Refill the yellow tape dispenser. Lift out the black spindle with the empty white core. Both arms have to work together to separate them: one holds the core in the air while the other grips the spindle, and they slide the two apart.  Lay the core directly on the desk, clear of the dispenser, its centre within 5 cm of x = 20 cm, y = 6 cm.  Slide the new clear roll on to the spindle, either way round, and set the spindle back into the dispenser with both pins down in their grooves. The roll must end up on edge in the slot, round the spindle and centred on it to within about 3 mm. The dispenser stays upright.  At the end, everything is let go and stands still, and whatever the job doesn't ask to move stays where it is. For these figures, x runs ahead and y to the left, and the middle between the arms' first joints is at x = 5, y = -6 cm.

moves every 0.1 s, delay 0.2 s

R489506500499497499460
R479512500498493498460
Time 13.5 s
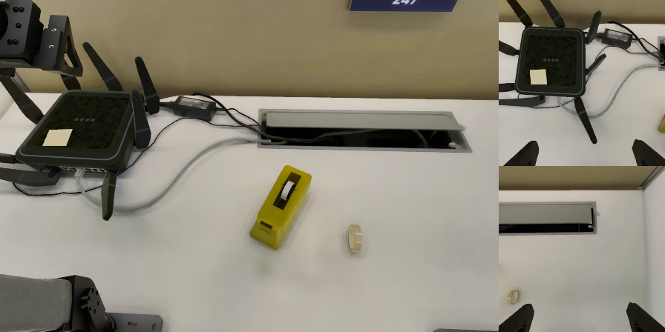C553 R607556329505588548600499492092 L429560342500589545600502496092

R468518499497490496475
R465516498498490495494
R466514498500490494500
R467513498500491494500
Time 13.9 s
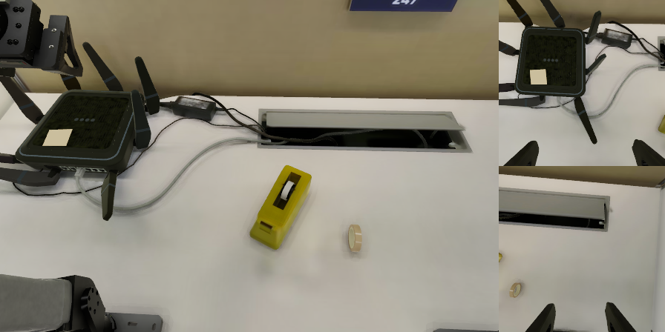C553 R596563330500591543600498505048 L429560342500589545600502496092

R468515499500492494500
R468515500500492495500
R469516500500492495500
R469516501500492495500
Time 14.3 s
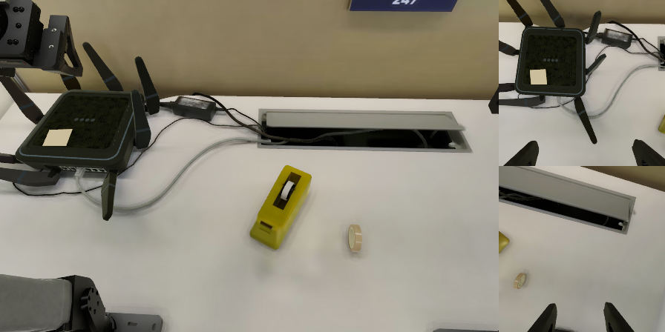C553 R583570329498592539598494521048 L429560342500589545600502496092

R468517501499492495500
R467519502499492494500
R467522503498492494500
R467522503498492494500
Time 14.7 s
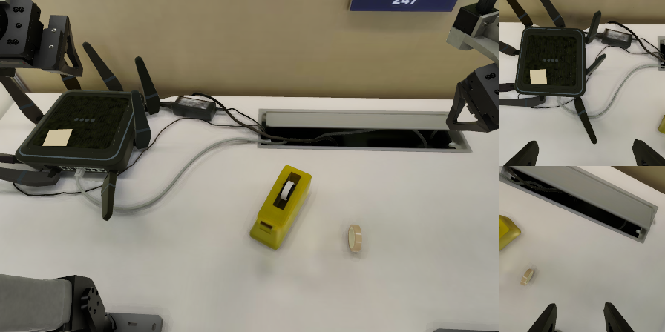C553 R571575328496593537593490534048 L429560342500589545600502496092

R467521504498492494500
R466521504498491494500
R467522503497491494500
R467523502497491494500
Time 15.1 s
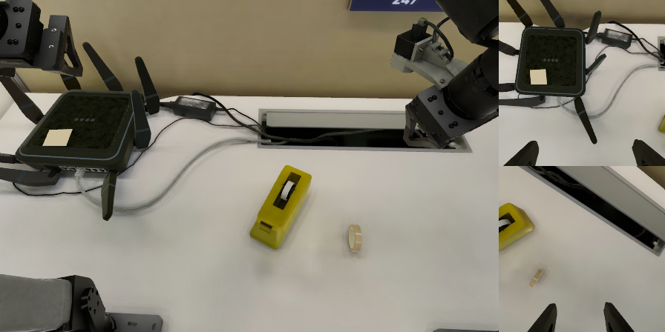C553 R558582329496594533587487547048 L429560342500589545600502496092

R466523502497490494500
R466521502498490494500
R465520503499489494500
R464518504499489495500
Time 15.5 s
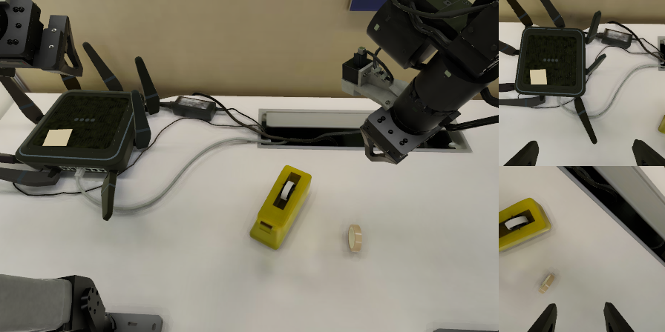C553 R546591328497596527579486559048 L429560342500589545600502496092

R463516505500488496500
R462515506500488496500
R462517505499487495500
R464516504499487495500
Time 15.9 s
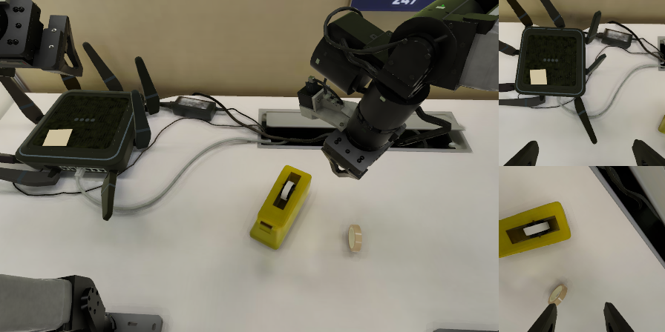C553 R535599328498597523571485569048 L429560342500589545600502496092

R475511503500490496500
R480508502500492497500
R482505503500493497500
R481506503500493497500
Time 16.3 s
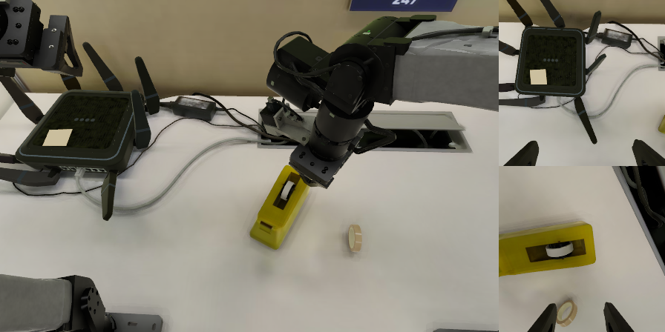C553 R526605328499598521563484576048 L429560342500589545600502496092

R484507501499493497500
R487507500499494496500
R489504501499495497500
R490503500499495497500
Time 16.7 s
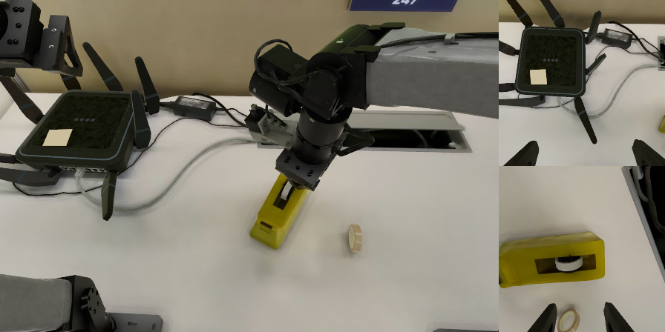C553 R520608329500598520558484580048 L429560342500589545600502496092

R492504499499495497500
R494502498499496497500
R494503498499496497500
R494503498499497497500
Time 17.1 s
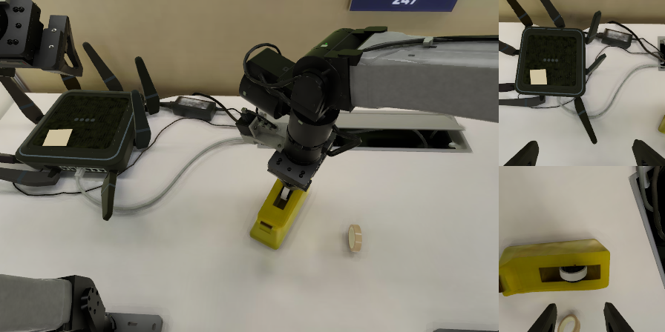C553 R518609329500598519555484582048 L429560342500589545600502496092

R495502499499497497500
R496502498499497497500
R498501498499498497500
R499500498499498498500
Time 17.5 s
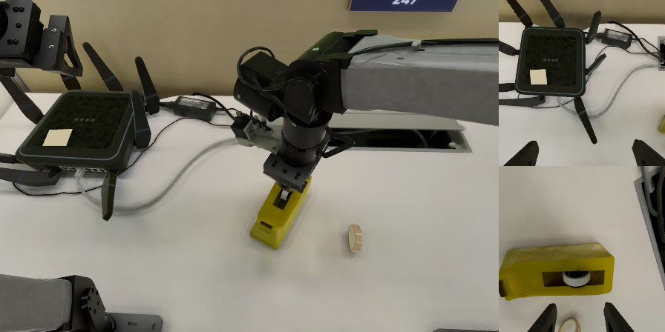C553 R516610330500598519554484583048 L429560342500589545600502496092

R499500498
hold
R499500498
R499500498499499498500
hold
R500501498
R500501498
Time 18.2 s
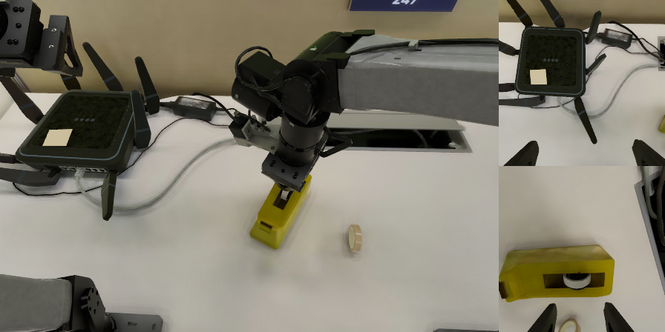C553 R516610330499598520553484583048 L429560342500589545600502496092

R500501498
R500501498
R500501498
R500500498
R501500498
R503500498
R504500498
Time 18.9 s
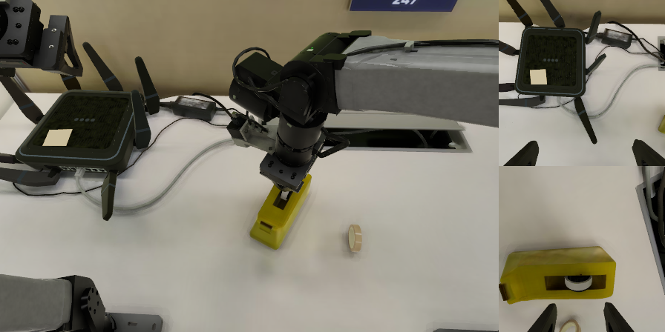C553 R515610330499598520553484583048 L429560342500589545600502496092

R504500498
R504504499498500497500
R504508500498500496500
R505512501497500495500
R506513501497500495500
R505510501497500496500
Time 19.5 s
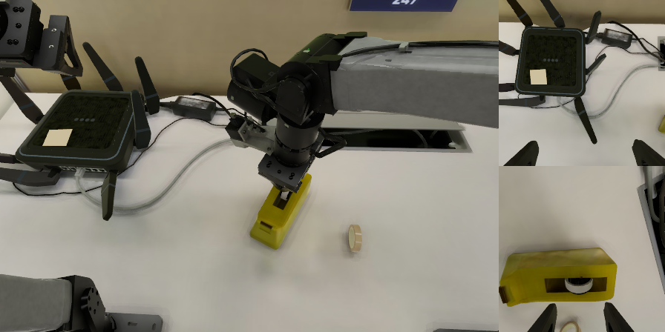C553 R514612330501598518552484584048 L429560342500589545600502496092

R505508501498500496500
R505507501498500496500
R506507501498500496500
R507507501498500496500
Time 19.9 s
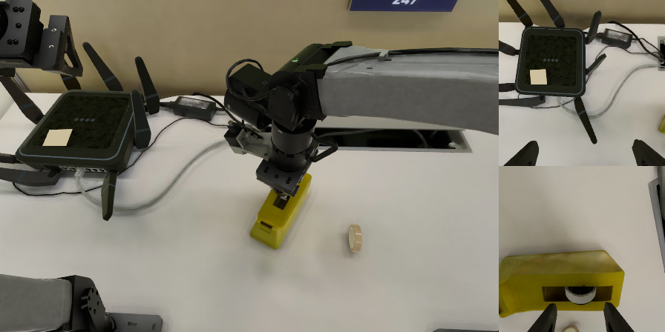C553 R514615330503599517551484584048 L429560342500589545600502496092

R507506500498500496500
R507504500498501497500
R507502500
R507500500
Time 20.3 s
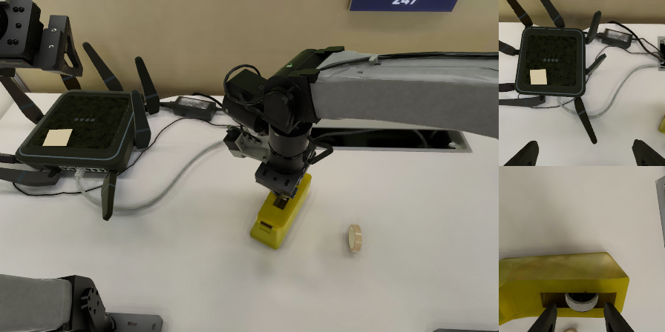C553 R514617330505599515551484585048 L429560342500589545600502496092

R507500500
R507500500
R507500500
R506500499
R506500499
R507501500
R507501500
R507501500
R507501499
R507501499
R507501500
R508501500
R508500500
R508500500
R507500500
R507500500
R507500500
R507501500
R508501499
R507501500
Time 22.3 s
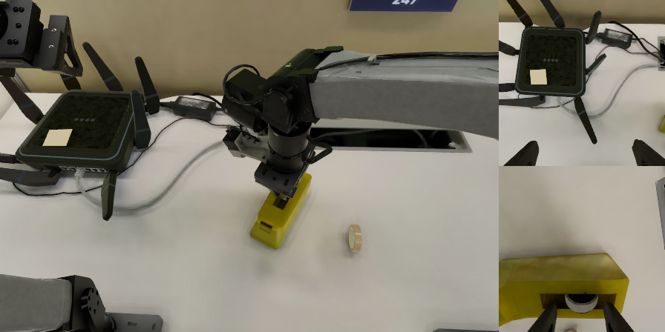C553 R514617330505599515551484585048 L429560342500589545600502496092

R506501500
R506501500
R506501500
R506501500
R506501500
R506501501
R505501501
R504501501
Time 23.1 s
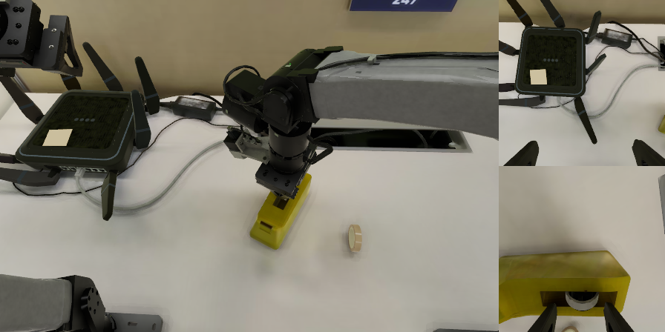C553 R515617330506599515550485585048 L429560342500589545600502496092

R502501501
R502501500
R502501501
R502501501
hold
R502501501
R502501501
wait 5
R501502500
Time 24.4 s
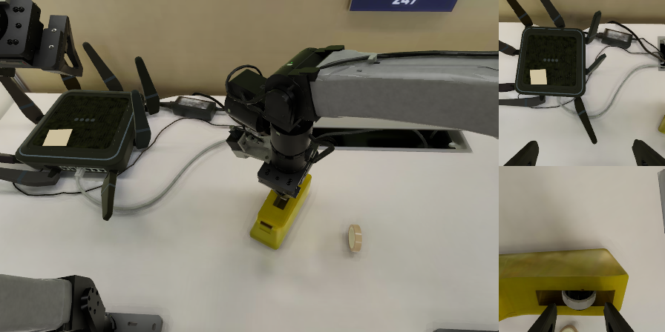C553 R516617330506599514551485585048 L429560342500589545600502496092

R502504500500500499500
R502507500499500498500
R502509500
R501511500499501498500
R501509501499501498500
R500508501
R500506501
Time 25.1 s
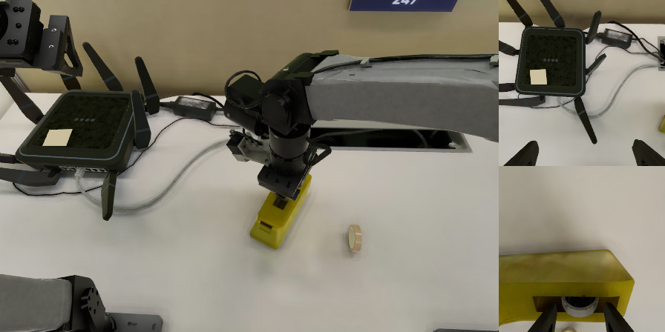C553 R516620330509599512550485585048 L429560342500589545600502496092

R499502502
R499501502
hold
hold
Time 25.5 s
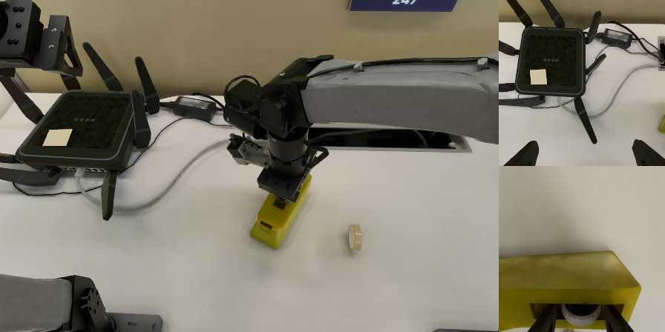C553 R516621330510599511550485585048 L429560342500589545600502496092

hold
hold
hold
hold
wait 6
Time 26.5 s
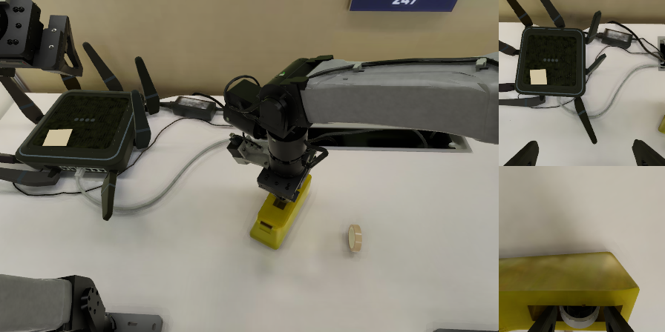C553 R516621331510599512550485585048 L429560342500589545600502496092

R500500500500500500495
R500500500500500500495
R499500499499500500492
R499500498499500500492
R499500498499500500492
R499500498499499500492
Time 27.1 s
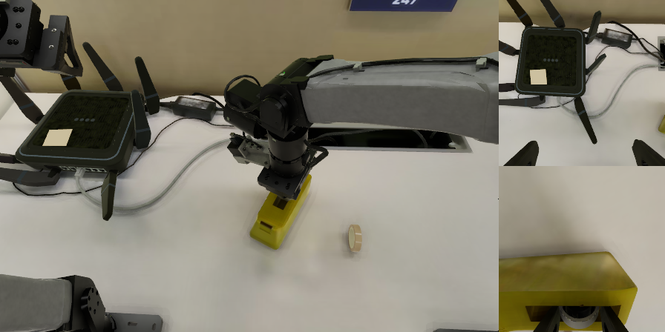C553 R516621331510599512551484585038 L429560342500589545600502496092

R499500499499499500495
R499500498499499500495
R499500498499499500506
R499500498
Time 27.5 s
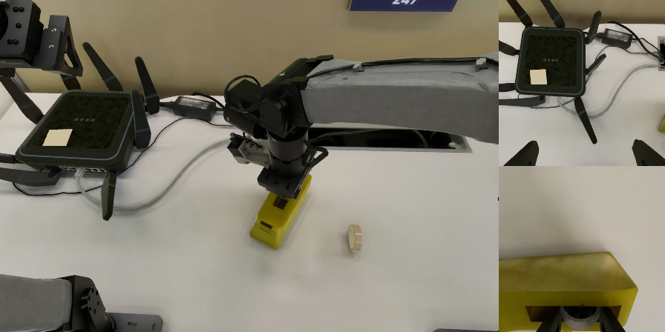C553 R516621331510599512551484585037 L429560342500589545600502496092

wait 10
R499498499
R500496499500500501500
R500494500
R500491500502500502500
R500488500502500503500
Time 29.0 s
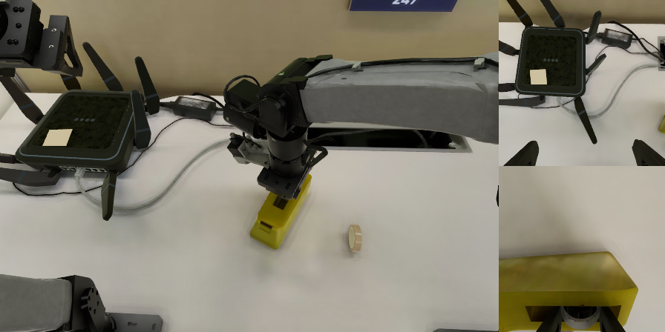C553 R516621331510599512551484585037 L429560342500589545600502496092

R500486499503500503500
R500483499503500504500
R501480500504500504500
R501477500504500505500
R501474499504500506500
R500472499505500506500
R501473499505500506500
R502474499505500506500
R502474498504500506500
R502475498504500506500
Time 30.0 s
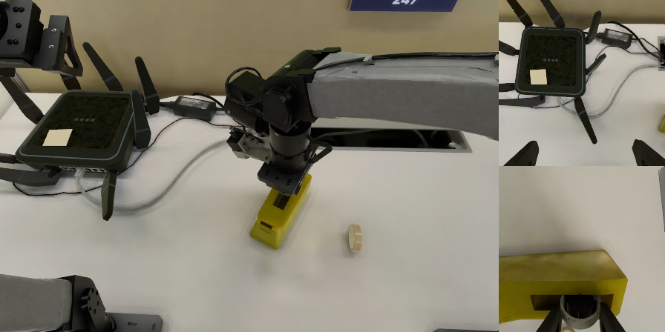C553 R516617331507599515551484584037 L429560342500589545600502496092

R502475498504500506500
R503478498504500505500
R503481498503500504500
R503484498503500503500
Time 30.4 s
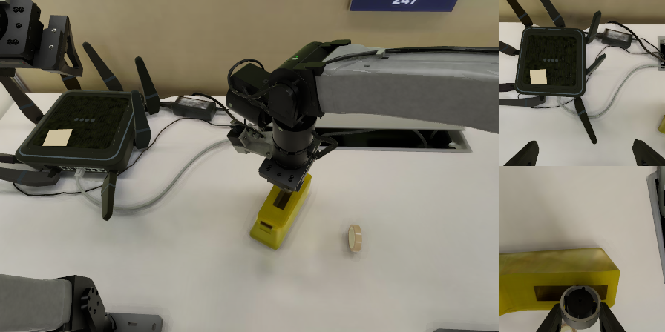C553 R516614331505599517551483584037 L429560342500589545600502496092

R503486498503501503500
R503485498503501503500
R503486498502500503500
R503486498502500503500
R502486497502500503500
R503486498502500503500
R503486498502501503500
R503486498502501503500
R503486498502501503500
R503485498503500503500
R503482498503500504500
R503480498503500504500
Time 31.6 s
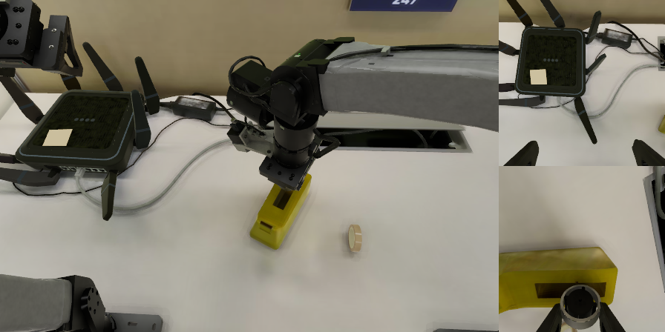C553 R516614331504598517551483584037 L429560342500589545600502496092

R502480498504500505500
R503481498504501504500
R503484498503501504500
R501487499502500503500
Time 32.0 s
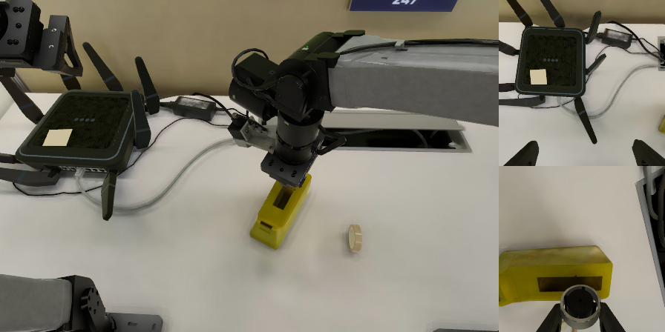C553 R516610331502598519552483584037 L429560342500589545600502496092

R501490499502500503500
R502491499
R502491499
R502491499
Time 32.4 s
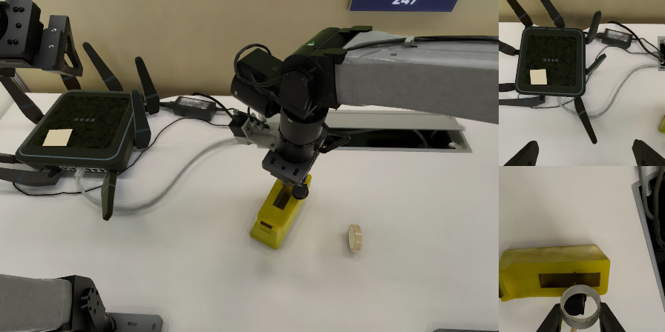C553 R516609331501598519552483584037 L429560342500589545600502496092

R501490500502501502500
R501490500502501502500
R501491500502500502500
R500492500
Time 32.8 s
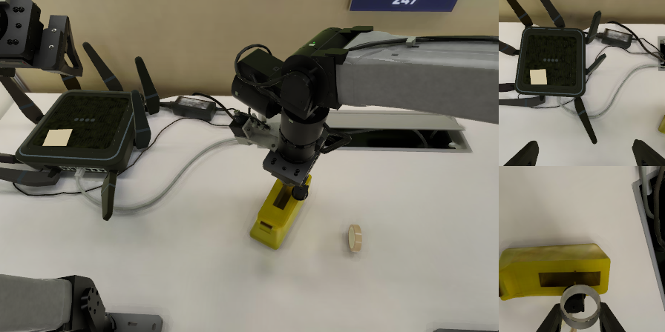C553 R516609331501598520552483584037 L429560342500589545600502496092

R500492500
R500493499
R500493500
R500493500
R500493500
R500493500
R500493500
R500494499
R501496499
hold
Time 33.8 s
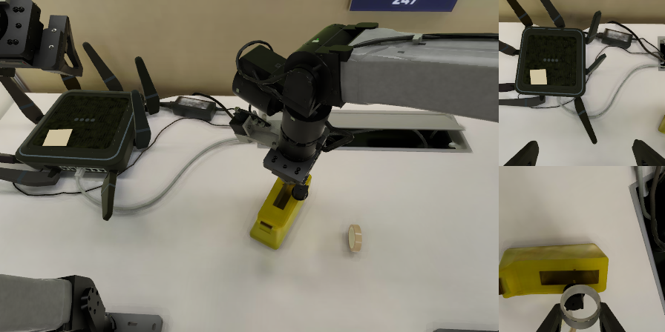C553 R516607331500598521552482584037 L429560342500589545600502496092

hold
R500502500
R500502500
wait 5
R500495500501501502500 L500500500500500500460
R500487500502500503500 L500500500500500500460
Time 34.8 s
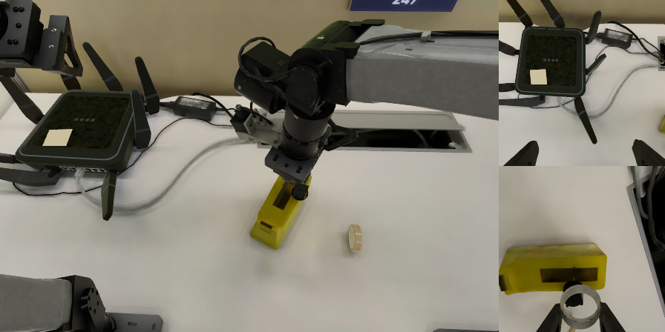C553 R517607331499598521552482583037 L429560342500589545600502496092

R503480505504506507500 L500500500500500500472
R507475510505512511500 L500500500500500500492
R512480515504519513500
R513487519503524514500
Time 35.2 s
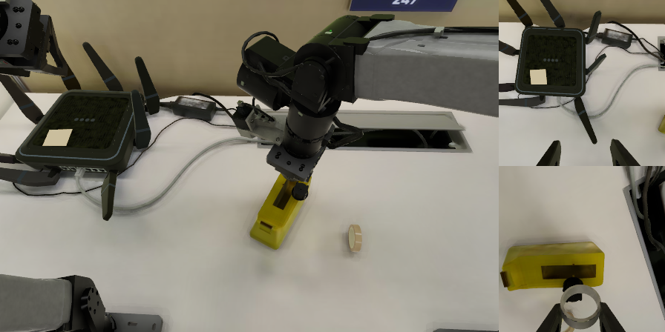C553 R518602331496597523555482582037 L429560342500589545600502496046

R512493521502526514500
R510495521502527514500
R509494521502527515500
R508491522503527516500
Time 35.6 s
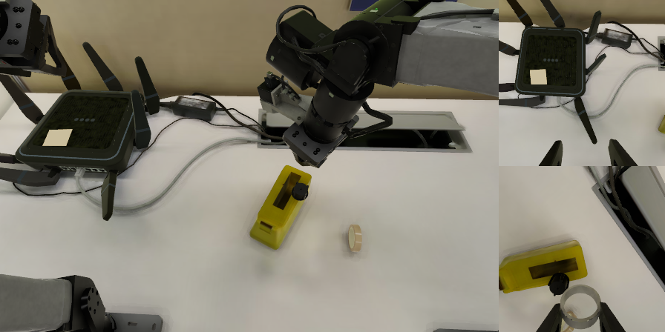C553 R524600336492596527574488566037 L429560342500589545600502496046

R508490523503527517500
R508490524503527517500
R509491524502527517500
R509491523502527517500
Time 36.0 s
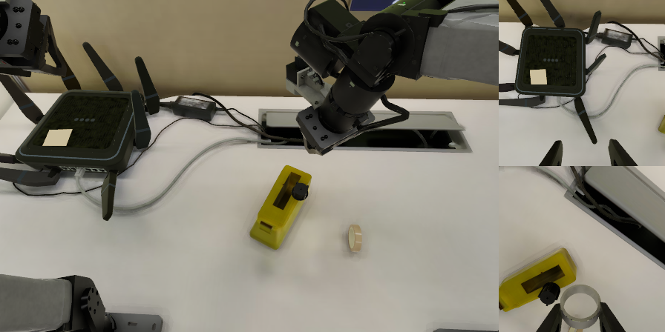C553 R529598341488594531589497545037 L429560342500589545600502496046

R509491523502527517500
R509490523502527518500
R508489524503526518500 L511505498499501501500
R509489525503526518500 L522509497498502501500
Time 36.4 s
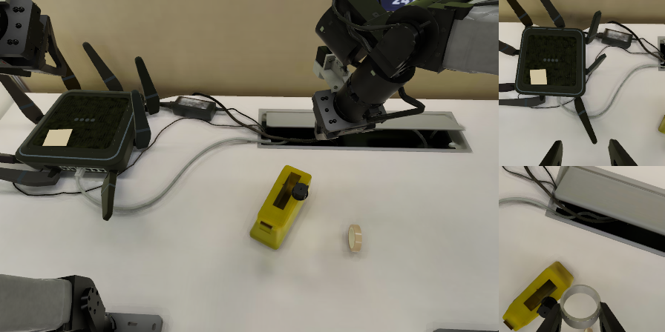C553 R534597347484592535598509520037 L429560342500589545600502496046

R507490523503524517500 L534514495498503502500
R506490522503521516500 L537513493499501502500
R505490520503519515500 L536511493500499503500
R505490520503518514500 L534511494501498503500
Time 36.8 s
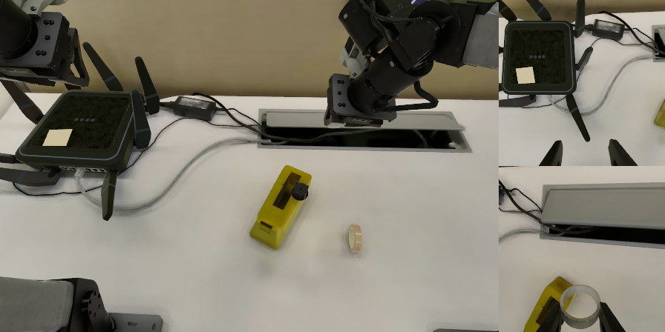C553 R538595352481590540598522497037 L439566340503592540599502488046

R505490520503518514500 L533512496501497503500
R505490519503518514500 L532513496501497503500
R506490519503518514500 L533512497501497503500
R507489520503518514500 L534513497501497502500
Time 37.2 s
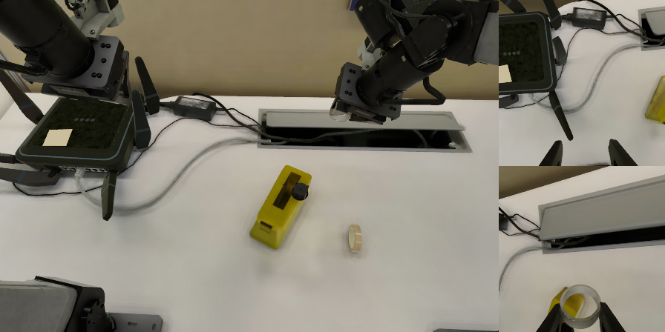C553 R541594356479588543593532481037 L453571337502593537598504483046

R507489520503517514500 L534514498500497503500
R507489520503517514500 L534518499499497503500
R507489520503517514500 L535519500498497504500
R507489520504517514500 L535519499498497503500
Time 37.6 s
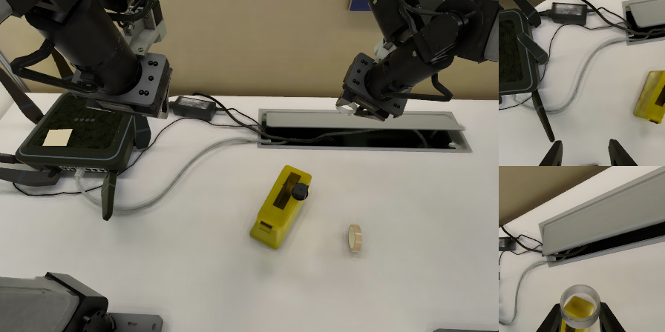C553 R545593359478586547585541466037 L465575334502593536598505479046

R507488520504517515500 L535519498499498503500
R507488520504517515500 L536518498500498503500
R507487521504517515500 L536518498500498503500
R507487521504517515500 L536520498499498504500
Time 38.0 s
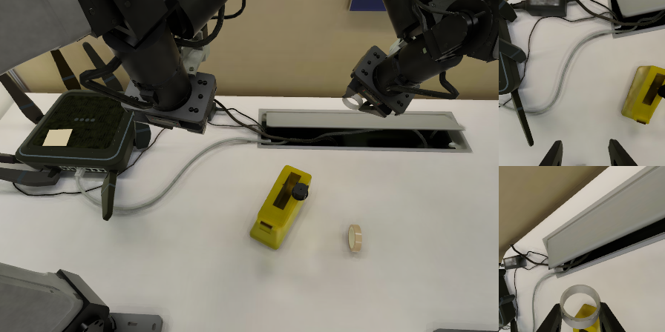C553 R548593363476583550573549453037 L478581332501595532597507476046

R507488521504517515500 L536520499499499504500
R508488521504516515500 L537517499500499503500
R508488521504516515500 L538515500501500502500
R508487521504516515500 L539514501502500501500
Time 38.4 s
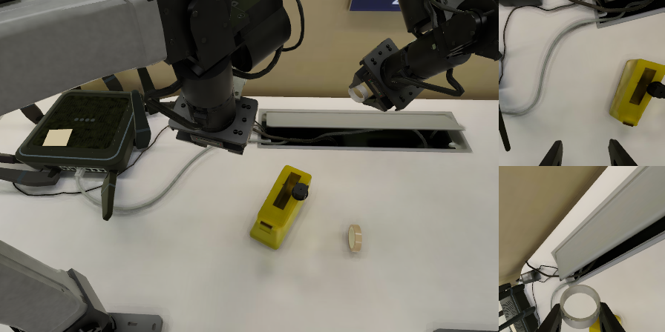C553 R552591367476580554559557442037 L490590329497596527596510473046

R508488521504516515500 L538515500501500501500
R506489519504514514500 L538518500501500502500
R506490518504513513500 L538519500501501502500
R504490517504511511500 L536519499501501502500
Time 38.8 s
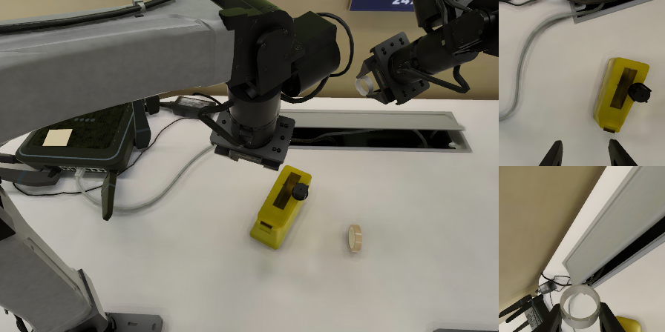C553 R555590371475577558543563435037 L502597328497597525595511470046

R502491514504508508500 L526512500
R502492513504507507500 L522510501501500501500
R502492513504506506500 L519508501
R503493512503505506500 L520509500501500501500
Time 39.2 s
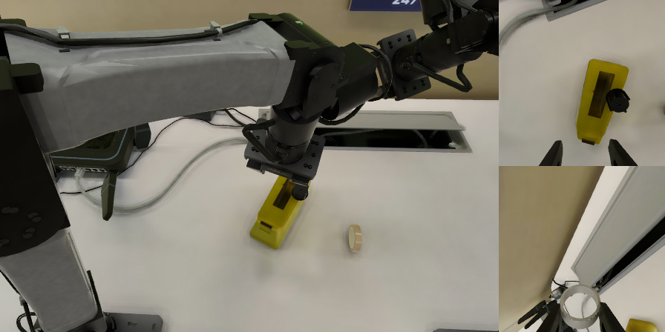C553 R556589373475575561533566432037 L511603326496597523594512468046

R502493512503505505500 L517509498
R502494511503504505500 L515507498500500502500
R501494511504503504500 L513505499
R501494512504503504500 L512504499
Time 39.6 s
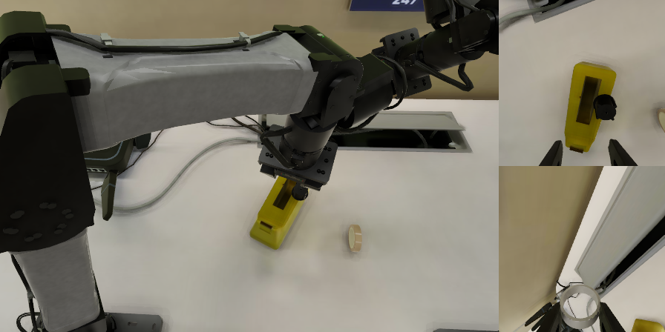C553 R557589373475575561528566431037 L516606326496597523594512467046

R501494511504503504500 L510505498500501502500
R500494510504502503500 L507504498
R500495510504502503500 L507504498
R500495510503502503500 L508504498
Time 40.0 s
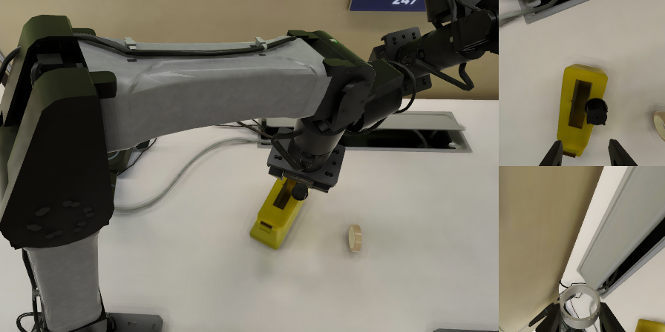C553 R558588374475574562526567431037 L518608326495597523594512467046

R500496509503502503500 L508504498
R500496509503502502500 L507503498
R500496509503501502500 L505502498
R500496509503501502500 L505501498
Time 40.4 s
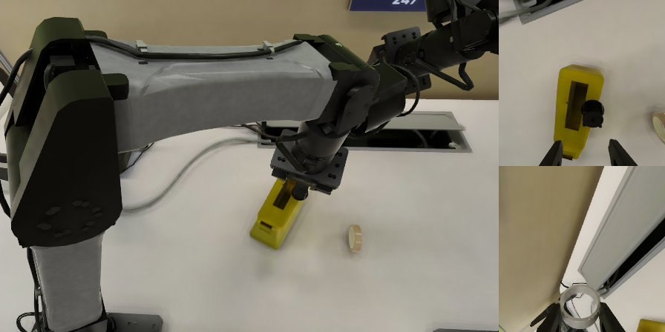C553 R558588374475574562525567431037 L520609326495597522593512466046

R500496509503501502500 L505501498
R500496509503501502500 L504501499
R501495509503501502500 L504501499
R501496509503501502500 L504501499
R500496509503501502500 L503501499
R499496508503501502500 L503501499
R499496508503501501500 L503501498
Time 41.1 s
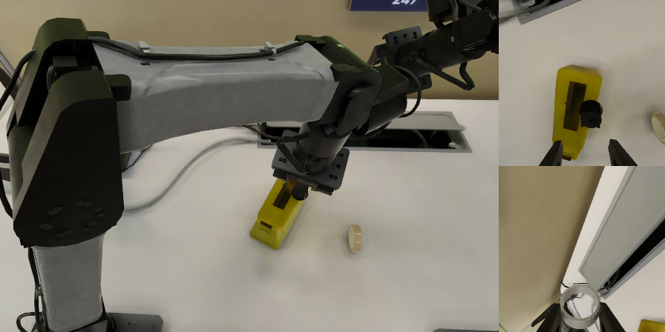C553 R558588374475574563525568431037 L520609326496597523593512466046

R499497507503501501500 L503501498
R499497507 L503501499
R499497507 L503501499
R499498507 L503501499
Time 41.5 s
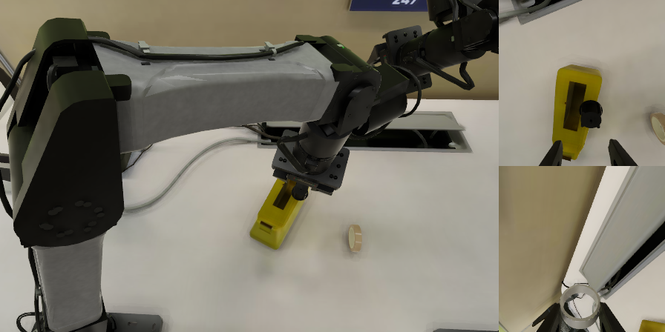C553 R558588375474573563525568431037 L520609326496597523593512466046

R499498506 L503501498
R499498506 L503501498
R500498506 L502501498
R500498506 L502501499
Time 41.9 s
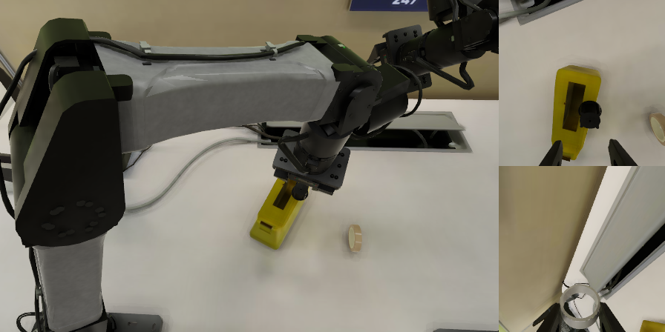C553 R558588375474573564525568431037 L520609326496597523593512466046

R499498506
R500498506
R500498506
R499498506
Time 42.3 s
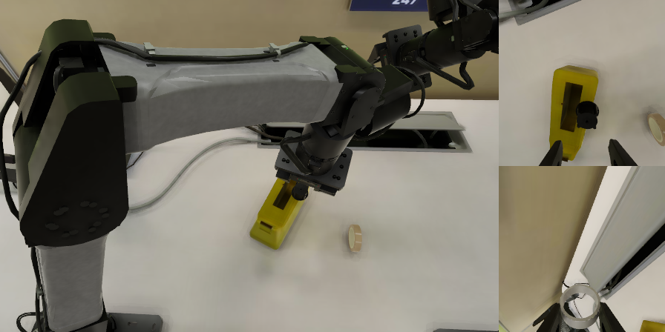C553 R558588375474573564525568431037 L521609326496597523593512466046

R500498506
R500498506 L498500500
R499498506 L497500500
R500498506 L497500500
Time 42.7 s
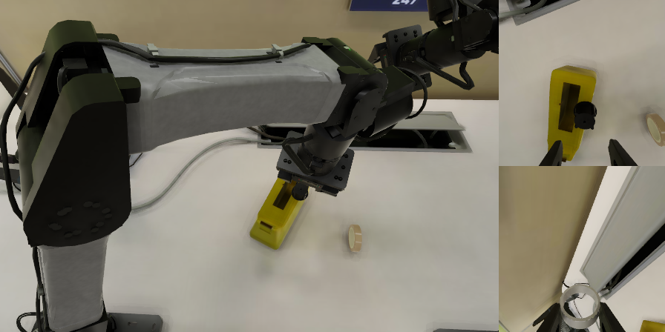C553 R558588375474573564525568431037 L522609326496597523593512466046

R499498506 L497500500
R499498506 L497500500
R500498506 L497503500498502500500
R499498506 L497506500497503499500
R500498506 L497510501496504498500
R500498506 L498513501495504497500
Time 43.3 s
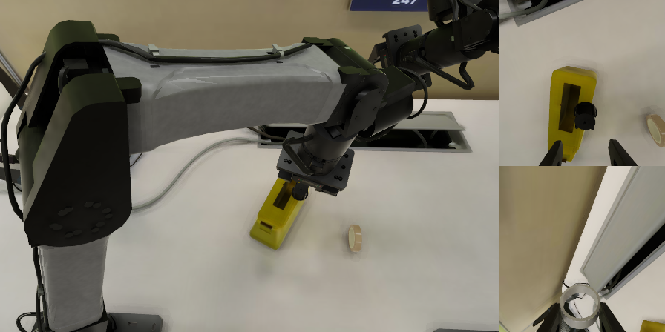C553 R558588375474573564525568431037 L522609326496597523593512466046

R499498506 L498513500495504497500
R499498506 L499512502495503496500
R500498506 L500512502496503496500
R500498506 L499511502496502497500
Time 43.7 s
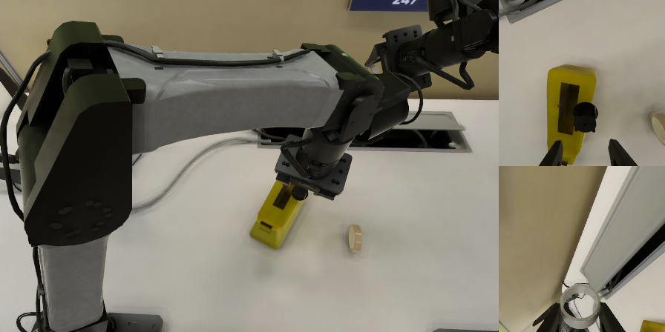C553 R558588375474573564525568431037 L521612326496598521592512463046

R499498506 L499510501497502497500
R499498506 L499509501497501497500
R499498506 L498509501497501498500
R500498506 L498507501497501498500
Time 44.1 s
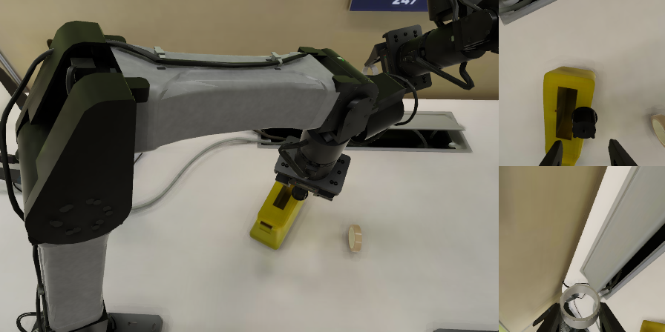C553 R558588375474573564525568431037 L522613326497598521592510462046

R500498506 L498506501497501498500
R500499505 L498506501497501498500
R500499505 L498506501497501498500
R500499505 L498506501497501498500
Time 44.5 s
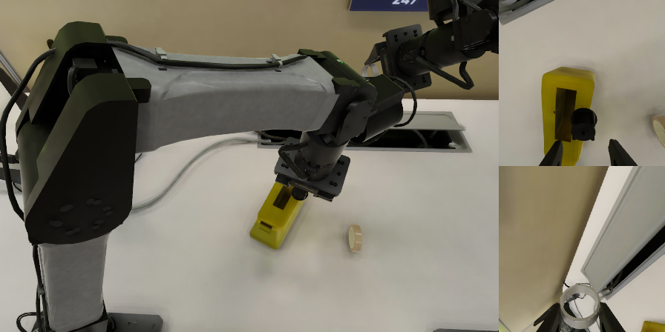C553 R558587375474572564524569432037 L522613326498598521592510461046

R500500504 L497506500497500498500
R500500504 L497506500497500498500
R500500504 L497506500497500498500
R500500504 L497506500497500498500
R500500504 L497506500497500498500
R500500504 L498504500497501498500
R500501503
R500501503 L502498500
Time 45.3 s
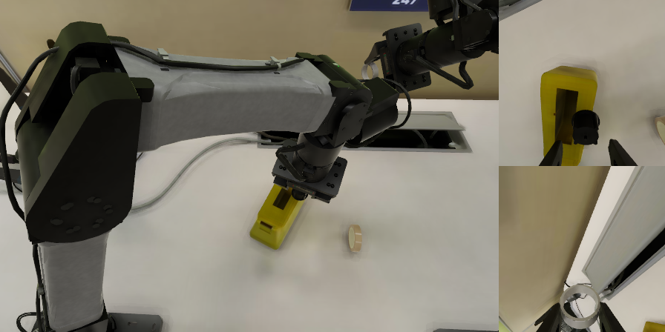C553 R558587376474572565524570432037 L521616326498598518592509462046

R500501503 L501497500
R500501503 L501497500
R500501503 L500497500
R500501503 L500497500
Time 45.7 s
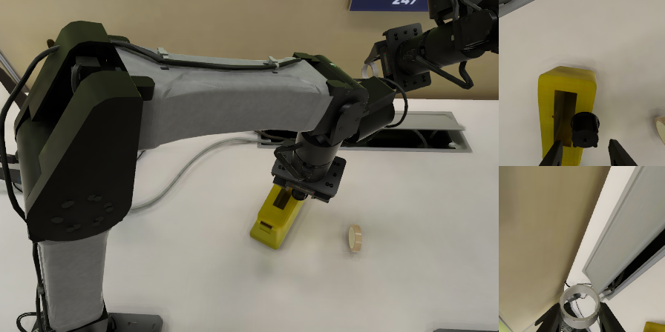C553 R558587376474572565524570432037 L521616326499598517592508461046

R500502502 L500497500
R500502502 L500497500
R500502501 L500497500
R500502501 L500497500
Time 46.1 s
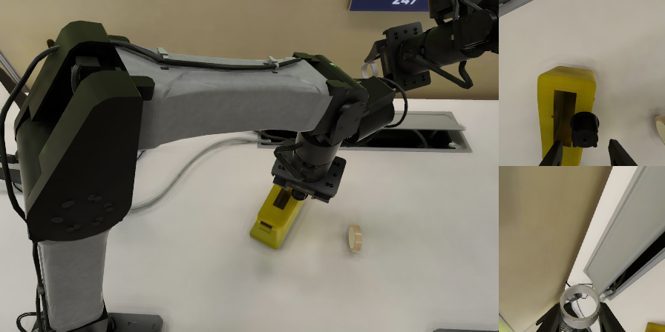C553 R558586376474571565523570433037 L521616326499598517592508460046

R500503501 L500499501501499500493
R500503501 L500500503500499500493
R500502501 L500501503
R500503501 L500502504
R500503501 L501503503
R500503501 L501503503
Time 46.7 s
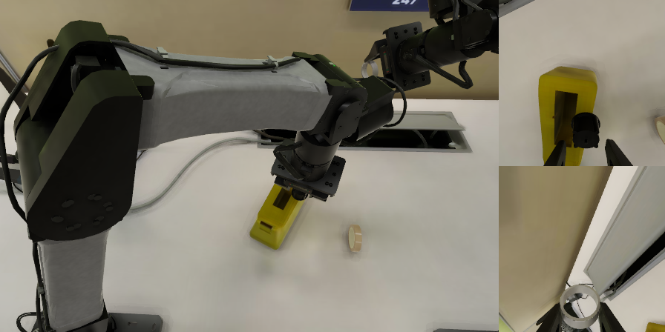C553 R558586376474571565523570433037 L521616326499599517592508461040

R500503501 L501503502
R500503501 L501503501
R500503501 L501503501
R500503501 L501503501
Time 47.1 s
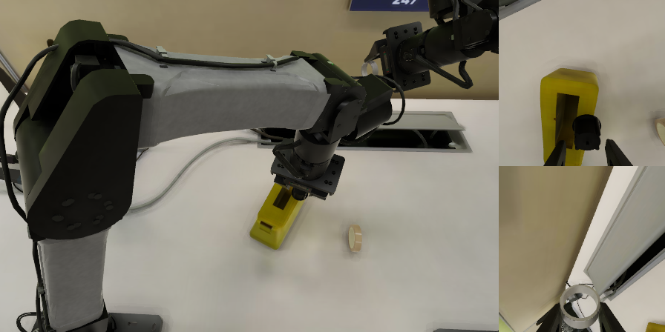C553 R558586376474571565523570433037 L521616327499598517592507461040

R500503501 L501503501
R500502501 L501503501
L501503501
L501503501
L501503501
L501503501
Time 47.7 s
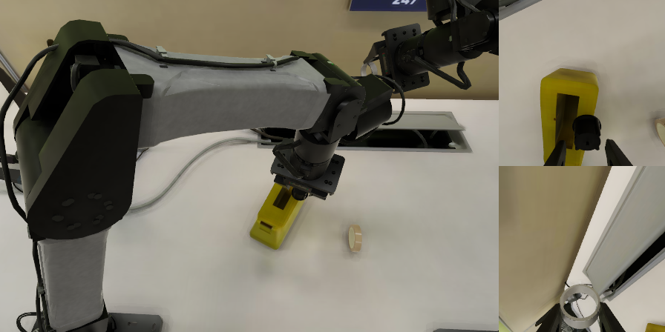C553 R558587376474571565524570432037 L521616327499598517592507461040

L501503500
L501502500
hold
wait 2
L501500500500500501500
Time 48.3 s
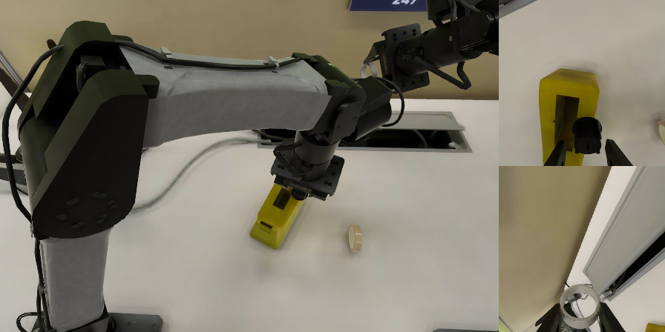C553 R558587376474571565524570432037 L521617327499599517592508461040

L502501500
L502501501
L503499501
L503497501
L503496501
L503496501
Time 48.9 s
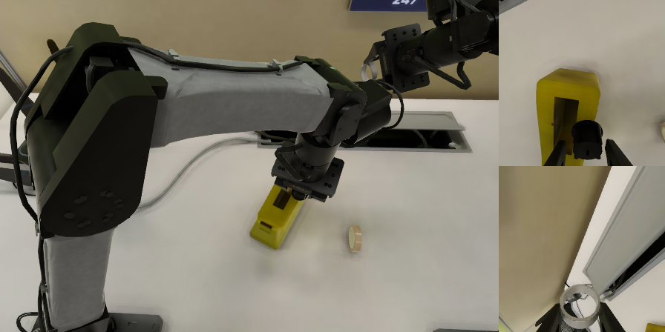C553 R558587376474572565524570432037 L521618327498599517592509461040

L503496501
L503496501
L503496501
L502496501
L502497500
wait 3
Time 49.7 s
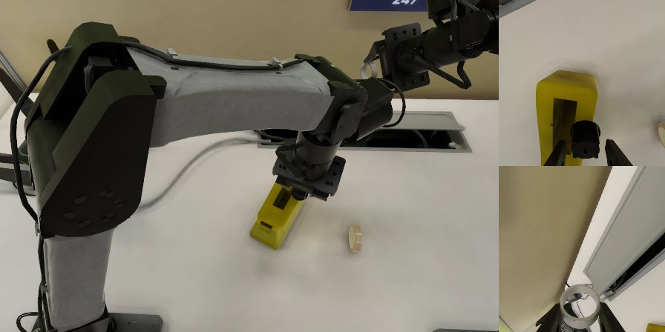C553 R558587376474571565523570433037 L522617328499599517592508461040

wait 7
L498499500500499500495
L498499501500499500495
L499500500500500500495
L499499500500500500495
L499499499500500500495
L499500500500500501495
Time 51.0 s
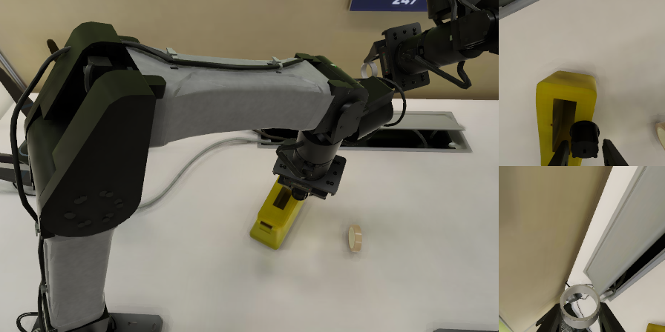C553 R558587376474571565523570433037 L522617328499599517592508461032

L499500499500500501495
L499500500500500500495
L498501499500500501495
L498501499500500501495
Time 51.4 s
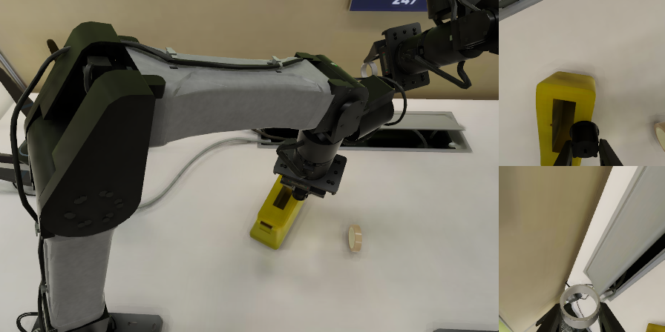C553 R558587376474571565523570433037 L522617328499598517592507461026

L498501499500500501495
L497501500500499501495
L497501500500499501508
L498501499
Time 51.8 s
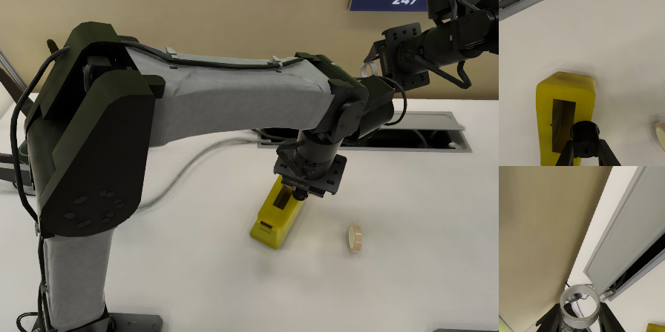C553 R558587376474571565523570433037 L522617328499598517592507461025

L498501499
L498501499
L497501500
L497501500
L497501500
L498501499
L498501499
L498501499
L497501500
L497501500
L497501500
L498500499500500501504
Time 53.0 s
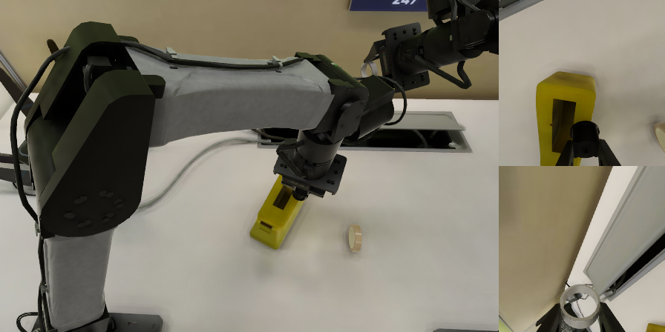C553 R558587376474571565523570433037 L522617328499598517592507462025

L498500499
L498498499
L499497499501500500500
L499494499
L499491499501500499500
L499487499502500498500
L499483499502501497500
L499480498503501496500
L499476498504501495500
L499475498504501494500
L499476497503501495500
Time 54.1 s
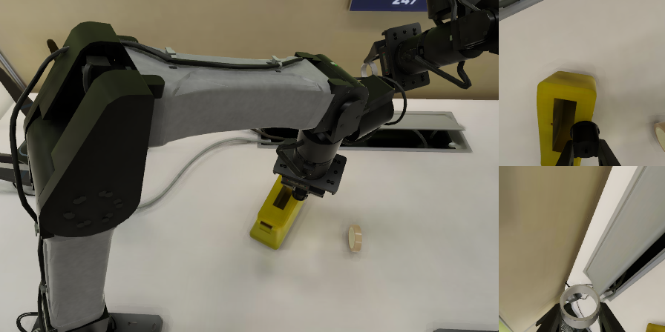C553 R558587376474571565523570433037 L522616328500598518592507462025

L498483497502501496500
L498488497502501498500
L498489497
L498489497
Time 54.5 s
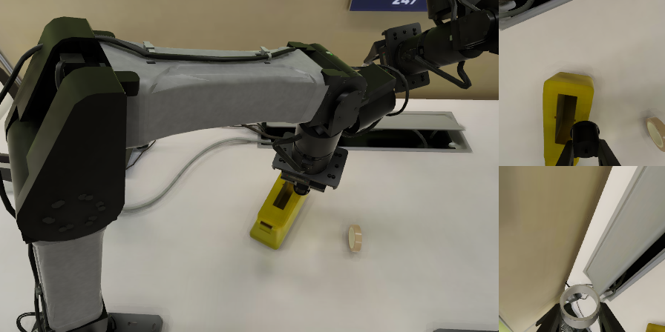C553 R558587376474571565523570433037 L522612328503598520592505462025

L498489497
L499489497
L499489497
L499490497
L499492497
L499493497
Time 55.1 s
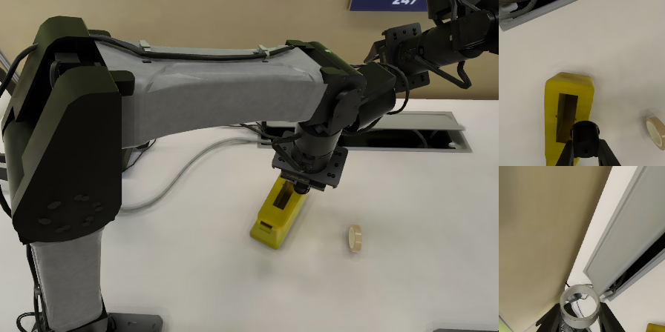C553 R558587376474571565523570433037 L522611328503598520592505462025

L499494497
L499497497
L499501497
L499502497
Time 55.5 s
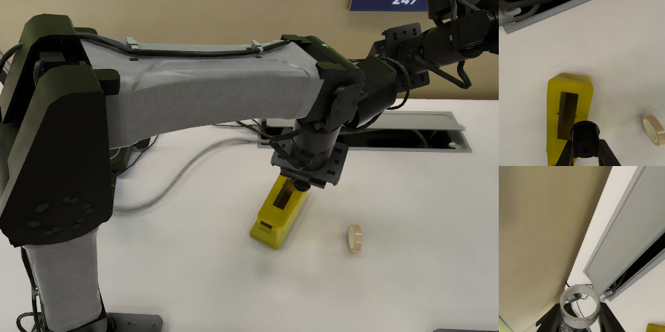C553 R558587376474571565523570433037 L522609328505598521592504462025

L500501497
hold
hold
hold
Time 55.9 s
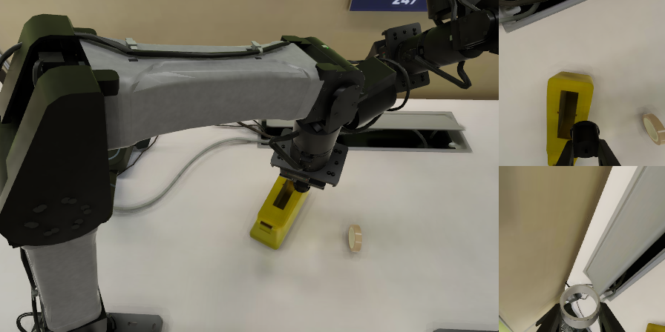C553 R558587376474571565523570433037 L522610327504598521592504462025

hold
L497498500502500496500
L494495501504499493500
L493490505509497486500
L497484512513496479500
L499482517516495476500
L502479520517495474500
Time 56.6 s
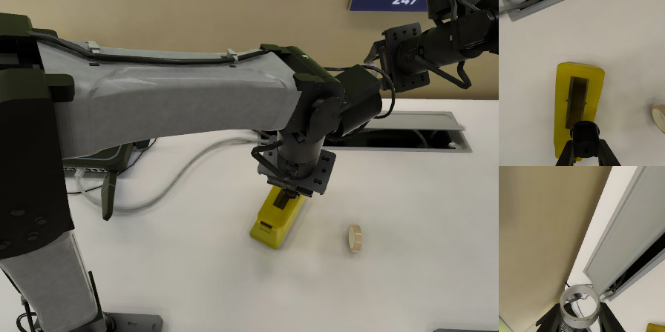C553 R558587376474571565523570433037 L515609324509597524592501462025

L503479524518494473500
L503478525518493472500
L504477525519493472500
L505474525519493471500
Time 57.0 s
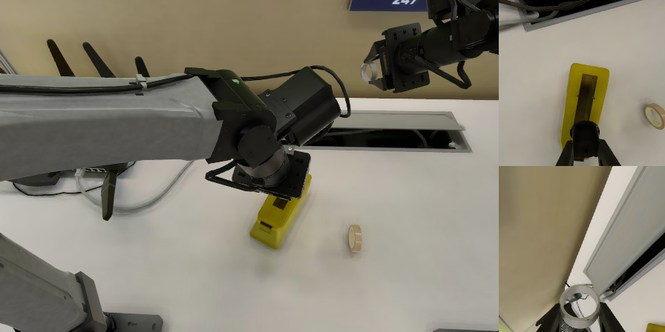C553 R558587376474571565523570433037 L510606325527589537592487464025

L504471526519493471500
L503469526519493470500
R490500495500497500500 L502467525520494470500
R479500491500495500500 L502465524520494470500
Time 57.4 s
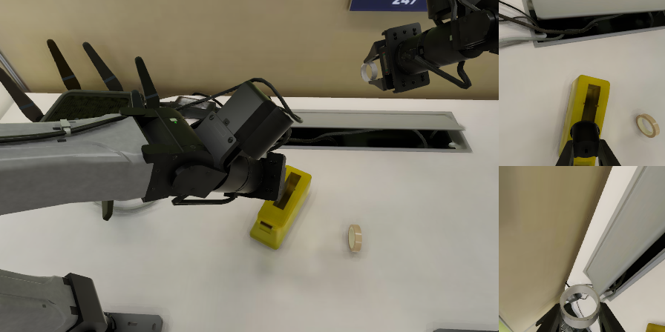C553 R558587376474571565523570433037 L506604327542576550590473466025

R466500486500492500500 L503464523519495471500
R456500482500489500500 L504463523519495472500
R457500481500489500500 L505464522517496475500
R460500480500489500500 L505464521517496475500
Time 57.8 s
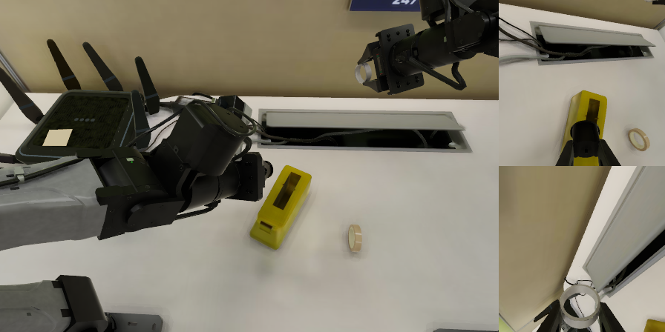C553 R550587374470571563528570434037 L502601330552559561585460466025

R460500479500490499500 L504463522517497475500
R462500479500490499500 L503464520516497476500
R461500477500489500500 L502463520516498475500
R462500477500490500500 L503460519517499474500
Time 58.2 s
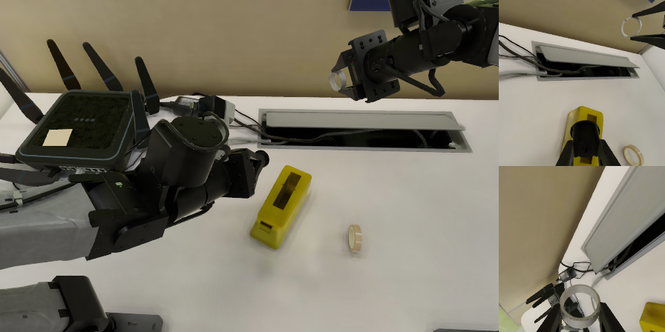C553 R537587368463571559535570438037 L500599334556545569581452466025

R465499478500490500500 L503462518517499476500
R463500474500489500500 L508465516515500479500
R464499474500490500500 L511468515513502482500
R466500474500490500500 L510469514511502485500
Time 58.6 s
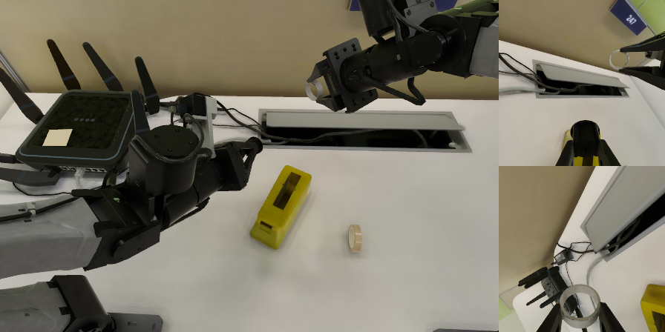C553 R527587362457572555541570442037 L499596338558529576574443464025

R476500481500493500500 L508473511510502487500
R481500484500494500500 L508476508508502489500
R483500486500495500500 L508480507507503491500
R482500484500494500500 L507482506506503493500
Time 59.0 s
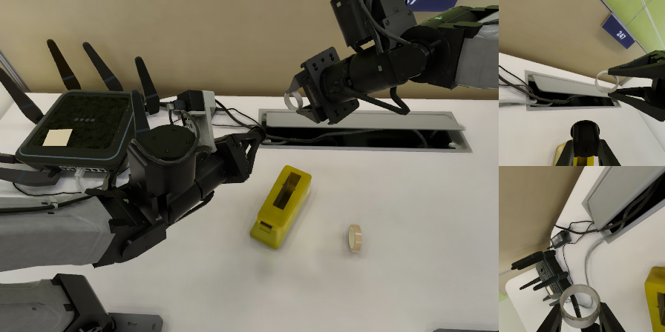C553 R518587356452572551546570445037 L500592340560521577570440462025

R483500485500494500500 L507483506505503493500
R485500487501495500500 L507483506505502493500
R487499489501496500500 L507483506505502494500
R487500489500496500500 L507482506505502494500
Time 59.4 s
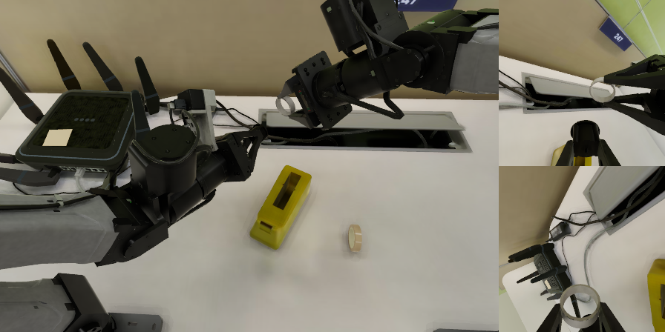C553 R515587353450572549548570447037 L501592341560520577570439462025

R488500490500496500500 L507481506505502493500
R489499491500497500500 L507481507505502493500
R489500491500497500500 L507481507505502493500
R490500491500497500500 L508481507506502494500
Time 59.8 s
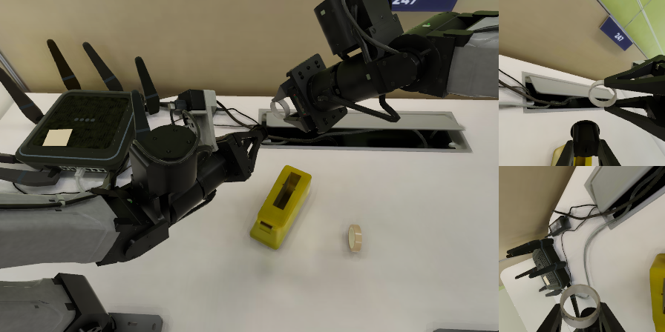C553 R512587351449571548549570448037 L501593341560521577570439462025

R492501492 L507480507506502493500
R494501494 L507480507506502493500
R494501495 L507479507506502493500
R494501495 L507479506506502493500
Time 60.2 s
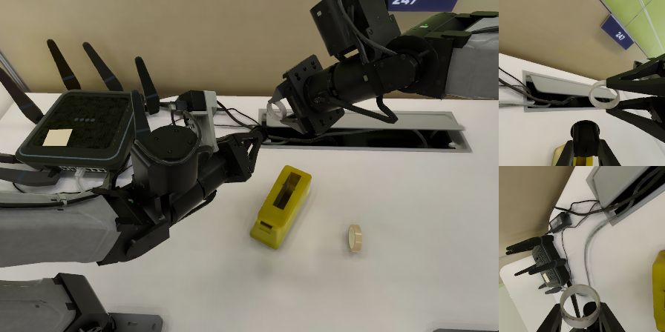C553 R511587350448571547550570449037 L501593341560521577570439462025

R494501495 L507479506506502493500
R494501495 L507479506506502493500
R494501495 L507479506506502493500
R495501496 L507479506506502493500
R498501498 L507480506506502494500
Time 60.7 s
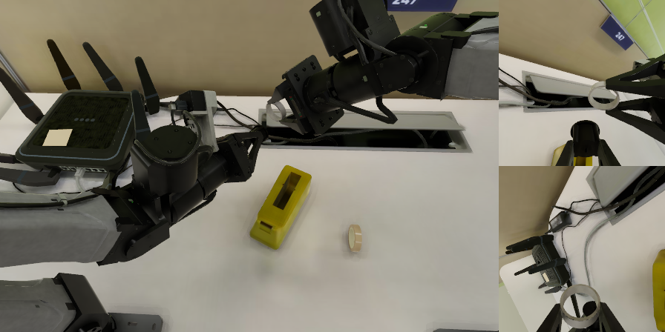C553 R510587349448571547551570450037 L501593341560521577570439462025

L506480505505502494500
L504482504505502495500
L503486502504501496500
L502488502503501497500
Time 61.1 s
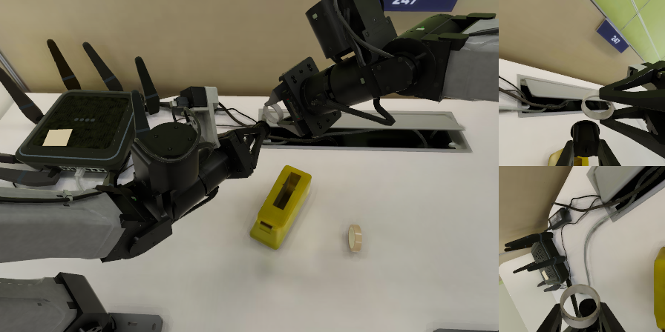C553 R509587349448571547551570450037 L502591342562518577568438460025

L503489502503501497500
L503490502503501497500
L502490502503501497500
L502490502503501497500
L502490502503500497500
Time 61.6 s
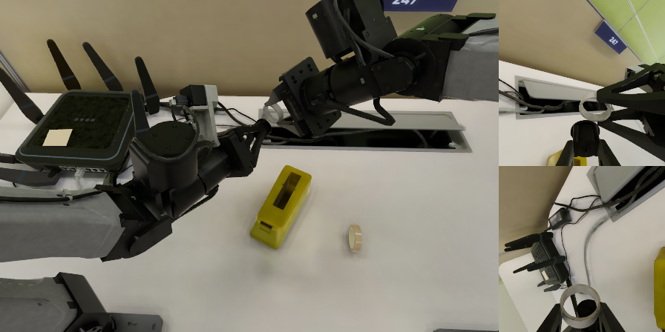C553 R509587349448571547551570450037 L502590342562517577567438459025

L502490502503500497500
L502491502503500498500
L502491502502500498500
L502491502502500498500
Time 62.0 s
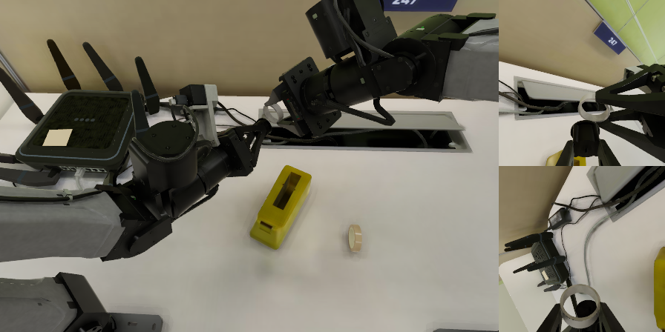C553 R509587349448571547551570450037 L502590342562516577567438459025

L502491502502500498500
L502492502502500498500
L502492501502500498500
L501493501
L501494501
L501494501
L501494501
L501494501
L501494501
L501494501
L501494501
L501496501
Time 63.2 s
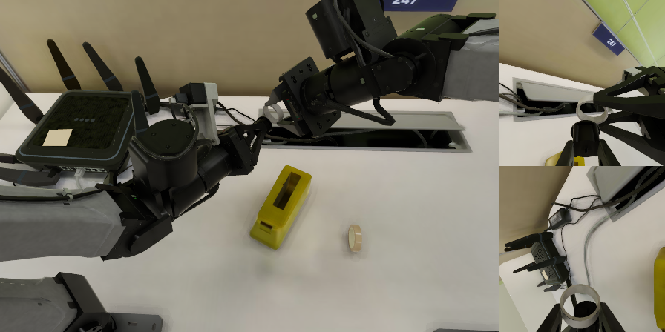C553 R509587349448571547551570450037 L502589342562515577566437459025

L500498500
hold
hold
hold
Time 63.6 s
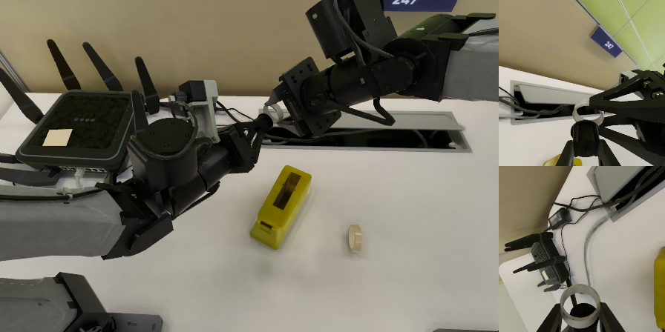C553 R509587349448571547551570450037 L503588342562514577566437458025

R499501499 L498498501
R498501498 L497497503501499499500
R497501497500499499500 L497497502
R496501495 L498497502
R496501495500498499500
R496501495
R497501496
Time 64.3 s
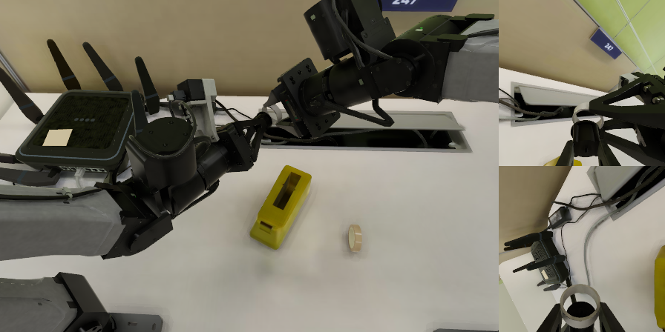C553 R508587348447571546551570450037 L502587343562513577565437458025

R498501497
R499501498
hold
hold
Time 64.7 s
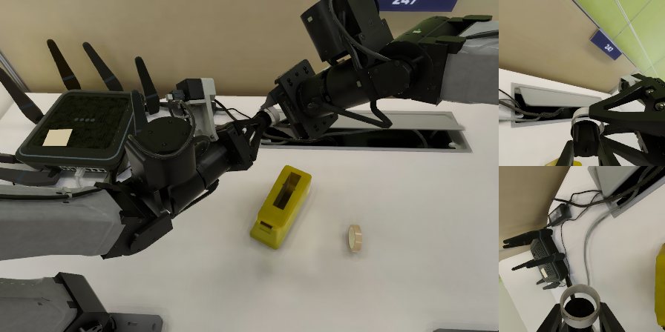C553 R508587347447571546552570451037 L502587343562513578565437458025

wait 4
R499501498500499500500 L500501499
R498500497 L500501499
R497500497
R497500497
R498500497500499500500
R499500498 L501501499
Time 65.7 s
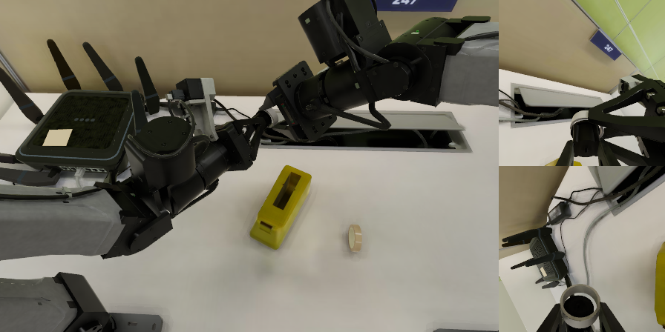C553 R507587346447572546553570451037 L502587343562512578565437458025

R498500498 L501501499
R498500497 L502500498
R498500497 L501500498
R498500497 L501499498500501500500
R498500497 L501499498
R498500497 L502498498
R497500496 L502498497
R497500496 L502498498
R497500495499498501500 L502498498
R496500495499497501500 L502498498
R495500494499497501500 L501498498
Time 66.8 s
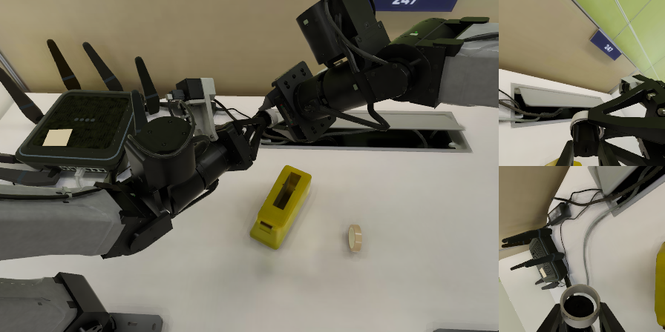C553 R507587346448572546553570451037 L502587343562512578565437458024

R495500494499497501500 L501499498
R495500494499497501500 L501499498
R495500494499497501500 L501499498
R495500494499497501500 L501499498
R495500494499497501500 L501499498
R495500494499497501500 L501499498
R495500494499497501500 L501499498
R496500494 L501499499
R496500494 L501499499
R496500494 L501499499
R496500495 L501499499
R497501495 L501498499
R504501503 L500498499
R504501503 L500498499
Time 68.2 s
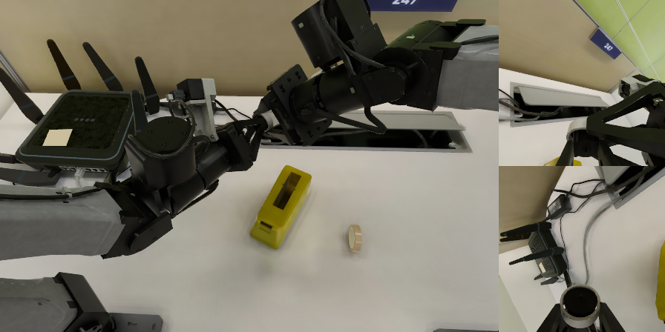C553 R505587344446572544554570453037 L502587343562513577565437458024

R504501503 L500498500
R504501503
R504501503 L500498499
R504500503 L500498499
R504500503 L500498499
R504500503 L500498499
R504500503 L500498499
R504500503 L500498500502501499500
R503500502 L500499500503501498500
R502500501 L500499500505502496500
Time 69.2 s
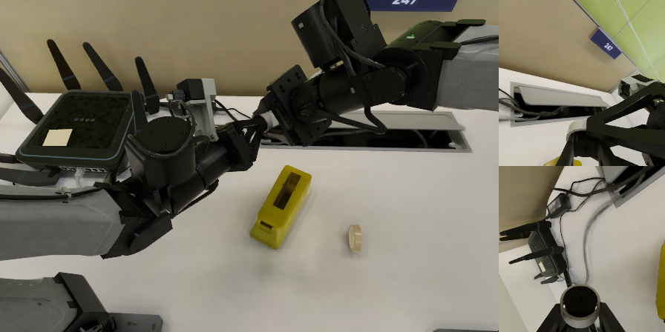C553 R504587344445572543554570453037 L502587343562513577565437458024

R501500500501500499500 L500499500506503495500
L500499500507504495500
R501499501 L500497500507505494500
R500498500 L500497500507504495500
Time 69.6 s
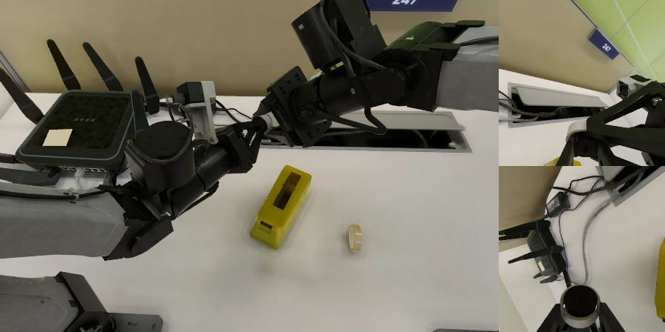C553 R505587344445572543554570452037 L502588343564509576563436455024

R500499500 L499497500507504495500
R499498500 L499497499506503497500
R499498499 L499497499504502498500
R499498499 L499497499503501499500
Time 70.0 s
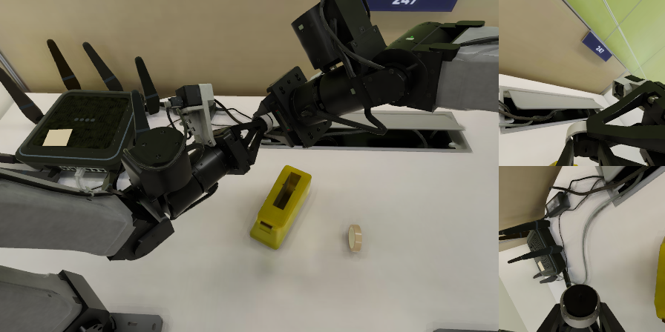C553 R505588343445572543554569452037 L503588343567504574558436451024

R499498500 L499497499503501499500
R499498499 L499497499503501499500
R499498499 L499497499503501499500
R499498499 L499497499503501499500
R499498499 L499497499503501499500
L499497500503501499500
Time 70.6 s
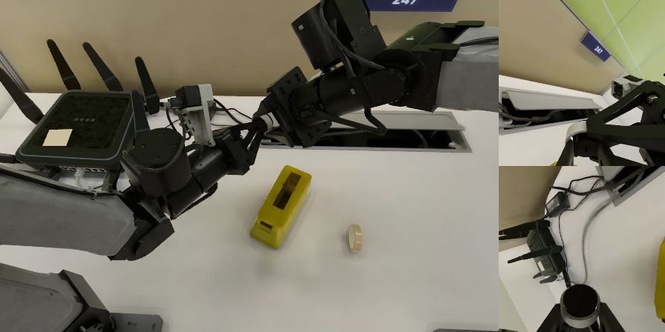C553 R504588343445572543554569453037 L502588343567503574558436450024

L500497500
R500498501 L500497500
L500497500
L500497500
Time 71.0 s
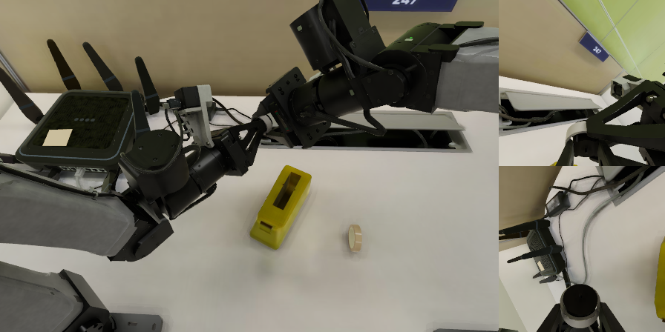C553 R504588343446572543554569453037 L502588343568502574557436449024

L500497500
L500497500
R501498501 L500498500
R501498502 L500497500
R502499503 L500498500
R503499504 L500498500
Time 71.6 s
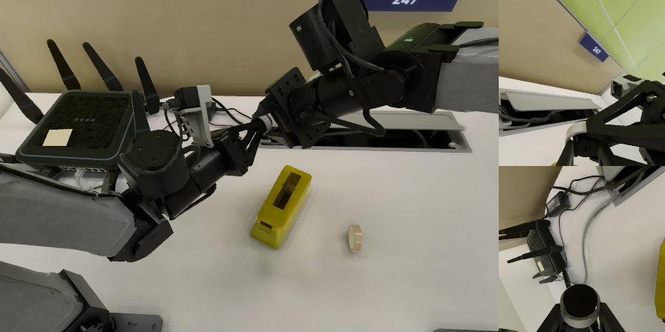C553 R504587343446572543554570453037 L502588342568502574557436449024

R505499505 L500498500
R506499507500502500500 L500498501
R508499510 L500498501
R511499512500504500500 L500498500
R512499514500504500500 L500498500
R513499516500505500500 L500498500
R514499517500505500500 L500498500
R515499518501505500500 L500498500
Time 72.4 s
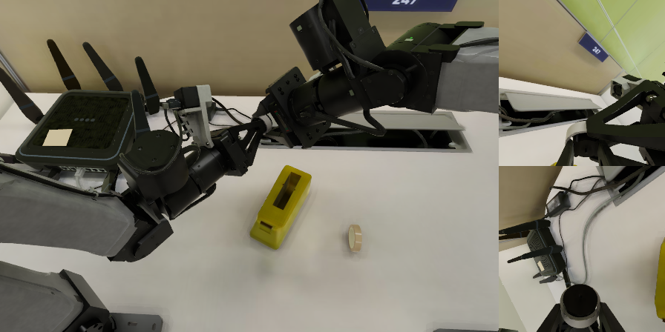C553 R504587343445572543554570453037 L502588342568502573557436449024

R517499519501506500500
R518499521501507499500
R518499522502507499500
R519499523502508498500
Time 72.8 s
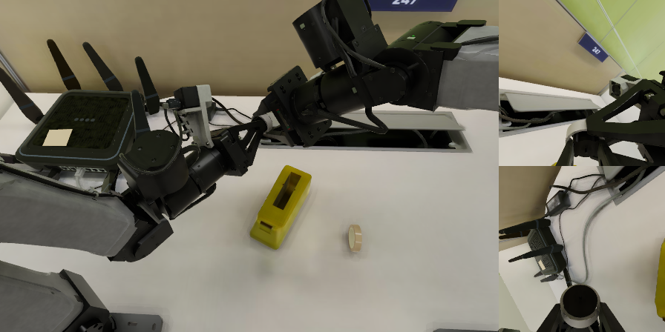C553 R504587343444571542553570452037 L502588343568501573557436448024

R519499523502508498500
R519499523502508498500
R519499523503508498500
R519499523503508498500
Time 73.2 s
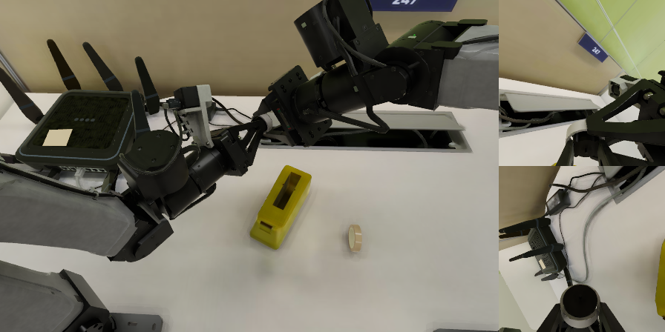C553 R504587343443571541553570452037 L502588343568501573557436448024

R519500523503508497500
R519500523503508497500
R519500523503508497500
R519499523503508497500
R519500523503508497500
R519500522503508497500
R519500522503509497500
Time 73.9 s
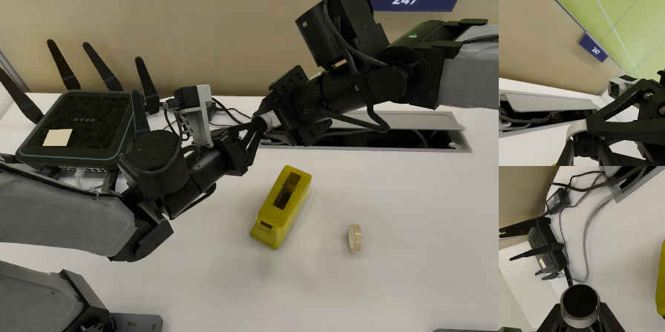C553 R504587343443571540553570452037 L502588343568501573557436448024

R519500522503509497500
R519500522503509497500
R500500500500500500500
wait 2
R501500502
R502500503
R503500504
R504500505500502500500
R505500506 L500500501
R505500506
R506500506 L499501501
R506500507 L499501502
R506501507 L498502502500499500500
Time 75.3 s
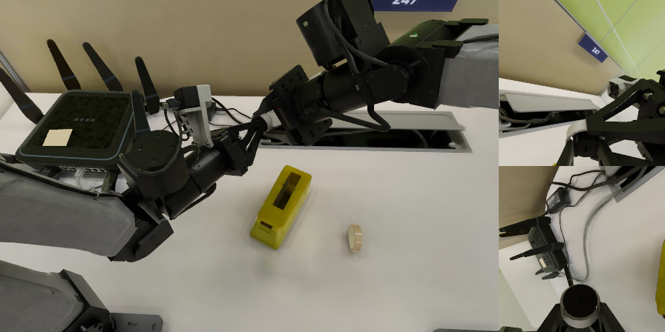C553 R504587343442571540553570452037 L502587343568501573557436448024

R507501507 L498503502
R507502507 L498503502
R508502507500503499500 L498504502
R508502508500503499500 L498504502
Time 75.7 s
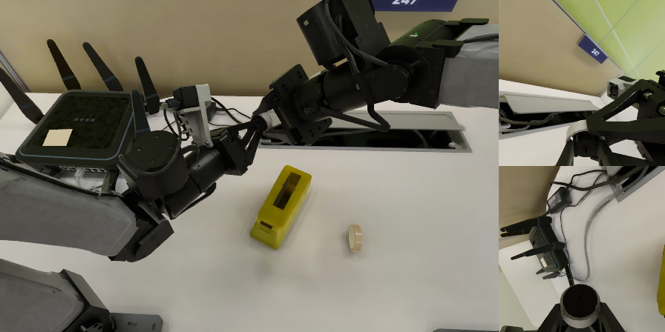C553 R504587344442571540552571452037 L502587343568500574557436448024

R509502508500503499500 L499504501
R509502508500503499500 L499504500
R510503509500504498500 L500503500
R510503509500504498500 L500503500
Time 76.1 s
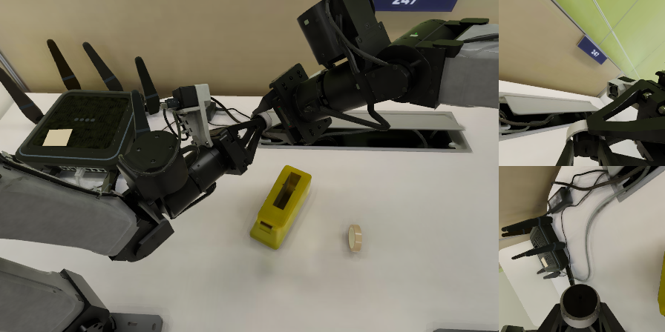C553 R504586344441570540552571452037 L502587343568499574557436448024

R511503510500504498500 L500502500
R511503511500504498500 L500502500
R511502510500504498500 L499502501
R511503511500504498500 L499502501
R511503511500504498500 L499502501
R511503511500504498500 L499502501
R511503511500504498500 L499503501
R511503510500504498500 L499503501
R511503510500504498500 L499503501
R508503507500503498500 L499503501
R503503501 L499504501
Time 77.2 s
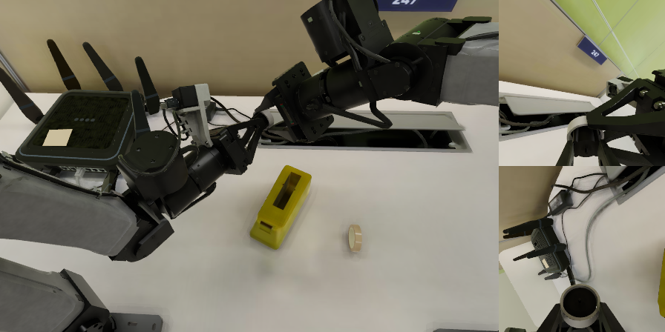C553 R507586346442570542550571451037 L502587343567499574557436447024

R501503499 L499506501497500502500
R501503499 L499506501497500502500
R501503499 L500506500497500502500
R501503499 L501506500497500502500
R500503498 L500507500497500502500
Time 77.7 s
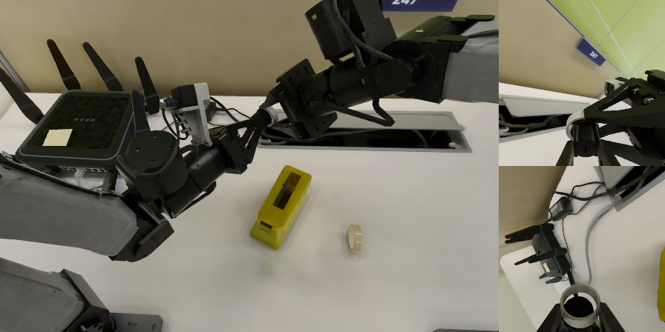C553 R507586347443570543550571451037 L502586343568498574556436447024

R499503498 L500508501497499503500
R499502498 L500509501496499503500
R498502497 L500510501496499503500
R498502497 L499510501496500503500
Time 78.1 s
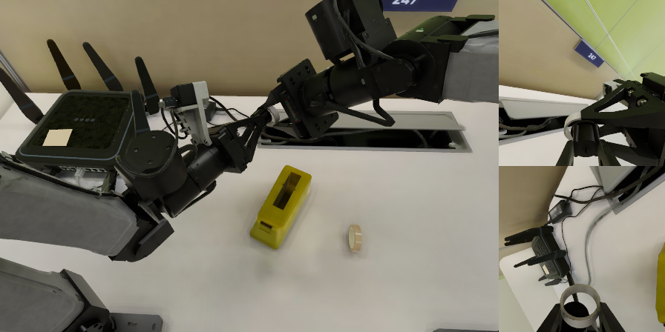C553 R508587347444571543551570450037 L502585343567496574555436446024

R497501497 L500510501496500503500
R497501497 L500511501496500504500
R497501497 L500511500496500504500
R500501500499500500500 L495508495496500504500
R503501503 L490505490496500504500
R505501506499501500500 L479502488495498504500
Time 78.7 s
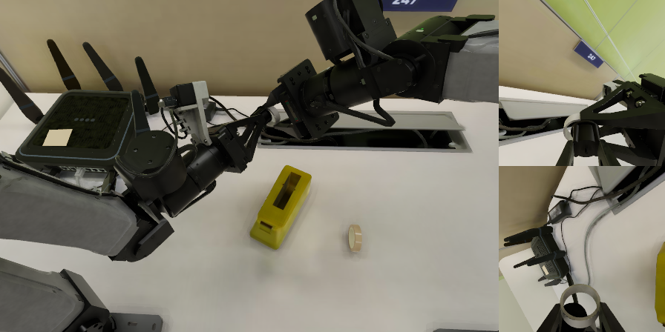C553 R508587347445571544551570450037 L502584343567495574555437446024

R506499509500502501500 L471509490491496507500
R505498510500502501500 L466518498487493510500
R504498509500502502500 L464525505484492512500
R507501503503498499500 L466533508481492513500
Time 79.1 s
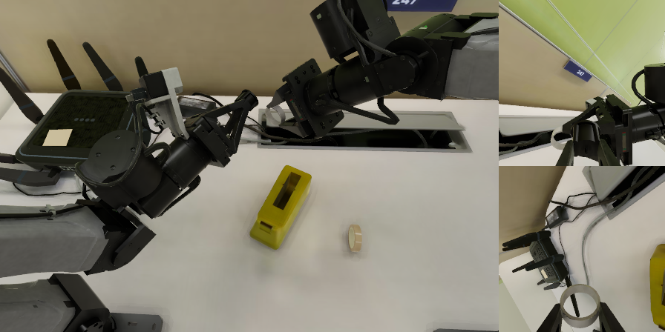C553 R511588349447572544550569448037 L492569338563482575552438442024

R509503497505494497500 L467536510480492513500
R509507486509488493500 L474534508480494512500
R506503478513484491500 L479530508481496511500
R495496473517481491500 L487527507483498509500
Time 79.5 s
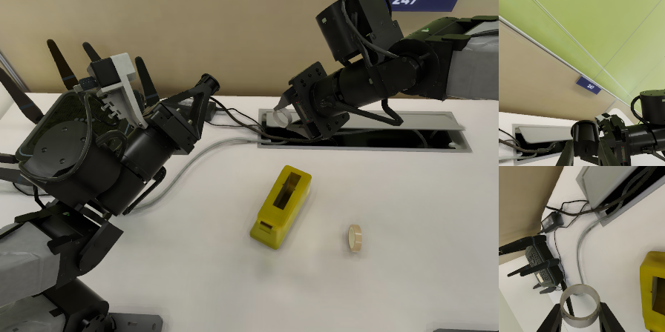C553 R515593348450576542556565449037 L479567340554486583560438450024

R485492472519480491500 L490524506484499508500
R476493470520478491500 L495525504485500507500
R476496470519479490500 L497523503487500506500
R478497472519480490500 L499521502488500505500
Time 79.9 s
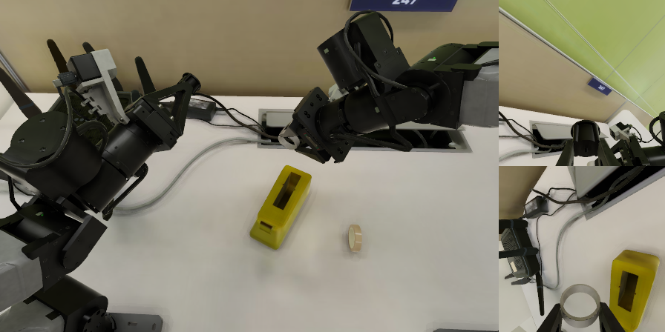C553 R514597338452578541572561468037 L474568342551492585564437455024

R478496473520481490500 L499520503489500505500
R478496473520481491500 L499519503489500505500
R479496473520481491500 L500518503490500504500
R479496473519482491500 L500517502490500504500
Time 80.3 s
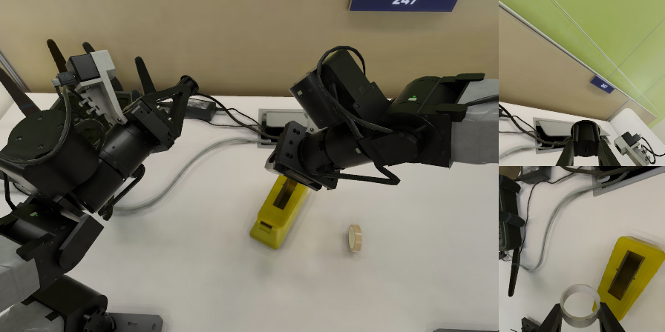C553 R508601326455580540585552492037 L474569342551494586564437457024

R478496473519482491500 L500517502490500504500
R477498474519482491500 L501517502490500504500
R477503475518482491500 L501517503490500504500
R476509478517482490500 L501517503490500504500
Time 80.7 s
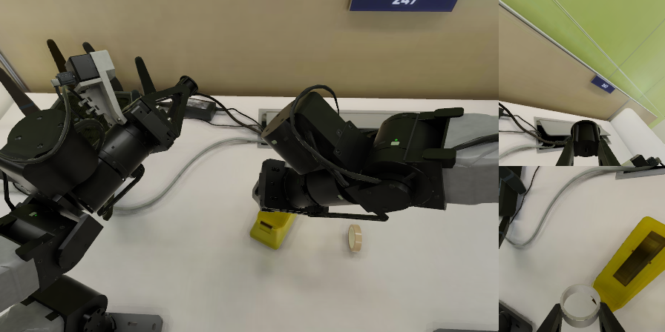C553 R502603315457579543590540518037 L474569342551494586564437457024

R475515479517482488500 L500516503491500504500
R473519480517482487500 L501517503490500504500
R470518480517482488500 L501517503490500504500
R467517483517482490500 L501517503490500504500
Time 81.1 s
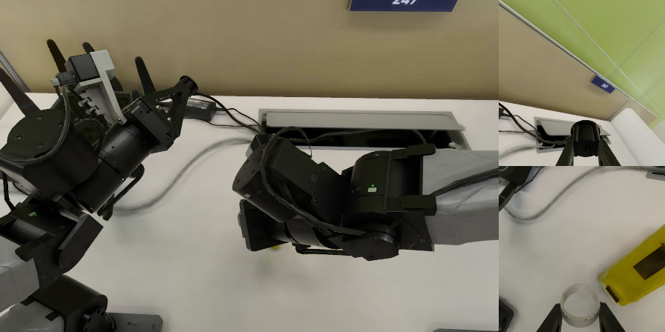C553 R497609306459580545589523540037 L474569342551494586564437457024

R464515485517482491500 L501517503490500504500
R469504492513488497500 L501517503490500504500
R473505497510491500500 L500518502491500504500
R476506501508494502500 L500520502491500504500
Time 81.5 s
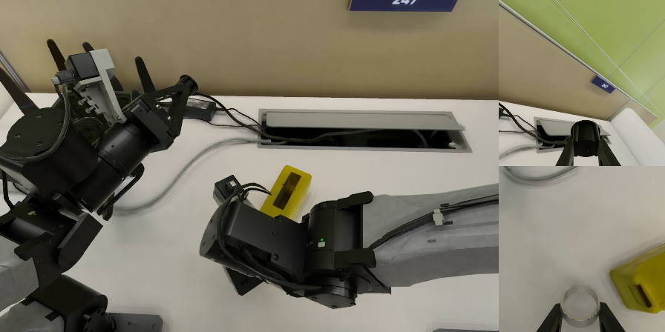C553 R491619300464581547581503558037 L474568342551494586565437457024

R478507501507496503500 L500520501492500503500
R480509500505497503500 L500518501493500503500
R482507500504498505500 L500516501493500503500
R483507501503499505500 L500517501493500503500
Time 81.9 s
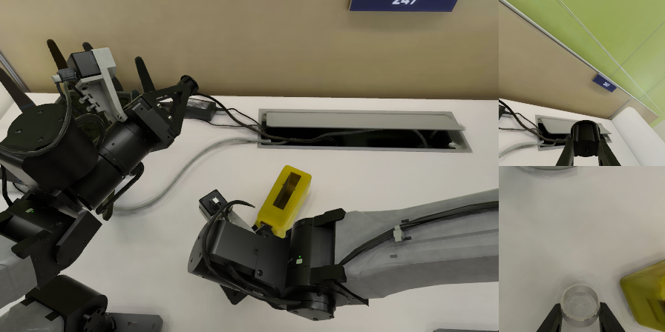C553 R489623300464579549579498561037 L474569342551496586565437458024

R486505500503499505500 L500516501493500503500
R489506500502499504500 L500515501494500503500
R491506500502499503500 L500515501494500503500
R492510500502499502500 L500514501494500502500
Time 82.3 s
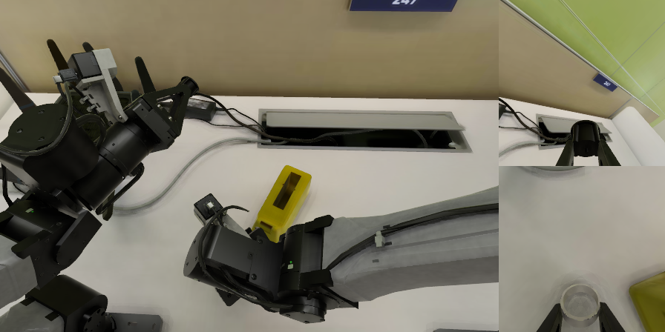C553 R486624301462578549578499562037 L474569342551497586565436459024

R494510499 L500514501494500502500
R495510500 L500514501494500502500
R494509500 L500514501494500502500
R494508500 L500514501494500502500
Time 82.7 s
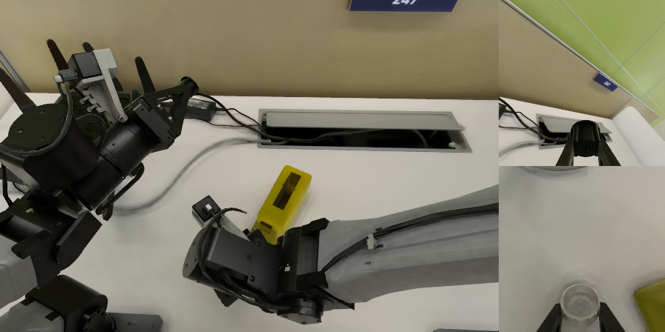C553 R486626301461578550578499562037 L474569342551497586565436459024

R494508500 L500512500495500502500
R495506499 L500509500496500502500
R495505499 L500506500
R495504499 L500504500
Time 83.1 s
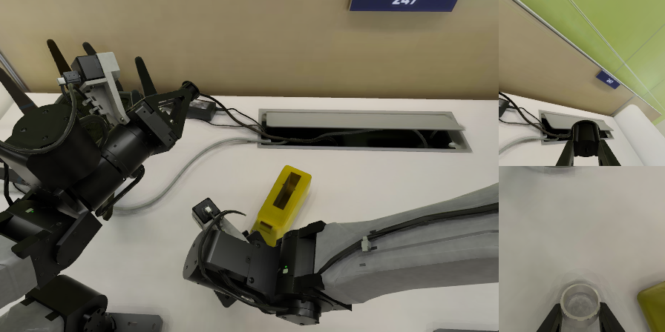C553 R485628301461578550578499563037 L474572342551501586566436461024

R496504499
R496504499
R496504499
R496504499
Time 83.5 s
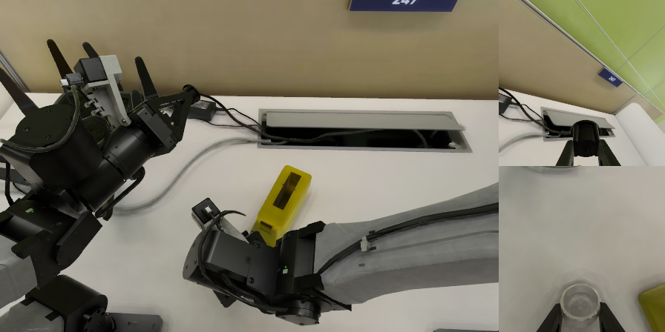C553 R485628301461577550578499563037 L474573342551503586567436462024

R496504499
R497504500
R497502499
R498500499
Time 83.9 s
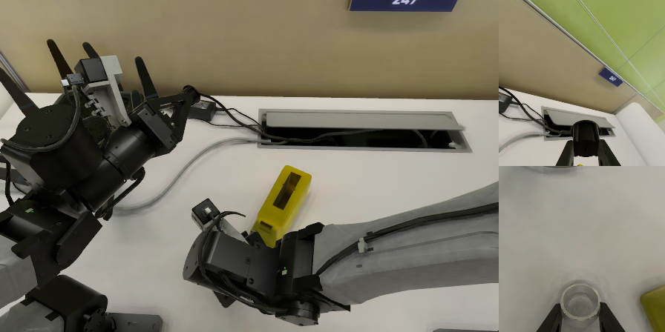C553 R484628301460577550578500563037 L474573342551503586567436462024

hold
hold
hold
hold
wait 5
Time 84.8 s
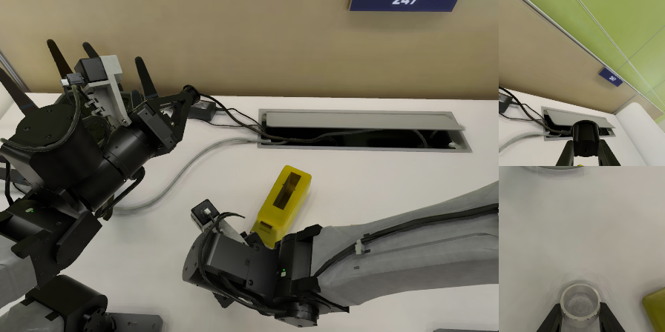C553 R484629301460576550578500563037 L474573342551503586567436462024

hold
R500500500500500500528
R500500500500500500528
R500500500500500500516
hold
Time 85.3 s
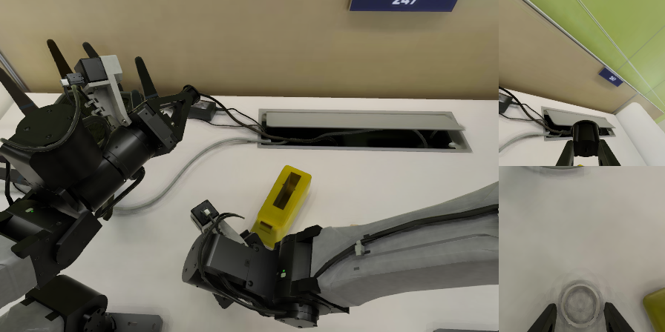C553 R484629301460576551578500563063 L474573342551503586567436462024

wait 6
R503489496
R506477492
R516459488499498498500
R524440487498496497500
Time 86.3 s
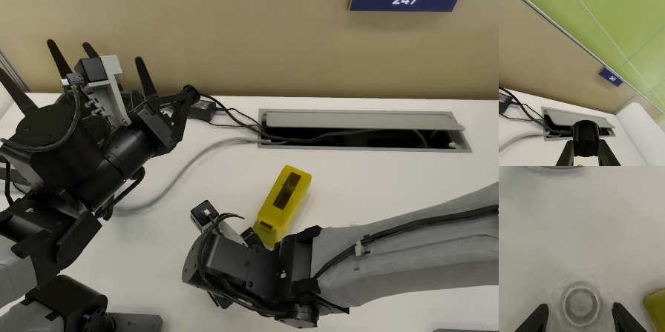C553 R484629300460577550578499563064 L474573342551503586567436462024

R532439494495492494500
R538452500493487490500
R541472502490482484500
R544483506489480481500
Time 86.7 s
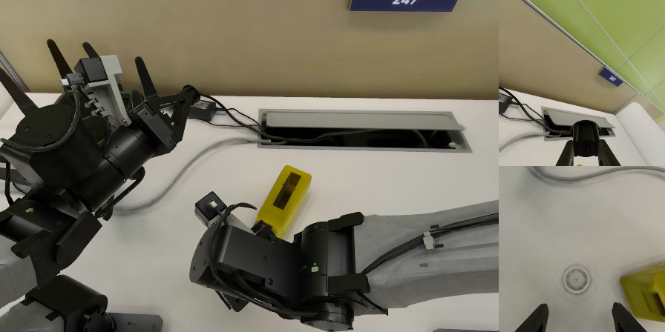C553 R491614297460579547573497568064 L474573342551503586567436462024

R543486503488478482500
R541484500487477484500
R540483499487477485500
R540483498487476486500
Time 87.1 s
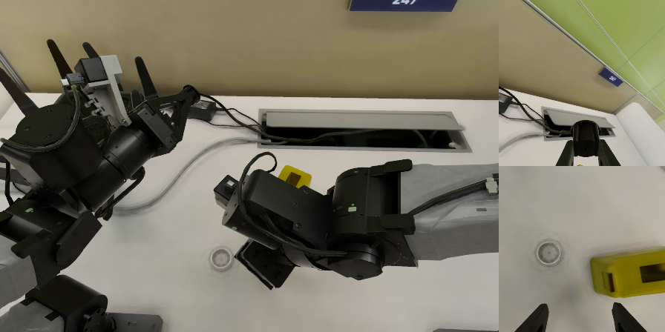C553 R505613302471590534560489579064 L474573342551503586567436462024

R541484497486476486500
R543484497486476486500
R542483497486476486500
R543484496486477486500
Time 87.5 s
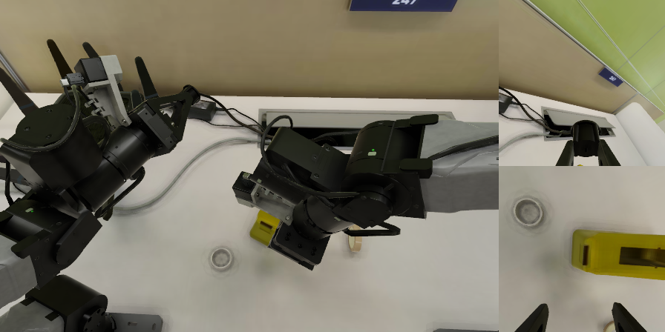C553 R517613305482596520542489590064 L474573342551503586567436462024

R546488496488477487500
R546493495489479488500
R541494494490483490500
R534497492494488496500
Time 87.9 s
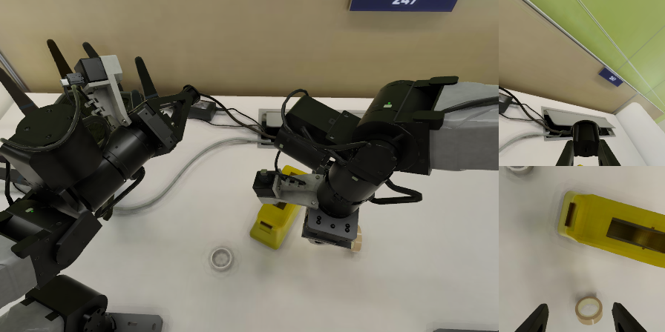C553 R528612308493599511522491597064 L474573342551503586567436462024

R529500491496492501500
R526501491498495504500
R516497497501497507500
R506494499501498508500
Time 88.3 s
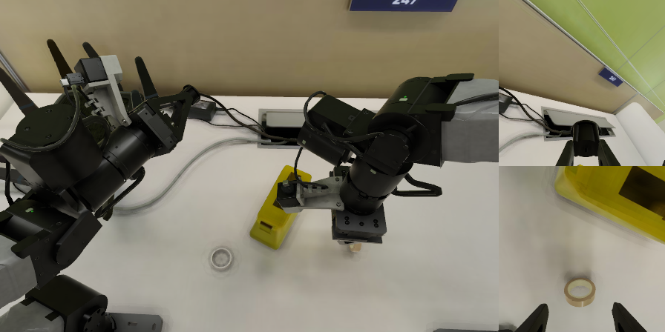C553 R539615307499600507511493599064 L474573342551503586567436462024

R503494499501499508500
R504495498501500508500
R506496498501500508500
R505495498500500507500
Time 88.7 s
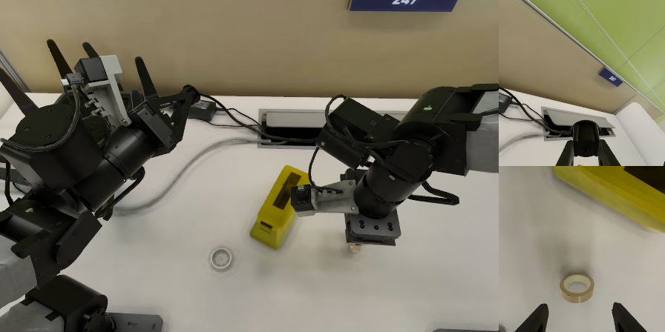C553 R541616308495599511509490599064 L474573342551503586567436462024

R504494498500500507500
R503494498500501507500
R503494496499501507500
R501493496499501507500
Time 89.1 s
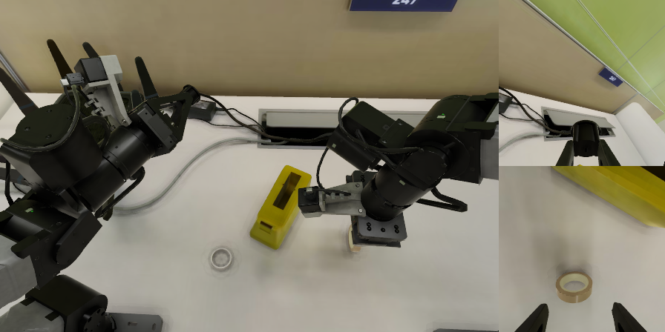C553 R543617309493599513509488599064 L474573342551503586567436462024

R499492496498501506500
R499492495498500506500
R499492495498501505500
R499492495497501505500
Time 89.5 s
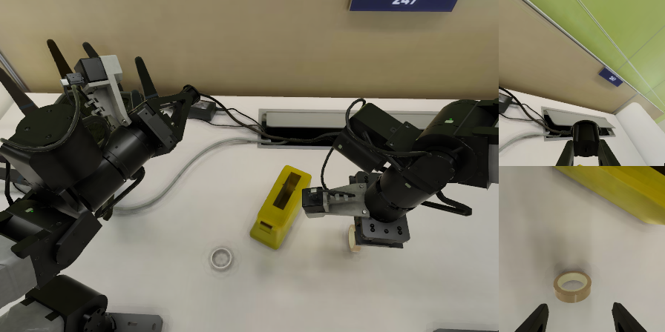C553 R544618309492599514509486599064 L474573342551503586567436462024

R500492495497501505500
R500492495497501505500
R500492494497501505500
R499492494497501505500
R499492494497501505500
R499491494497501505500
R499492494497501505500
R499492494497501505500
R499492494497501505500
R501494494496501504508
R503496494496501503508
R505504494494501500505
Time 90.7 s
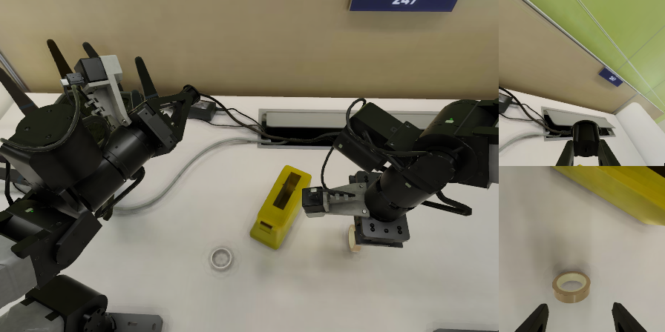C553 R544618309491599514509487599068 L474573342551503586567436462024

R506511494492500498500
R505516494490500496500
R505519493489500494500
R503516493491501495500
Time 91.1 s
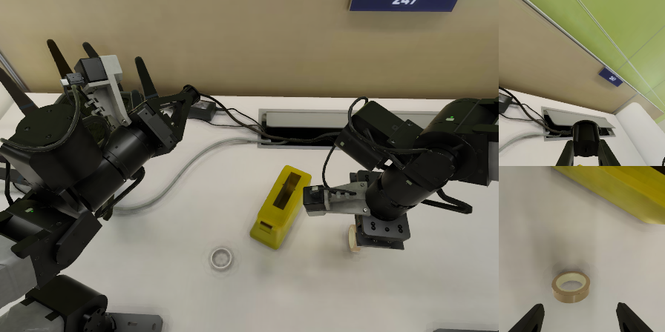C553 R545620309493599511510489599072 L474573342551503586567436462024

R500508496493501498500
R499504497495501499500
R498505498495501499500
R498505499494501499500
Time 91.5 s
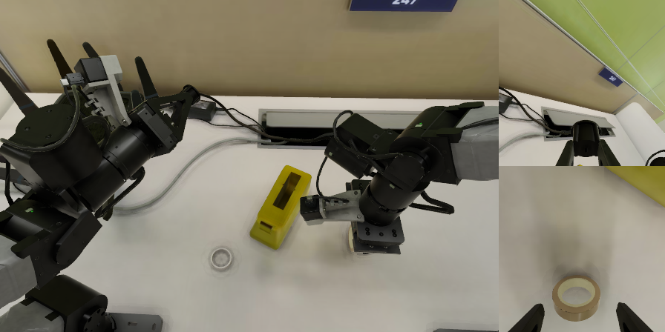C553 R546625308499600505509495599072 L474573342551503586567436462024

R497504499495501499500
R496502500495501500500
R496500500496501501500
R496499501496501501500
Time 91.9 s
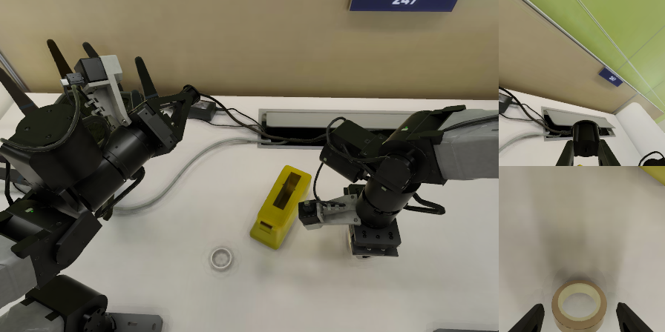C553 R546628308502600502509498600072 L474573342551503586567436462024

R496497500497501501500
R496496500497501502500
R496496500497501502500
R496496500497501502500
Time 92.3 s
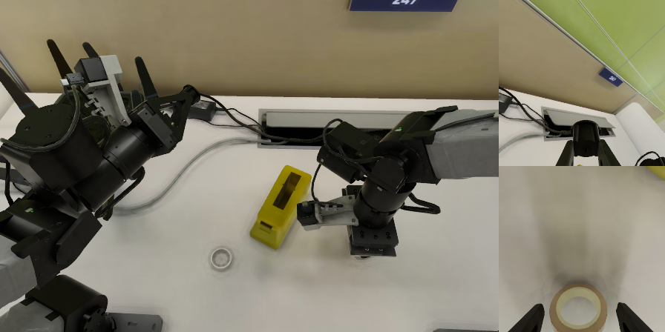C553 R546629308503600501509499600072 L474573342551503586567436462024

R497496500497501502500
R497496500497501502500
R497496499497501502500
R497496499497501502500
R497496499497501502500
R497496499497501502500
R497496499497501502500
R498496499497501501500
R499497498
R502499496
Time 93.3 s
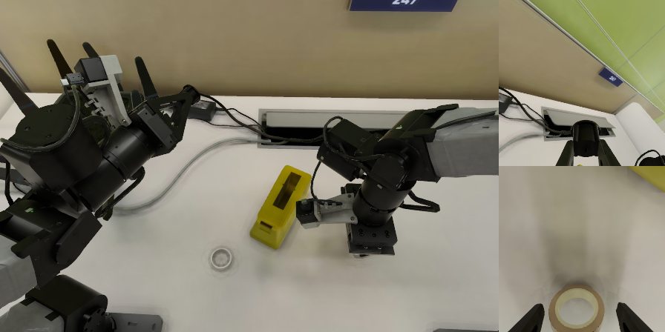C553 R545628309500600501509499600072 L474573342551503586567436462025

R504501495497501498500
R505501495497501498500
R505501495497501498500
R505501495497501498500
R506501494497501498500
R506501494497501498500
R506501495498501498500
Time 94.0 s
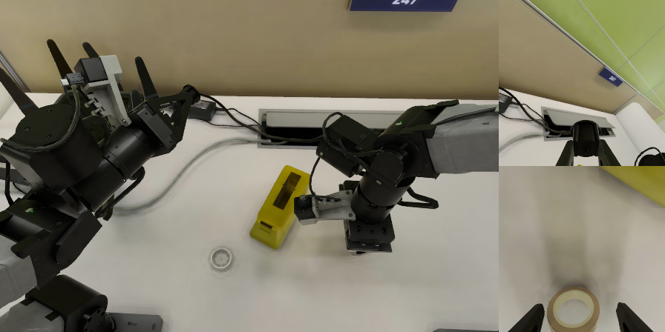C553 R544627309499600501509499600072 L474573342551503586567436462025

R505501495
R505501495
R505501495
R504501495
R504501495
R504501496
R504501496
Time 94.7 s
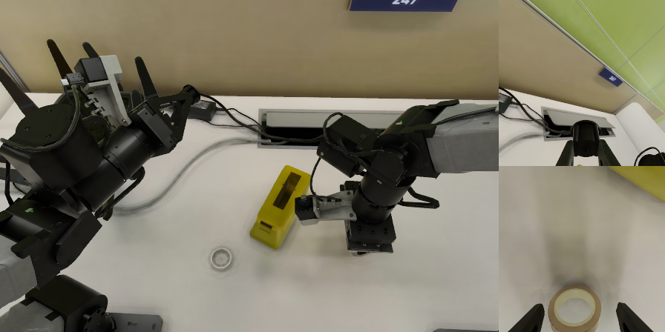C553 R545627309500600500510500600072 L474573342551503586567436462025

R504501496
R504501496
R504501496
R504501496
R503501496
R503501497
R502501498
R502501498
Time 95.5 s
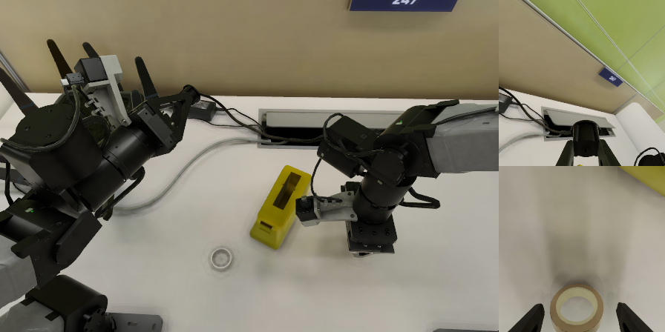C553 R545627308500600499510501600072 L474573342551503586567436462025

R502501498
R502501498
R502501498
R502501498
R502501498
R502501498
R501501498
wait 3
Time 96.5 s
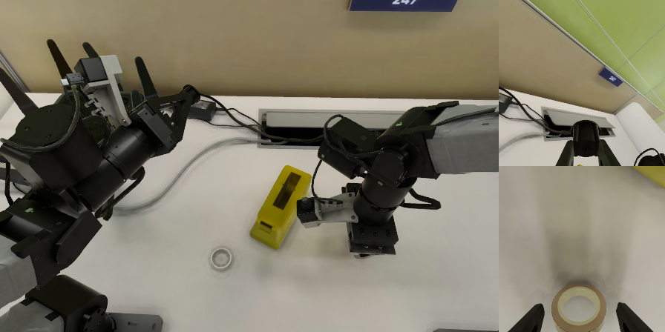C553 R546628308501600499510501599072 L474573342551503586567436462025

R500500500500500500495
R500500500500500500495
R500500500500499500490
R500500500500499500490
R500500500500499500490
R500500500500499500490
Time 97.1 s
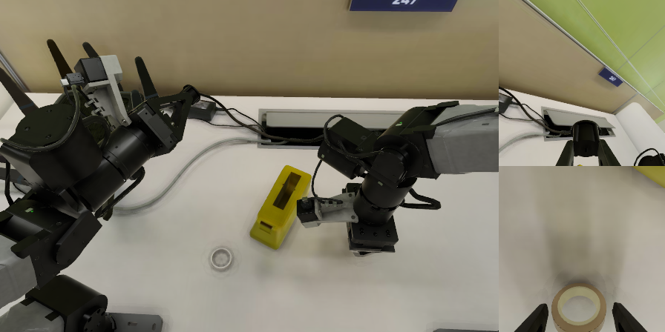C553 R546628308501600499510501599060 L474573342551503586567436462025

R500500500500499500490
R500500500500499500490
R500500500500500500490
R500500500500500500495
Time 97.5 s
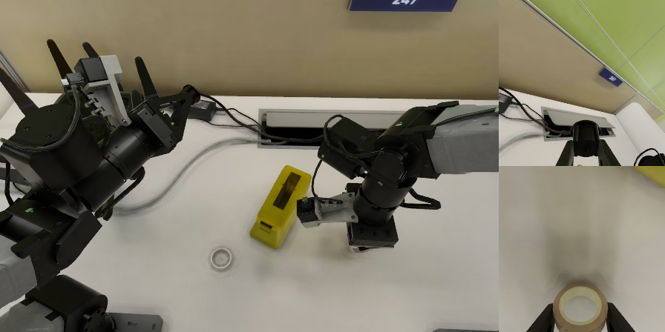C553 R546628308501600499510501599049 L474573342551503586567436462025

R500500500500500500495
R500500500500500500495
R500500500500500500505
hold
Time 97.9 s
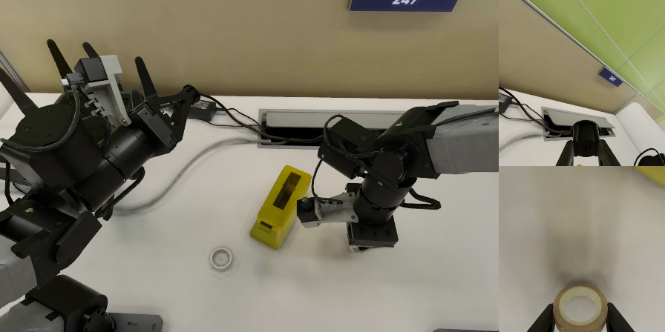C553 R546628308501600498510501599049 L474573342551503586567436462025

hold
R500496500
R500492500
R500485500500500499500
R500478500
R495465506502503500500
R491455510503507501500
R488458514503515501500
R488466514503521500500
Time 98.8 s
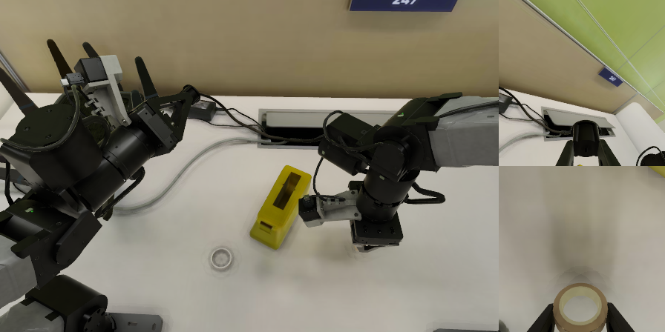C553 R546622308503600496512503599049 L474573342551503586567436462025

R489475513501525499500
R488481514500528498500
R487485515499529498500
R486486515499529499500
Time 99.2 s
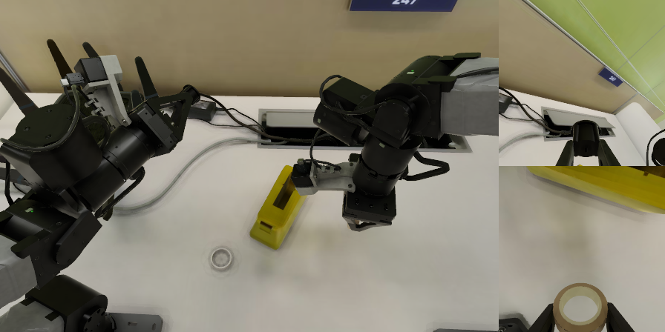C553 R541612313501600498532501595049 L474573342551503586567436462025

R486487515499530500500
R485488515498530501500
R485490516497530502500
R485492516496530503500
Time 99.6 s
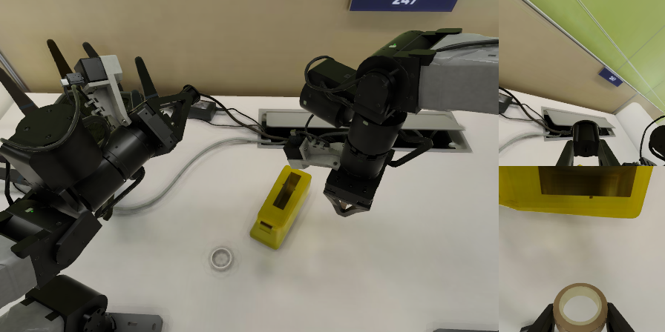C553 R537609317501600497555502583049 L474573342551503586567436462025

R485493516496530504500
R484494516496530505500
R483494516495530506500
R482494517495530507500
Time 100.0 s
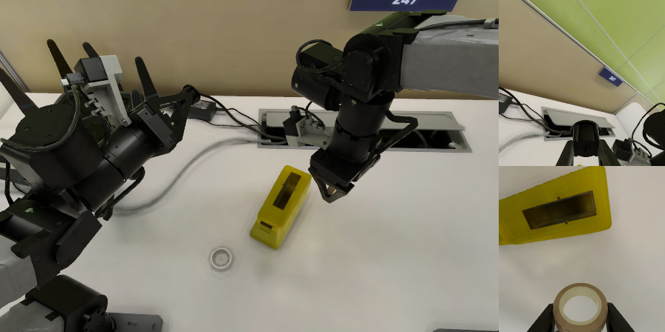C553 R533607322497600494576506565049 L474573342551503586567436462025

R482493517495529508500
R482491517496529509500
R481489517496528511500
R480488519497528512500
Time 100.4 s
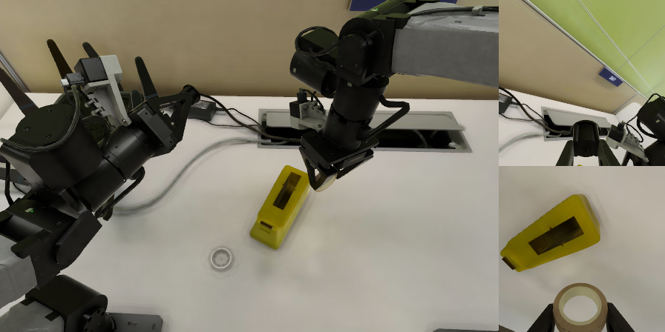C553 R529605326489599491590514542049 L474573342551503586567436462025

R478487521498528514500
R476485523499527515500
R475482525501527517500
R474479527502527518500
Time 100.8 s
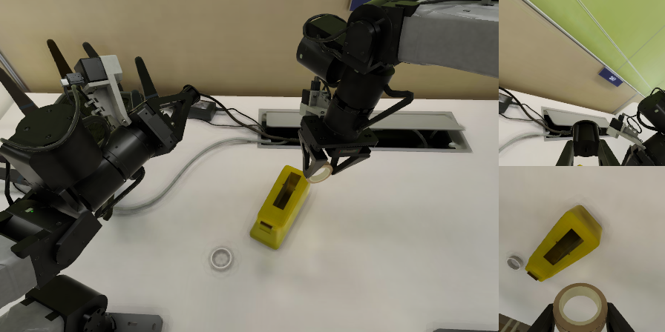C553 R527603328479597490596523516049 L474573342551503586567436462025

R474476528504527519500
R475474527506527519500
R476472526507527519500 L507502500499501500500
R477471526508527519500 L514505500499502501500
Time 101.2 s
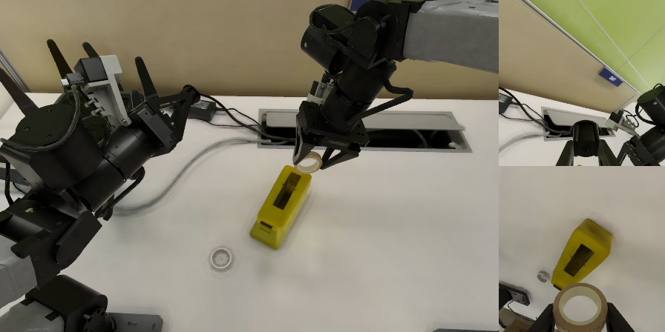C553 R522601333466594495594533491049 L474573342551503586567436462025

R477471528509527519500 L526509499497503502500
R477472528510527519500 L534511500497503502500
R476472529512527519500 L536510501497501503500
R476471530513527518500 L534505503499499502500
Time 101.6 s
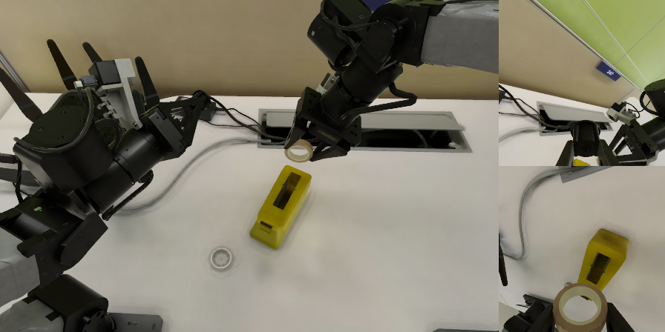C553 R519598337456590507585544469049 L482577340557508582566436460025

R476469531515526517500 L531499504501498500500
R477469530515523515500 L526496505502497499500
R480470528515521514500 L520494506502497498500
R484472524513515511500 L511491506502496497500
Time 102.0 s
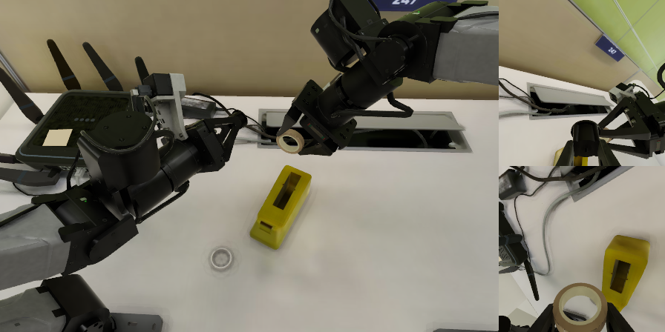C553 R515596341451584522571553453049 L494584339560517578568438461025

R487472522513513510500 L508494506502497497500
R487472521513512509500 L508497506501497497500
R488472519513511509500 L509501506500498498500
R488473517513510508500 L509499505
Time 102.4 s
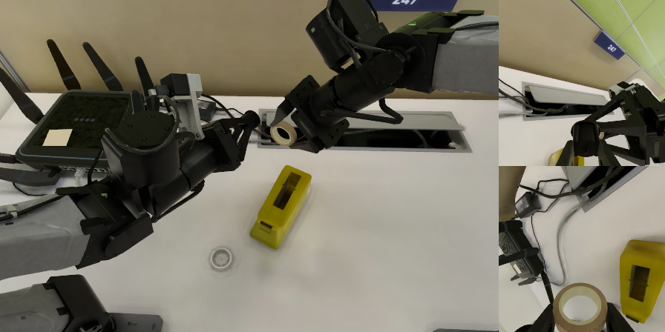C553 R513595345451581531562558447049 L498585340559517579569439461025

R489473516513509508500 L507497505501499498500
R489472516512508508500 L506497505
R490472516512508508500 L506498505
R490472515512507508500 L505499505
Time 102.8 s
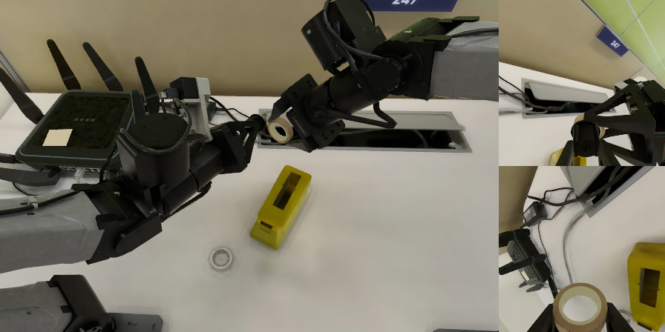C553 R512595346452580536558560445049 L499587341559519578570439462025

R490473514511506508500 L505498505501500498500
R491474513511504507500 L504497504
R492474512511503507500 L503496503
R492475511510503507500 L503495503
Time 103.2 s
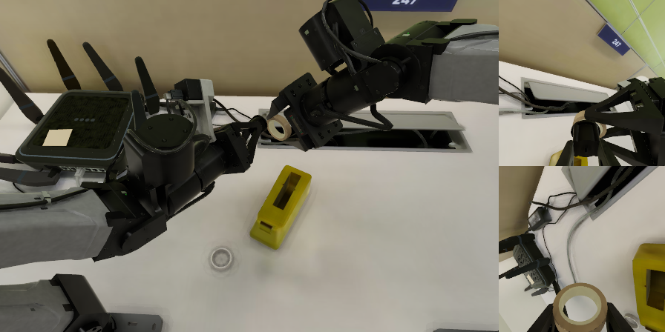C553 R511594347452578539554562443049 L500589342559520578570439462025

R492475511510503506500 L502495503
R492474511510503506500 L502495503
R492474511510502506500 L502496503
R491474511510502506500 L503496502
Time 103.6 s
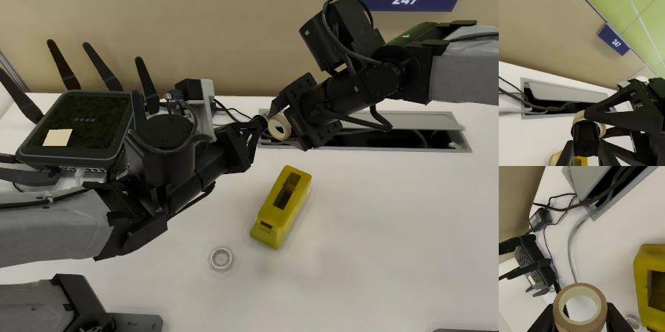C553 R511594347452578540554562443049 L500588342559519578570439462025

R491474511510502506500 L503496502
R491474511510502506500 L502496503
R492474511510502506500 L502496503
R492474511510502506500 L502496503
R492475510509502506500 L502496502
R492477509509502506500 L502496502
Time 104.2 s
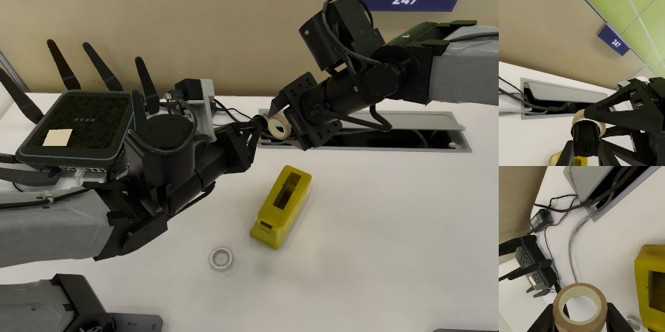C553 R511593347452578541553563444049 L500588342559519578570439462025

R492478509508501506500 L502496502
R493479508508501506500 L502496502
R493479508508501505500 L502497502
R494480508507501505500 L501497502
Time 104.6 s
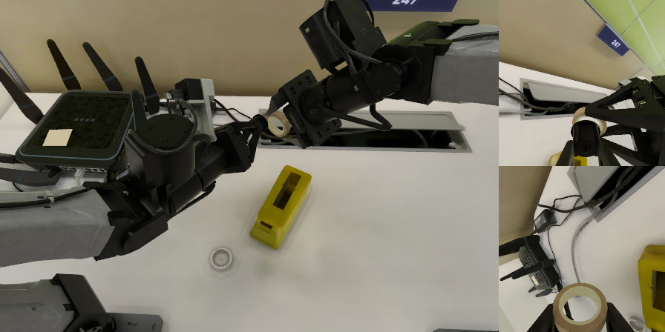C553 R511593348452577542553564444049 L501588342559519578569439462025

R494481508507501505500 L501497502
R494481508507501505500 L501497502
R494481508507501505500 L501497502
R494481508507501505500 L502497502
R494481508507501505500 L502497502
R495483507507501504500 L502497501
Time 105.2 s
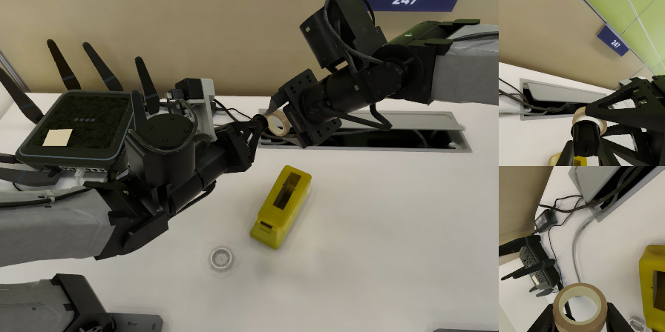C553 R511592348451576543552565445049 L501588342559519578569439462025

R496487505505501503500 L501497502
R497493503503501502500 L501497502
R498497502 L501497502
R498498502 L501497501
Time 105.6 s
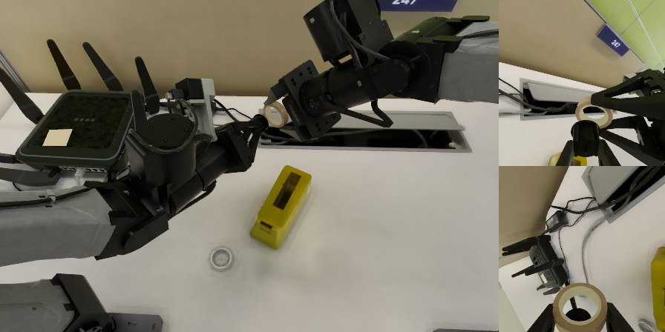C553 R510588349449572547550569448049 L501588342559519578569439462025

R498499501 L501497501
L501497501
L501497501
L501497501
R497498501 L501496503
R495497501501499500500 L500495504501499498500
R493495501 L500494506
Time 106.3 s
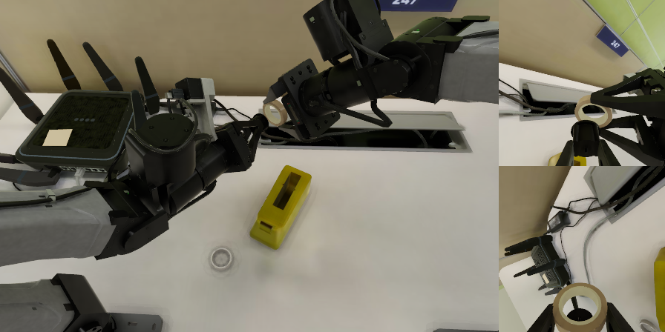C553 R509588350449572548549570448049 L501588342560518578569439462025

R491493503502498501500 L499494506501498498500
R490491504 L498493507
R490492504 L497493508501497498500
R491494504501499501500 L497495507
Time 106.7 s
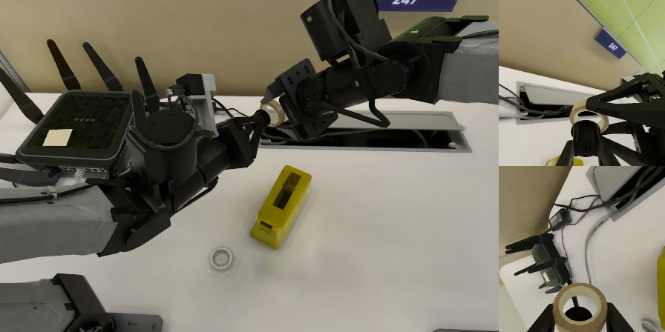C553 R508586349448571548549571449049 L501586343560516579568438461025

R492498504 L498497505
R495503504 L498499504
R496503504 L497500503
R496504504 L497500503
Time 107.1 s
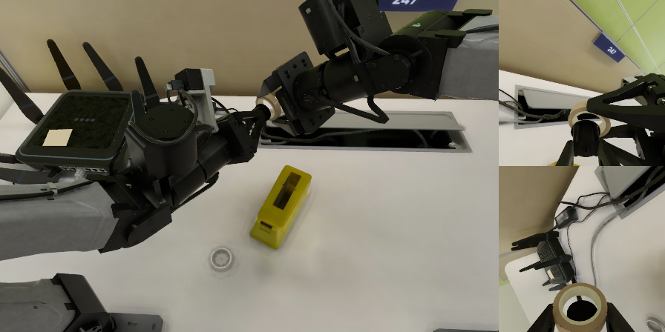C553 R507584349447569549549572451049 L502584344559515579568438461025

R496504504 L497500503
R496504504 L498500503
R496504504 L498500503
R496504504 L498500503
R496504504 L498501503
R497505503 L498501502
R498507501 L498501502
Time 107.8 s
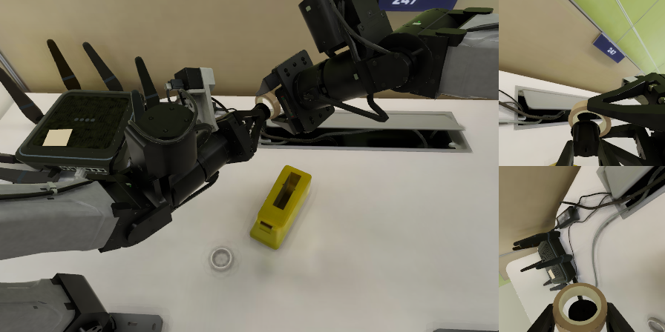C553 R506583350446568549548573451049 L501584345559515579568438461025

R499506500 L498500502
R500504499 L498500502
R500504499 L498500502
R500504499 L498500501
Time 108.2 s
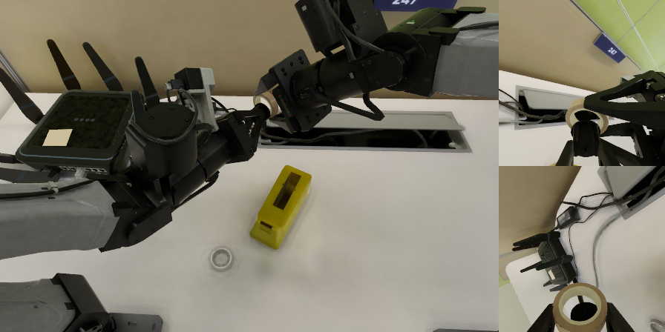C553 R505584350446569549548572451049 L501584345559515580568437462025

R500504499
R500504499
R500504499
R500504499
R500504499
R500504500
R501502500
hold
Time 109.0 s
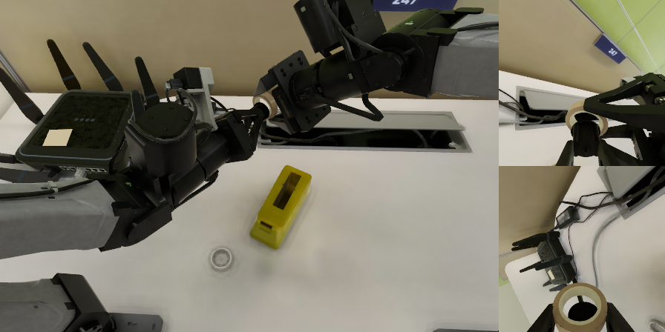C553 R505584350447569548549572451049 L501584345559515580568437462025

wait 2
L498501501
R502500500 L497501502
L497501502500499500500
hold
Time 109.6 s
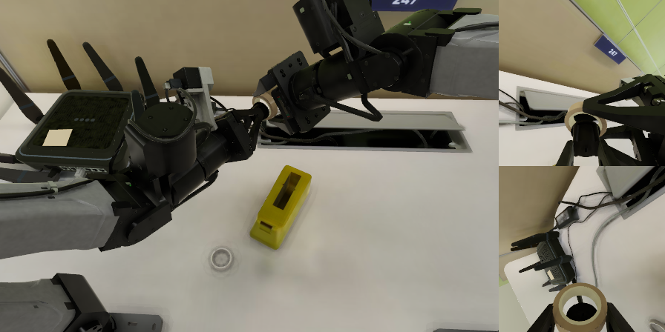C553 R505585350447570548549572450049 L500584345558515580568437463025

hold
L501502500
L501502500
L501503499
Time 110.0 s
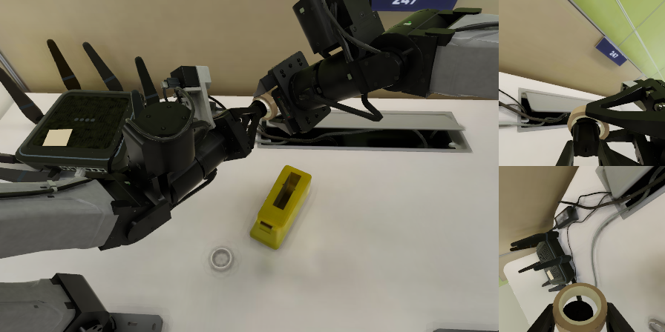C553 R505585350447570548549572450049 L500584346558515581568437463025

L500502499
L500502499
L500502499
L500502499
L500502499
L500502499
L500502499
L500502499
L500502499
L500502499
L500502499
L500503499
L501504499499500501500
R499500499 L501504499
L501504499
R498500498 L500504499
R498500498 L500504500
R498500498500499500500 L500503500
R498500497 L500503499
R498500497 L501503499
R497500497 L501502499
R497500497 L501501499499500501500
R497500497 L501501498
R497500496 L502500498500501500500
R497500496 L503499497
R497500497 L503499497
R498500498 L503499496
R498500498 L503499496
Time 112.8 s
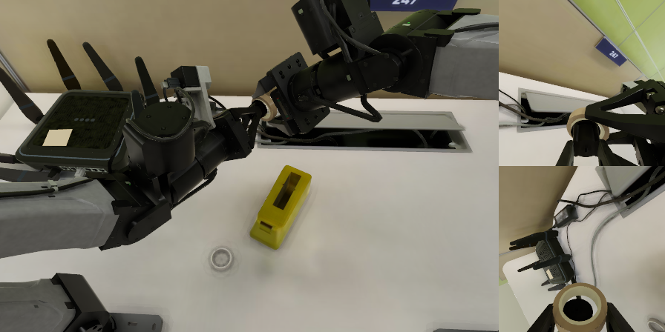C553 R505585350447570548549571450049 L500584346557514581568437463025

R498500497500499500500 L503499496
R497500496 L503499497
R497500496 L503499497
R496500495 L502499498
R496500495500498500500 L501500498
R496500495 L501500498
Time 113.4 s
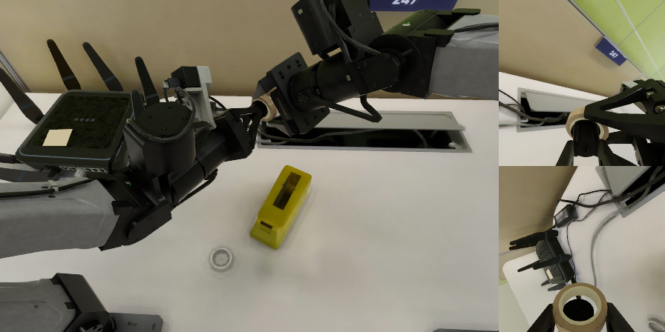C553 R505585350447570548550571451049 L500584346558515580568437463025

R496500495 L501500498
R496500495 L501500498
R496500495 L501500498
R496500496 L501500498
R497500496 L501500498
R497500496
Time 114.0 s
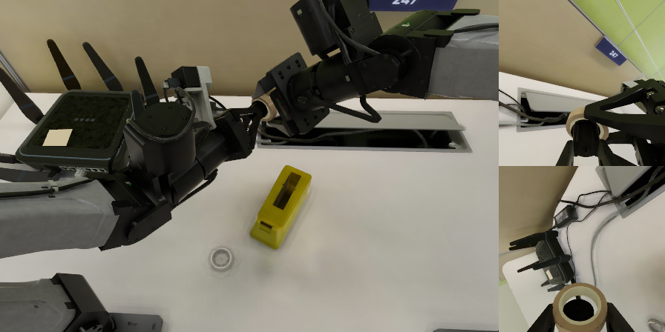C553 R505585350447570548550571451049 L500584346558515580568437463025

R497500496
R497500496
R498500497
hold
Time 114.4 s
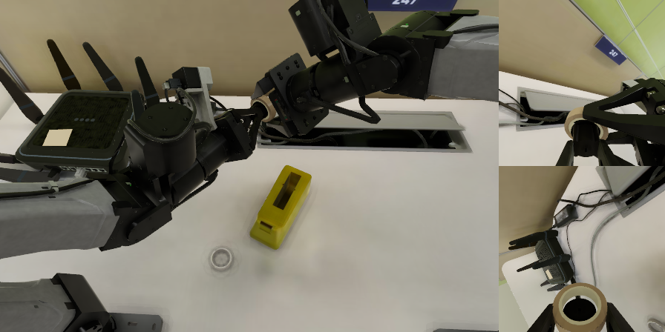C553 R503585348447570547550571451049 L501584345558515580568437463025

R502500502
R502500502
R503500502
R503500502
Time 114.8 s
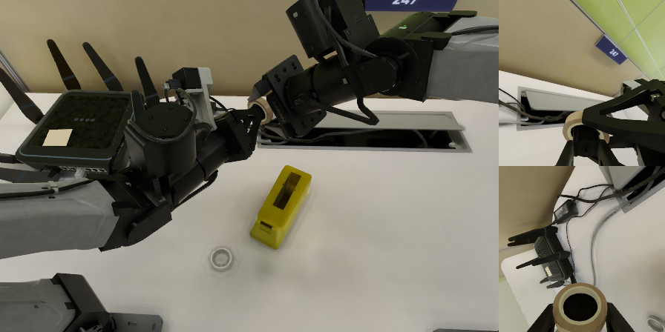C553 R503585348446570547551571452049 L500584345558515580568437463025

R503500502
R503500502 L500498500
R503500502
R503500502
R502500501 L500499501502501499500
L500499501503503498500
R500500499 L499499501505504496500
R500500499 L500499502506506496500
R499500499501500500500 L502499502506506496500
R499500499 L502499503507506496500
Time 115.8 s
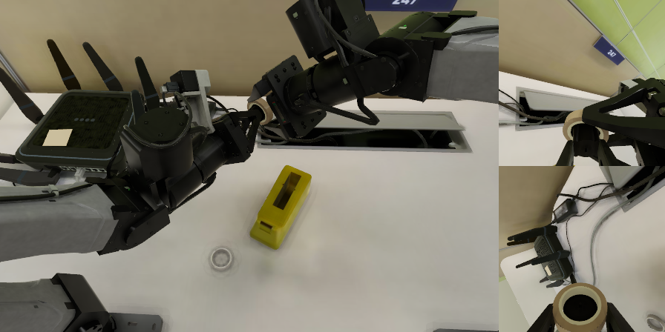C553 R503585348446570546551571452049 L500585345560512579566436460025

R498500498 L501500503507506496500
R498500497501499500500 L501499502506506497500
R497500496 L501499502505505498500
R497500496 L501499501504503499500
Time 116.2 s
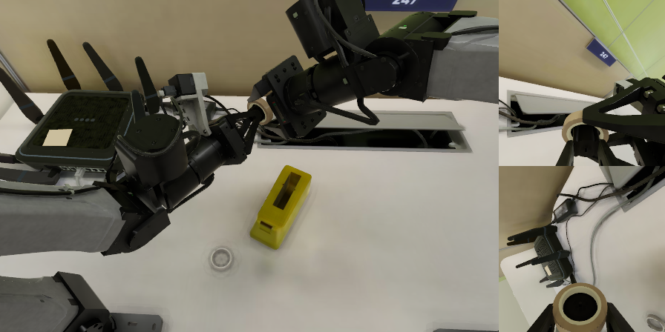C553 R503585347446570546551571452049 L500585345564505577560435454025

R497500496 L501499502503502500500
R497500496 L501499502503502500500
R498500497 L501499502
R498500497 L501499502
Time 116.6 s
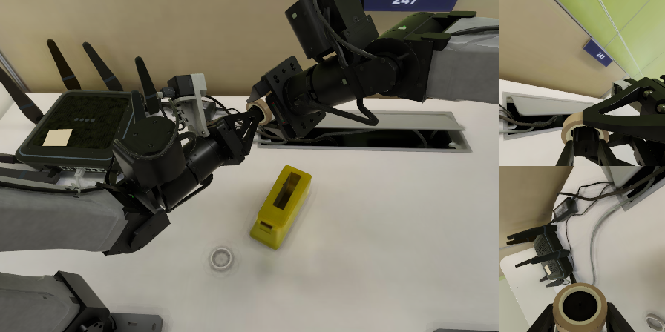C553 R503585347445570546551571452049 L500585345565504576559435453025

R498500498
R498500498
R498500498
R498500498
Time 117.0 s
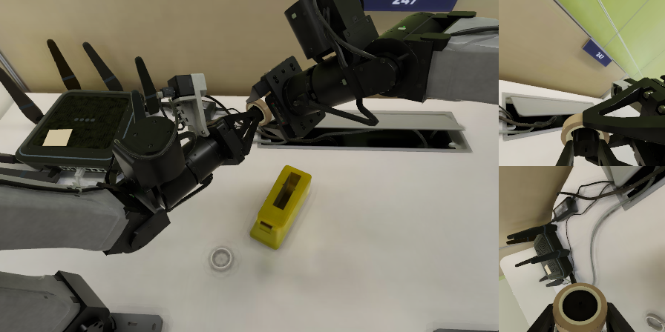C553 R502585347445570546551571452049 L500585345566503575559435451025

R498500497
R499500498
hold
hold
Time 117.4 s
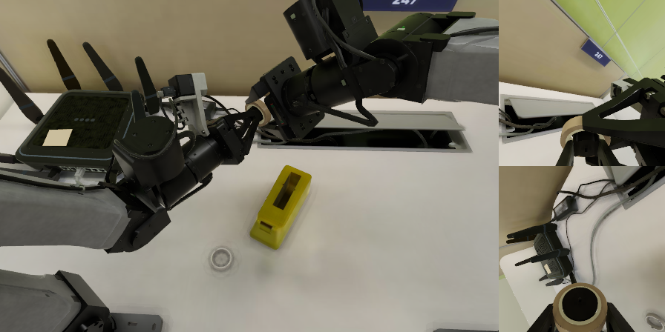C553 R502585346445570546551571452049 L500585345566502575559436450025

hold
L500500500500499500526
L500500500500499500526
L500502500499499501516
R499497500 L499507501497499502500
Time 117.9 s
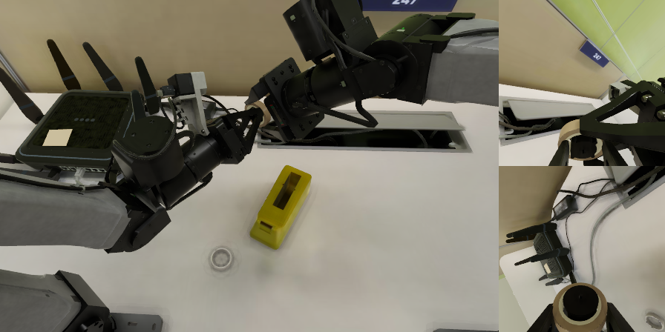C553 R502586346446571545552571452049 L500583345566500575557436449049

R499496501 L498508501497499502500
R499496501 L498508501497499502500
R499496501 L499508501497499502500
R499496500 L500508500497499502500
R498496500 L497508498497499502500
R499496501 L494508495497499502500
R499496501 L487508490497498502500
R499496501 L482506485497498502500
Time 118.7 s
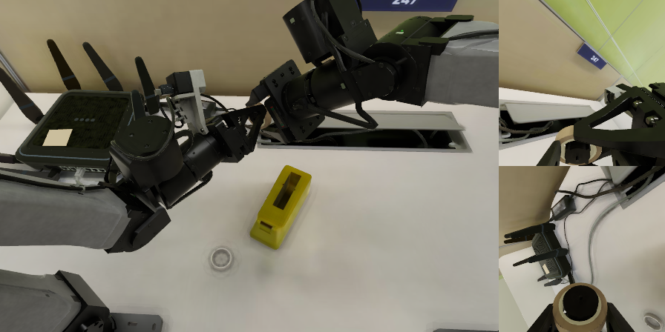C553 R502586346446571545552571452049 L500583345567499575557436448050

R499496501 L472501487496494502500
R499496501 L463500493494490504500
R500496502 L463506499492489505500
R501498501500498500500 L461514502489487507500
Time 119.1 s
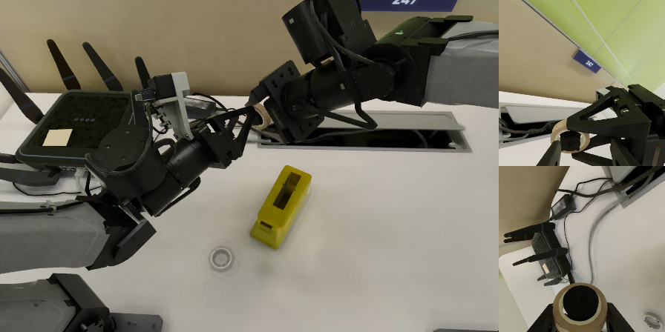C553 R502586346445571545552571452049 L493575340565492576555437446050

R502500500499495498500 L460522503486486508500
R503501500498494497500 L461525503485486509500
R505506498495489493500 L462523503486487508500
R506509497493484490500 L464523504486487507500
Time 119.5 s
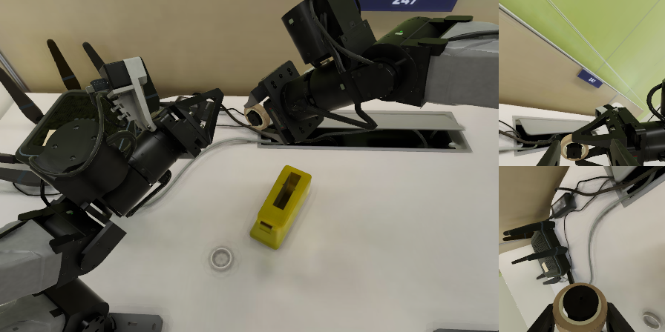C553 R502586345445571543555570454049 L481568339556489582560437451050

R507512499491481487500 L470522504486489507500
R510522498489479484500 L476518503488491506500
R512529493488478482500 L484515502489494505500
R513531489488477481500 L488510502491495504500
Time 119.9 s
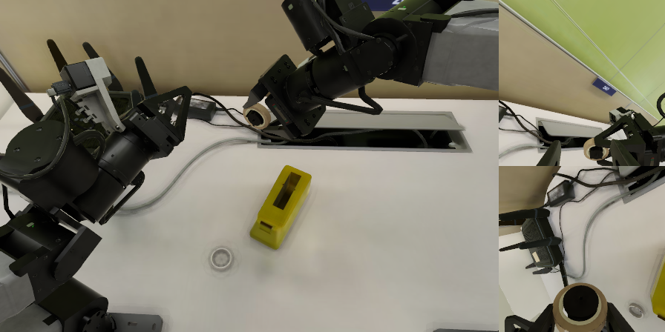C553 R502585345445577532567564462049 L471569340546494588566437461050

R514529488489477481500 L492508501492497503500
R515528489490477480500 L494507501493497503500
R517528489490477480500 L495506501494498502500
R519529489491477479500 L496505501495498502500
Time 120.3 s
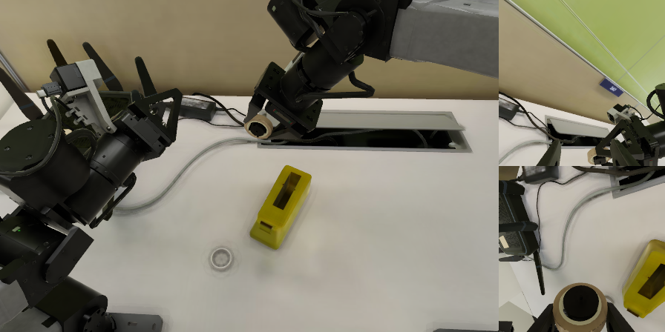C553 R502591343453587516583550476049 L469570340544497590568436464050

R520530488492477479500 L496504501495498502500
R521531488493477478500 L497504501495498502500
R521530488494477478500 L497504501495498502500
R522528489496478477500 L497503501496498501500
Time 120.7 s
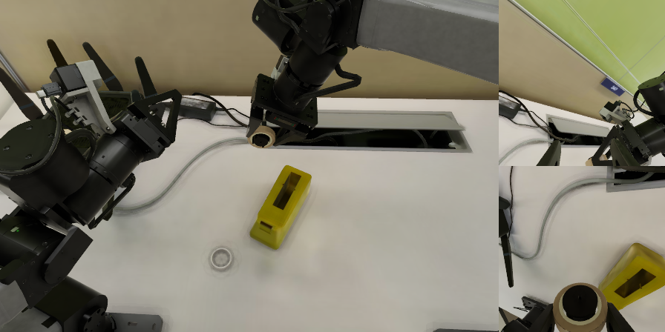C553 R504596341464593504593536495049 L469571340544498590569436465050

R522525487497477477500 L497503501496498501500
R521522487498476478500 L496503501496498501500
R521519488499476478500 L497503501496498501500
R523518490500476478500 L497503501496498501500
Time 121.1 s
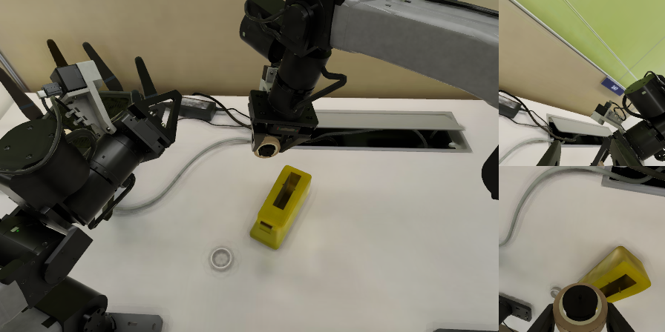C553 R506601339478598499596522516049 L469571340544498590569436465050

R523517490501475479500 L496503501496498501500
R523516491501475479500 L496503501496498501500
R523514492502475481500 L497503501496498501500
R523514492502475481500 L497503501496498501500
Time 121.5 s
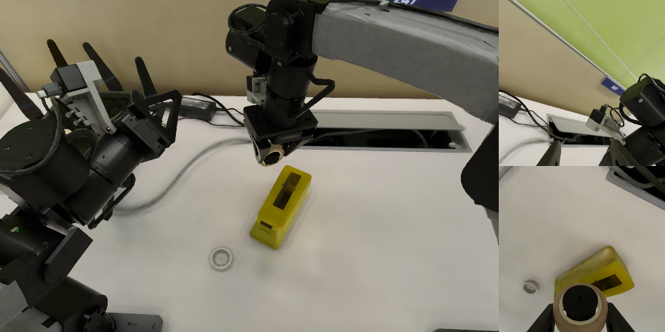C553 R508603337491600501591508540049 L469571340544498590569436465050

R524514492502474483500 L497503501496498501500
R524512491502474484500 L497503501496498501500
R522505493503473487500 L497503501496498501500
R518495496505473492500 L497503501496498501500
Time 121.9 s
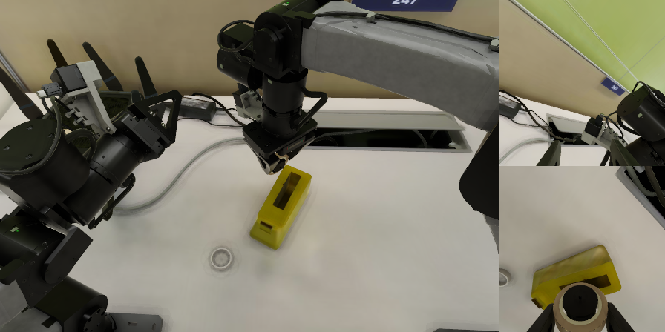C553 R512608333504600502578495562049 L469571340544498590569436465050

R513489499505480495500 L497504501496498501500
R512490500505483496500 L497505501496498501500
R511494500504485495500 L497506501497498501500
R512500499503488495500 L497504501
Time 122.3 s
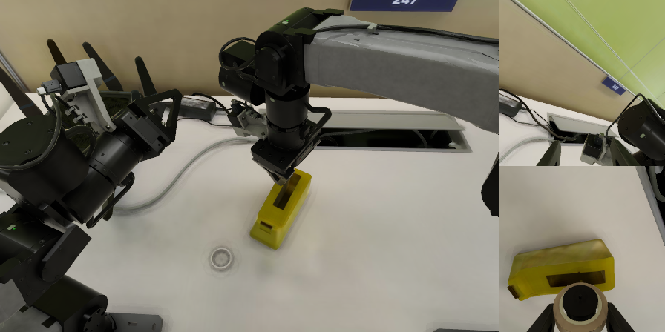C553 R514607332506600508562490578049 L469571340544500590569436466050

R510501500503492496500 L498504501
R508500501503496498500 L497503501
R507498502504498499500 L497503501
R506497501504499500500 L497503501
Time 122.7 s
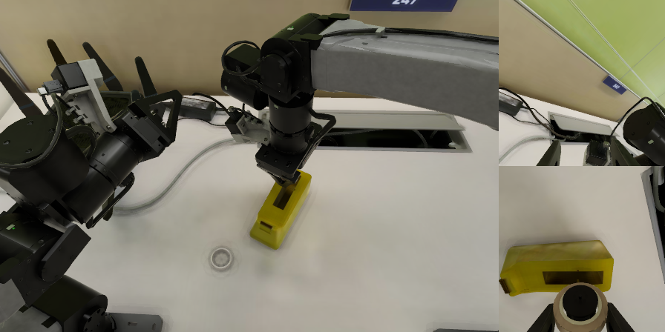C553 R515609331507599510554488583049 L469571340544501590569436466050

R506496501504500500500 L497503501
R506495501 L497503501
R506496502 L497503501
R507496501 L497503501
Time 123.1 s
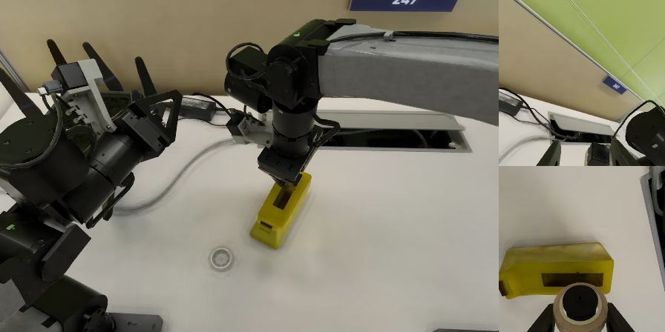C553 R515609331504599513553487584049 L469571340544501590569436466050

R508497500 L497503501
R509497500500500497500 L497503501
R509497499500500497500 L497503501
R509497499500500497500 L498503501
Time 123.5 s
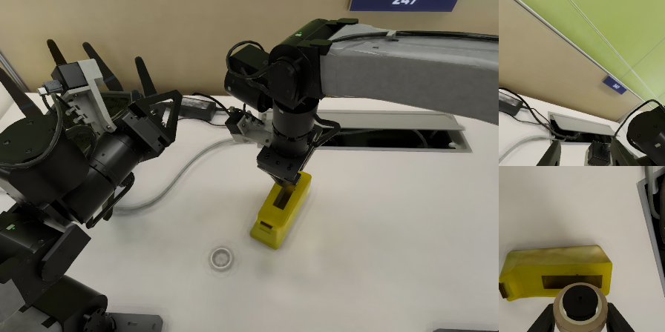C553 R515609332503599514553486584049 L469571340544501590569436466050

R509497499500501497500 L498503501
R509496499500501497500 L498502501
R509496500500501497500 L498500501
R509496499500501497500 L498500500
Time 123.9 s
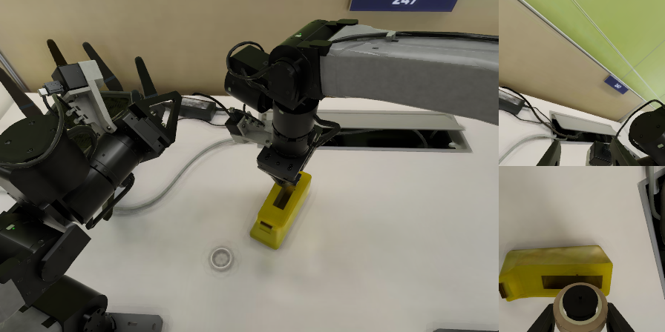C553 R515609331503599514553486584049 L468572340543502590570436468050

R509496500500501497500
R509496500500501497500
R509496499500501497500
R509496499500501497500
R509496499500501497500
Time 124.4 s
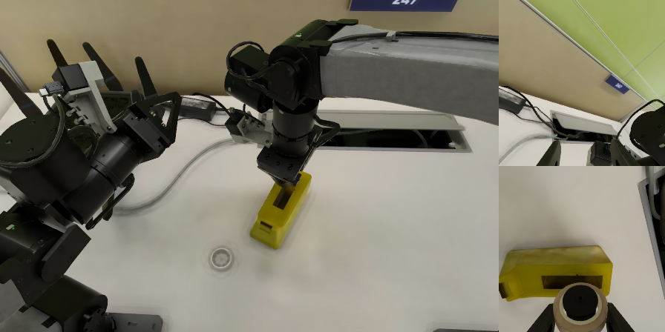C553 R515609331503599514553486584049 L468572340543502590570436468050

R509496500500501497500
R509496500500501497500
R509496499500501497500
R509496500500501497500
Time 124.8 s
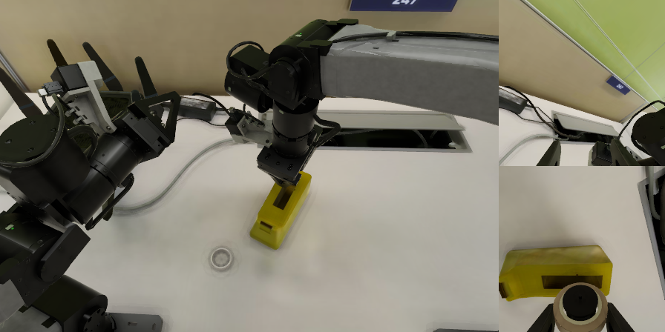C553 R515609332503599514553486584049 L468572340542503591571436469050

R509500499
R509503499501501498500
R508504499
R506504500
R504504502502501500500
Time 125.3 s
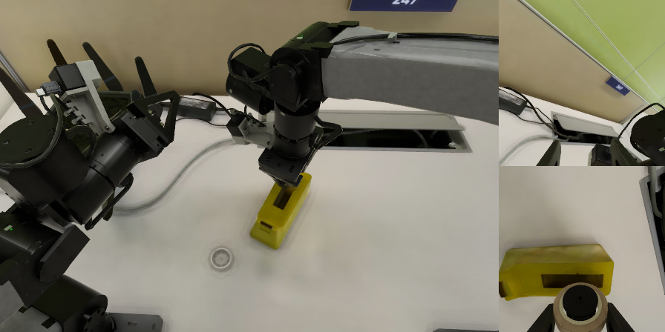C553 R516611330504599513552486584049 L468571340542502591570436469050

R504502502
R504500502
R503497502
R504497502
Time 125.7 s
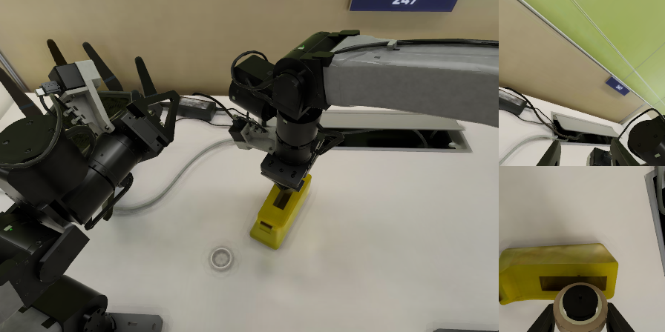C553 R516612330503599514552486584049 L468571340542502591570436469050

R505497501
R505497501
R505497501
R506498501
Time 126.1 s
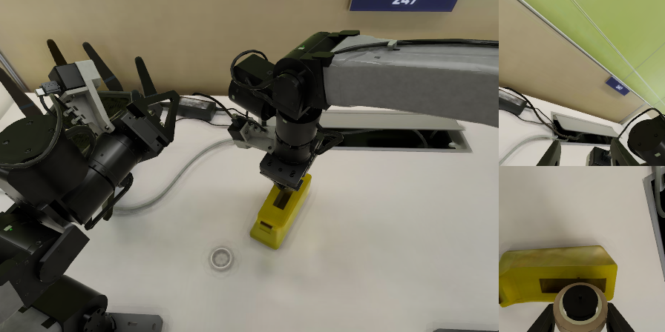C553 R516612331503599515553486584048 L468571340542502591570436469050

R505498501
R506498501
R506498501
R506498500
R506498500
R506498500
R506498501
R506498500
R505498501
R505498501
R504498501
R505500501
R506501501500502498500
R506502501500502497500
R506503501500501497500
R505505501499501497500
R505506501499501497500
R505506501499501497500
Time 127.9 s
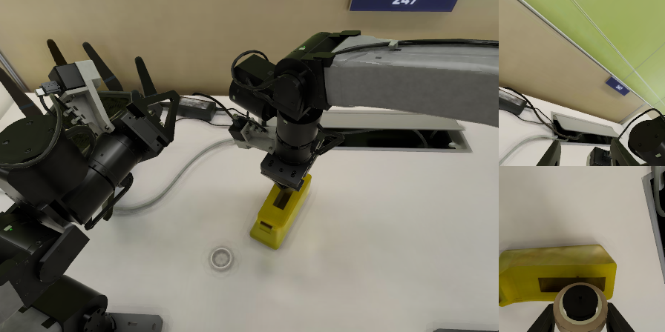C553 R516612331504599515553485584048 L468571340542502591570436469050

R505507501499501497500
R505507501499501497500
R505507501499501497500
R505506501499502497500
R505506501499502497500
R504506501499501497500
R504506501499501497500
R504506501499501497500
R504506501498501497500
R504506500498501497500
R504506500498501497500
R503506500498501497500
R503506500498501497500
R503506500498501497500
R503506500498501497500
R504507500498501497500
R503507499498501497500
R502506499498501497500
R502504499
R502503499
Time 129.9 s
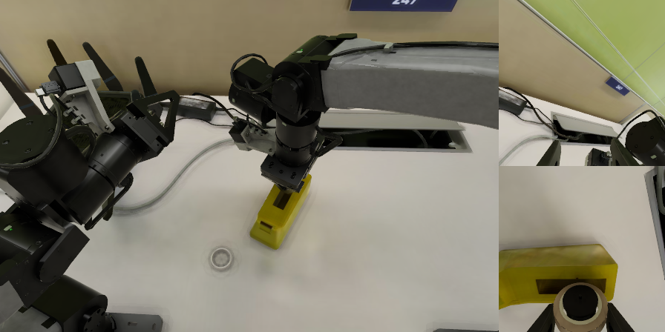C553 R517613331505599515552485584048 L468571340542502591570436469050

R502502500
R502501500
R502501500
R501501499
hold
hold
R502501500
R502501500
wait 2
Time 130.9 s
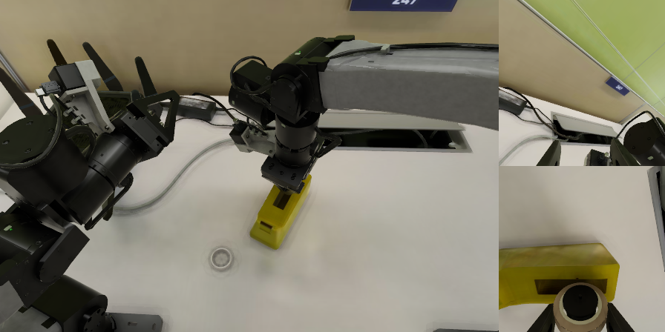C553 R517614331506599514552485584048 L468571340542502591570436469050

hold
hold
hold
R499501500
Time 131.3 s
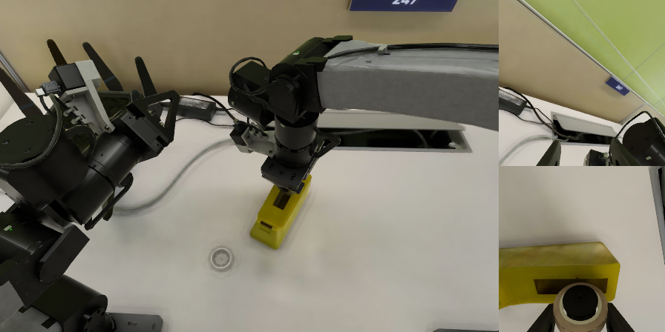C553 R517614330507599513553485584048 L468571340542502591570436469050

R500503501
R500504501
R499505501499499499500
R499507500
R499508500
R500507500499499499500
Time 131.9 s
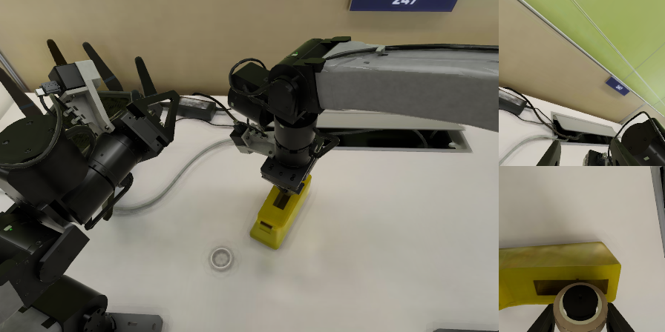C553 R517615331508599512553485584049 L468571340542502591570436469050

R500507500
R500508500
R499507500499499499500
R499505501
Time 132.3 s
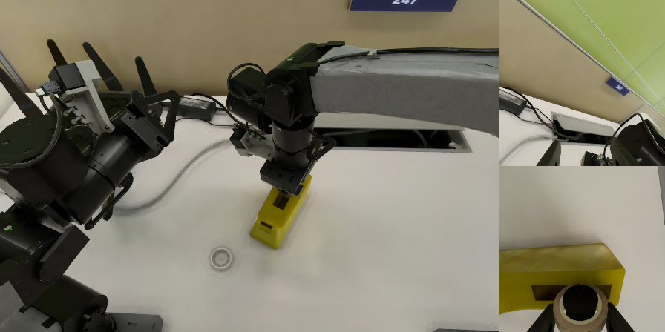C553 R517617330509599511553486584048 L468571340542502591570436469050

R499505501
R499504500
hold
hold
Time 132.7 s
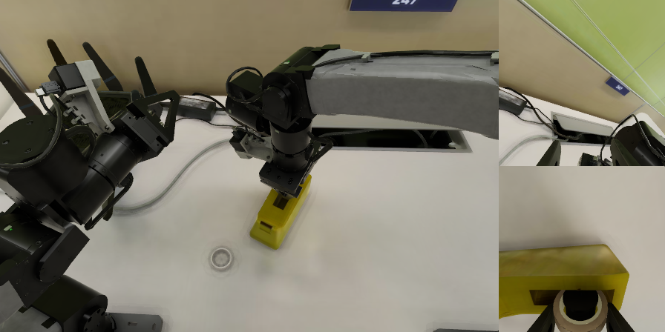C553 R517618330510599511552486584048 L468571340542502591570436469050

hold
hold
hold
R498500501
R498500501
R498500501
R498500501
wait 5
R498501500
R498501500
R498502500
R499503500
R499504500
R499505500500500499500
R500507499
R500508499499500498500
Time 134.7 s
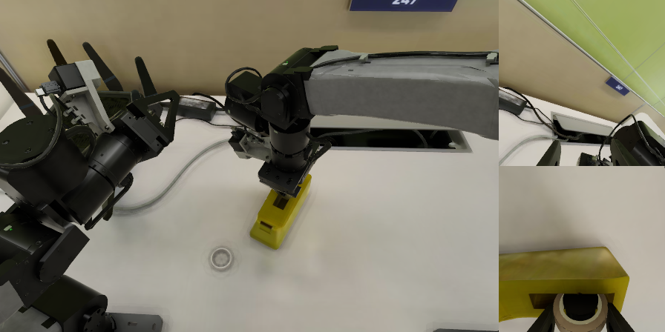C553 R517619331510599511553486584048 L468571340542502591570436469050

R500506499
R499505500499500499500
R499504500
R499503500
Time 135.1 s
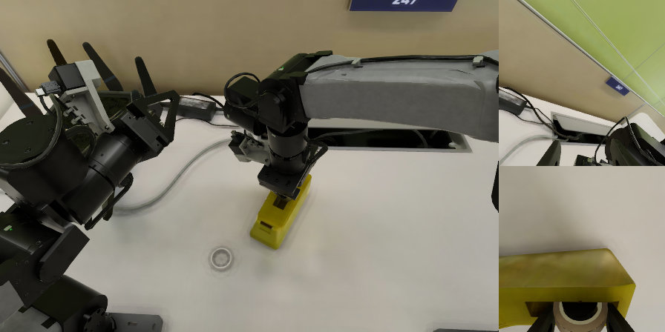C553 R517621331511599510552486584048 L468571340542502591570436469050

R500502499
hold
hold
R500501500500500500514
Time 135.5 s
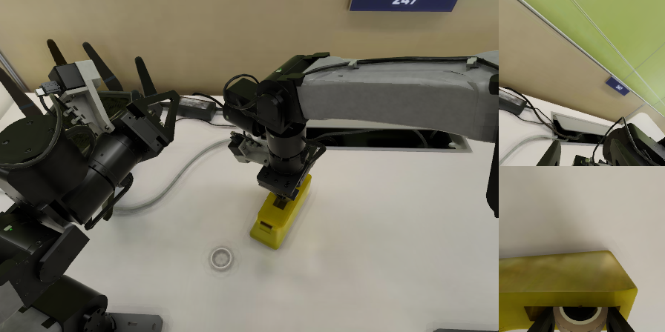C553 R517622331512599509552486584048 L468571340542502591570436469050

R501500501500500500506
hold
hold
R501498500
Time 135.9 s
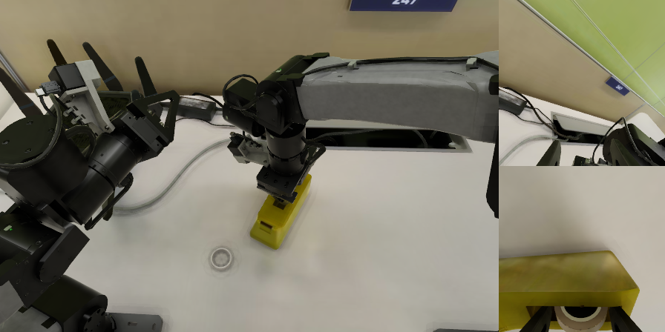C553 R516622331511599509552486584055 L468571340542502591570436469050

R501495500
R501491500501499502500
R501487500502500502500
R502482499503500503500
R502476499504500505500
R502468499505500506500
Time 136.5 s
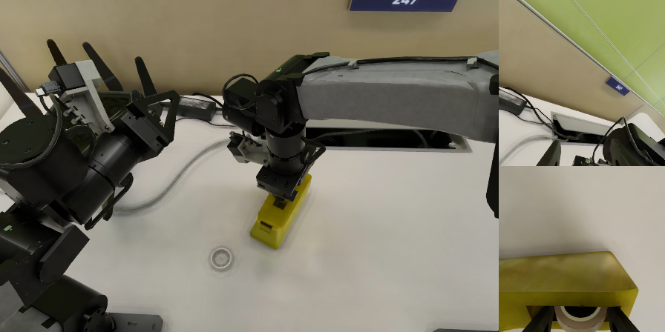C553 R516621331511599509552486584055 L468571340542502591570436469050

R503462498506500507500
R509460492506500507500
R515462487505500506500
R518470485504500504500
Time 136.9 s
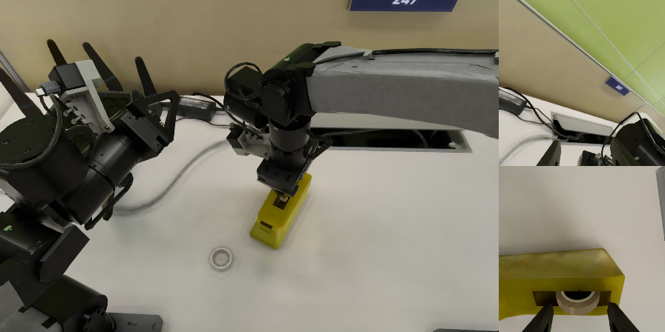C553 R516614331506599514552485584055 L468571340542502591570436469050

R515478488503500503500
R513486489
R512490490
R511489491
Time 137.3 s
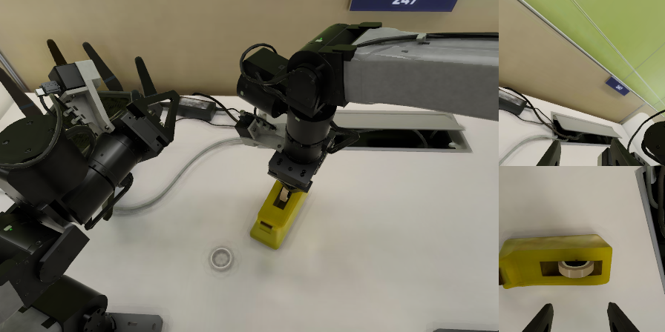C553 R519608328503599516553484583055 L468571340542502591570436469050

R511487492
R511486491
R511488492
R509490493
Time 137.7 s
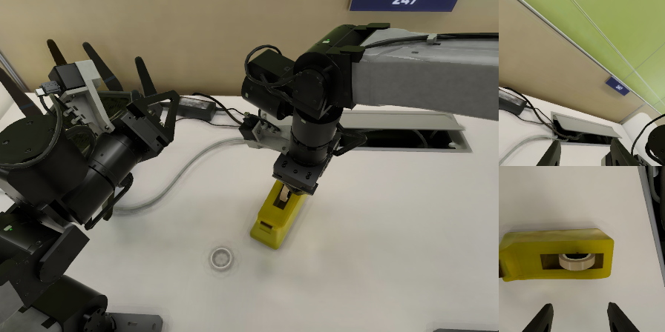C553 R521607327503599516553484584055 L468571340542502591570436469050

R507491494
R507492494
R507492495
R507492495
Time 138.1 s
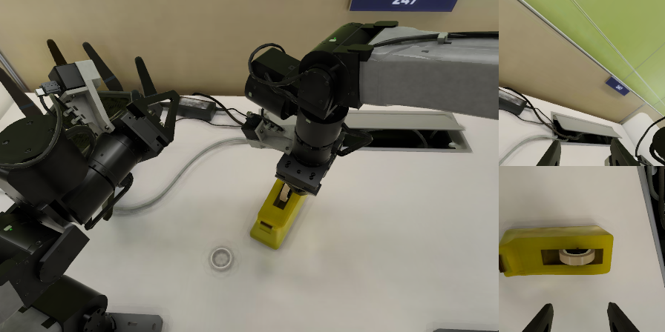C553 R522607326503599516553484584055 L468571340542502591570436469050

R507492495
R507492495
R507491495
R507491495
R507491495
R507491495
R506491495
R505492496
R504495497
R504499497
R504500497
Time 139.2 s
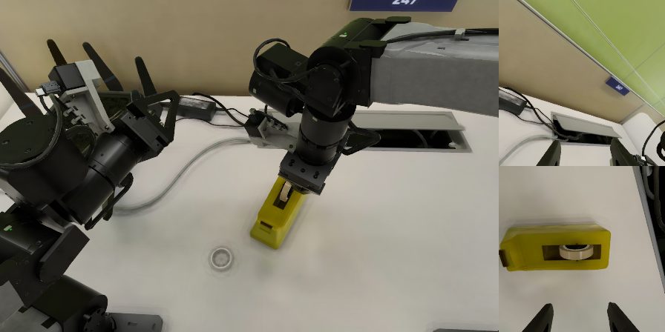C553 R522605326501598518553484583055 L468571340542502591570436469050

R503500497
R503500497
R503499498
R502498498
R502498498
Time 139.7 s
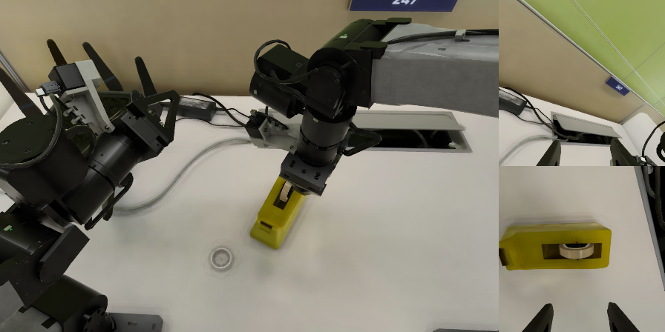C553 R523605326502598518553484583055 L468571340542502591570436469050

R502498498
R502498498
R502498498
R502498498
R502499498
R502500498
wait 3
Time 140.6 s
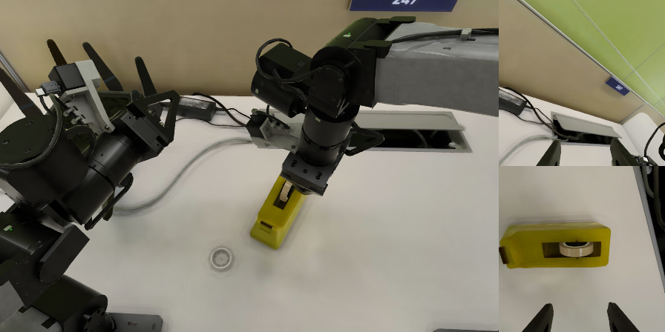C553 R523605325502598518553484583055 L468571340542502591570436469050

hold
hold
hold
hold
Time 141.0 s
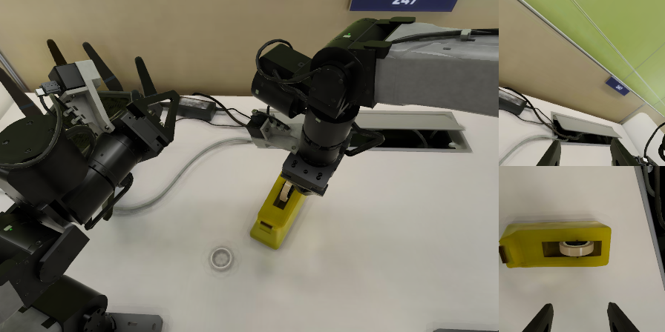C553 R523605325502598518553484583055 L468571340542502591570436469050

hold
hold
hold
hold
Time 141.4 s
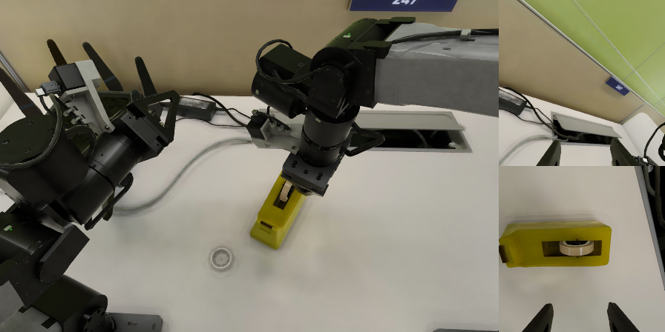C553 R523605325502598518553484583055 L468571340542502591570436469050

hold
hold
hold
hold
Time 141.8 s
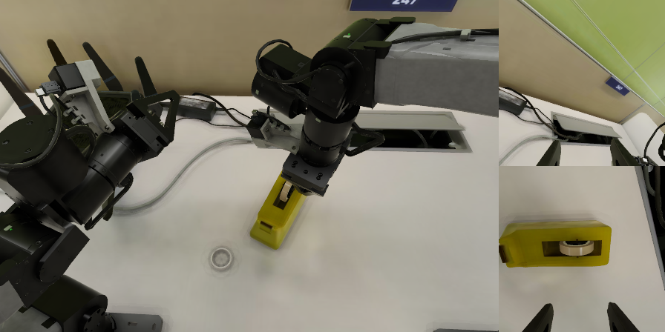C553 R523605325502598518553484583055 L468571340542502591570436469050

done
